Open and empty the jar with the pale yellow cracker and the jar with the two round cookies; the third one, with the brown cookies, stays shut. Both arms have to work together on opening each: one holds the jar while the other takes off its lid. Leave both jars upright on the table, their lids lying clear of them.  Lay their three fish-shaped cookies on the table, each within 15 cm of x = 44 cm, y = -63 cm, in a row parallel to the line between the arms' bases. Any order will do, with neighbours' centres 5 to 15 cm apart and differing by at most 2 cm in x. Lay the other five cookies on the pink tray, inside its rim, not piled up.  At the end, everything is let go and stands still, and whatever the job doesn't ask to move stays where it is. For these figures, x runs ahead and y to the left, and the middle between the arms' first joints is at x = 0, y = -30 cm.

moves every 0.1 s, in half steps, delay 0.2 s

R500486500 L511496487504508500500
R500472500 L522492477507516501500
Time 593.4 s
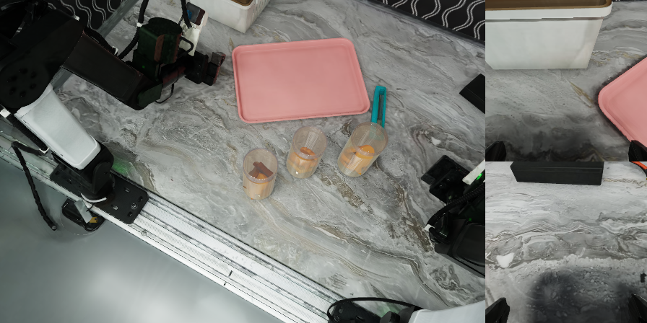C566 R614673321548556567578507438094 L482664395543546578587503451093

R501436502 L548482446516536500500
R503400505 L572468427526552497500
R497382506502500499500 L590454410534566495500
R486388503496502505500 L599442405540572494500
R446424497485506515500 L602436403544576492500
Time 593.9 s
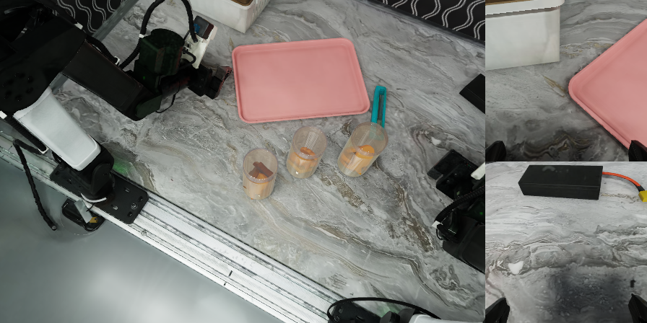C566 R615659322549553569579507439094 L490664384557543570575508434093

R413450495477510524500 L605434400545576491500
R384470492471514530500 L601438397545576491500
R380476485469522531500 L598444392544578492500
R382476480469530531500 L584456407537568493500
R385474474468534529500 L573460424533558493500
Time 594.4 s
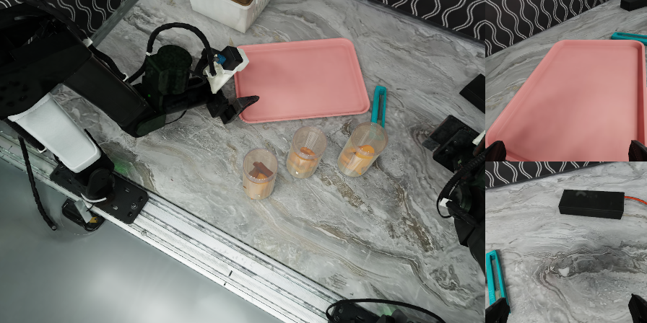C566 R596644327541562567579512440094 L509656364586528543537524410093

R389480472466538530500 L551464452524538494500
R391490471461540533500 L530472472518524495500
R388504470455544538500 L516482487511514496500
R385510469451546545500 L511484494507508496500
R382516467447548549500 L510484497504506495500
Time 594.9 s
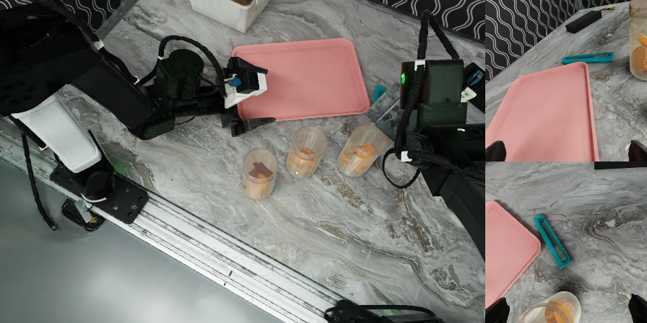C566 R565637331530582548567517428094 L517653354594523524515535407093

R375520463445548553500 L511486499504504495500
R372518461444544556500 L509484500504504495500
R372516461446542555500 L507486501504502495500
R399512457453534544500 L504492500
R425508459461526533500 L503494501
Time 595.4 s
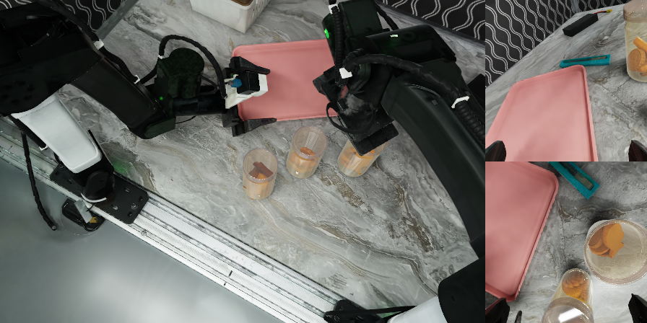C566 R542639334510597522545516412094 L518651353595522523514536408093

R460504460469518519500 L502498499
R482500467480512509500
R494500472485506501500
R498500476488504500500
R500500479490502499500
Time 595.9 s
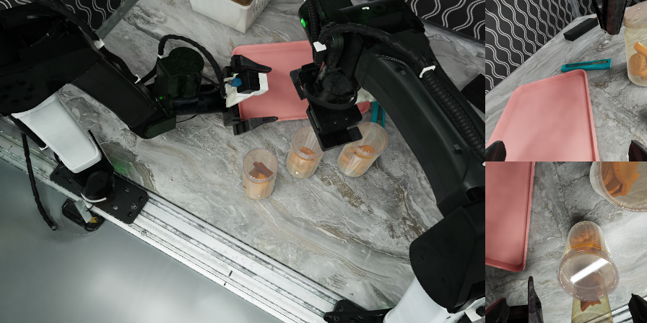C566 R533640331497600509533510406094 L519650353595520522514537408093

R499500482492500498500
R500500487492500498500
R500500491
R502502495
R503502496
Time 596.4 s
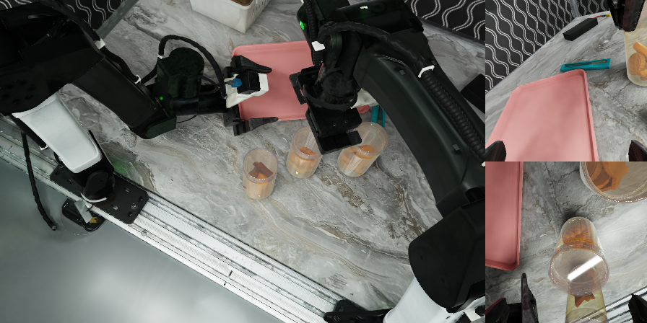C566 R532639329497600506533506406094 L519651353595520522514537408093

hold
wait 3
R497504499497500499500
R496506497495500498500
R492508493491500496500
R490508490486500496500
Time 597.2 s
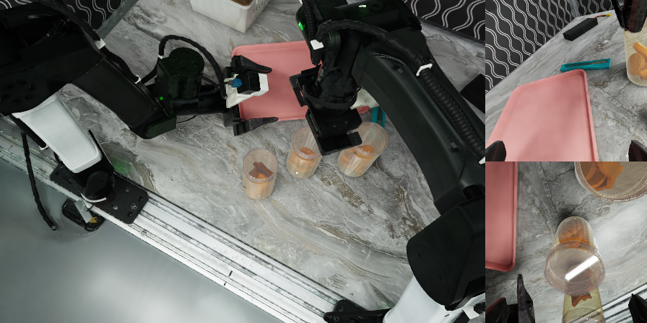C566 R533640329498600503533504406094 L519651353595520522514537408093

R492512489488500495500
R496516489491500496500
R500528488494500497500
R502540492
R502552495
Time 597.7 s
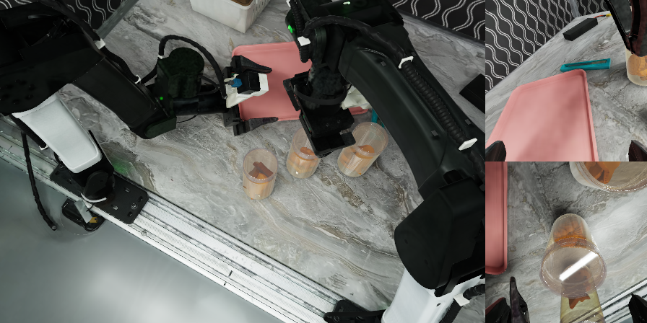C566 R531643328500600497533497406094 L519651353595520522514537408093

R500552500
R498540505
R498530505
R497516506505500502500
R498508505
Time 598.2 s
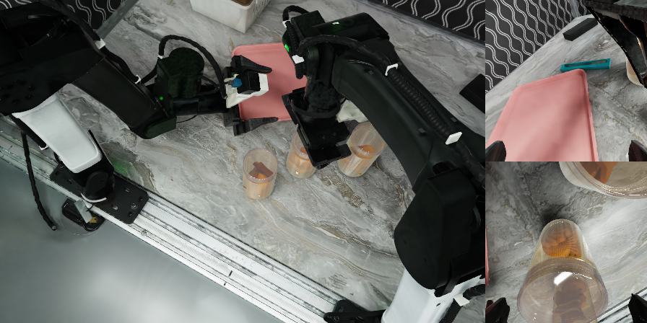C566 R531652327501600495533495406094 L519651353595520522514537408093

hold
hold
hold
hold
hold
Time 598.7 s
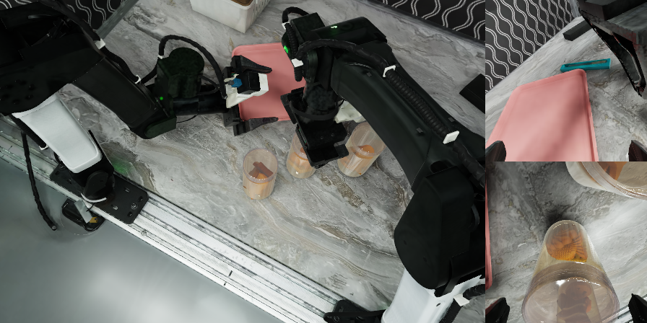C566 R531652327500600496533496406094 L519651353595520522514537408093

hold
hold
R502496499
R502494499
R502494499
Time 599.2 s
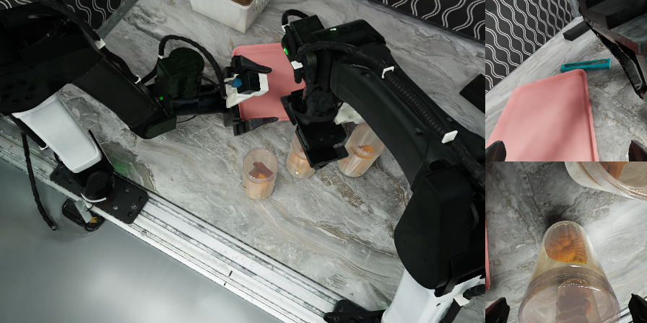C566 R531653327500600495533496406094 L519651353595520522514537408093

R500492500
R500492500
R500494500
R500496500
hold
hold
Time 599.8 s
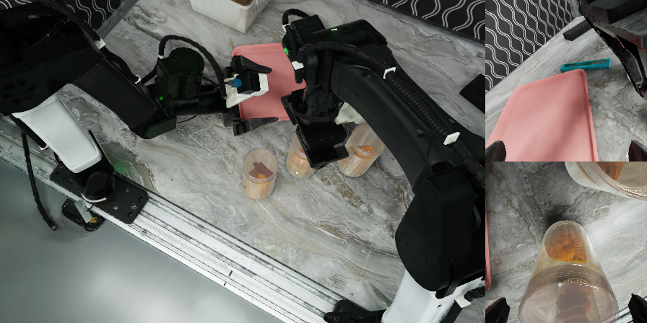C566 R531652327500600496533496406094 L519651353595520522514537408093

hold
R500500500500500500460
R500500500500500500460
R500500500500500500478
R500500500500500500490
R500500500500500500490
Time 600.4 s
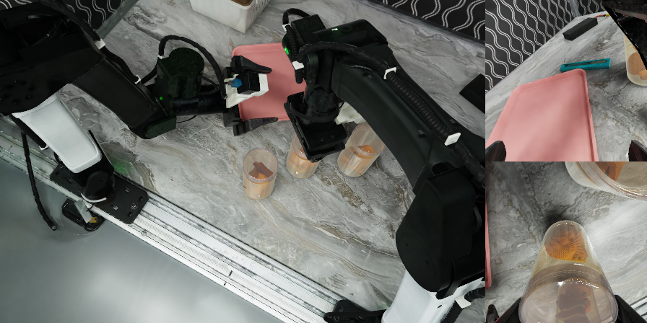C566 R531652327500600496533496406065 L519651353595521522514537408093

R500500500500500500490
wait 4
R500488500
R500476500
R501448502
R500424504
R509412516508506502490
R519418522511512503490
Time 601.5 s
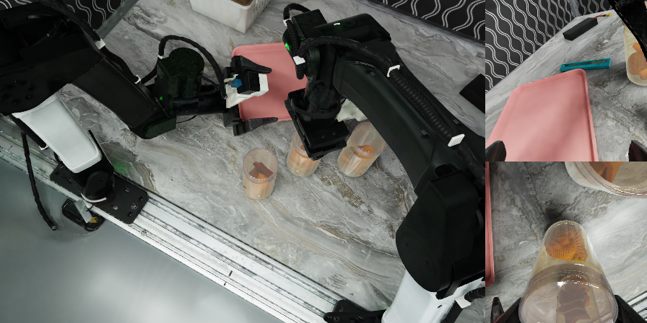C566 R531644329499600500533500406065 L519651353595521522514537408093

R534426538517522507490
R543424558528530510490
R537450576534532511490
R520474583536530512490
R498512588534526513490
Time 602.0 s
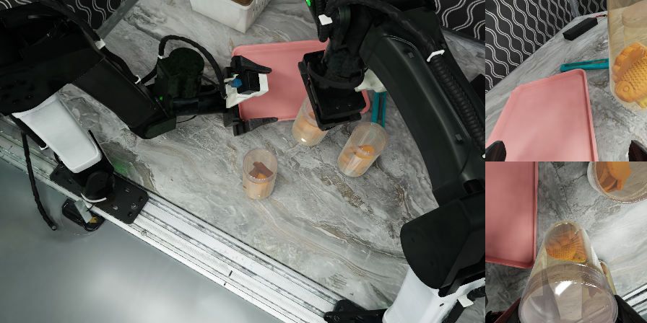C566 R535631336495599512521513403065 L519651353595521522514537408093

R483544589534522511490
R481548579527518508490
R483532569526514506490
R488508557523508504490
R491504541515504503490
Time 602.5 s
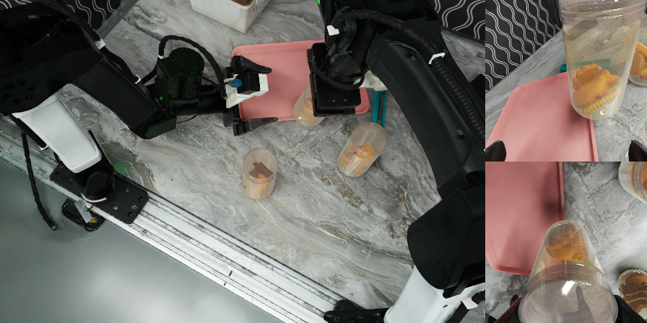C566 R535638346493597525507525403065 L519651353595521522514537408093

R497502529510502501490
R499504523507502501490
R500504521506502499490
R501504518
R501506515
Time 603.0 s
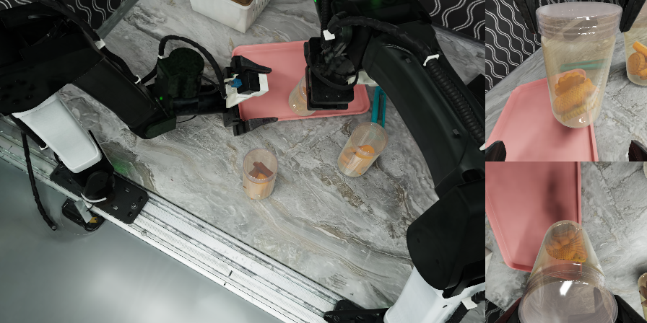C566 R534638349492595530505530405065 L519651353595521522514537408093

R501508511
R502508508
R500510504
R501510502
R500504500
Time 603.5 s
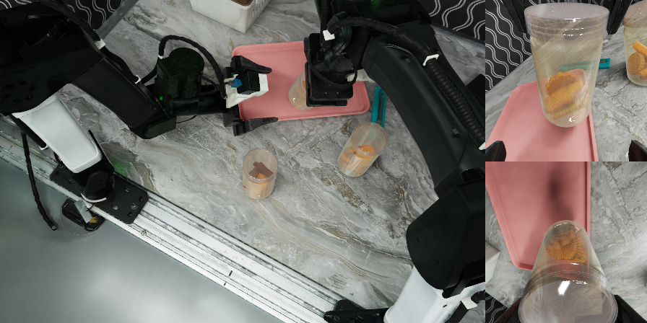C566 R534638351492594532505532405065 L519651353595521522514537408093

hold
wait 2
L508502502
L517504502
L533504507
L550496512
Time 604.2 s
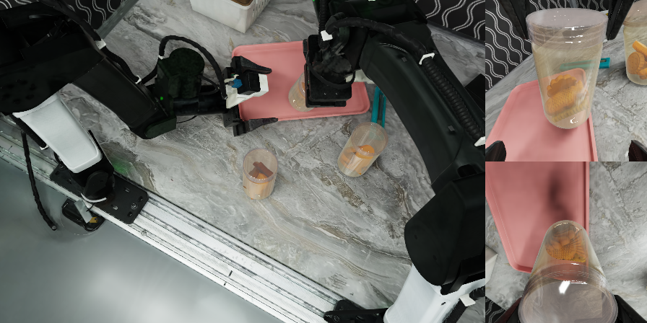C566 R534639351493595531505532405065 L519653352595523521512535407093

L567484518503498494500
L575480521504498491500
L572480520502496492500
L566484521501496493500
L548484517500496496500
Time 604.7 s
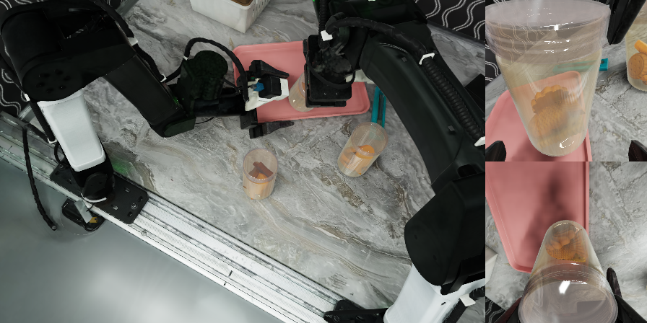C566 R534639351493595531505532405065 L530655353595523520511537408093

L535488515
L520492512
L512496509
L508498507
L507494505
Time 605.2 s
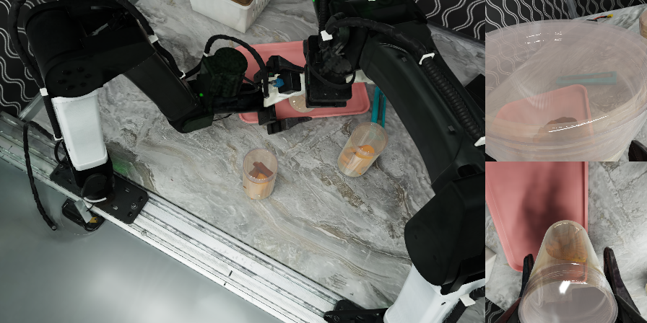C566 R534639351493595531505531405065 L536653355595522521512537408093

L508494507
L507494505
L507494505
L504496503
hold
hold
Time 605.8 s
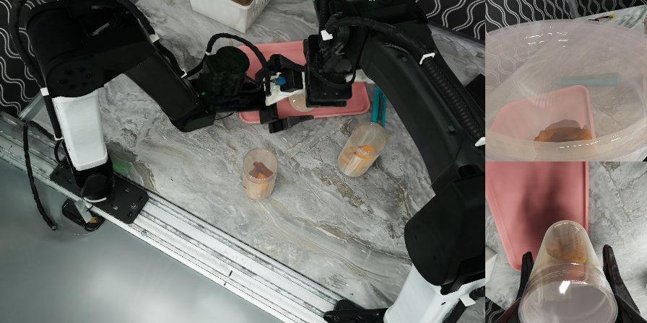C566 R534638351493595531505532405065 L537653356595521522513537408093

hold
L500498500502500499460
L500498500502500499460
L500498500502500499477
L500498500502500499489
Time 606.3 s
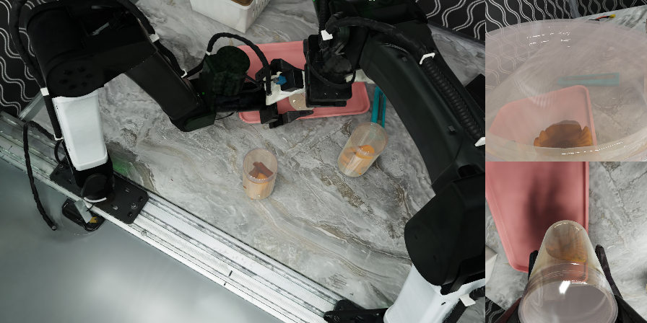C566 R534638351493595531505532405065 L537653356595521522513536408063

L500498500502500499489
L500498500502500499489
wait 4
R501494497
R501488497
R506470490
R509454484
R518438479 L498506501
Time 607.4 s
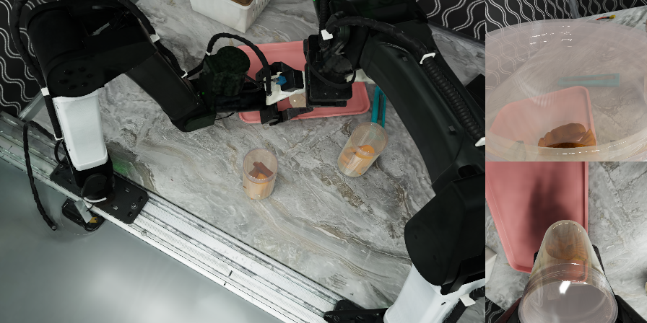C566 R534638351493595531505531405065 L537652356596520522513537408063

R525426475 L496512502
R523432476 L496516502488492507490
R515446474 L498514501481486506490
R504466473499496503490 L500506504464474506490
R500484475496494502490 L506488503454464500490
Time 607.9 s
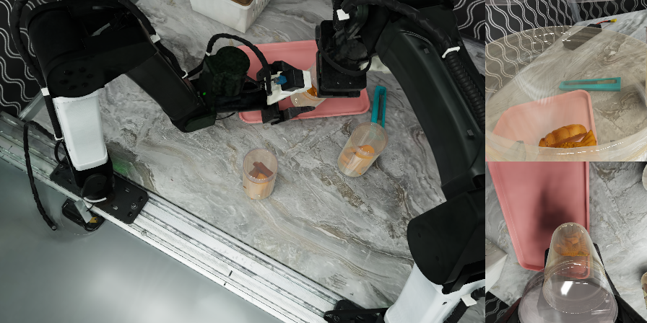C566 R538627350494594533503533406065 L537655356594524525516533407063

R500498475495494503490 L511470508445454496490
R498502471495494503490 L515454515442446490490
R499516444489494501490 L512454518440442490490
R498536412481494499490 L511458519436438491490
R492560381472494499490 L512454518438438491490
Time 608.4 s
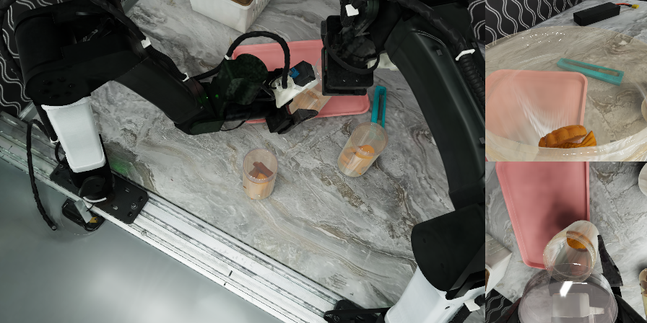C566 R539627345496595532503532405065 L538656356584540538540504408063

R492566372470496500490 L508460514436438491490
R495572373472500499490 L500474512434438495490
R497576381475502500490 L494482510433438498490
R495554421485502501490 L492482507451454497490
R498530458492502502490 L490488503471470497490
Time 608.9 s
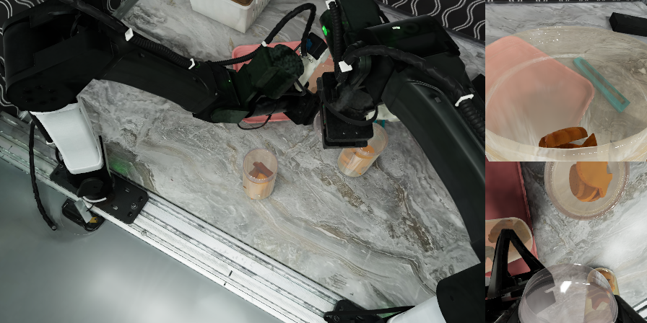C566 R539641322498599514507514401065 L542651358569555547568473431063

R497508486 L487496500486482499490
R498504488 L493492499492490498490
R499506485 L500482500496494493490
R499506482 L504476500500496491490
R499504485 L505474502502498492490
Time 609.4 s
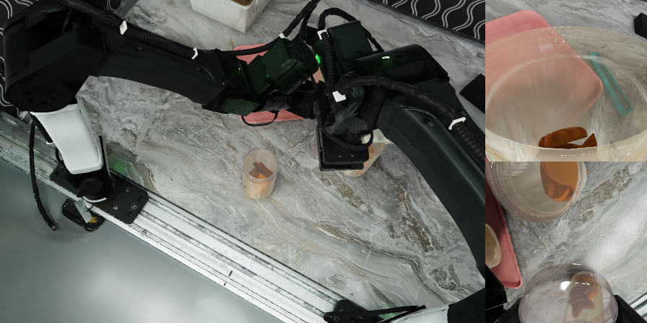C566 R538642321498599515506515401065 L539654358563561548575469441063

R498504488 L505474502502498492490
R498502492 L505476502502500492490
R501502493 L505478502502500495490
R502502495 L505486502
R503502496 L505492502
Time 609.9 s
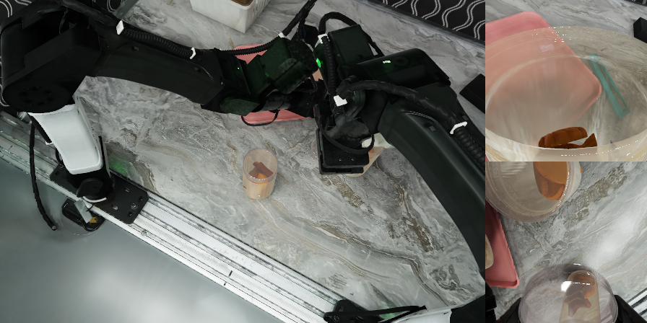C566 R538643319496599513505514401065 L539652358564560549575467442063

hold
hold
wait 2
R501508490
R505516479
R508538457 L500502500497498499490
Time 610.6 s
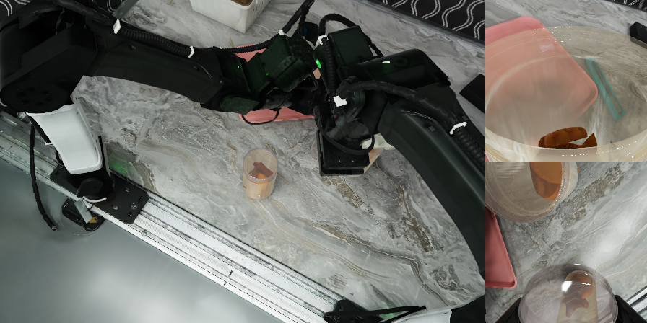C566 R538643318497599512505512401065 L540651358564559549574467442063

R506552444501500502490 L500502500493494499490
R501576438496502500490 L498506501479484500490
R493590445491502500490 L496512502465472503490
R486602453487502498490 L490524503451462506490
R483608457486504499490 L481544503440454512490
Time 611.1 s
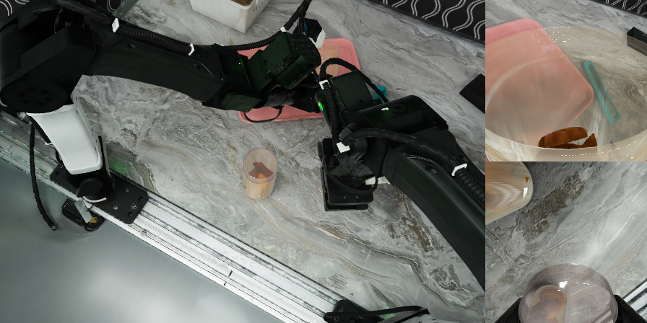C566 R541658302499600504506504400065 L542646359564560549576458451063

R484594475491504500490 L472566499432450517490
R486586487494504501490 L464578497426448520490
R488566502 L461578496422446520490
R490552510 L462574493422446520490
R492534514 L463570491421448518490
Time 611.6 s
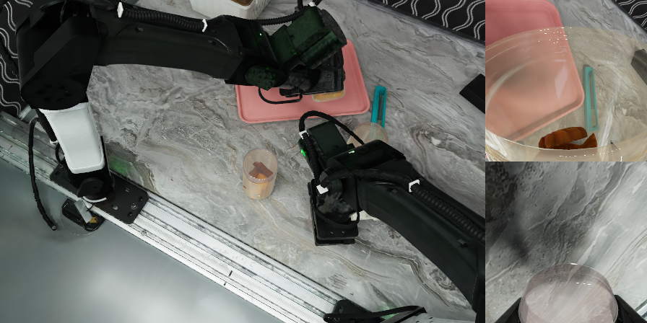C566 R540673294501600496506496400065 L543647360553574542584447487063

R492524511 L460570485422448520490
R495516507 L459568484422450520490
R497514504 L462566480424452519490
R498514501 L463560477437462518490
R499512498 L463556474449470519490
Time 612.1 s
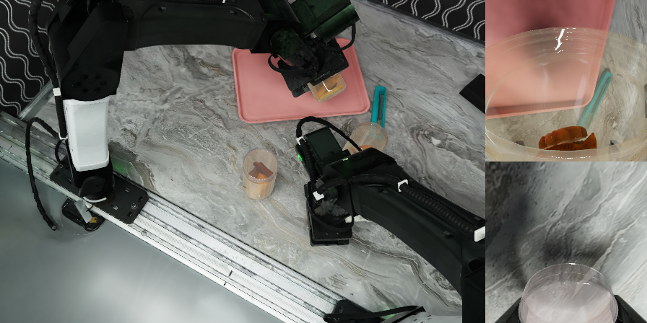C566 R539676296499600499505499400065 L542651362543587524581451534063

R499512498495502498490 L468550474464482517490
R499510498 L472544479473490517490
R500506500 L475542484481494515490
L475542488484496516490
L475542488486498517490
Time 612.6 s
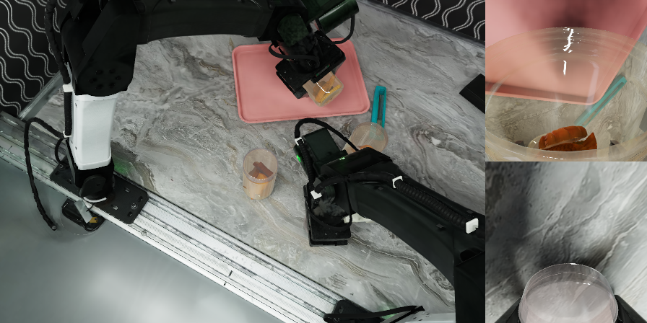C566 R539678296500600496505496400065 L540652360539591513576459550063

L475542488488498516490
L477536492489498513490
L483522493493500508490
L488512495496500505490
L493510495
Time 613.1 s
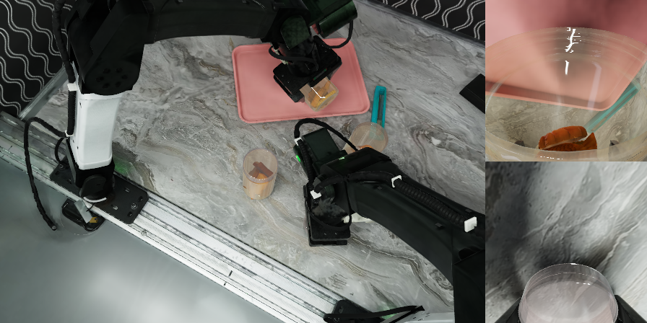C566 R539678296500600496505497400065 L538656360534593510578466553063

L495508496
L496508497
L499506498
L500502500
hold
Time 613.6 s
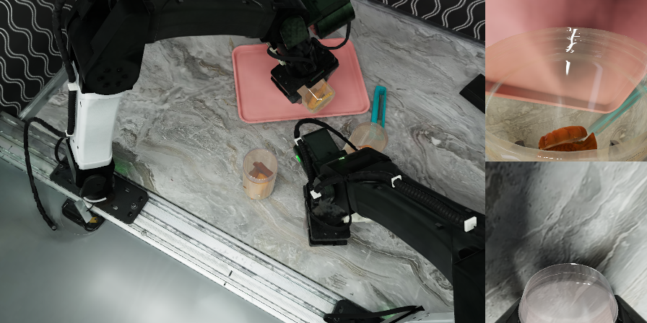C566 R539678296500600496505496400065 L537657359533594509578467553063

hold
R498498501500500500528 L500502500496500497490
R498498501500500500528 L498504501493500495490
R500496500500500500520 L498504505483500486490
R501494497 L499502510475500479490
R501468497 L500496513470500473490
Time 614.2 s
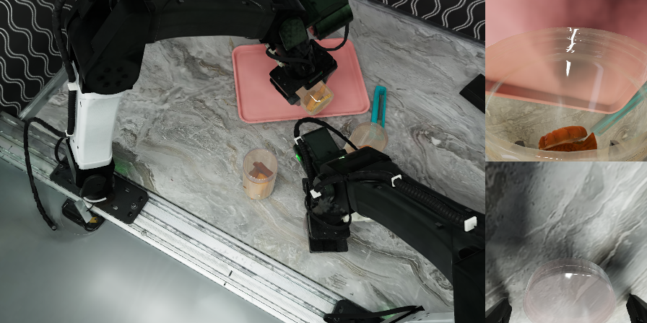C566 R538678296499600497505497400091 L536659359533594505578469555063

R501444497 L505488509467502468490
R501412497 L513482502467504465490
R503390494 L514480497470506466490
R514388497 L519474492474508469490
R525394500 L520472487478508471490
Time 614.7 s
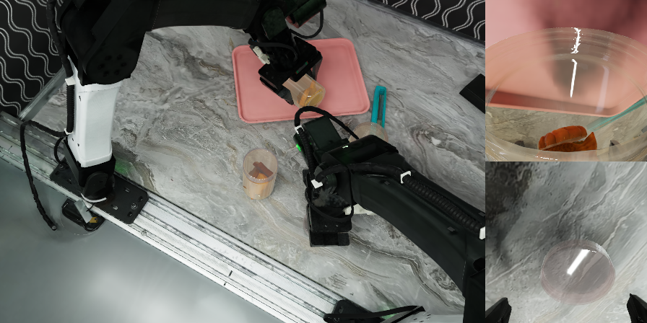C566 R537667299498600499505499400091 L533662362545588488572473564063

R540400515495500496500 L520470487482506476490
R553398530495498496500 L519474485483506477490
R559404545497494495500 L516474487484504479490
R561414553495492496500 L515474490482502480490
R566442562497490495500 L513474491483502482490
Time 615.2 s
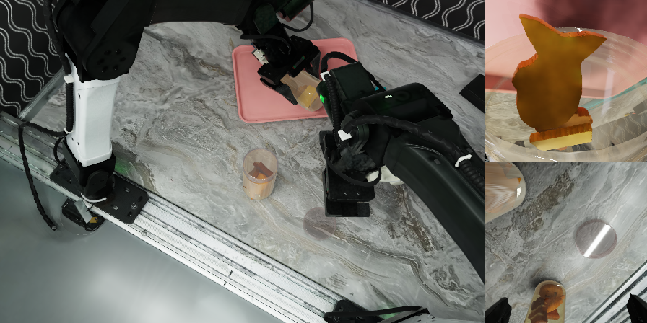C566 R544642311497600505500505400091 L535660360555580476570472566063

R570462574497490495500 L513474491483500482490
R561482567497488495500 L513474491483502482490
R550494559498488496500 L512476489481500483490
R530498529499488498500 L513472491481500481490
R515498510499490498500 L511474492478500480490
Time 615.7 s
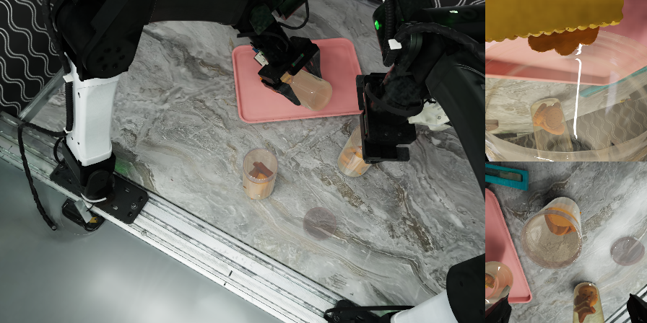C566 R556635327498600506500506400091 L537658358561573469567473569063

R504498498499490498500 L511472492477502478490
R501498497499492498500 L511470492473502476490
R502498499500494500500 L510472490473502476490
L510472490470502475490
L510472490470502475490
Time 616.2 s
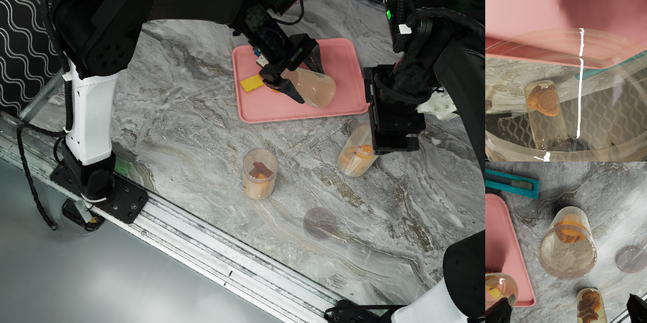C566 R557635327499600505503505400091 L538655358568563461564475572063

L511470492470502475490
L510470493477502478490
L508472493481502483490
L508476493488504486490
L505480497492504489490
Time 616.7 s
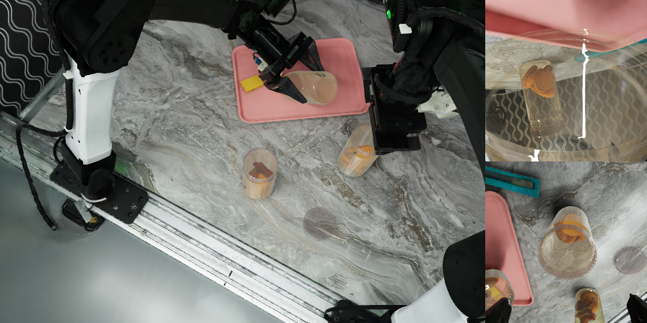C566 R557635327499600505505505400091 L539653356574550454561479576063

L504486498493502492490
L504488498494502494490
L502490499495502496490
L501492497
L502494499
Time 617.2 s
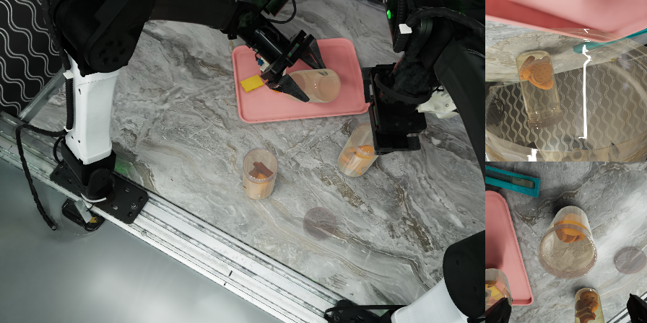C566 R557635327498600505505505400091 L539651356575546452561480576063

L502496499
L501496502
hold
hold
hold
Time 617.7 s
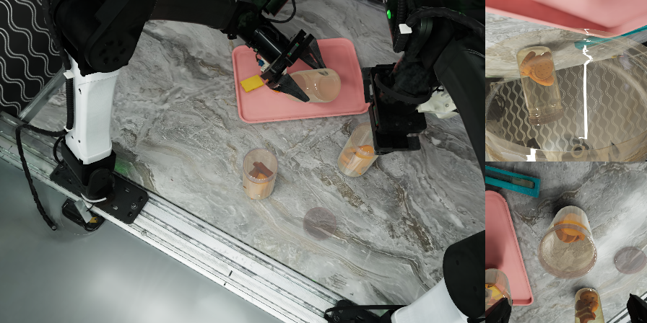C566 R557635327498600505505505400091 L539651356575544451562480576063

R504506503495500498500 L503484501
R506514503492500498500 L501472502
R510524506486500499500 L490456503511502503490
R515532506480500497500 L480444504521502505490
R513526502485500497500 L454454507542504511490
R508516498490498499500 L432466512561506517490
R504508491495498498500 L416482516576508522490
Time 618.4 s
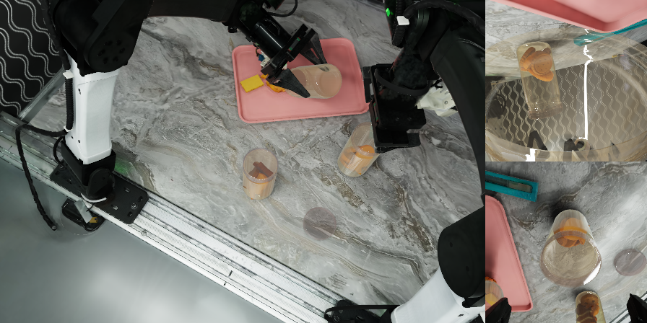C566 R559638330499600499503499400091 L538647356573548452563479575063

R502504492 L409498520582510526490
R503504494 L404514520585512531490
R503504494 L398526521584512534490
R503504494 L397528524585512536490
R502504495 L399524528587512535490
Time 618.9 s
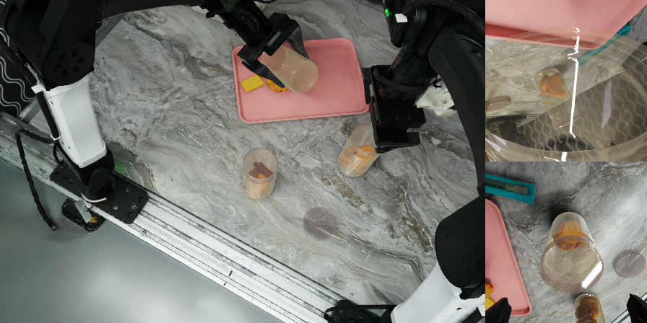C566 R559639329499600498504498400091 L522645360563575478572455554063

R503504496 L401518531591512533490
R503504496 L405514536592512532490
R503508496 L417510548592512532490
R502514499 L427504563594512531490
R502526499 L437500580596510530490
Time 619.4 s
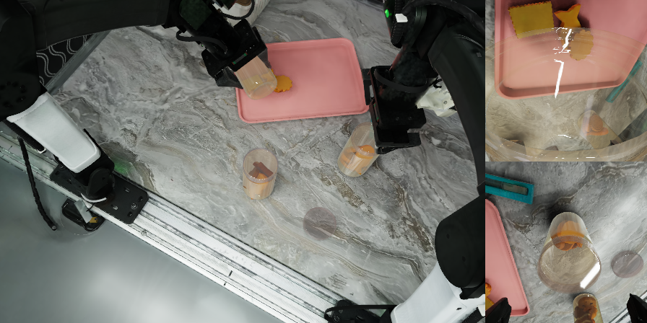C566 R559639328499600497504497400091 L504649363548587512583451525063

R501536502 L442496591596510530490
R503544505 L449490598598510529490
R501544511 L453484603599512528490
R500536513509500500500 L454478605598510526490
R501528515509500500500 L455468606599510523490
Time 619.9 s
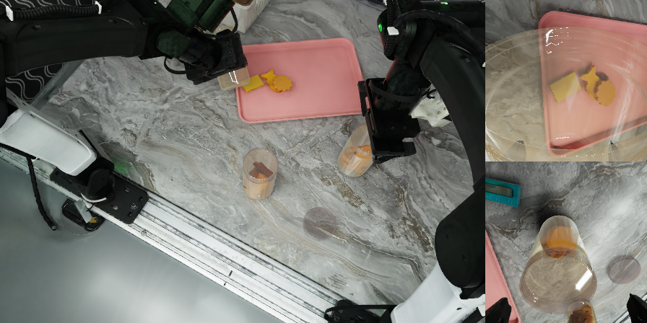C566 R559647326499600492505492400091 L495655374537581545591459498063

R501514515509500500500 L457458605597508523490
R501504515509500500500 L461450601595506519490
R502500512509500500500 L471444593591506517490
R500500509506500499500 L472448586586506515490
R501498506 L473448576578504514490
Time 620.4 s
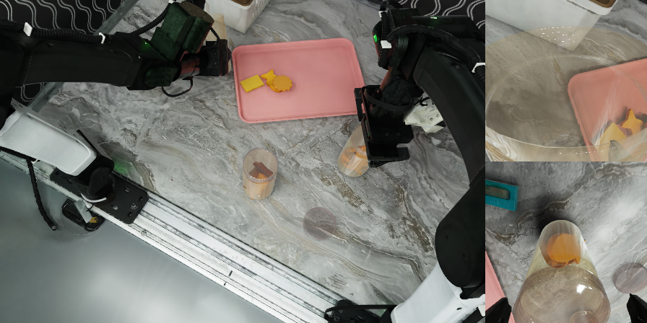C566 R559651328499600494505494400091 L486658388533559574594479475063

R501496506 L476442568575502512490
R500496504 L485434556563502507490
L487434543554500503490
L491436530540498499490
R502496499 L495448516530498497490
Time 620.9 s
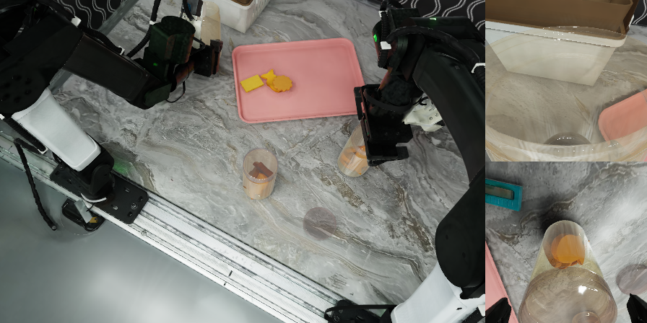C566 R559651328499600495505495400091 L482657398533536587594498466063

R502496499 L495460507521496497490
R500496500 L493470504515496499490
R500496500 L490478503512496500490
L489482501511494499490
L490482503509494500490
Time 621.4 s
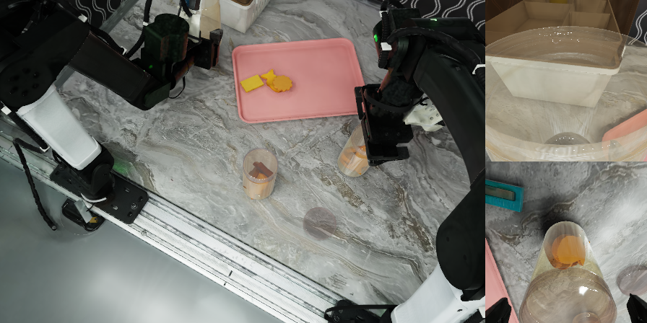C566 R559651328500600496505496400091 L483653400534529589594500465063

L492484502508494498490
L496488502504496500490
L498492501
L498496501
L500496500
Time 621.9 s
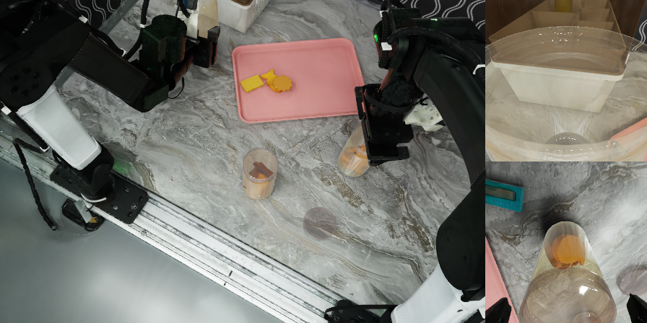C566 R559651328500600496505496400091 L481652400531526591595501467063

L502496499
hold
hold
L502504499
L502504499
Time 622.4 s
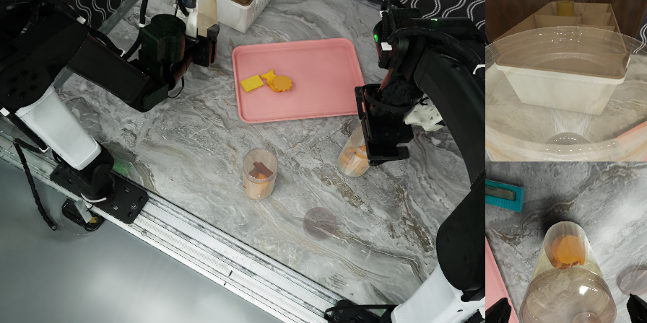C566 R559651328500600496505496400091 L481651400531525592595501468063

hold
hold
hold
hold
hold
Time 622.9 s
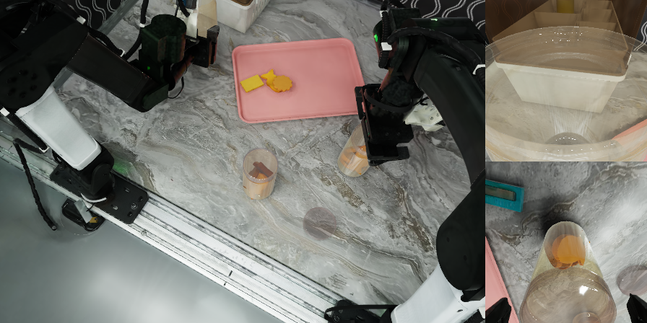C566 R559651328500600496505496400091 L481651400531527591595501468063

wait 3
R500500500500500500463 L501510502
R500500500500500500463 L501524502
R500500500500500500478 L501548502
R500500500500500500490 L500570500
R500500500500500500490 L498572496
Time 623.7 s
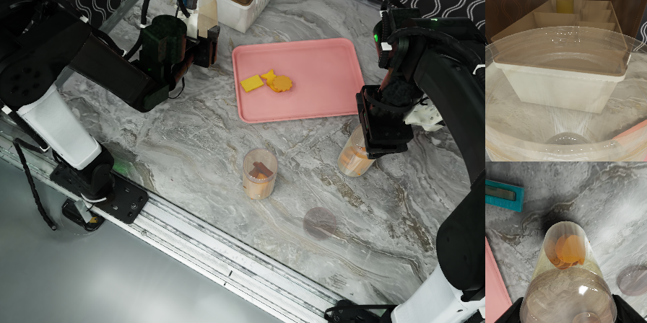C566 R559651328500600496505496400065 L482655401531527591595502468063

R500500500500500500490 L498558496504502495490
L499530498508502493490
L500516500510502493490
L499502498508502493490
L498500496504500495490
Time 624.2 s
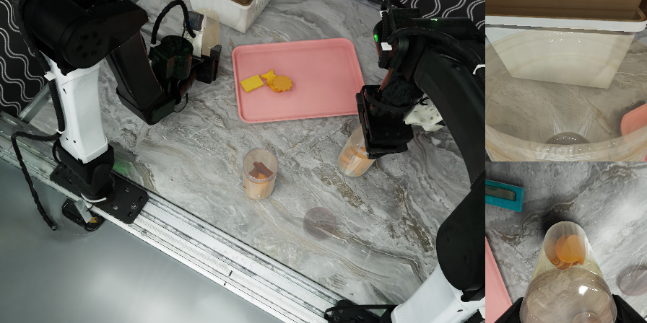C566 R559651328500600496505496400065 L482666401531528591595502467063

L495502496
L494506494
L494508494
L494508494
L494510494
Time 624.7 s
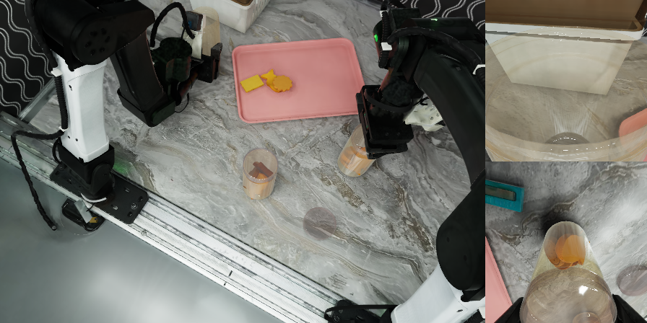C566 R559651328500600496505496400065 L482665401531525592595501467063

L495510496
L499508498
L499506498
hold
hold
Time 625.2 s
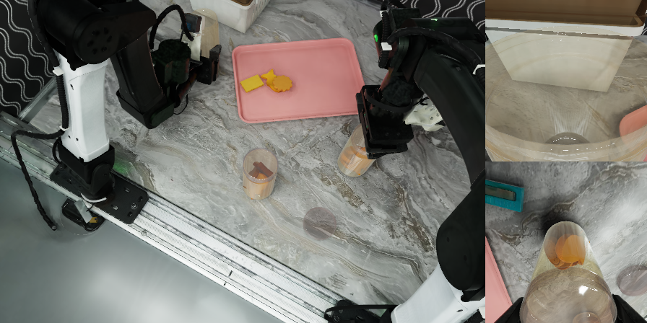C566 R559651328500600496505496400065 L481666400531526591595501467063

hold
hold
hold
R500486500 L500500500500500500531
R500472500 L500500500500500500531
R499444503501502502490 L500500500500500500521
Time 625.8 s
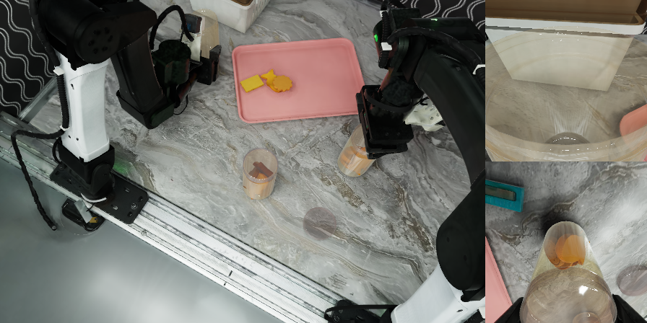C566 R559650328500600496505496400065 L481666400531526591595501467082

R500424504502502504490
R506432515509508513490 L494494485
R511454524514512522490 L488486470
R517480536521518534490 L480468447
R514484556531520540490 L476444435
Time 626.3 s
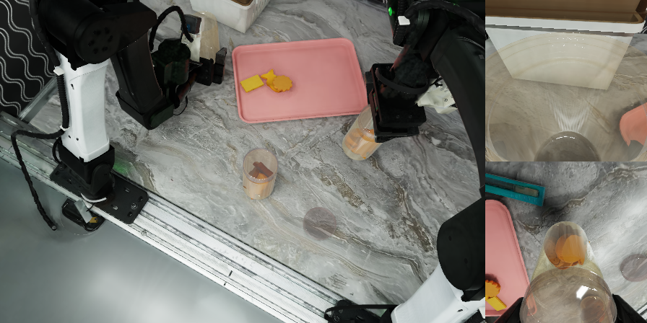C566 R561638332497600503502503400065 L481667398532528591594502467092

R504486557533516536490 L476442431504500498500
R492490548527510529490 L477454433
R484494534518504520490 L505476438498512508500
R481496524512500514490 L533492439496526514500
R484498516508500511490 L569504439496546523500
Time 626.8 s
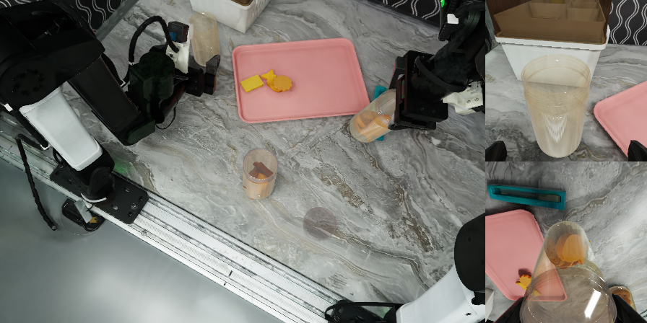C566 R566637337483597516489515402065 L479654384537521590592499462092

R486498512507500510490 L597508436498560526500
R488498511507500508490 L618504433501572527500
R490498510507500508490 L633490435504578525500
R491496509506500506490 L636482433507580521500
R494498506 L635484426507584521500
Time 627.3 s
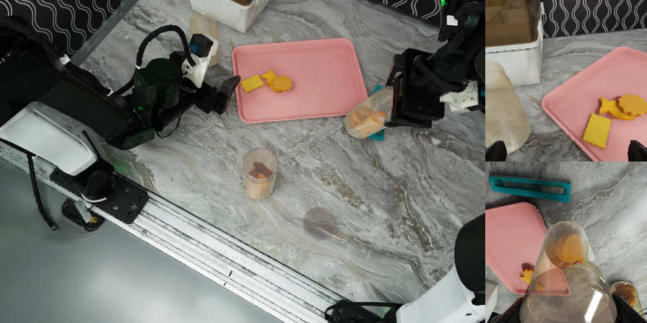C566 R565637339481596519488517402065 L497653372563526573574507433092

R496498505 L635492422506584524500
L631494419506586524500
L631492415506586524500
L627492415506586524500
L618494415505584522500
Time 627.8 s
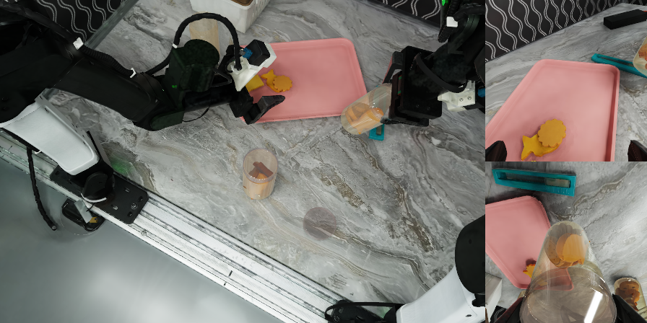C566 R564636340478595520488518402065 L524649360588532536533516407092

L609498416505582522500
L577504428503566519500
L550506441502552517500
L518508458500534513500
L506506474500522509500
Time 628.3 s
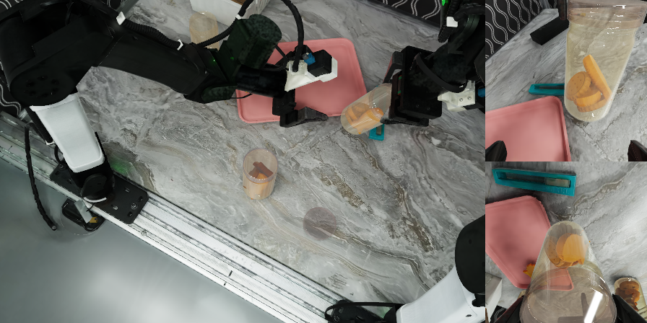C566 R564636340478595520488518402065 L546647348591540497488521403092

L500502484500514504500
L502498487499510503500
L504494491500508500500
L503492494
L504492495
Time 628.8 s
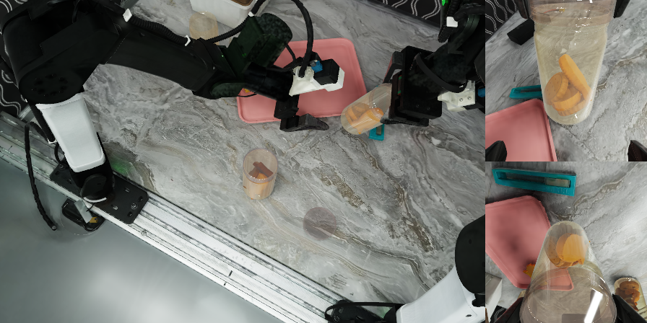C566 R564636340478595520488518402065 L546649345590543492482520404092

L504494498
hold
hold
hold
hold
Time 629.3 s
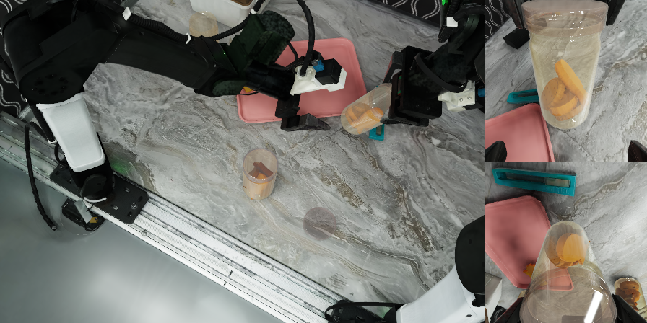C566 R564636340478595520488518402065 L546647345590543489479520404092

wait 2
L507504501
L516506500
L533512498
L545512496500498500500
L561512494
L569512497
L567510498503494496500
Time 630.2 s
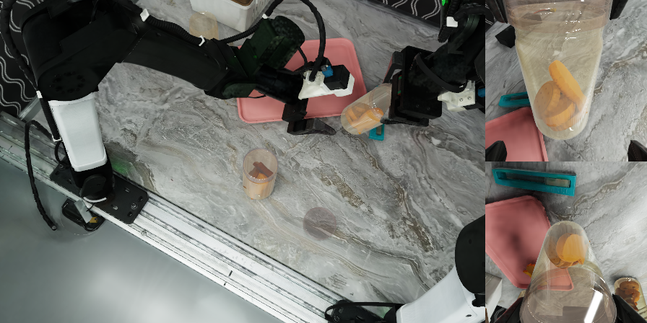C566 R564636340478595520488518402065 L554652343588545487476519405092

L564508500503492496500
L547502502501492497500
L534498504501492497500
L517494507501492497500
L508498507501494497500
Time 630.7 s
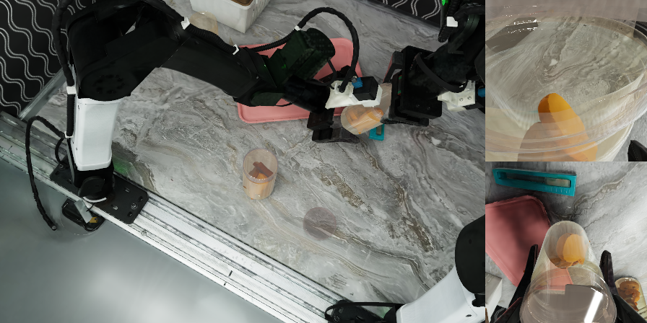C566 R564636340479596521488518402065 L563654341589544487476520405092

L506502506
L504502507
L503502505
L503502505
L503502505
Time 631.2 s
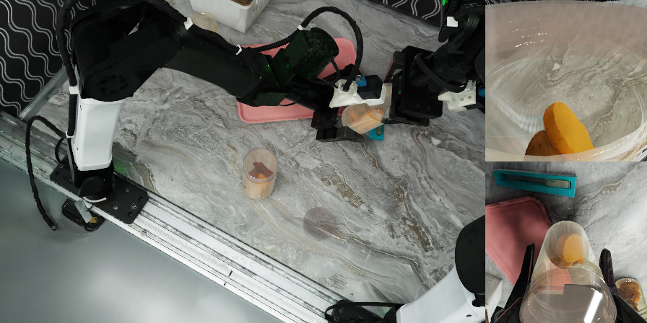C566 R564636340479596521488518402065 L564653342589543488477520405092

L502504504
L501504502
L500504500
L497504499
L497504499
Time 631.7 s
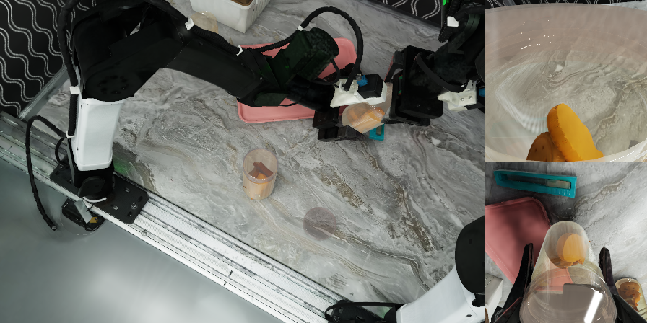C566 R565636340479596521487518403065 L565653342590543489479520404092

L497504499
L497504499
L497504499
L497504499
L497504499
L497504499
L497504499
L497504499
L497504499
L497504499
L497504499
L497504499
hold
L497504499499500503460
L497504499499500503460
L497504499499500503478
L499504498499500503488
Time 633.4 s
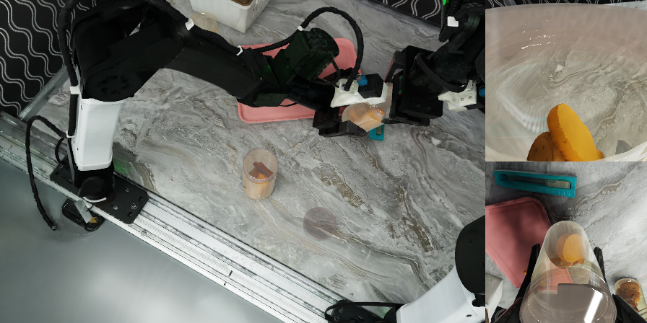C566 R565636340479596521487518402065 L565653342590543489479520404064

L497504499499500503488
L497504499499500503488
hold
hold
hold
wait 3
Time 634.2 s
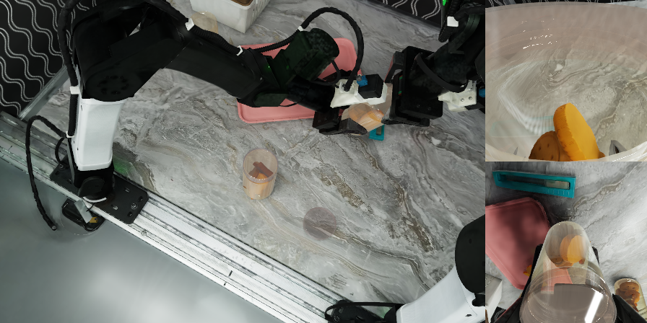C566 R565636340479596520487518402065 L565653342590543489479520404064

R501494497
R501488497
R507472492
R513454491
R525434484
R532422480 L496508502
R531434478 L487524514502500512490
R528448480 L477544524505500522490
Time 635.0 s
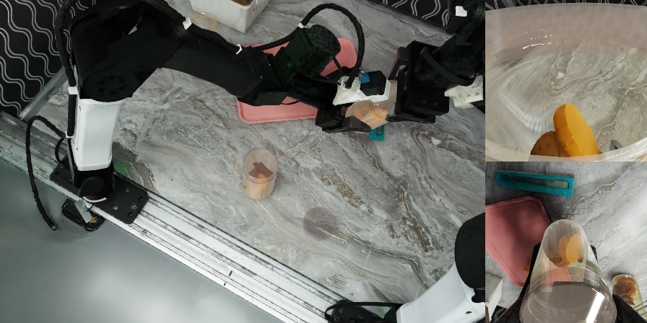C566 R566631338479596519488516402065 L567648341592538488478523405064

R527482478500500496490 L459562554513502541490
R523508476499500494490 L444570581522502554490
R517550461493496490490 L444548599532508555490
R524586444485498485490 L461498603543518541490
R537612439482498480490 L468476609548524538490
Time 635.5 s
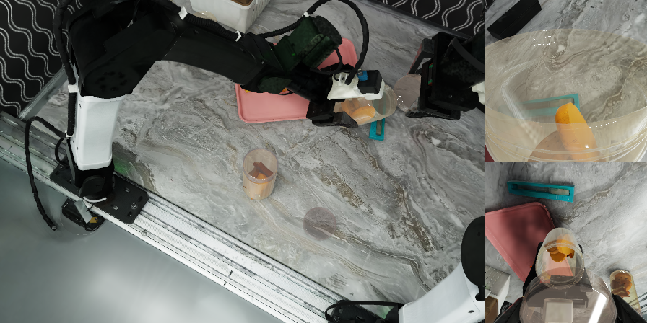C566 R570628335478596519486517402065 L559659350579561491473522406064

R548618442485500476490 L462482610551528543490
R554620445486500471490 L453496614552528549490
R560618447488500470490 L446502618552528554490
R561618449489498467490 L442504620551528556490
R563618448487498468490 L443500625552528558490
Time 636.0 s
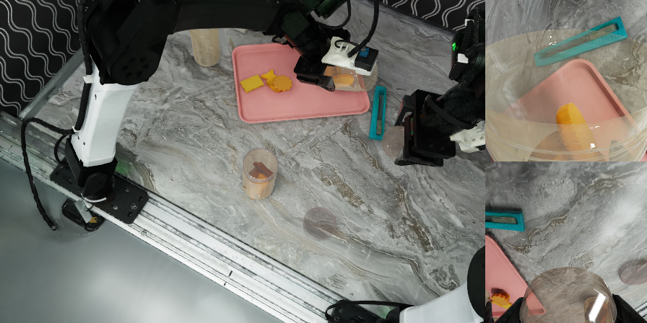C566 R573654321484599504487502401065 L551657374553585504450535421064

R558608455491498471490 L443496622551528556490
R552596462492498473490 L442494620550526555490
R542578477495498478490 L452494597542522543490
R535566485494498481490 L462492577533518532490
R530554488494498485490 L481488549521512518490
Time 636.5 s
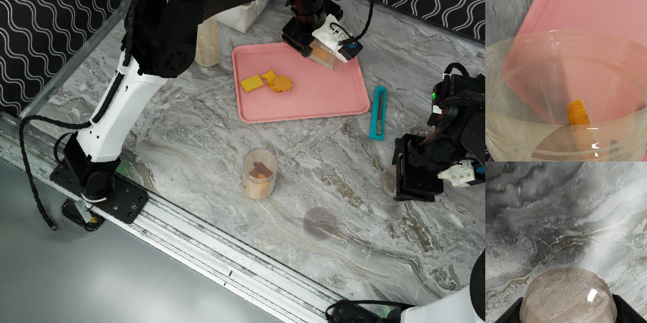C566 R578671314492600500488499401065 L540660394523595523428532438064

R527544483492500486490 L499482535515508506490
R524534478492500489490 L510480527511504496490
R522526474491500487490 L514480522510502493490
R521524472489500488490 L517482523509502491490
R520524469487498489490 L519482522508502489490
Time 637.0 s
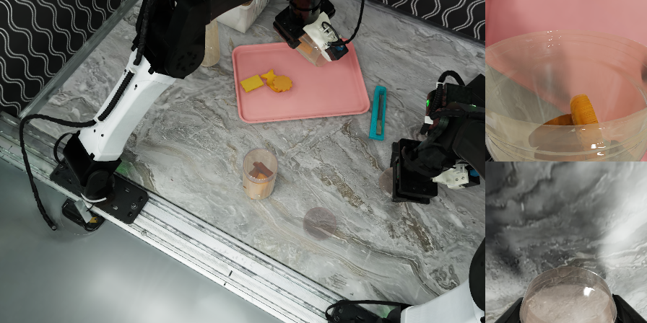C566 R579675316494600502488502401065 L537660397515596526423527443064

R518522470487498489490 L519482522508500489490
R518522470488498491490 L517486518506500490490
R515518474488500491490 L513492511505500493490
R513512482492500493490 L507498505
R509504491495500496490
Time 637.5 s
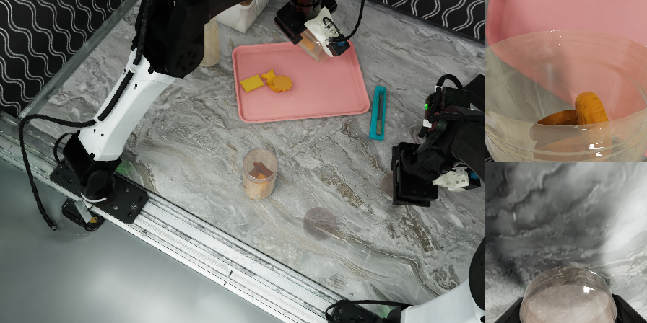C566 R581677313498600499488498401065 L539658400519594529424533444064

R503502494
L497504495
L495504496
L495502496
L497500495
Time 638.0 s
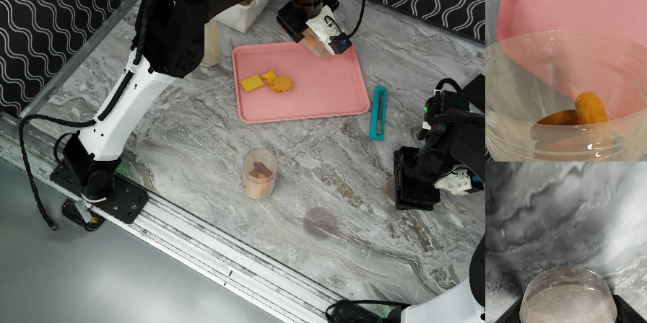C566 R582678313500600497488497401065 L539658400520593530424534445064

L498498496
L502492499
L502492499
L502494499
L502492499
L502492499
L502492499
L503492501
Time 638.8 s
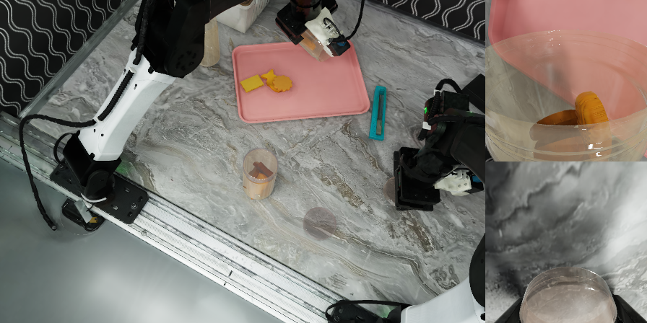C566 R582678312499600497488497401065 L539659400519594529424532444064

L501492502
L501492502
L501496502
L502496499
R498500501501500502516 L502498499505500502490
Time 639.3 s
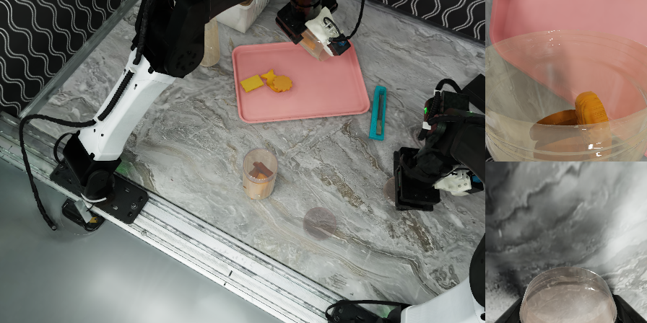C566 R582678312499600497488497401065 L539658400519594529424533444064

R498500501501500502516 L502498499509500504490
R500496500500500500512 L504500498517500511490
R501492502 L505504493526500518490
R501468502 L508508489533500523490
R502442504 L505512488537500526490
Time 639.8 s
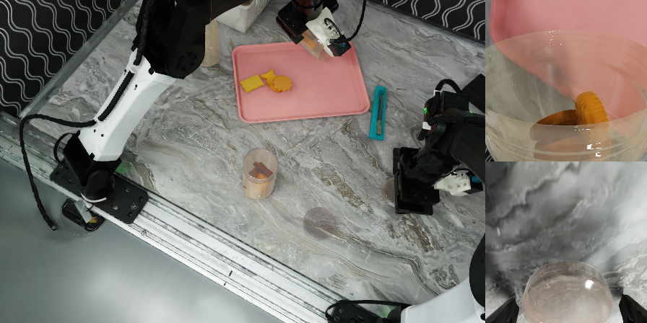C566 R581678312499600496488496401079 L539658400516592535422533446064

R501418511504494498500 L498510496538498525490
R499400519510490497500 L494506506538496525490
R488408525514470492500 L490496515536496519490
R479424528515454490500 L488490520532494517490
R469440535515436485500 L485494519526496515490
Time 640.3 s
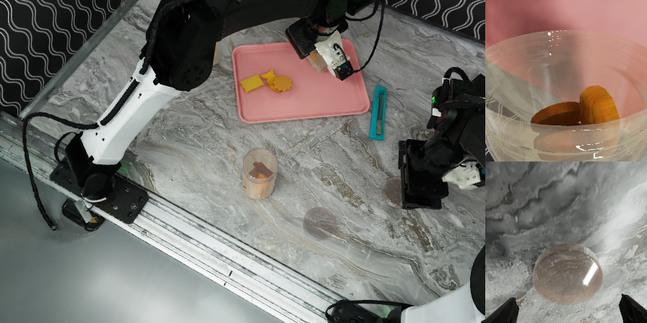C566 R580666314499600498494498400079 L541659397503584554416532455064

R469444544520426482500 L485494518522496515490
R474442553525422479500 L488496516522498515490
R477438558529420478500 L489498513520498516490
R477434567531418477500 L490500510520498516490
R477434571533418477500 L490502510520498516490
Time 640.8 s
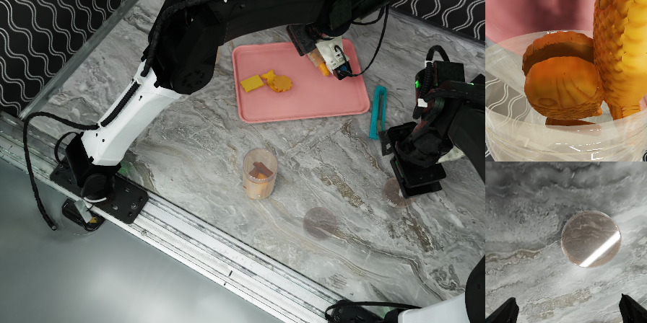C566 R572661319504600505538503408079 L540656399497577564415531458064

R483440564530430479500 L490504510520498516490
R486444558529440482500 L490506510521498518490
R495450549525460487500 L487508509520498521490
R500456538522476490500 L487508509521498523490
R503458535520486491500 L487510509524498523490
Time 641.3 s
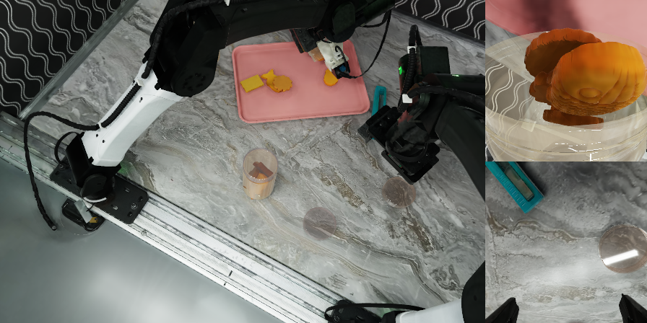C566 R567657324505599513569506428079 L539653401494570571413531461064

R503462530519492494500 L487510509527498524490
R503462530519496494500 L487512509529498528490
R503462530519496494500 L487510509529498528490
R504466528518498495500 L490506510530498527490
R503478519511498496500 L489510508530498527490
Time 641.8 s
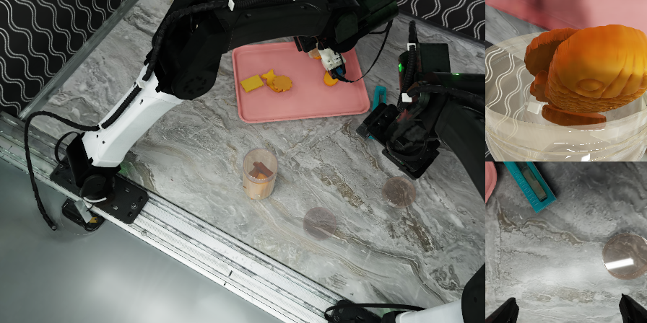C566 R567654326507598519573508432079 L538650402487557581410527466064

R502492508 L489512508525496525490
L489512506520496521490
L491514505515496515490
L493522504509498513490
L494528501505498513490
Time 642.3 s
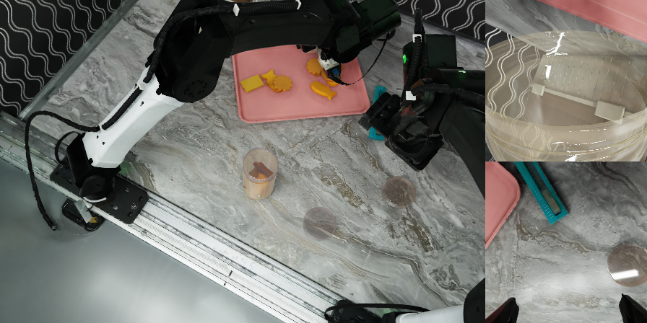C566 R568651328508597523573510433079 L538647403483547587408525469064

L493532499505498513490
L493532499502498512490
L495532498501498511490
L495526498500500509490
L496514497
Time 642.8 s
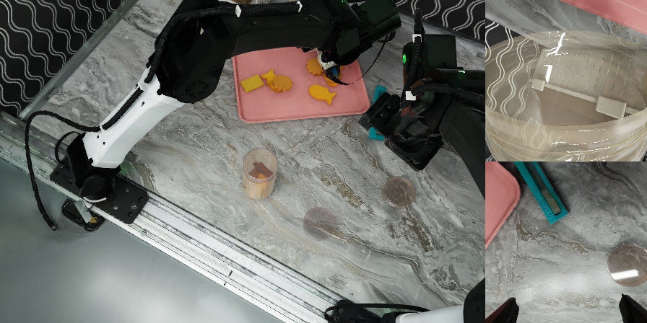C566 R568651328508597523573510433079 L537649404481544588408522469064

hold
L503492501
L503492501
L503492501
L501492502
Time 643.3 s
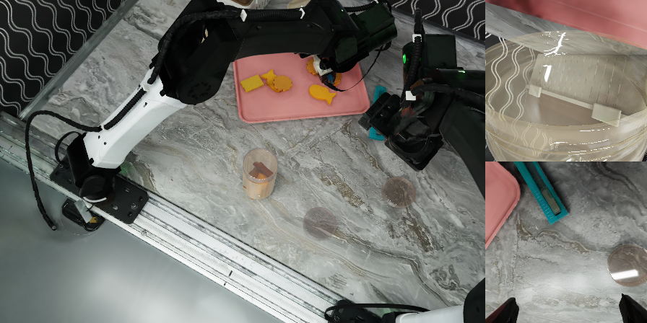C566 R568651328508597523573510433079 L536652403480543588407519469064

L501494502
L501494502
L501494502
L500494500
L500494500
L500494500
L500494500
L500494500
L500494500
L500494500
L500494500
L500494500
L500480500
L500466500
L489446492499498494490
L478432485497496490490
L451432465496494480490
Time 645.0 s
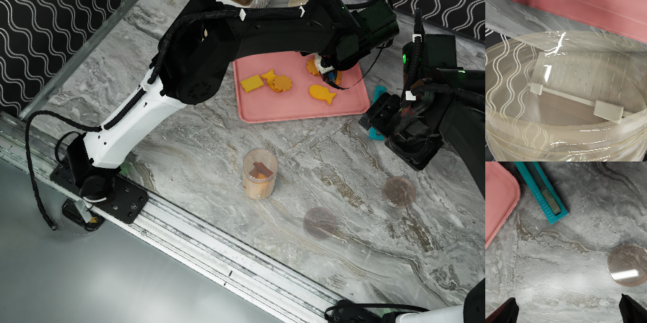C566 R568651328508597523573510433079 L537649403480543588407520469064

L436436449493492467490
L415448432490488457490
L413458424488486449490
R491498509502494499500 L408470418487486443490
R482496521504486498500 L403476414486484441490
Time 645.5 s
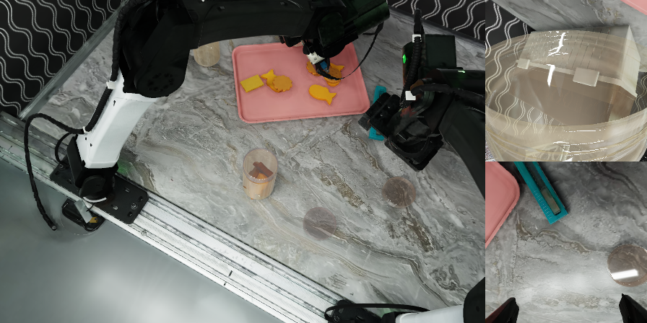C566 R568652328508597523573509433079 L523634395483548586414535464064

R459492550508466493500 L400474413485484440490
R440484578515448490500 L405470413486482437490
R424476603522432486500 L403474414484482438490
R420472612524424485500 L401478415484482441490
R419470615525420484500 L409498433481480440490
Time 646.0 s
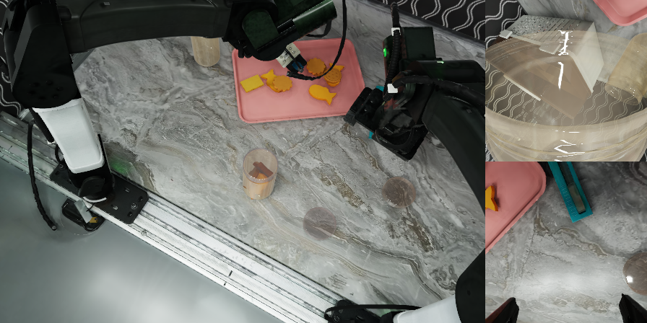C566 R557652338505596527588508454079 L500622377497557582438563454064

R417470616525418484500 L418516454480480438490
R417472611525418484500 L434544488479478432490
R415472608524418485500 L448562517478478426490
R431476587521432489500 L463566536478478418490
R448478567518446490500 L482560542483482414490
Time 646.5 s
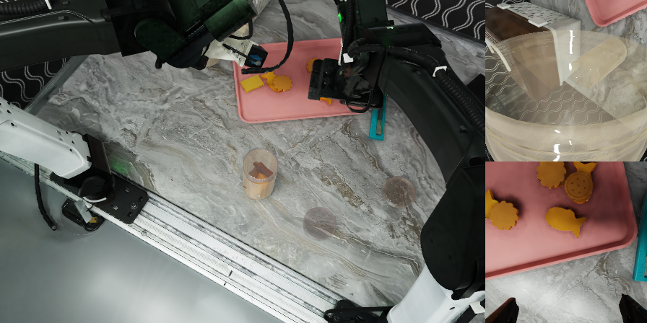C566 R541649358498592539600501501079 L480624372508563577474576441064

R470484537511466494500 L493552542485486410490
R483486523508478498500 L499546544488488406490
R489488513507488501500 L500540546489490404490
R491492509505492502500 L500536546490492403490
R493492508505494502500 L501532547493494404490
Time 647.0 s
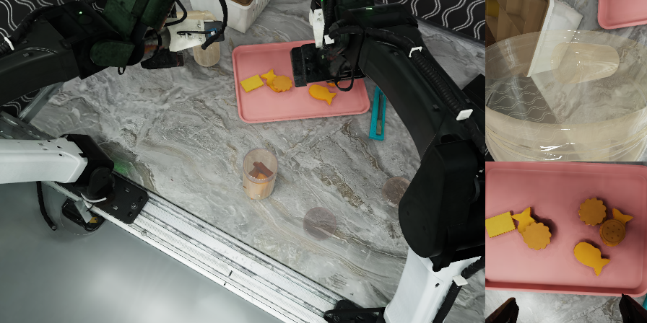C566 R537648363495590542598497518079 L468636379522563575518573434064

R493492508504494503500 L503528546495496403490
R493492508504496503500 L503522546498496403490
R494492510 L500518546498496403490
R496492509 L498514547499496407490
R499496507 L494508544502496408490
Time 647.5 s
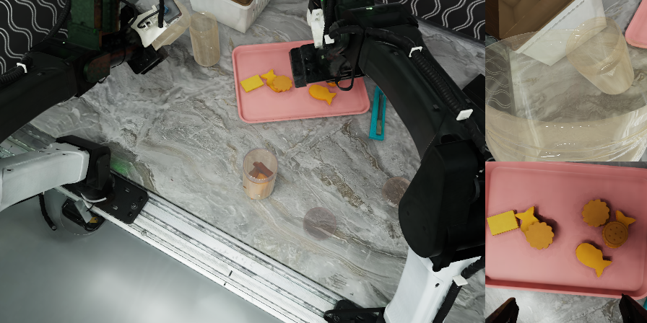C566 R536647363493590543598498520079 L458647389538553576562546437064

L497498540506496415490
L496490539510498422490
L503476530514502438490
L505470522516504450490
L514464508517506468490
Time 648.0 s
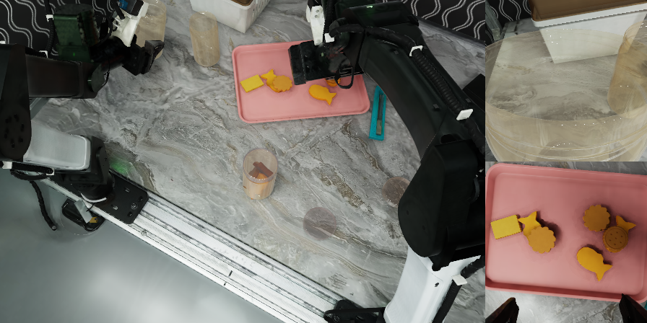C566 R536647364493590544598498520079 L451657397548539578583507445064

L515468499515508481490
L514478492509508488490
L511490492507508492490
L510494490505508493490
L509498488503508494490
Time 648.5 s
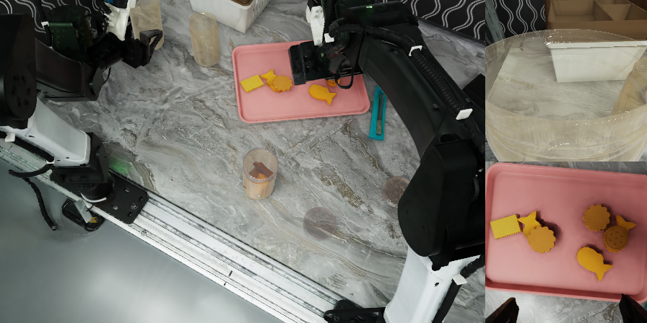C566 R536647364493590544598498520079 L452652400552528581584501445064

L506502490500506496490
L503502494
hold
hold
L500504500
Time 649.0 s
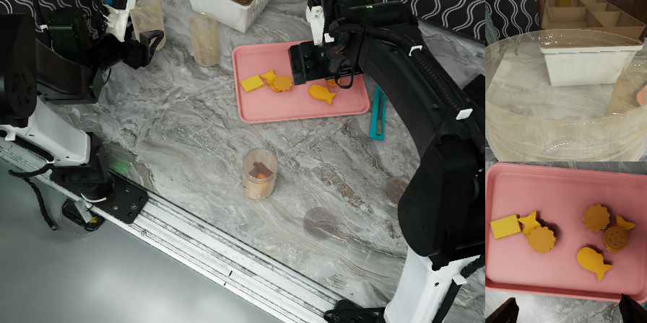C566 R536647364493590544598498520079 L453651398556526579582500443064

hold
hold
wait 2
R491510505500498500484 L498510501
R483520507497496499484 L498516501
R463546520495488498491 L498534501
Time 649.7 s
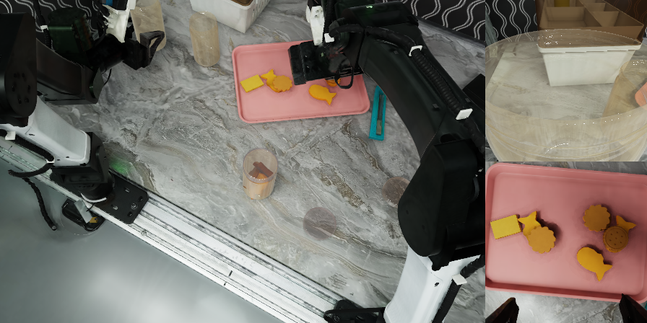C566 R536647364493590544598498520074 L453652398556526579582499443064

R445570528492482498500 L498544501
R436576528491478496500 L499548503505498502490
R439572522492480498500 L498540505511498503490
R459542513495484498500 L499522510517498502490
R477516508498490501500 L498508513520498503490
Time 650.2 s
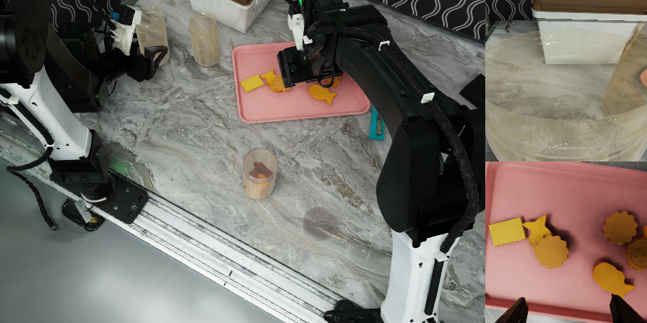C566 R527660369491592537596498529065 L453666397556531577582495443064

R489500504501494502500 L499504510514498501490
R493498499 L497506504507498501490
R494502497 L498506501
R495502498 L500504500
R495502498 L499504498
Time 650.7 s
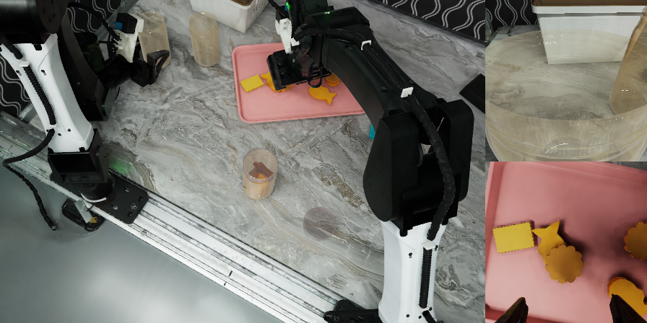C566 R525661370490592537595498531065 L453667398556525579582500442064

R496502497 L499504498
R496502497 L497506499
R496502497 L497504499
R498502496 L500504500
L500504500
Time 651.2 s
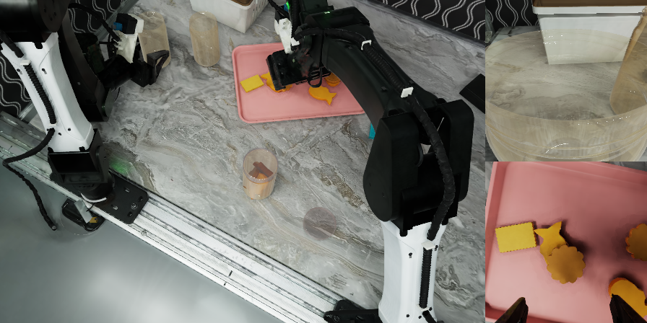C566 R525661370489592537595498532065 L453667398555525580582500443064

L499504498
L499504498
L499504498
L500504500
L500504500
L500504500
L500504500
hold
L500504500
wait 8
R498510505
R497522511
R494536519
R494546526
R493546529
R493532529
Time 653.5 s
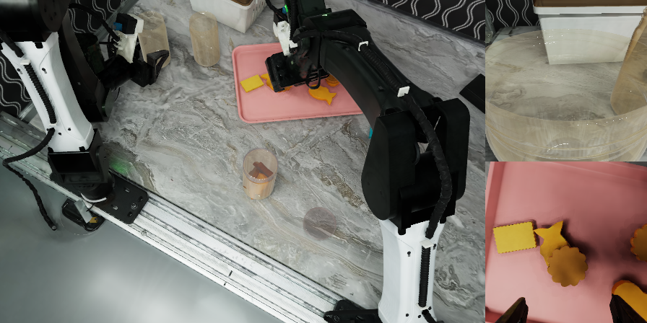C566 R524666370489593535595498532065 L453667398555525580582500443064

R493514529507500501500
R492504527510500501500
R494504526510500501500
R495506523507500501500
R496514518
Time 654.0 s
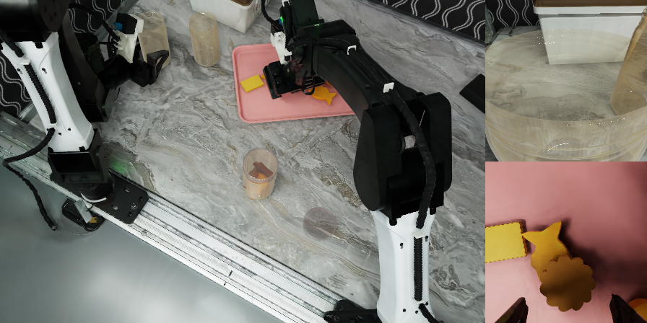C566 R524672372489593535595499533065 L453667398555525580582500443064

R498520513
R498516513
R498510513
R500510509
R501512506
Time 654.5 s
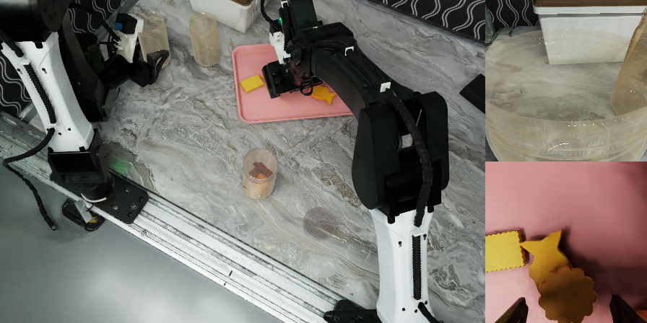C566 R523673373489593536595498533065 L453667398555525580582500443064

R500512504
R500512504
R502510504
R501506502
hold
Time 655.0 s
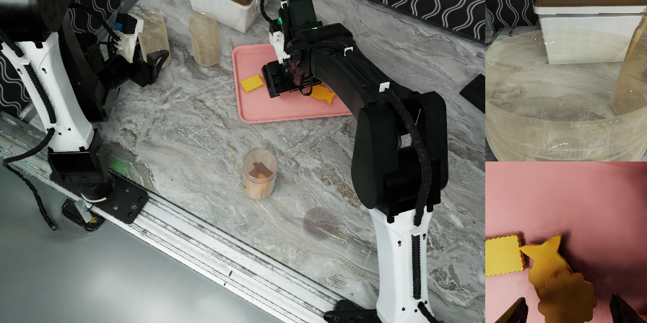C566 R523674374489593536595498533065 L453667398555525580582500443064

hold
hold
R500498500500500500470
R500498500500500500470
R500498500500500500483
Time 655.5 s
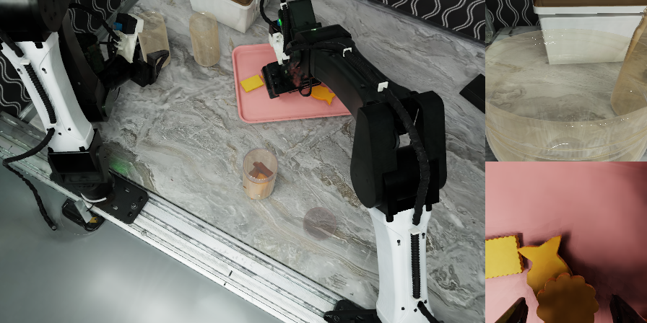C566 R523675374489593536594498533052 L453667398555525580582500443064

R500498500500500500495
R500498500500500500495
R500498500500500500495
R500498500500500500505
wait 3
R500486500 L499494498500500500530
R500472500 L499488498500500500530
R500440500 L500466500504502500520
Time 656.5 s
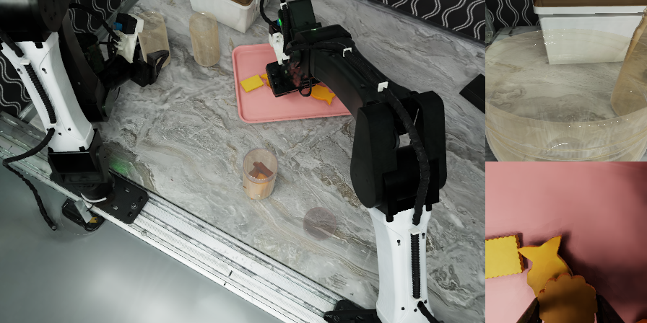C566 R523675374489593536594498533041 L453670398554529579583497444082

R499410503 L504432507516504500500
R494410497 L496418500522504502500
R489424483 L488426486521504500500
R472466449 L475438463516506500500
R457480430 L465440448516508500500
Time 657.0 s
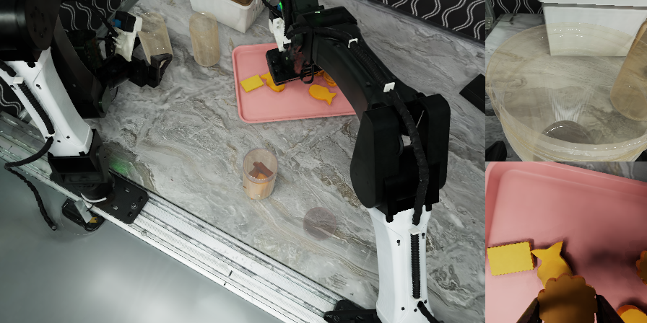C566 R522666375489593536594498533041 L451665396552532579584496446092

R452498428505502502500 L471436447517512502500
R452506449512506505500 L482440451515514503500
R470514487517508507500 L497452461507518505500
R490520510517510507500 L501464465499516507500
R498504526517510507500 L504466473496516509500
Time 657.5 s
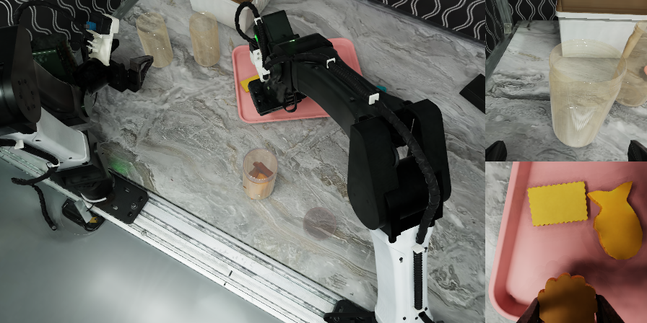C566 R513676358490595529593498538041 L443658387549532581586497449092

R502492529517510507500 L499458482497514511500
R504488520512508505500 L499458489500512509500
R508488514508508502500 L502464492502512508500
R507486510505508502500 L505468497507512505500
R509488509505508502500 L503462505516510505500
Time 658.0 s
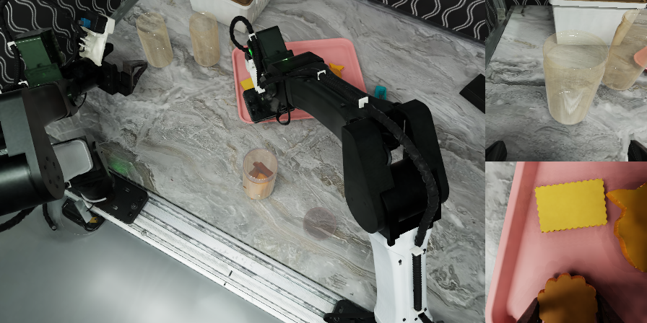C566 R511677360488593534593498537041 L442658382550543575584495447092

R509488509505508502500 L500452513523508505500
R509488509505506502500 L499446519528508505500
R509488504503506501500 L498444522528508505500
R508488502 L500448521525508504500
R508488502 L501460518520506503500
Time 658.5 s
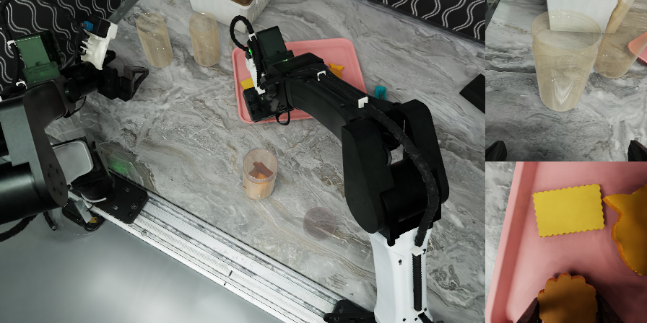C566 R511677361488593536594498535041 L442658381551545573584494445092

R507488501 L501476511514504501500
R504488500 L501488506509502500500
R500488500 L499496503
R496490500
R496494500 L499506498
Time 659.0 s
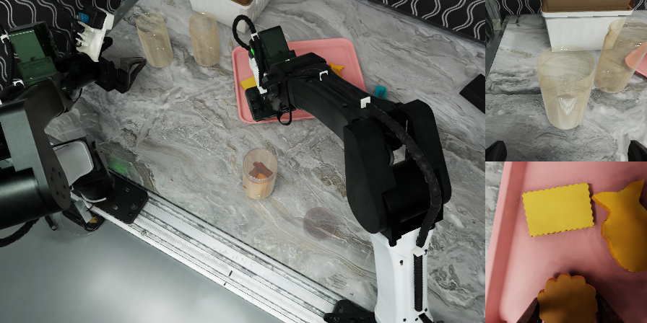C566 R513677361490593536594498533041 L442652383553538576582500442092

R496496500 L501508497
R496496502 L501510497
R496496502 L501510497
R495496503 L501508497
R495496503 L501508497
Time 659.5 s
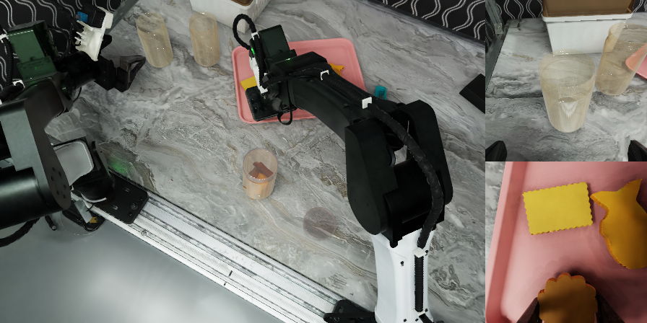C566 R513677361490593536594498533041 L442652383553538576582501442092

R497496504 L501506497
R497496504 L501506497
R497496504 L499504498
R497496504
R497496504
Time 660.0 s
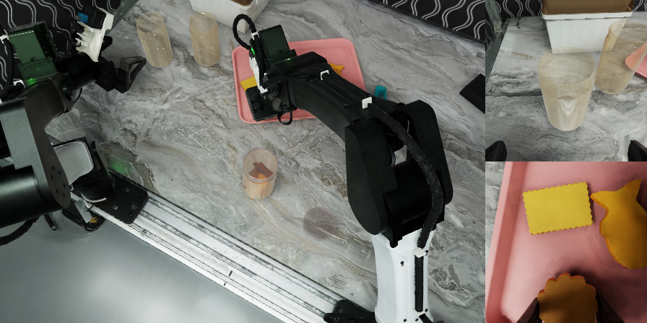C566 R513676361490593536594498533041 L442652383553538576582500442092

hold
hold
hold
hold
R500502500500500500515
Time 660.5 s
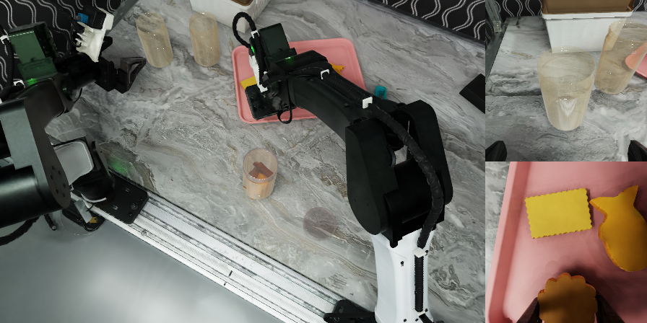C566 R513676361489592537594498533041 L442652383553538576582500442092

R502502499500500500515
R499502498500500500510
R499502498
hold
hold
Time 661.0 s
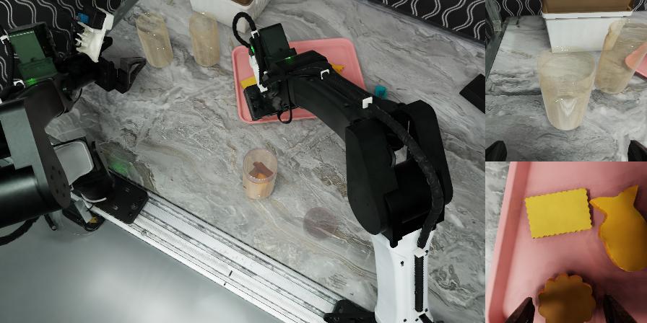C566 R513676361489592537594498533054 L442653383553539575582500442092

hold
R502500499
R502484499
R502466499
R502440499500498500500
R502420504
R512428514506486503500
R524450519507474505500
R542486527509460504500
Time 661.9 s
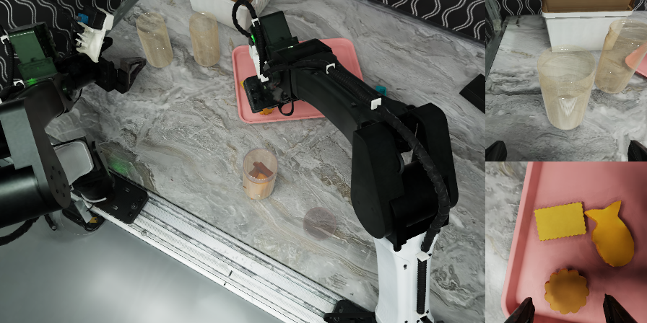C566 R512665363488591540594498534054 L442653383553539575582500443092

R549510539513448507500
R533516536513450507500
R517520527513454507500
R494526510505466504500
R481532499499474503500
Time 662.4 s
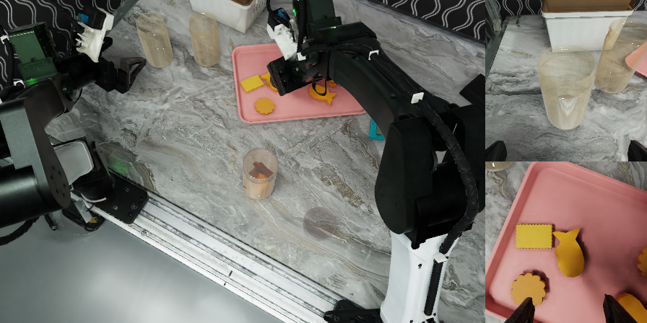C566 R525660371475586544585497553054 L442653383553539575582500443092

R481536494496484502500
R485538494496490500500
R488538495494492501500
R487540493494494501500
R490538494493494499500
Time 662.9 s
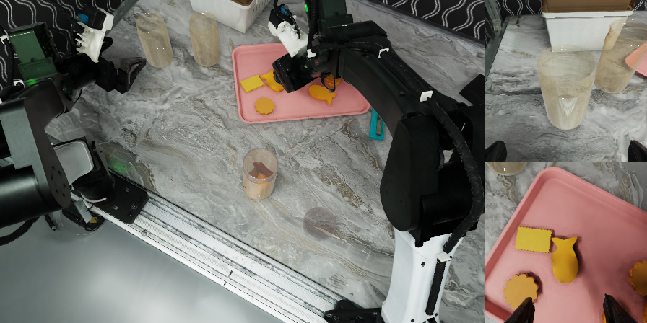C566 R523659371472585545581497558054 L442653383553539575582500443092

R492536493493496499500
R495522496
R499506498
hold
R503496501
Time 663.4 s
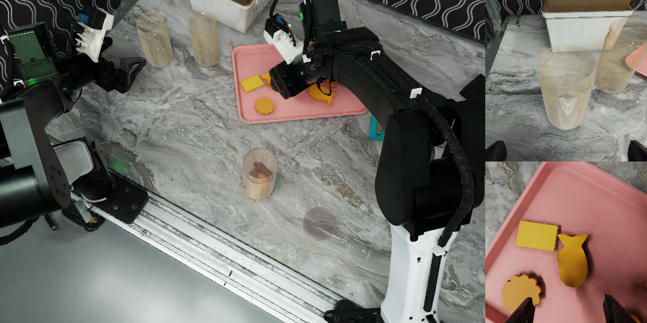C566 R522664370470586541580499560054 L442653383553539575582500443092

R503496501
R503496501
R502496499
R503496501
R503496501
R502496499
R501496502
R500496500
R502496499
R503496501
R501496502
hold
R500496500
R498508505
R497518511
R495532523
R492544532
R491548534
R493544529
R495532523
R495522521
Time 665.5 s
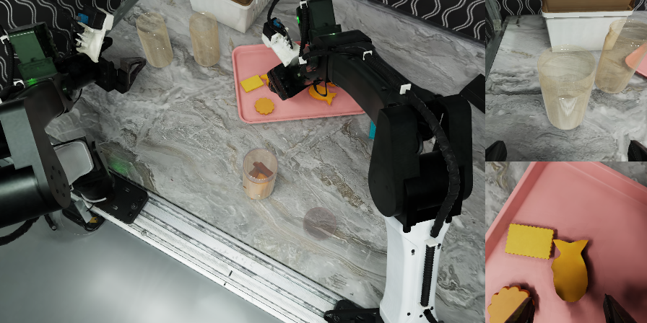C566 R521671373470587540580499560054 L442653383553539575582500443092

R495522521
R496522518
R499526514
R497530511
R499530510
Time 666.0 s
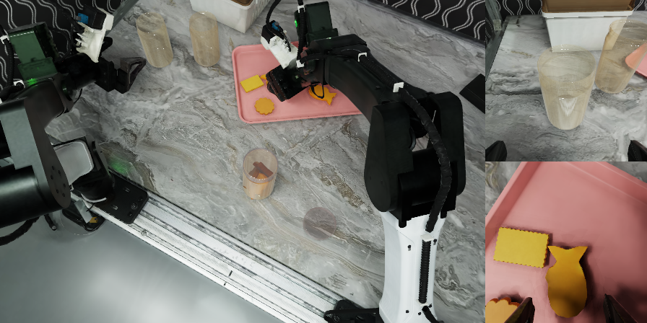C566 R521673374470586541580499560054 L442653383553539575582500443092

R499528507
R500528504
R498526501
R500526500
R500526500
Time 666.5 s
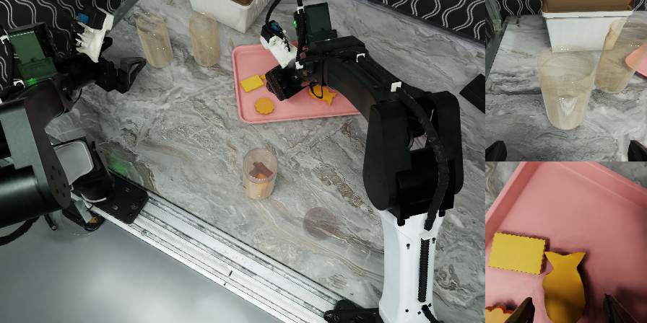C566 R521674376470585542580498560054 L442653383553539575582500443092

R500526500
R500524500
R502516499
R500504500
hold
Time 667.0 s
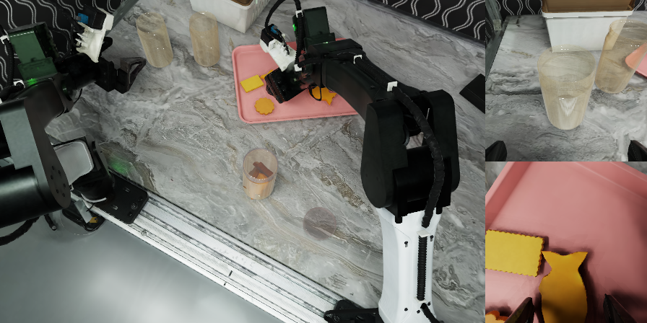C566 R521677375470586541580499560054 L442653383553539575582500443092

hold
hold
R502498499500502500471
R502498499500502500471
R500498500500502500483
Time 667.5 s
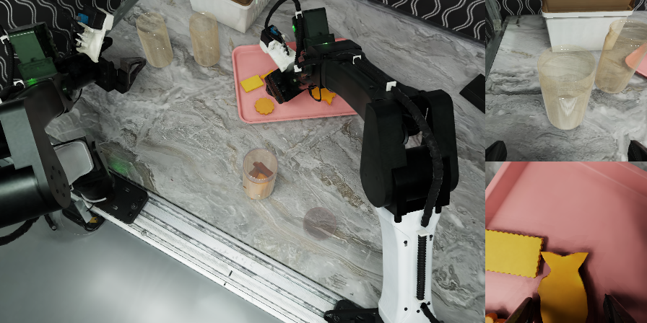C566 R521677376470586541580499560042 L442653383553539575582500443092

R502498499500502500494
R502498499500502500494
R502498499500500500494
R501498497499500498504
hold
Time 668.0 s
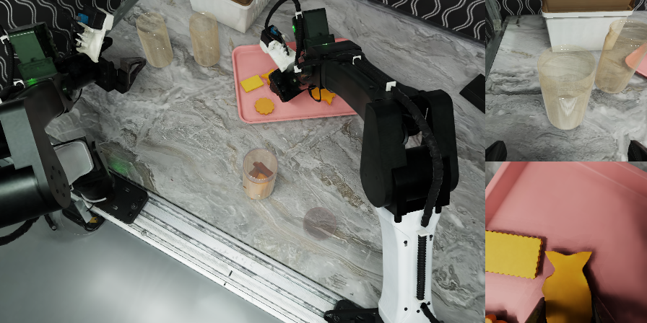C566 R521677376470586542580499560032 L442653383553539575582500443092

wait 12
R498496501
R498496501
R499496503
hold
hold
hold
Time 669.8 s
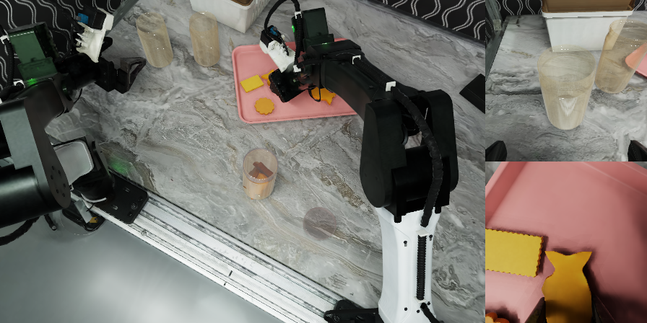C566 R521677375471587541580499560032 L442653383553539575582500443092

hold
R499484503
R501472502
R500438504
R499402507
R500378512509500504500
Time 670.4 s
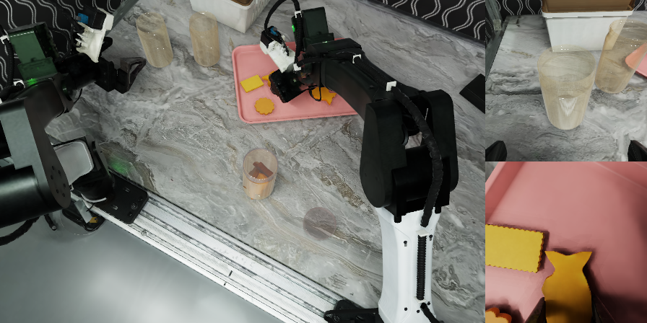C566 R521676374472588537580500560032 L442653383553539575582500443092

R502370512512500505500
R527404495509500504500
R551442481506500503500
R584476459
R614496449
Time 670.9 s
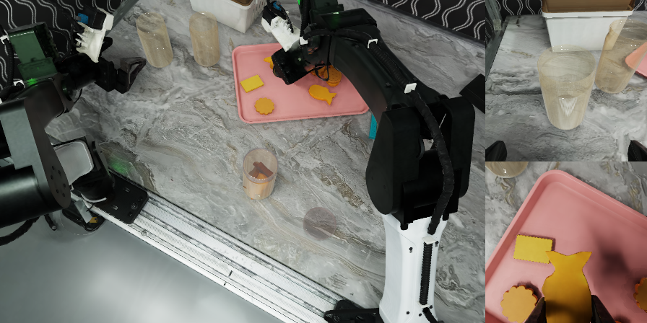C566 R522659373472587540580498560032 L442653383553539575582500443092

R624496451507494505500
R619488460513490507500
R611482465517488507500
R606484461517486507500
R604488457517486507500
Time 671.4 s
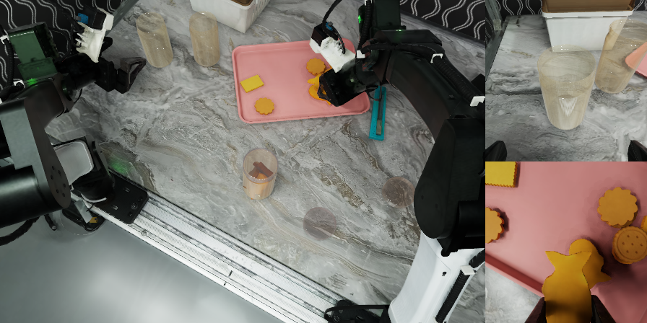C566 R549662359473590536582502557032 L442653383553539575582500443092

R606490456516486505500
R608492455516484505500
R608494452515484506500
R606498447512484505500
R605500443512484505500
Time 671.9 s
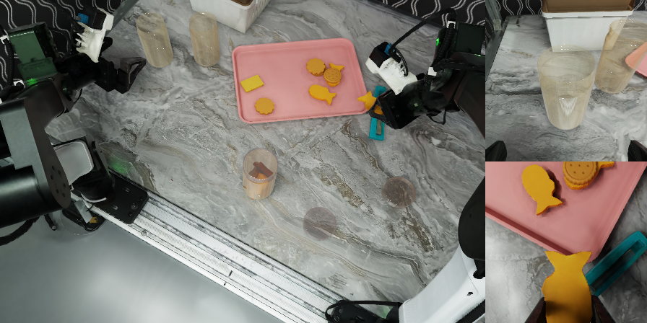C566 R575662348472588538582501558032 L442653383553539575582500443092

R602500440510484506500
R602500440510484506500
R602502440510484506500
R604506444509482504500
R606512447507484505500
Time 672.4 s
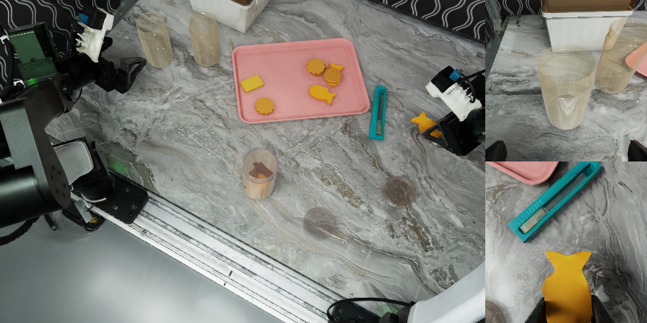C566 R600662335472587540581499559032 L442653383553539575582500443092

R605520443505484509500
R603522442505484509500
R600522441505484509500
R577538449506486511500
R556552460504486511500
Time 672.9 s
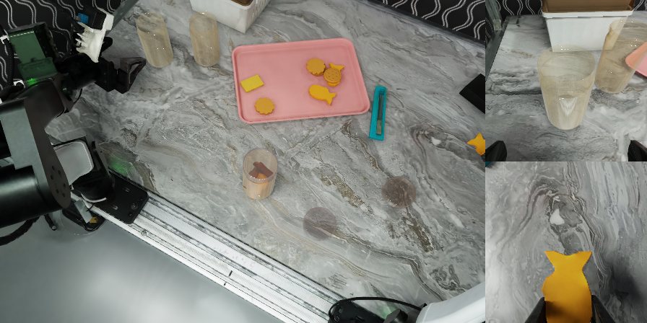C566 R629664322473587540579497561032 L442653383553539575582500443092

R522568477504488511500
R501574493504490511500
R490558503507494508500
R491548505507496508500
R492536507507498508500
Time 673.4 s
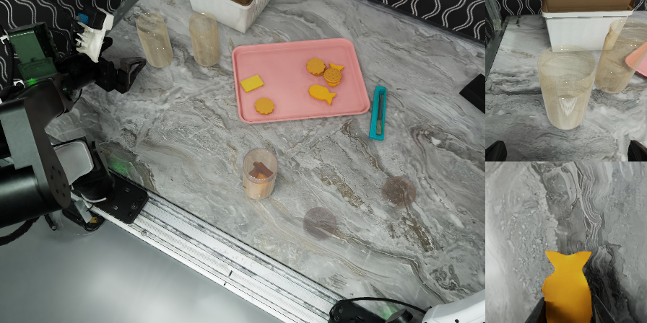C566 R635672317470587538577499564032 L442653383553539575582500443092

R495528507507498508500
R492524507507498508500
R489524506505498509500
R489522504506500511500
R489522504506500511500
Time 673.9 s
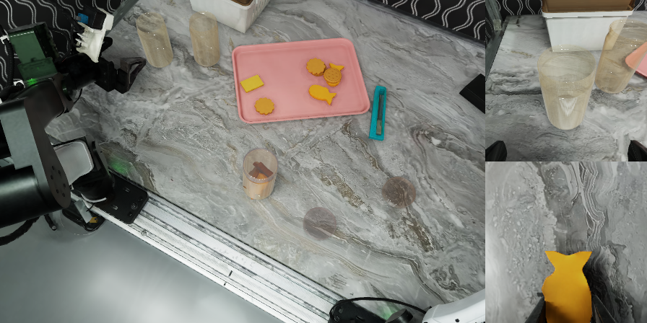C566 R635674317470587539576497565032 L442653383553539575582500443092

R490520503503500510500
R494512501503500505500
R498504501
hold
R501496502
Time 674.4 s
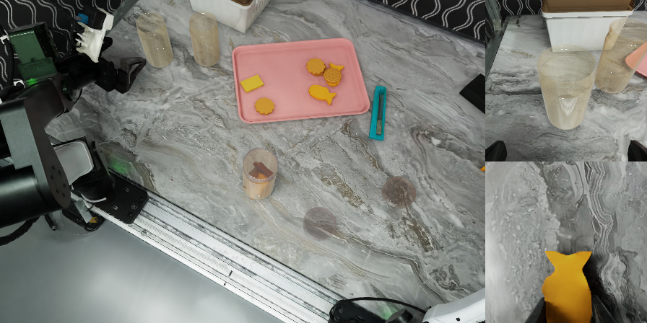C566 R633677318466585540576500565032 L442653383553539575582500443092

R500496500
R502496499
R502496499
R502496499
R500496500
R502496499
R502496499
R502496499
R500496500
R500496500
hold
R502496499
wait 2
R500496500500500500531
R500496500500500500531
R500496500500500500520
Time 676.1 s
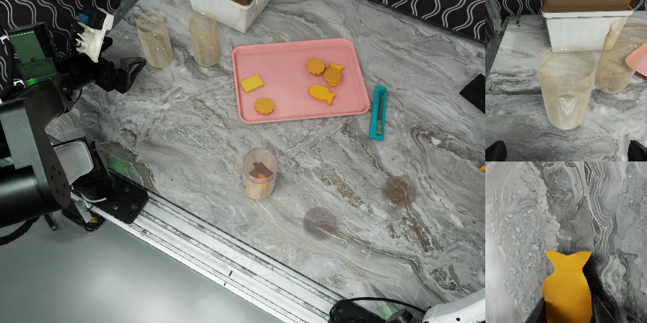C566 R634677318466585541576499565042 L442653383553539575582500443092

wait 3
R503492501
R503490501
R503462501
R504436503
R494418510
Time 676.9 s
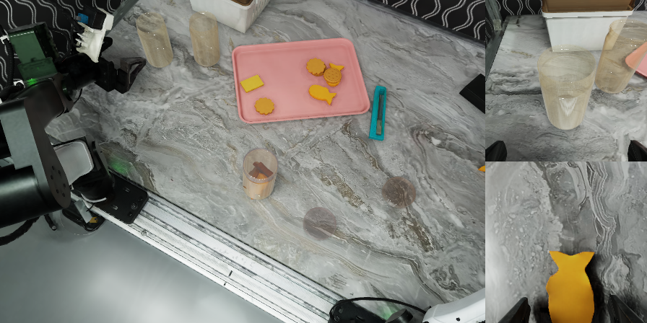C566 R633677318465585540576501565061 L442653383553539575582500443092

R481414515
R443442533498506501500
R411470553496508505500
R383492573496512505500
R382504585497516504500
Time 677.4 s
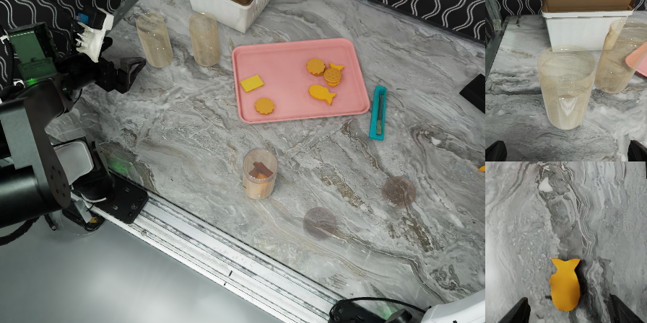C566 R625662323467585541576498565061 L442653383553539575582500443092

R394508590500520500500
R405504593501524497500
R408502595503526496500
R407502596503526496500
R407502596504526495500
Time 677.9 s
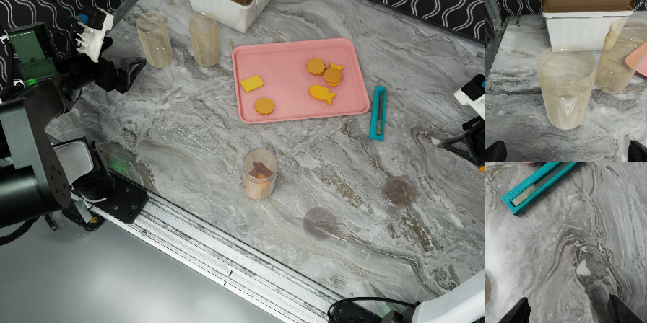C566 R601661337466585540578502562061 L442653383553539575582500443092

R407502596504526495500
R407502596504528495500
R406500599504528495500
R405500602504528495500
R407500610504528495500
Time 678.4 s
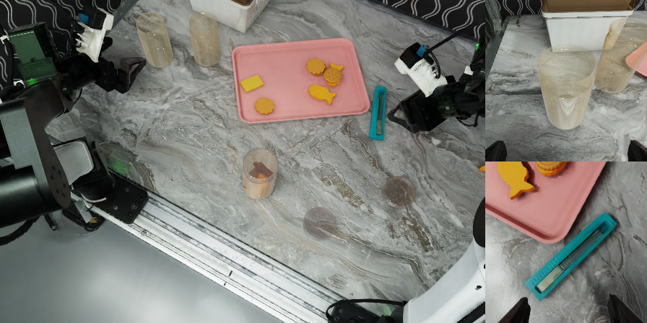C566 R574660354470586541583502555061 L442653383553539575582500443092

R412510610504528495500
R414522601501528497500
R438526579501524497500
R462522564501522497500
R489522542501518497500
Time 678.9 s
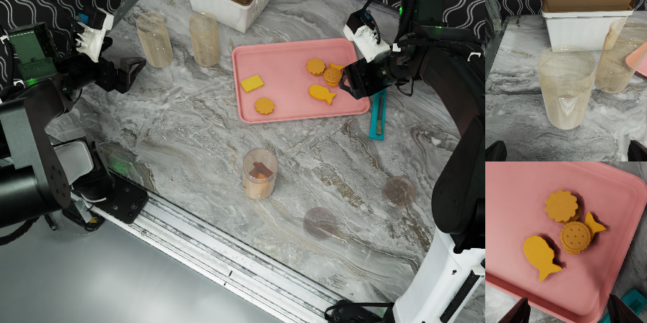C566 R554659369475586544587501549061 L442653383553539575582500443092

R507520533503514496500
R512524523503510496500
R511524521503508496500
R509524520503506496500
R507524521503504496500
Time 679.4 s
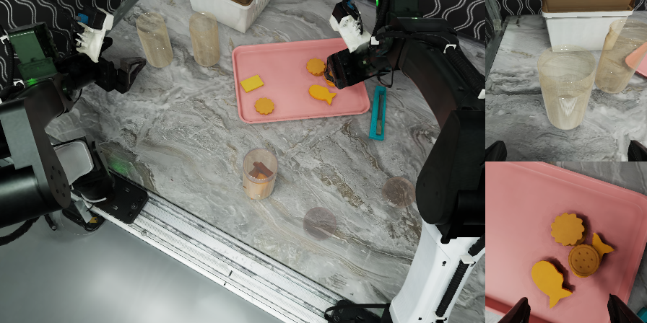C566 R551658372477586545590500544061 L442653383553539575582500443092

R506522519
R504514516
R503498514
R501490511
R498492505
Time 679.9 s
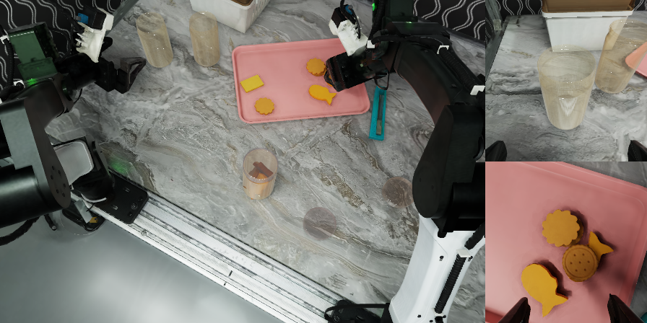C566 R552662374479587545590499543061 L442653383553539575582500443092

hold
hold
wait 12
R502504499498506501500
R500506500498512501500
R502512504498522501500
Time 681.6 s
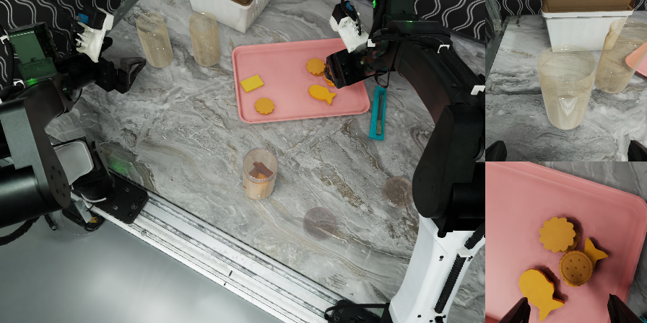C566 R552661375480586547590498543061 L442653383553539575582500443092

R506518506500532500500
R502522517502532499500
R500522525504530500500
R499524537506522499500
R500536538504514498500
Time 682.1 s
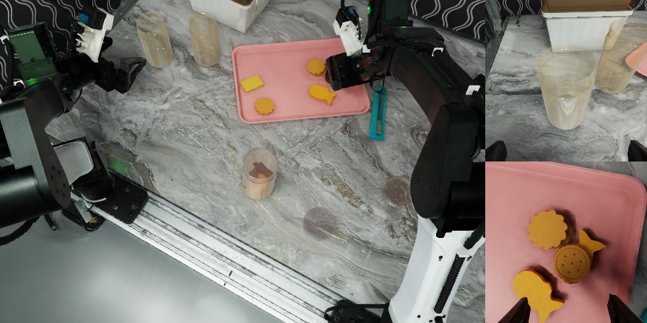C566 R553664376487587548596500527061 L442653383553539575582500443092

R501538536502508499500
R500528530504506498500
R498514526506504499500
R497510524508502498500
R496514523508500498500
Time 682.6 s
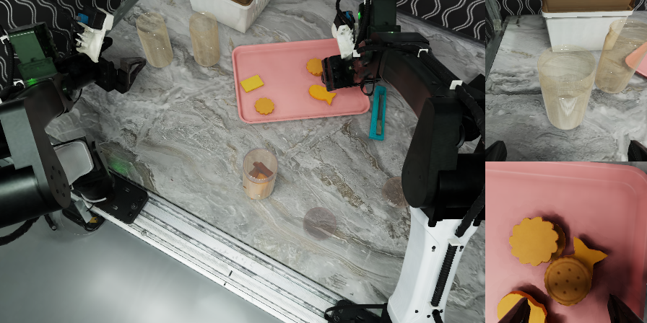C566 R553671378489588546597501523061 L442653383553539575582500443092

R496514518506500499500
R496520514
R497524511
R498526508
R497526504
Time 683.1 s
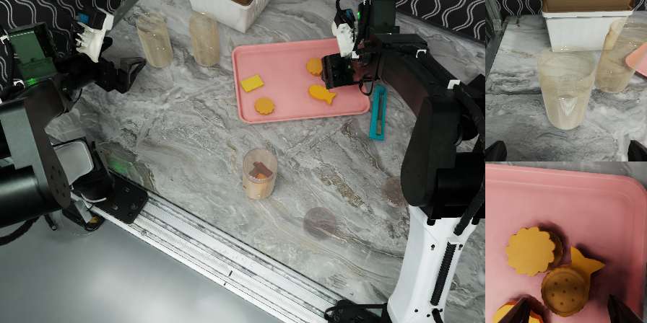C566 R553671380489586549597500523061 L442653383553539575582500443092

R497522504
R497518504
R497516504
R497516504
R496516502
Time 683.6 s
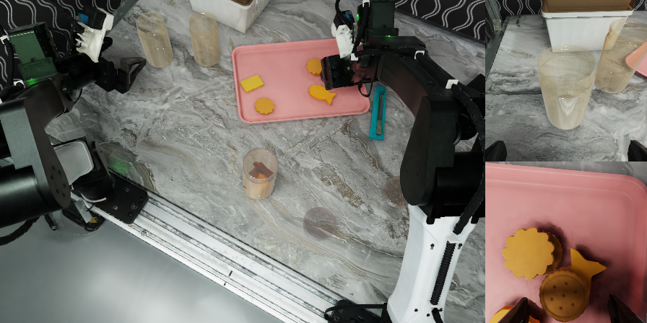C566 R553673380489586550597500523061 L442653383553539575582500443092

R496512502
R498504501
hold
R501496502
R501496502
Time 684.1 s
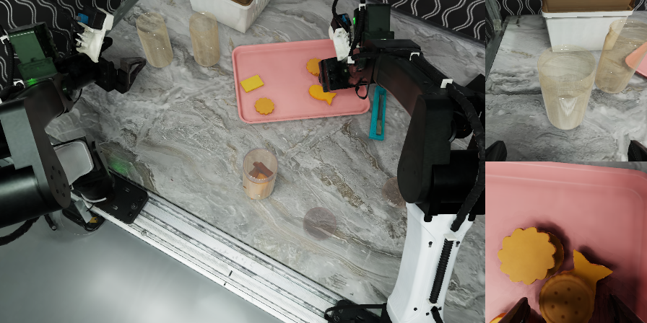C566 R553675381489586549597499523061 L442653383553539575582500443092

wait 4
R500498500500500500472
R500496500500500500472
R500498500500500500483
R500498500500500500495
R500498500500500500495
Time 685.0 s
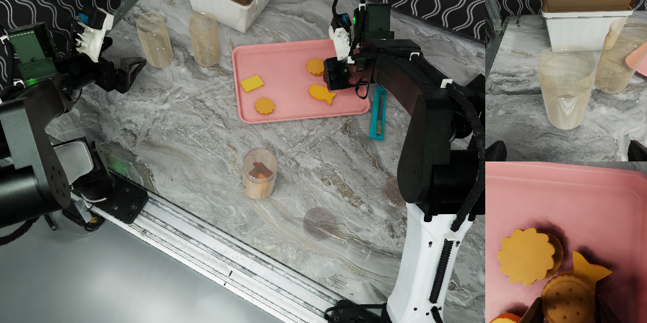C566 R553675381489586549597499523038 L442653383553539575582500443092

R500498500500500500495
R500498500500500500505
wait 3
R500484500
R500472500
R501440502
R502412504
R490404503
R480410497
R445438487
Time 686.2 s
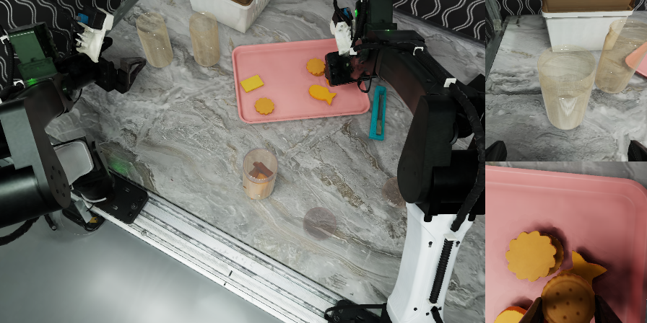C566 R553669382489587548597499523038 L442653383553539575582500443092

R412460484
R386478483
R377492483
R404512486507504501500
R432526496507508501500
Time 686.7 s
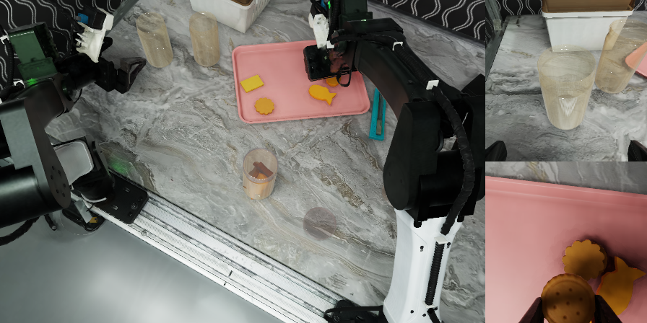C566 R535666378488588546597499526038 L442653383553539575582500443092

R472542504507510501500
R497548511507510501500
R509548513506508499500
R509544509
R507526510
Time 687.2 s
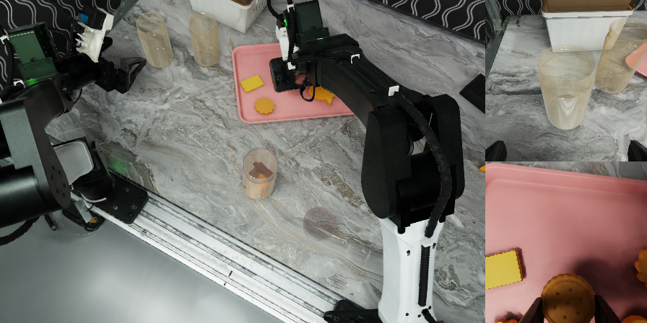C566 R525672376489587548597499524038 L442653383553539575582500443092

R507514508
R507510508
R507512505
R508512502
R507514501
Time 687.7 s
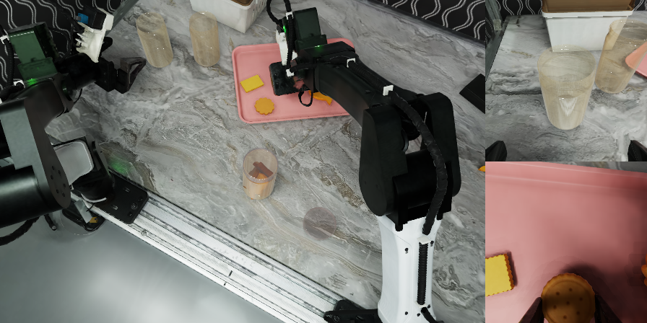C566 R525674377489586550597499524038 L442653383553539575582500443092

R507512501
R506512499
R505506502
hold
hold
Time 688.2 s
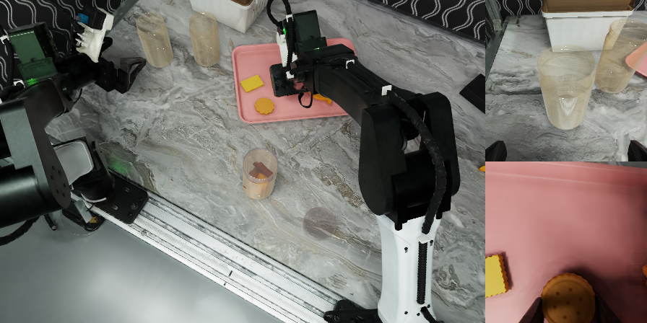C566 R525676377490586550597498523038 L442653383553539575582500443092

hold
hold
hold
R498498501500498500518
R498498501500498500518
R497498499500498500513
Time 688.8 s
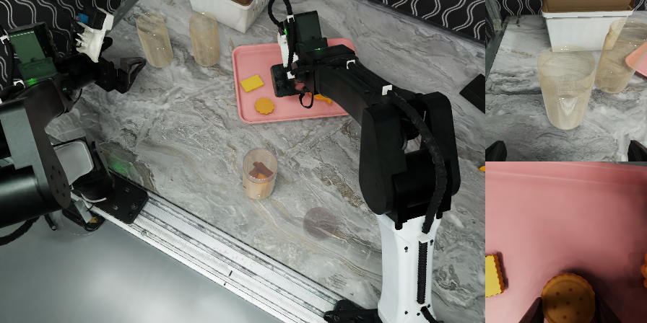C566 R526676377490586550597498523049 L442653383553539575582500443092

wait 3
R498496501
R498494501
R499476498
R500458496
R503428485
R504400475
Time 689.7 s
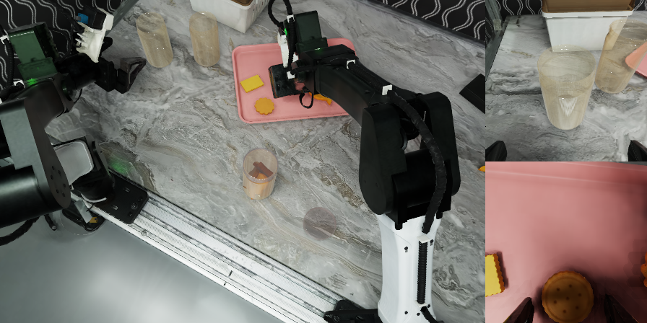C566 R526676377490587549597498523055 L442653383553539575582500443092

R522392470501504502500
R536390474504510503500
R572424486496522502500
R602460495488534500500
R619486501482542501500
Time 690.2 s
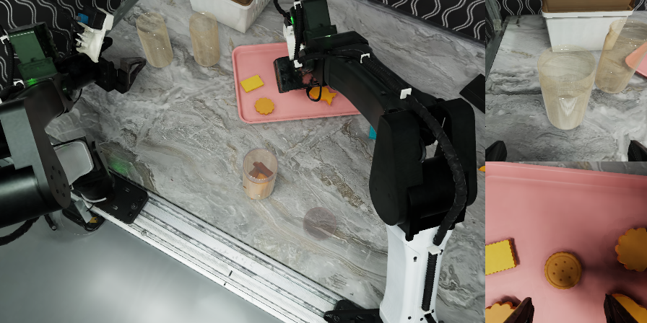C566 R530664374492587548598498520055 L442653383553539575582500443092

R623500504481544499500
R594516497481536499500
R564526488480528497500
R532518483485516497500
R509504488490508499500
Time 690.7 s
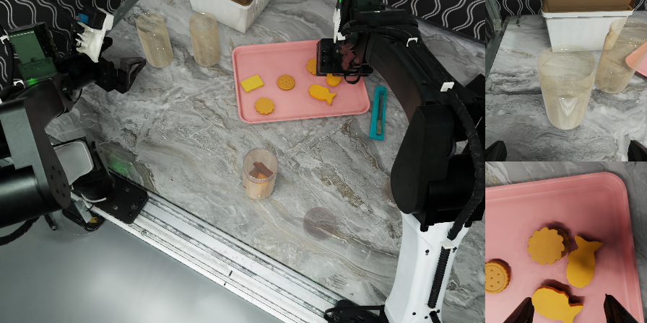C566 R553664377503591540600499495055 L442653383553539575582500443092

R501496490496504500500
R502496495
R500498496
R500498496
R500498496
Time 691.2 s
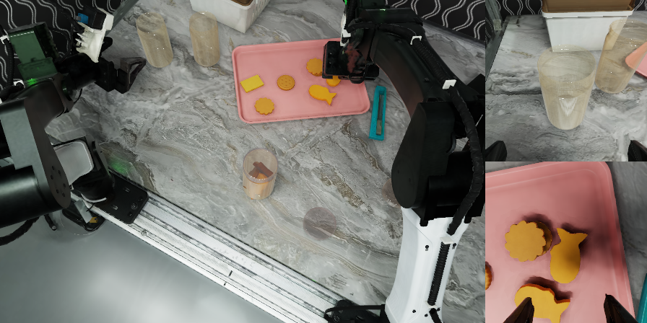C566 R554664376504592538600499493055 L442653383553539575582500443092

hold
hold
R500496500
R499496503
R499496503
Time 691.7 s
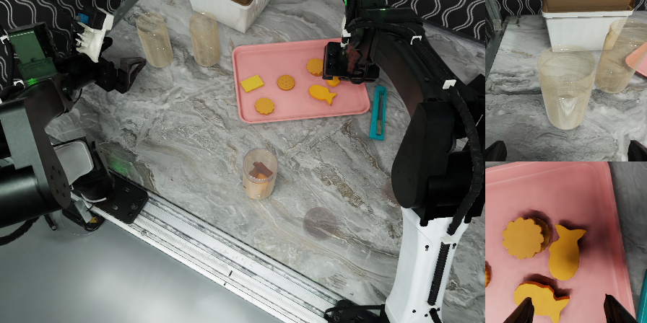C566 R554664375504593537600498492055 L442653383553539575582500443092

R498496501
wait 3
R497510504
R496522509
R496536518
R496548525
R497548529
R497538524
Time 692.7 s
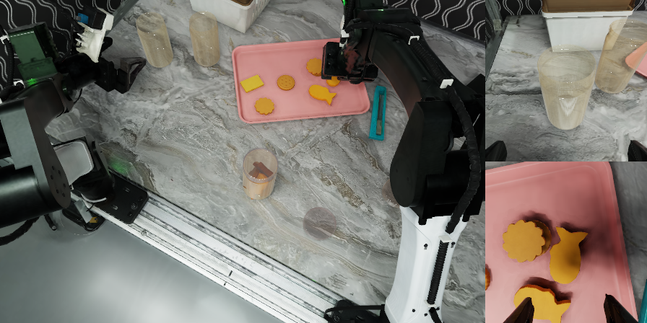C566 R553667376504593537600498492055 L442653383553539575582500443092

R497526520
R500518516
R499520514
R499524510
R501530506
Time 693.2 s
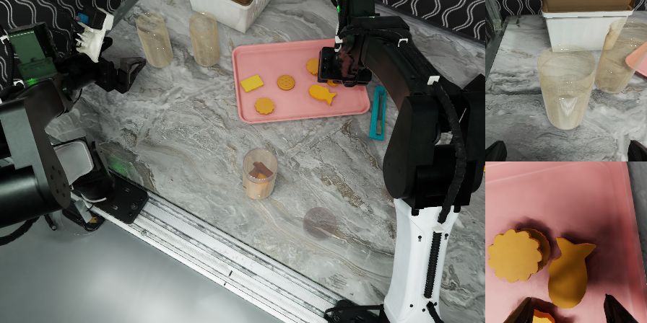C566 R553672379504592538600498492055 L442653383553539575582500443092

R501532502
R500534500
R501532497
R501528497
R500526496
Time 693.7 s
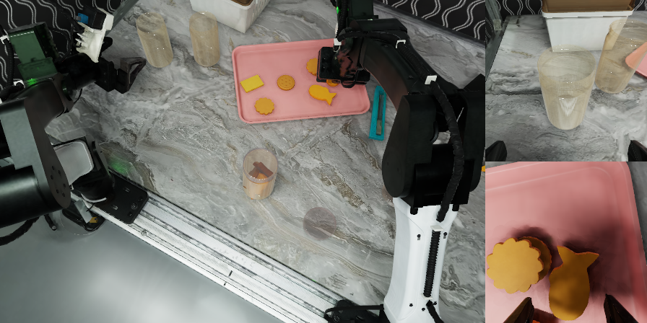C566 R553674380504592539600499492055 L442653383553539575582500443092

R500524496
R500522496
R502522495
R502522495
R502516495
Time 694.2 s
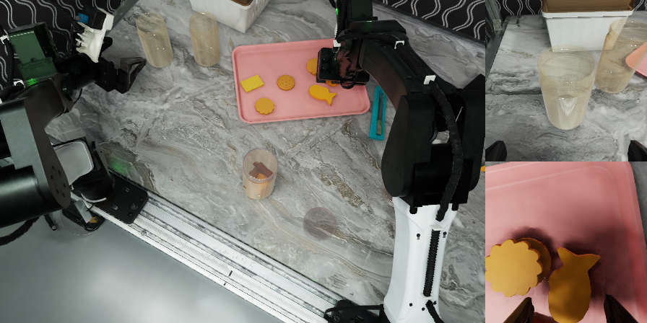C566 R553675380504592539600499492055 L442653383553539575582500443092

R502506499
hold
R501496502
R501496502
hold
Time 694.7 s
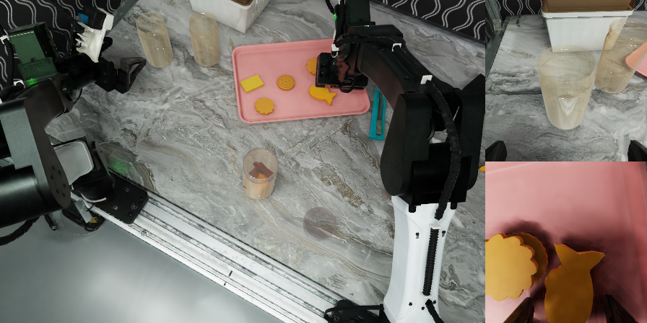C566 R553677380504593537600498492055 L442653383553539575582500443092

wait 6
R500498500502502499470
R500496500502502499470
R500496500502500499482
R500498500500500500494
R499498498500500500494
R499498498500500500494
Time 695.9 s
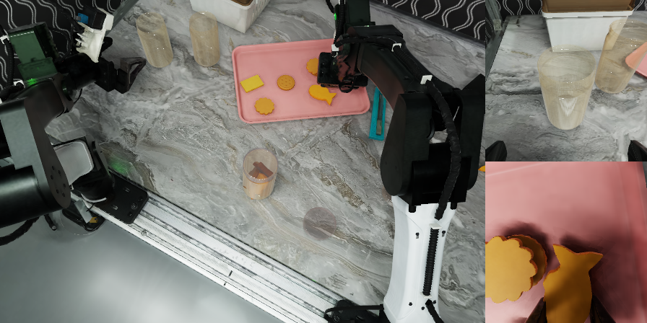C566 R553677380505592538600498492031 L442653383553539575582500443092

R499498498500500500504
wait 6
R499484498
R499468498
R499432498
R499396498
R498370505
R500362504504502500500
R518396483503514501500
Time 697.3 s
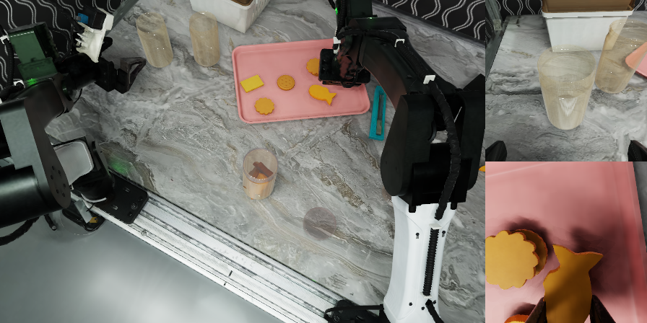C566 R553667380505593537600498492031 L442653383553539575582500443092

R535434463500526500500
R566474437497548499500
R590494426499564498500
R610498426504578498500
R622490436512586498500
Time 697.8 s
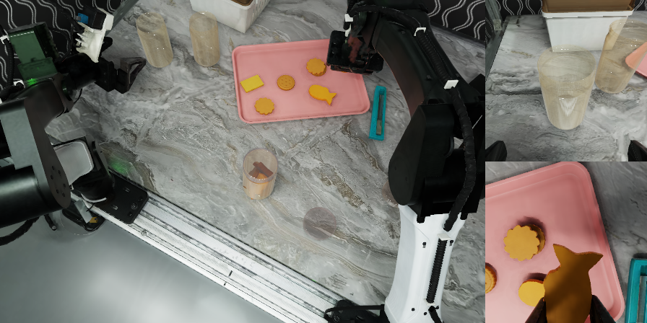C566 R558660371511594532597496476031 L442653383553539575582500443092

R622484440516588496500
R618484440516590496500
R617486439515590494500
R617492434513590495500
R617496427511590494500
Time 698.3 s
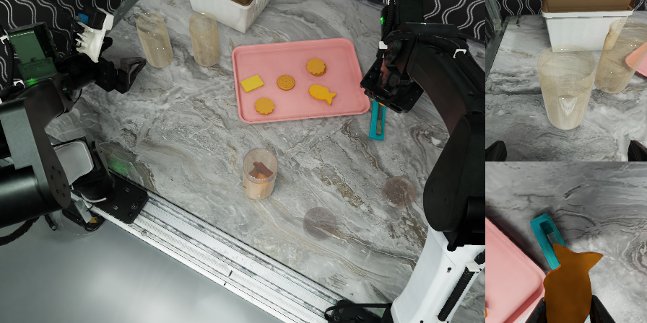C566 R582664354529594519568494426031 L442653383553539575582500443092

R615496423510590493500
R615496422510588493500
R612498416505586493500
R597514427505576493500
R581528435503564494500
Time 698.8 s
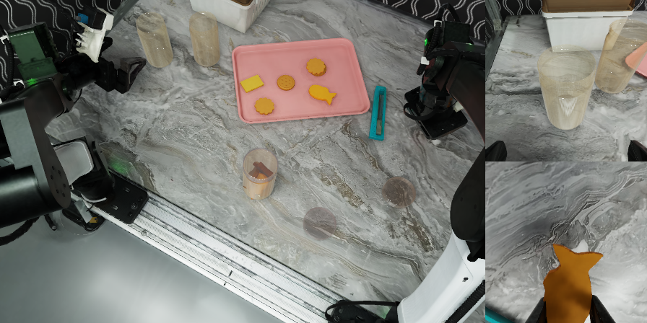C566 R602667341537593505524496403031 L442653383553539575582500443092

R550546457502542495500
R528556480502524495500
R515548499502512495500
R514540504500506496500
R514526504
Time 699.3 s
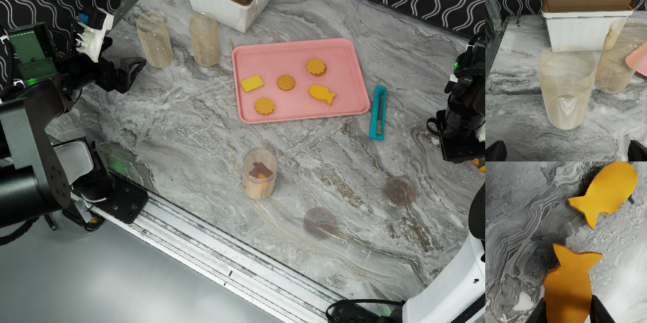C566 R612674332538593496496498400031 L442653383553539575582500443092

R512516500
R511514496495502496500
R511514494494502497500
R510514493494502497500
R510514493494502497500
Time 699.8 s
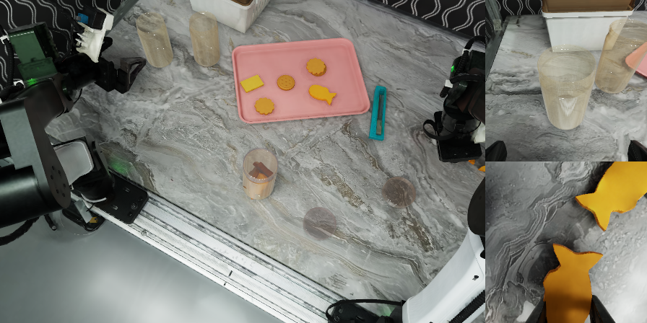C566 R612675333538592498496499400031 L442653383553539575582500443092

R508512493494502497500
R507506496
R504500500
R503496501
R501494502
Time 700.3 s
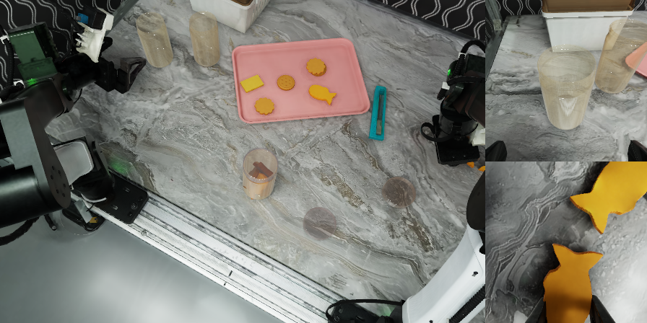C566 R613677332540592495495496400031 L442653383553539575582500443092

R501494502
R501496502
R499496503
hold
hold
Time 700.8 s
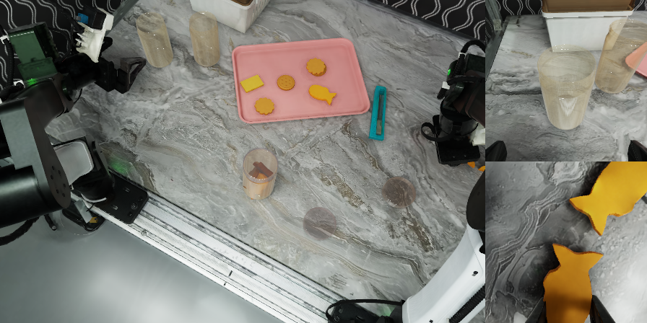C566 R613677332540592495495496400031 L442653383553539575582500443092

hold
hold
R500500500501500502533
R501500502501500502533
R499500503501500502521
R499500503
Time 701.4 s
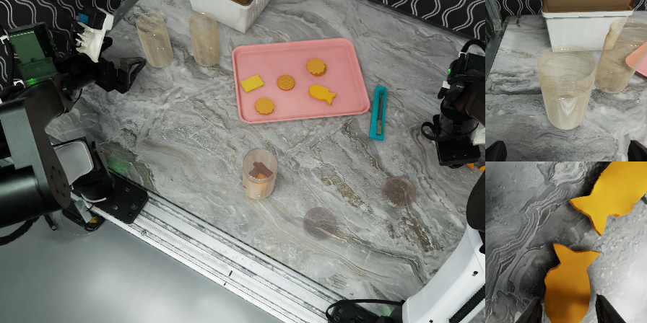C566 R613677332540592495495496400062 L442653383553539575582500443092

R498500501
hold
R497498499
R497496499
R497470499
R498446501
R490424507503494501500
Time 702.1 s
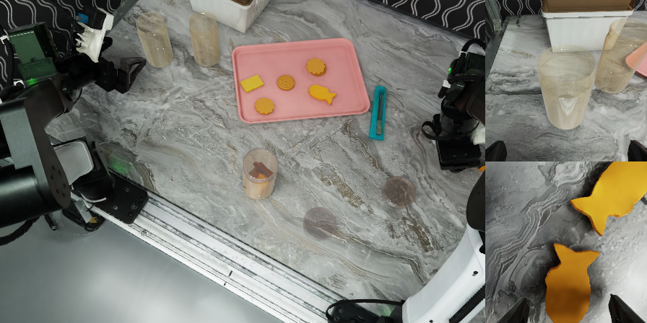C566 R613676332540592494495496400063 L442653383553539575582500443092

R482412512503488501500
R450424529504472498500
R422442549505454497500
R394464569504436495500
R385474581504428495500
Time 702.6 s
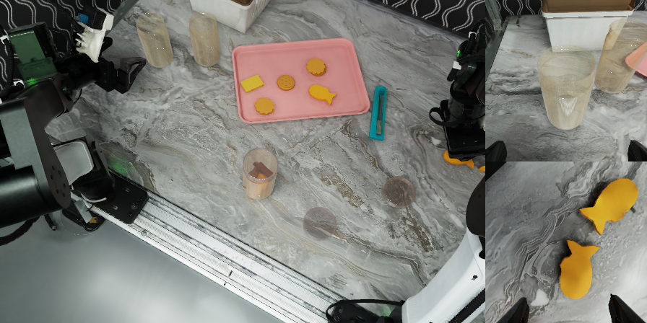C566 R609666337541591499503497400063 L442653383553539575582500443092

R388476586508424493500
R389476592511424494500
R388476600513422495500
R386478605513422495500
R383484607511420496500
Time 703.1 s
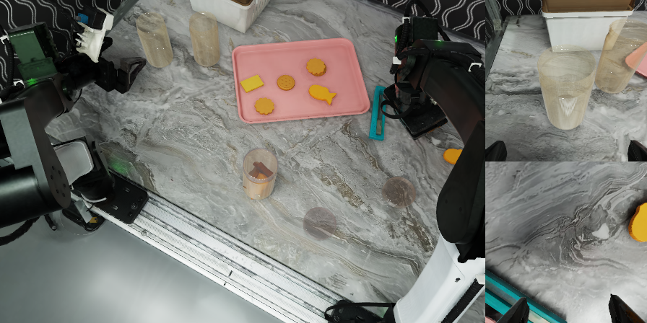C566 R583663352539590520552497414063 L442653383553539575582500443092

R380494606509420495500
R378500603506418494500
R376498602507418496500
R378494598507420496500
R379492596507420496500
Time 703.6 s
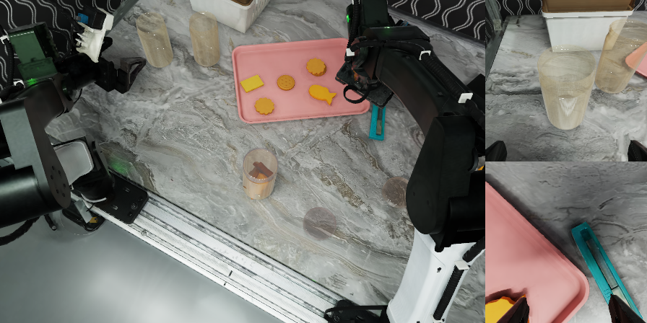C566 R562662369529588538583497444063 L442653383553539575582500443092

R404494575507434496500
R425498555505448497500
R454502529504466500500
R473500522503480501500
R481500515504486503500
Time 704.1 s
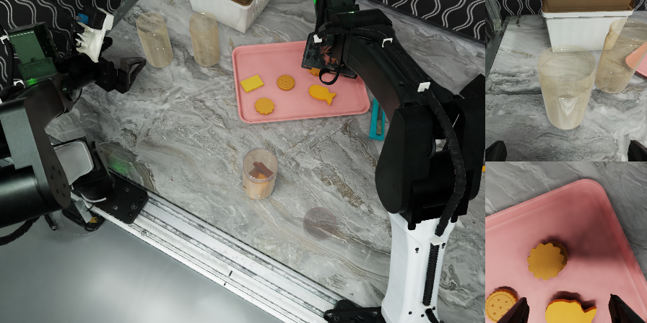C566 R546661381516587547597496475063 L442653383553539575582500443092

R484500513504490503500
R485502510504492503500
R485502510504492503500
R487502509504494503500
R489502508504496503500
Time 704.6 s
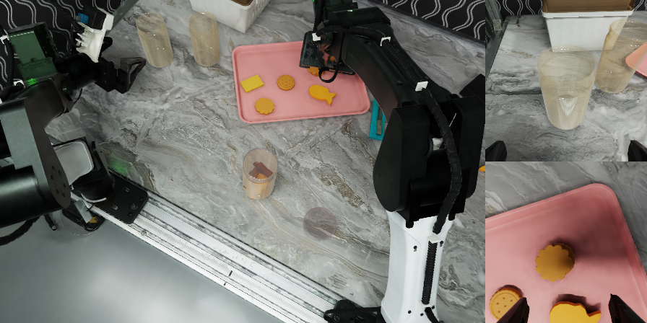C566 R545661382513587548598496480063 L442653383553539575582500443092

R492502507
R495502503
hold
hold
hold
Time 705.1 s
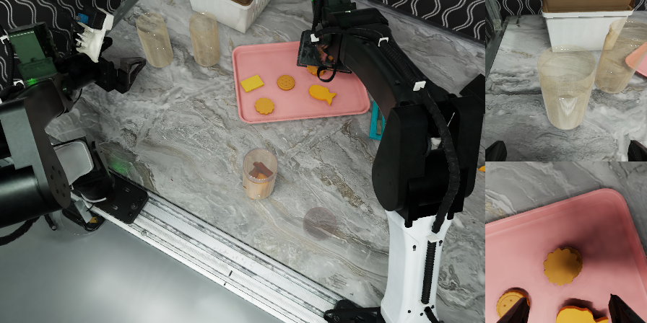C566 R544661383512586550598498481063 L442653383553539575582500443092

R503502496
R503502496
R503502496
R503502496
R501502497
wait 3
R503508501498496501500
R502512504500490500500
R498526513500484500500
R496534523500480500500
R495536532500482500500
R499536535500488500500
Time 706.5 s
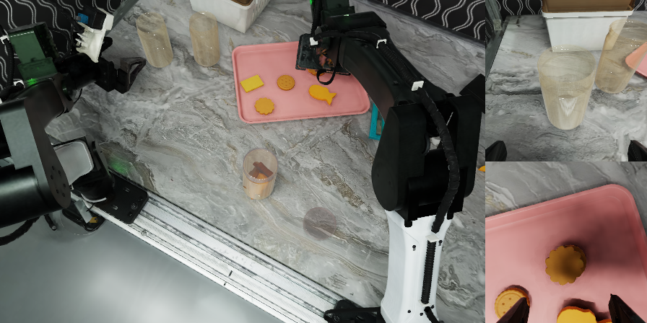C566 R542666383508587549599497488063 L442653383553539575582500443092

R499520537504494500500
R501504531508496502500
R501496527508498502500
R502496524508498502500
R503504519505498502500
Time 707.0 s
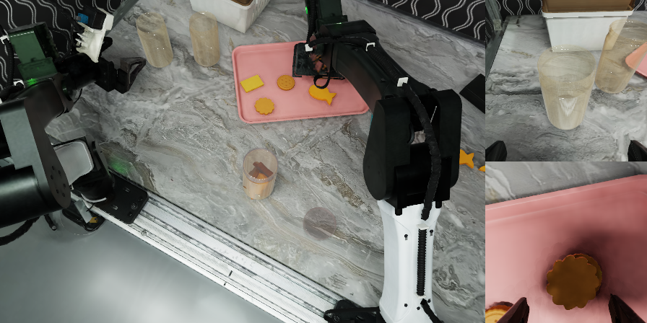C566 R542672386507588548600497492063 L442653383553539575582500443092

R505502518
R506504515
R505508513
R507506512
R505506509
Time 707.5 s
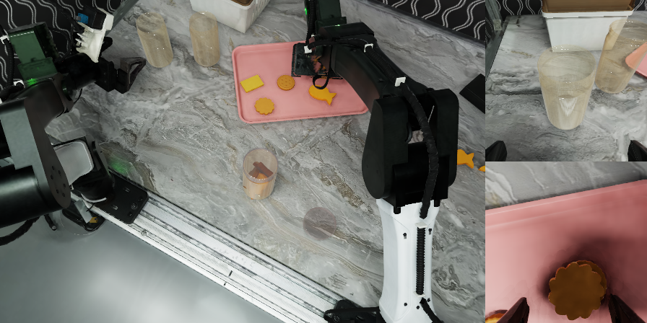C566 R541674387506587549600497492063 L442653383553539575582500443092

R506506506
R507506505
R507506505
R506506503
R506506503
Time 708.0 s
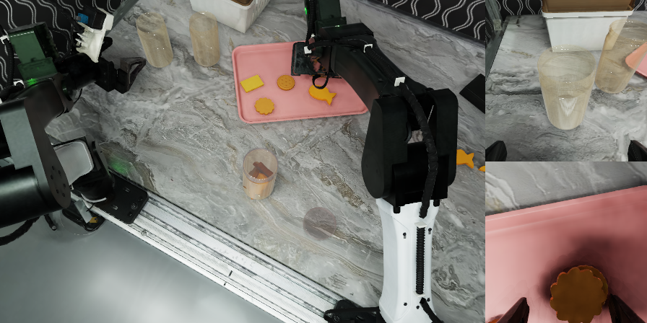C566 R541674387506586550600497492063 L442653383553539575582500443092

R504502503
hold
hold
hold
hold
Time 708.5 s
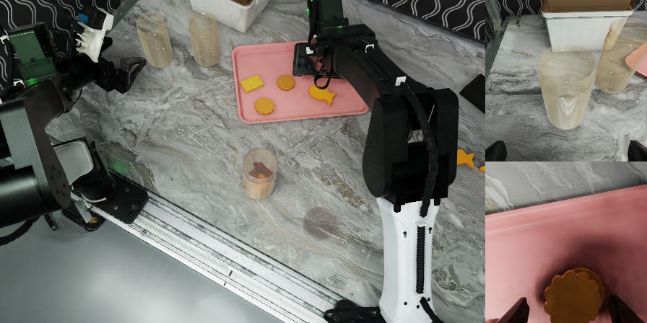C566 R542674388506587550600498492063 L442653383553539575582500443092

R500500500500500500472
R500500500500500500472
R500500500500500500484
hold
hold
hold
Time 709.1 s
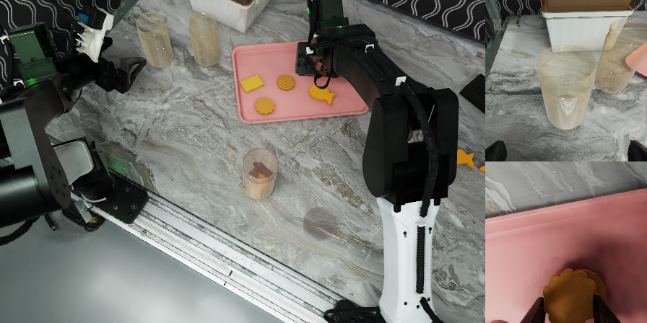C566 R542674388506586550600498492037 L442653383553539575582500443092

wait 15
R501502497500502500493
R501502497500502500493
R501502497500502500494
R501504497
R503504496
R503504496
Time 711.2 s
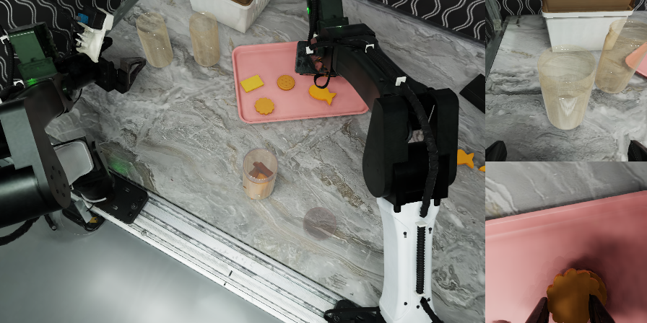C566 R542674388506586551600498493031 L442653383553539575582500443092

R503506496
R503504496
R503504496
R503504496
R503504496
R503504496
R503504496
R503504496
R503504496
R503492496
R503480496
R502460487
R504436482
R506432474
R505426477507502501500
R501422497515502503500
R498418517520500503500
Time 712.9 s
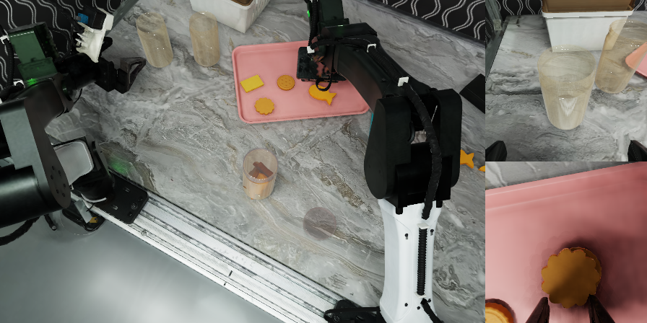C566 R543675381507590542600496493031 L442653383553539575582500443092

R496422530523500504500
R496428530523500504500
R495428532523500504500
R495428532523500504500
R494432531523500504500
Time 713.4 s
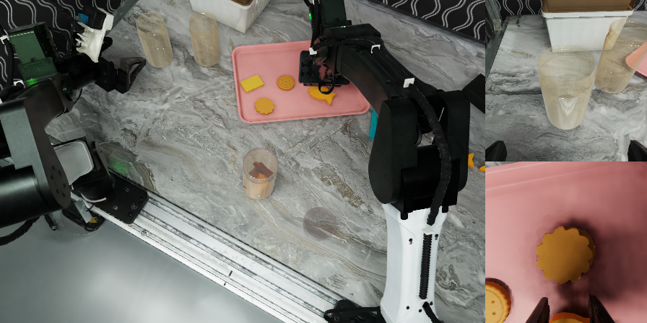C566 R543673379507591542600495493031 L442653383553539575582500443092

R495446528520500503500
R496466523513500502500
R498490513
R500504504
R500512500
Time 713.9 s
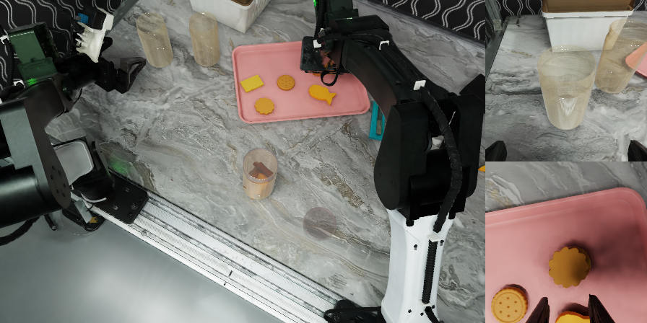C566 R543663384506586551600498492031 L442653383553539575582500443092

R501512497
R501512497
R501512497
R501512497
R501512497
R501512497
R501512497
R501512497
R501512497
R501510497
R499508498
R499504498
hold
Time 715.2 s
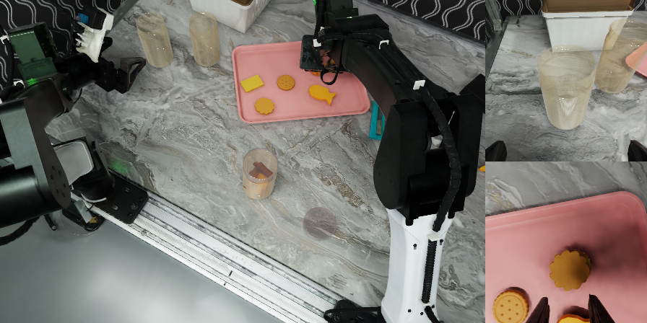C566 R543664383506586551600498492031 L442653383553539575582500443092

hold
hold
R500498500500500500533
R500498500500500500533
R500500500500500500519
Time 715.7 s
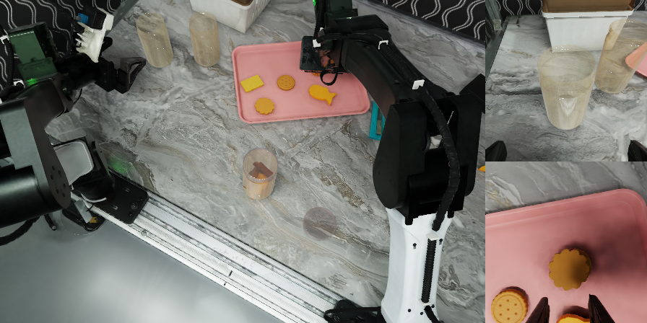C566 R543665383506586550600498492053 L442653383553539575582500443092

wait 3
R501506506
R502512512
R504526520
R505534522
R508534523
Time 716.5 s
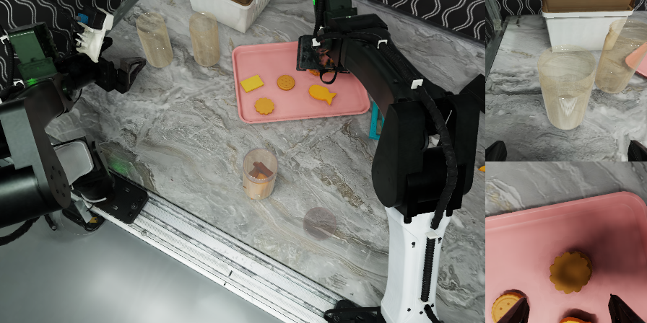C566 R543667385506586550600498492063 L442653383553539575582500443092

R505528518
R501520515
R500514512
R500514512
R499516507
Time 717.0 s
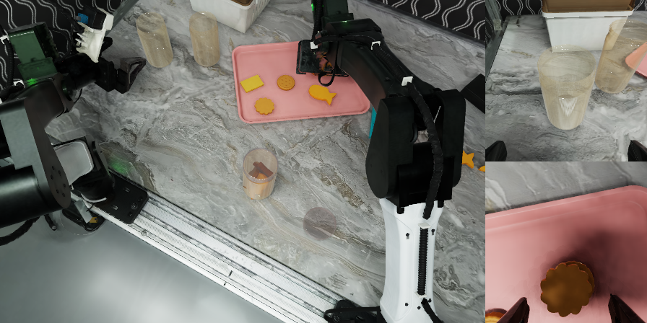C566 R544672387506587549600498491063 L442653383553539575582500443092

R500522504
R501526502
R500526500
R501526497
R502522495
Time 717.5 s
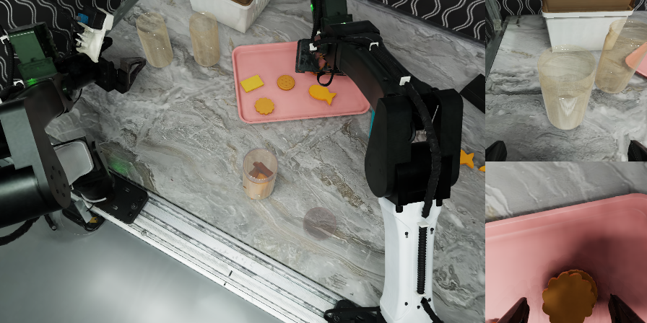C566 R543673389506586551600498491063 L442653383553539575582500443092

R502520495
R502518495
R502516495
R502514495
R501508497
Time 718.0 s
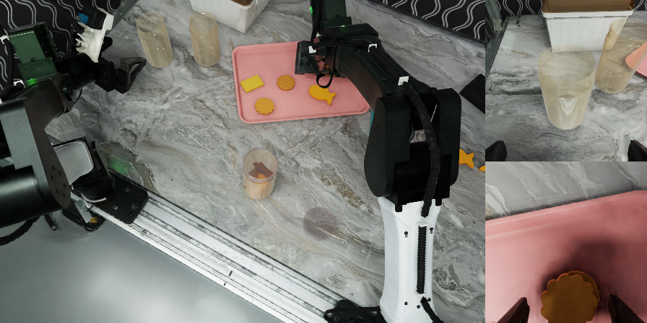C566 R544675388506586550600498491063 L442653383553539575582500443092

hold
hold
hold
hold
hold
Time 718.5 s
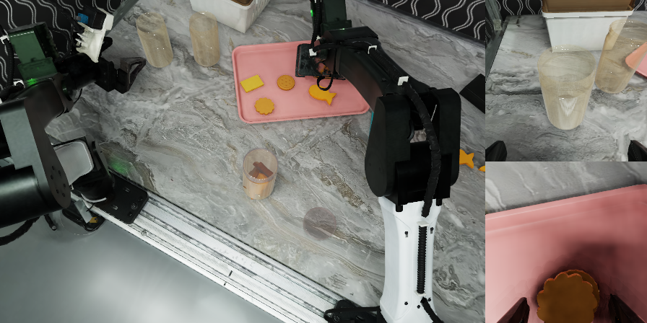C566 R544675388506586550600498492063 L442653383553539575582500443092

R500500500500502500472
R500500500500502500472
R500500500500502500484
R500500500500502500495
R500500500500502500495
R500500500500500500495
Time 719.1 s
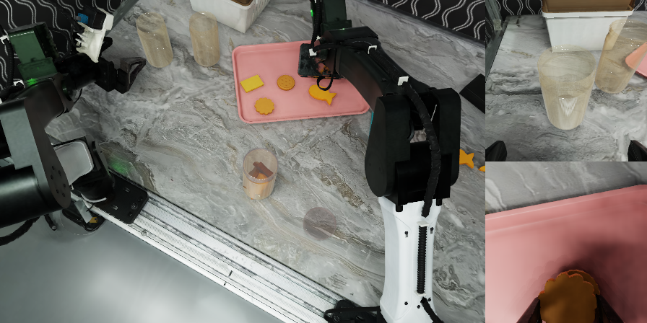C566 R544675388506586550600498492041 L442653383553539575582500443092

R500500500500500500505
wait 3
R500488500
R500474500
R500442500
R500412500
R508404498
R516412491
R541448471
R565462460
R572482461507500501500
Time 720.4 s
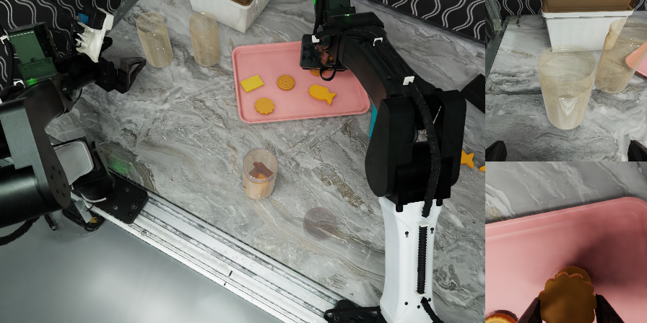C566 R547670385507588546600497491041 L442653383553539575582500443092

R565494476513498500500
R533502502519494501500
R508506514519492501500
R492490523517492502500
R492494514512494500500
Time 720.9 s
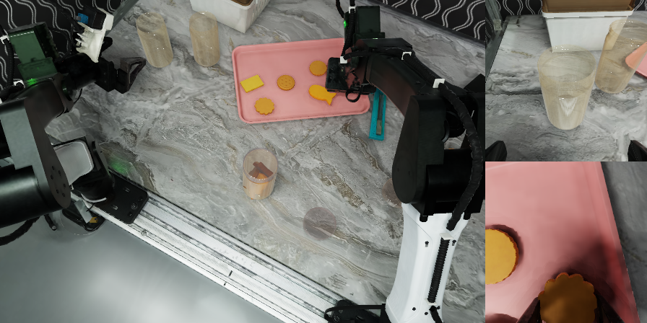C566 R559677379509588546599496488041 L442653383553539575582500443092

R491496505505494502500
R492496502503494501500
R492496498
R494496497
R494496497
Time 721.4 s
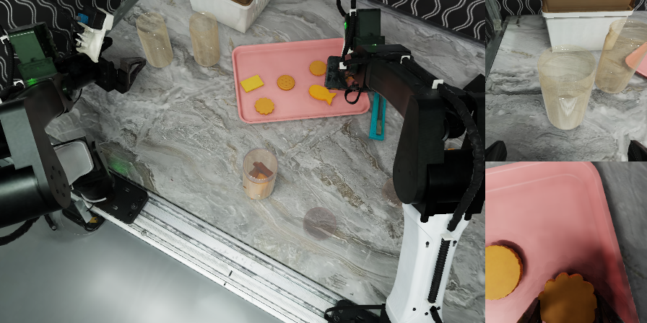C566 R558677381508586550599497489041 L442653383553539575582500443092

R494496497
R494496497
R494496497
R495496496
R495496496
R495496496
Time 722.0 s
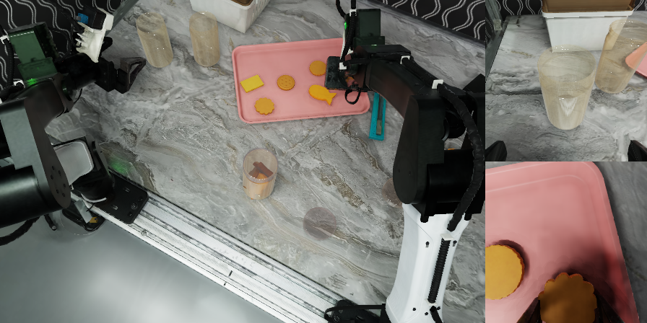C566 R558677381508586550600497491041 L442653383553539575582500443092

R497496495
R497496495
R497496495
R500496496
R501496497
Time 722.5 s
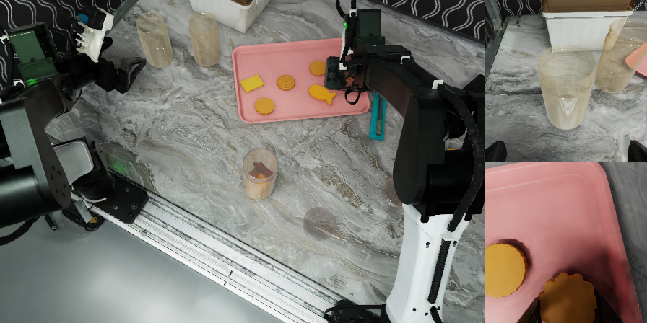C566 R557677381506586550600498492041 L442653383553539575582500443092

R502496499
hold
R503496501
R501496502
R501496502
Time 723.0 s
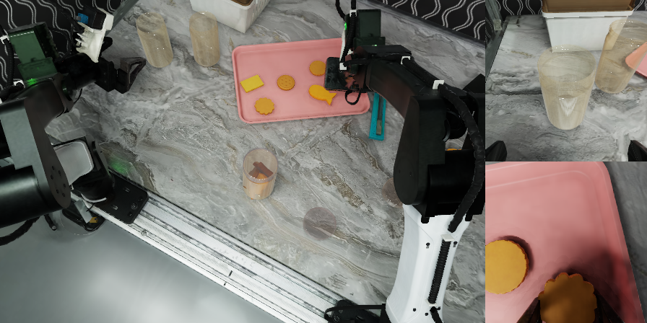C566 R557677380506587550600498492041 L442653383553539575582500443092

R502496504
R502496504
R502496504
R502496504
R500496504503502501514
R500496504503502501514
R500496504503502501510
R501494506
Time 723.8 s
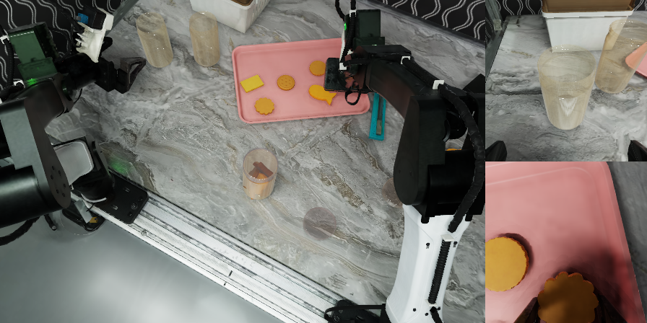C566 R557677380506587549600498492053 L442653383553539575582500443092

R501494506
R501494506
R501490506
R501488506
R501460506
R501434506
R498410505504494500500
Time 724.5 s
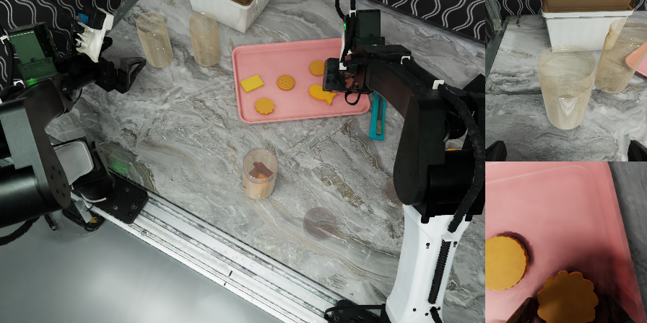C566 R557677380506587548600498491053 L442653383553539575582500443092

R496394505506490499500
R487420493504470500500
R481454481500450500500
R472488470497430499500
R466508462495418498500
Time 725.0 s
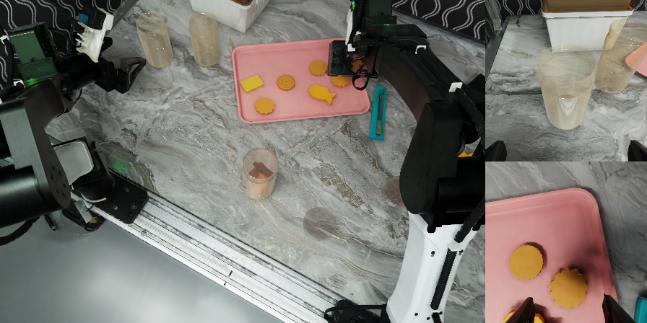C566 R555662380502585553600498500053 L442653383553539575582500443092

R466516459495412498500
R465510460497408499500
R460506460500406500500
R457506459501404502500
R458504461502406504500
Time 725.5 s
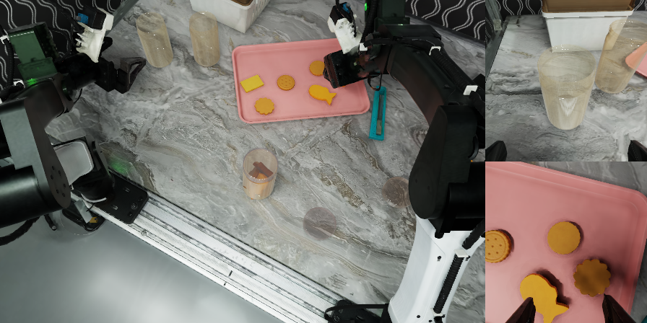C566 R550663374479587545589498546053 L442653383553539575582500443092

R459506463500408504500
R467524465496424505500
R474538464491440505500
R484542466489460504500
R491534475489476506500
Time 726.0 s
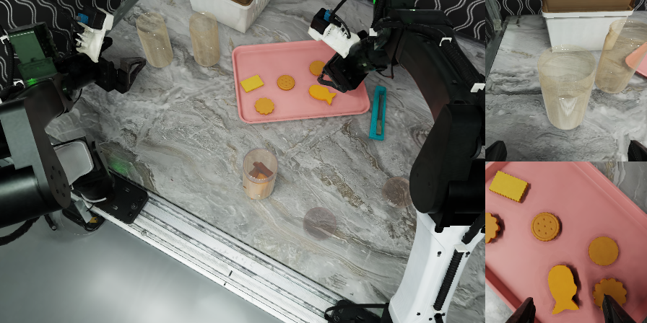C566 R544660369460585534557494582053 L442653383553539575582500443092

R494526485492486507500
R495524491492490507500
R498524492492492507500
R499524494492494507500
R499524494492496507500
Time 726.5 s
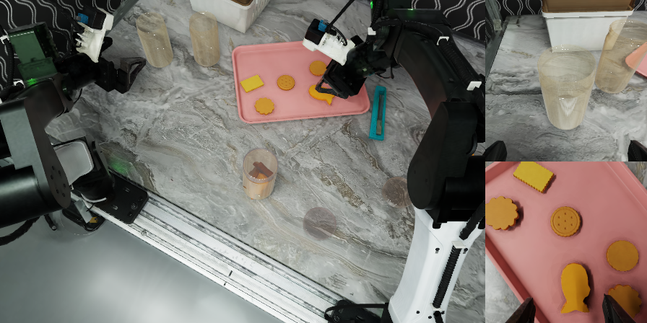C566 R543661367457586529550495587053 L442653383553539575582500443092

R499518494493498504500
R498504496
R498496501
R499494503
hold
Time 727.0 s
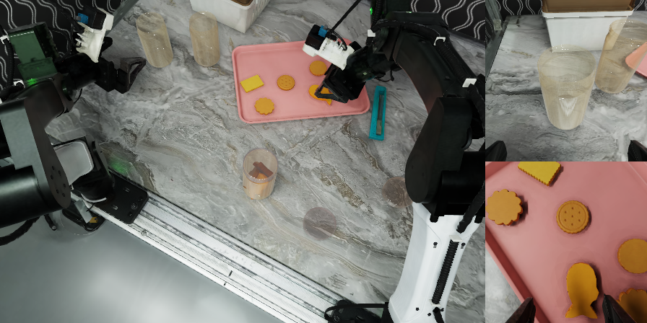C566 R543664366455586525548500588053 L442653383553539575582500443092

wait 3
R502512504
R507522508
R506538515
R508546519
R507544521
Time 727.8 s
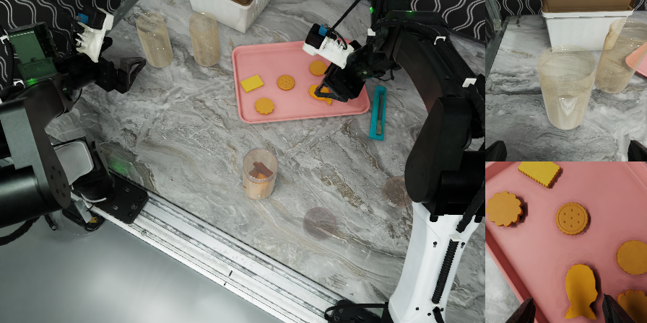C566 R543665366455586524548501588053 L442653383553539575582500443092

R505534518
R504524516506500499500
R503520514506500499500
R503524510
R504528503
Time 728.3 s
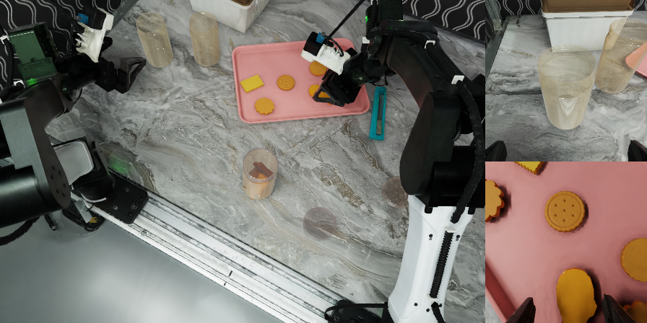C566 R544671369455585525548500587053 L442653383553539575582500443092

R504532498
R503534496
R504532495
R504528495
R503524494
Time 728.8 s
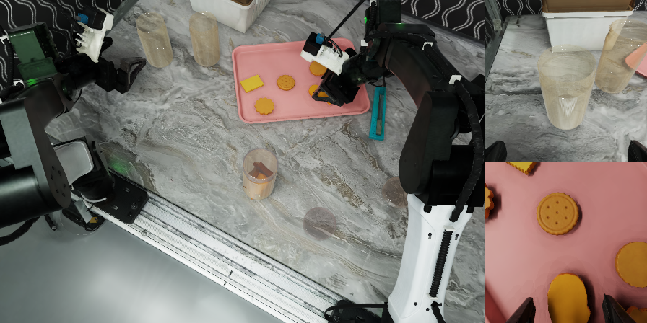C566 R544674370455585526548499588053 L442653383553539575582500443092

R503520494
R503520494
R503520494
R504516495
R504510498
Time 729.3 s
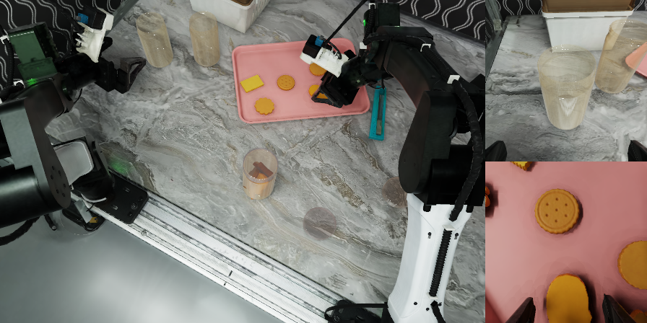C566 R544675369455585526548499588053 L442653383553539575582500443092

R502506499
hold
hold
hold
hold
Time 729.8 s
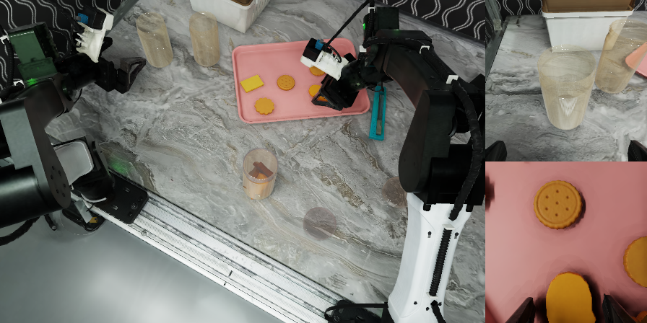C566 R544677369455585525548500587053 L442653383553539575582500443092

R500498500500500500472
R500498500500500500472
R500498500500500500483
R500498500500500500492
R500498500500500500492
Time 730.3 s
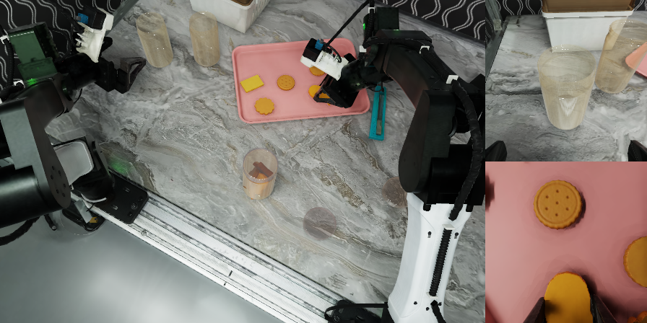C566 R544677369455585525548500588034 L442653383553539575582500443092

R500498500500500500492
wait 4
R500486500
R500472500
R500438500
R500404504
R503388505
R506386499
R532414476
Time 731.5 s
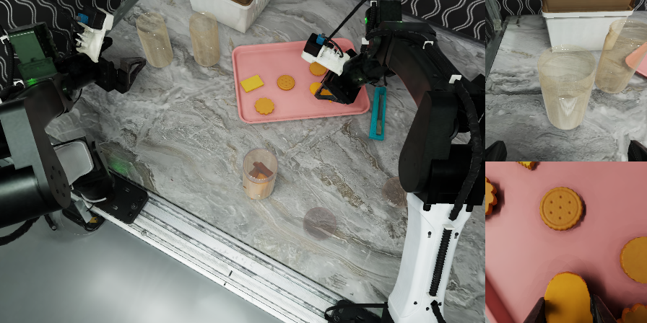C566 R544668370455586525548500588034 L442653383553539575582500443092

R557438458
R588456441
R607470433505498502490
R609478429508494502490
R607480433510490501490
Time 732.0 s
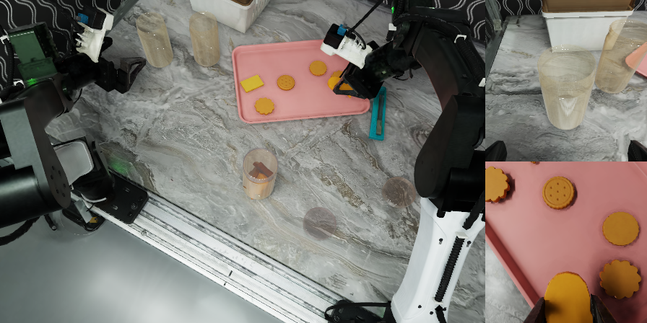C566 R560665361456587523551503586033 L442653383553539575582500443092

R602480433510488501490
R598478433512488500490
R596482430511488503490
R593484429510488501490
R573500442508488502490
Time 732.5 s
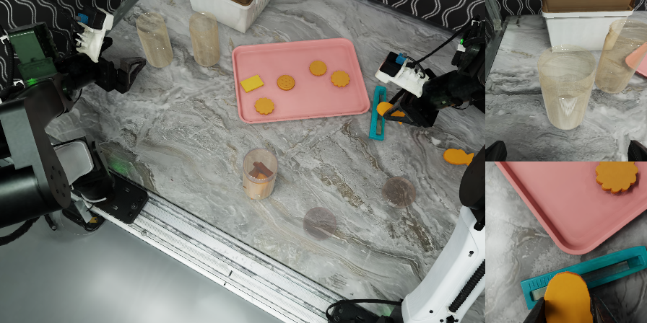C566 R582668349456587524550502586033 L442653383553539575582500443092

R550516454508488502490
R519532472506490503490
R495544487505490504490
R487536498505494504490
R489526504505496504490
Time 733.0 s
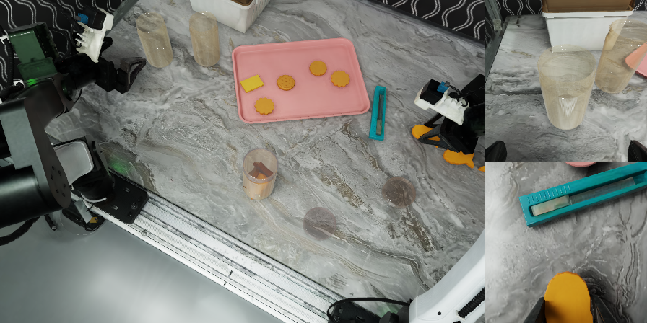C566 R596674340456586525548499588033 L442653383553539575582500443092

R489512504
R491504505
R489502501
R488502500498498505490
R487502498498498505490
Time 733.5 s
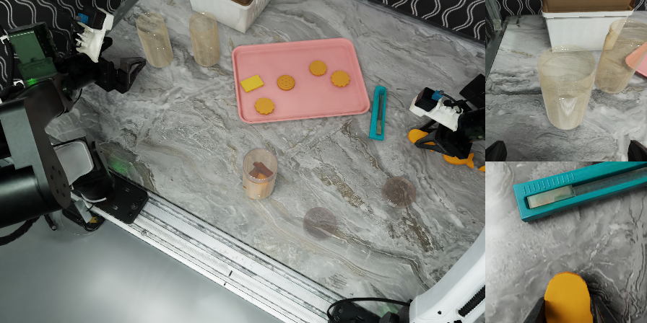C566 R596676340456586526547497588033 L442653383553539575582500443092

R487502498498500505490
R488498500
R490498499
R492500498
R494500497
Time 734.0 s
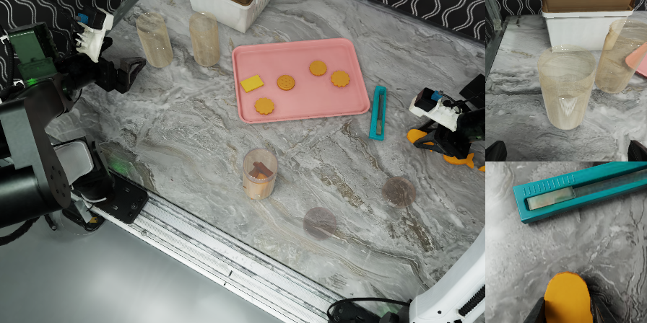C566 R595676341455585526546498589033 L442653383553539575582500443092

R495500496
R498500496
hold
hold
hold
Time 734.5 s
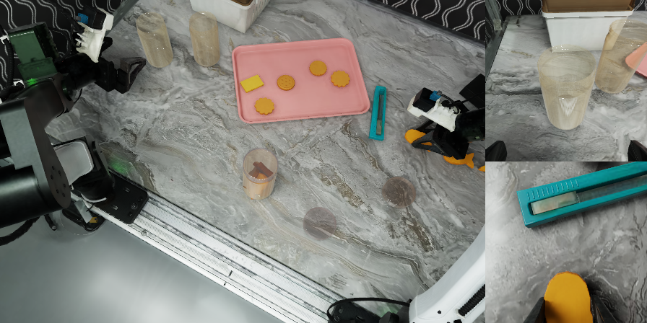C566 R594676340454585525546499589033 L442653383553539575582500443092

hold
R500498500500500500540
R500498500500500500540
R500500500500500500538
R501500502500500500513
R501498502500500500507
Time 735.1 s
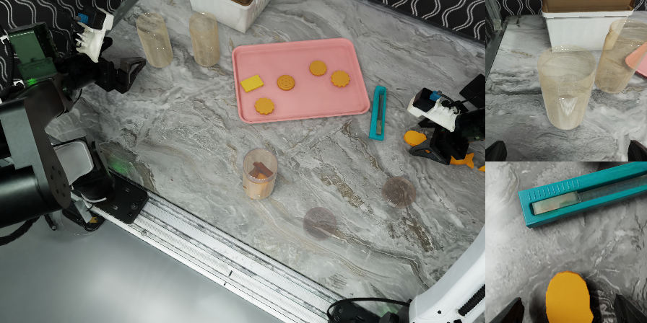C566 R594676340454585525546499589080 L442653383553539575582500443092

hold
hold
hold
R502496504
R502494504
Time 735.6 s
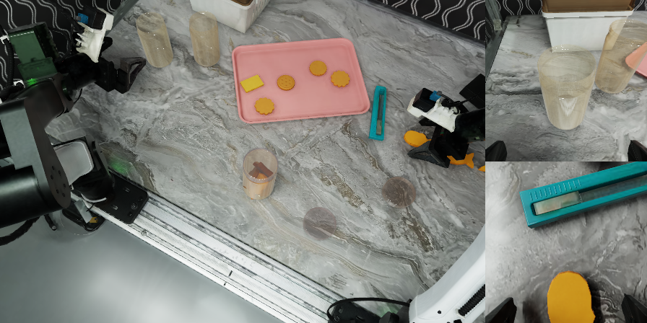C566 R594676340454585525546500589083 L442653383553539575582500443092

R502474504
R502454504
R501420497
R497392490
R493368479
R491352471
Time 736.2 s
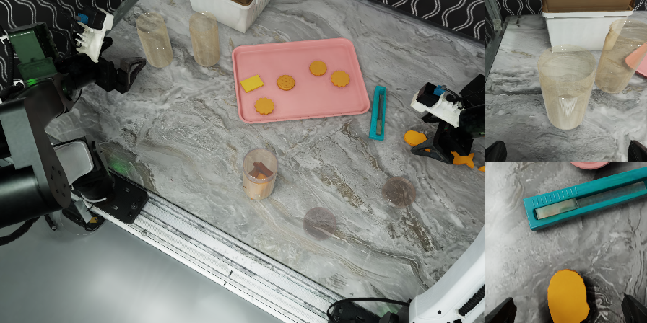C566 R594671340453585523546501589083 L442653383553539575582500443092

R490374469
R490406469
R494446476
R498470483
R501476490
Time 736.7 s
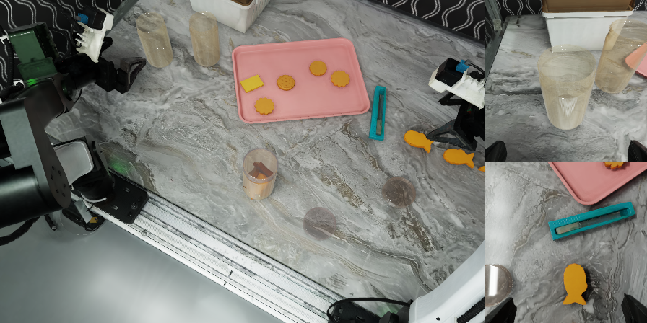C566 R593652337453585524546501589083 L442653383553539575582500443092

R504478495505500497500
R505478497507500496500
R506478499507500496500
R504478498507498496500
R504482498505498497500
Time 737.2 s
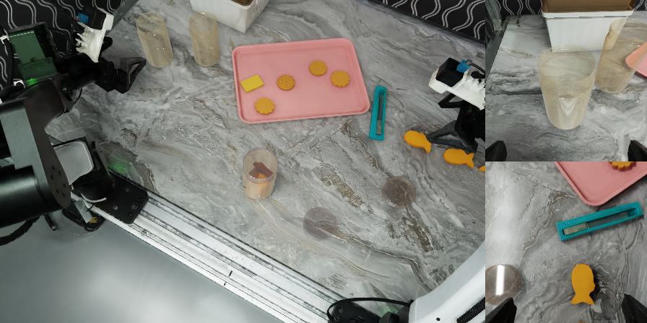C566 R592651336453585523546502589083 L442653383553539575582500443092

R504490498
R503498501
hold
hold
hold
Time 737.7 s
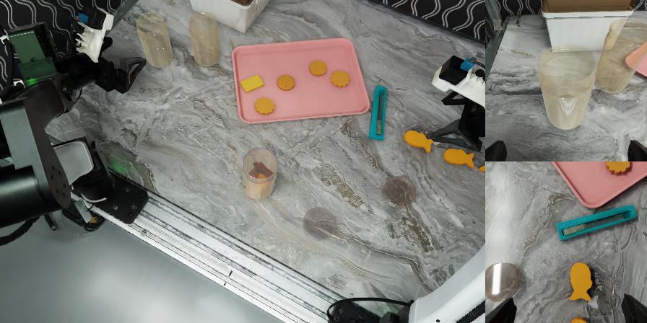C566 R592649336453585524546499589083 L442653383553539575582500443092

hold
hold
hold
hold
hold
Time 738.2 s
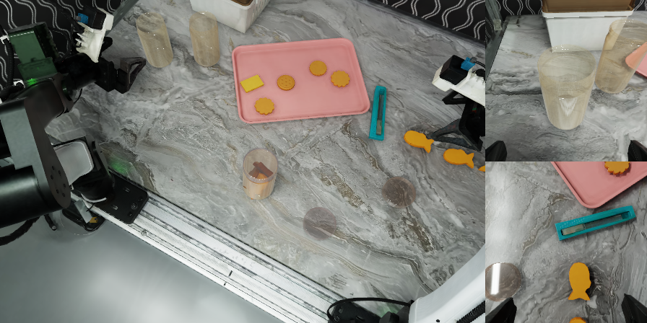C566 R592648336454585525546499589083 L442653383553539575582500443092

hold
hold
hold
hold
hold
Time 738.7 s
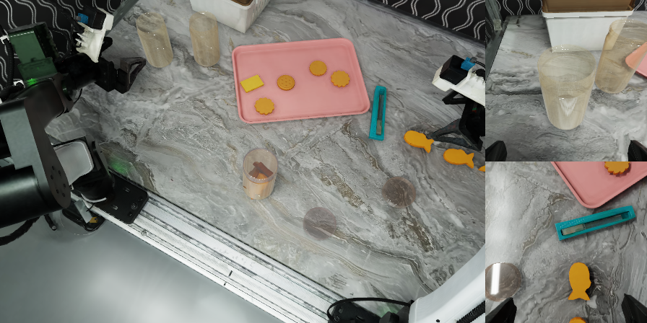C566 R592648336454585525546499589083 L442653383553539575582500443092

hold
hold
hold
hold
hold
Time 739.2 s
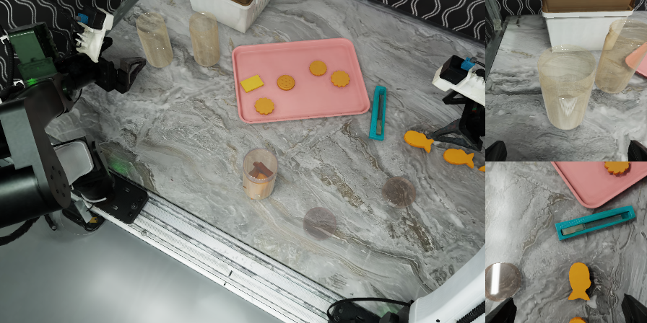C566 R592648336454585525546499589083 L442653383553539575582500443092

done
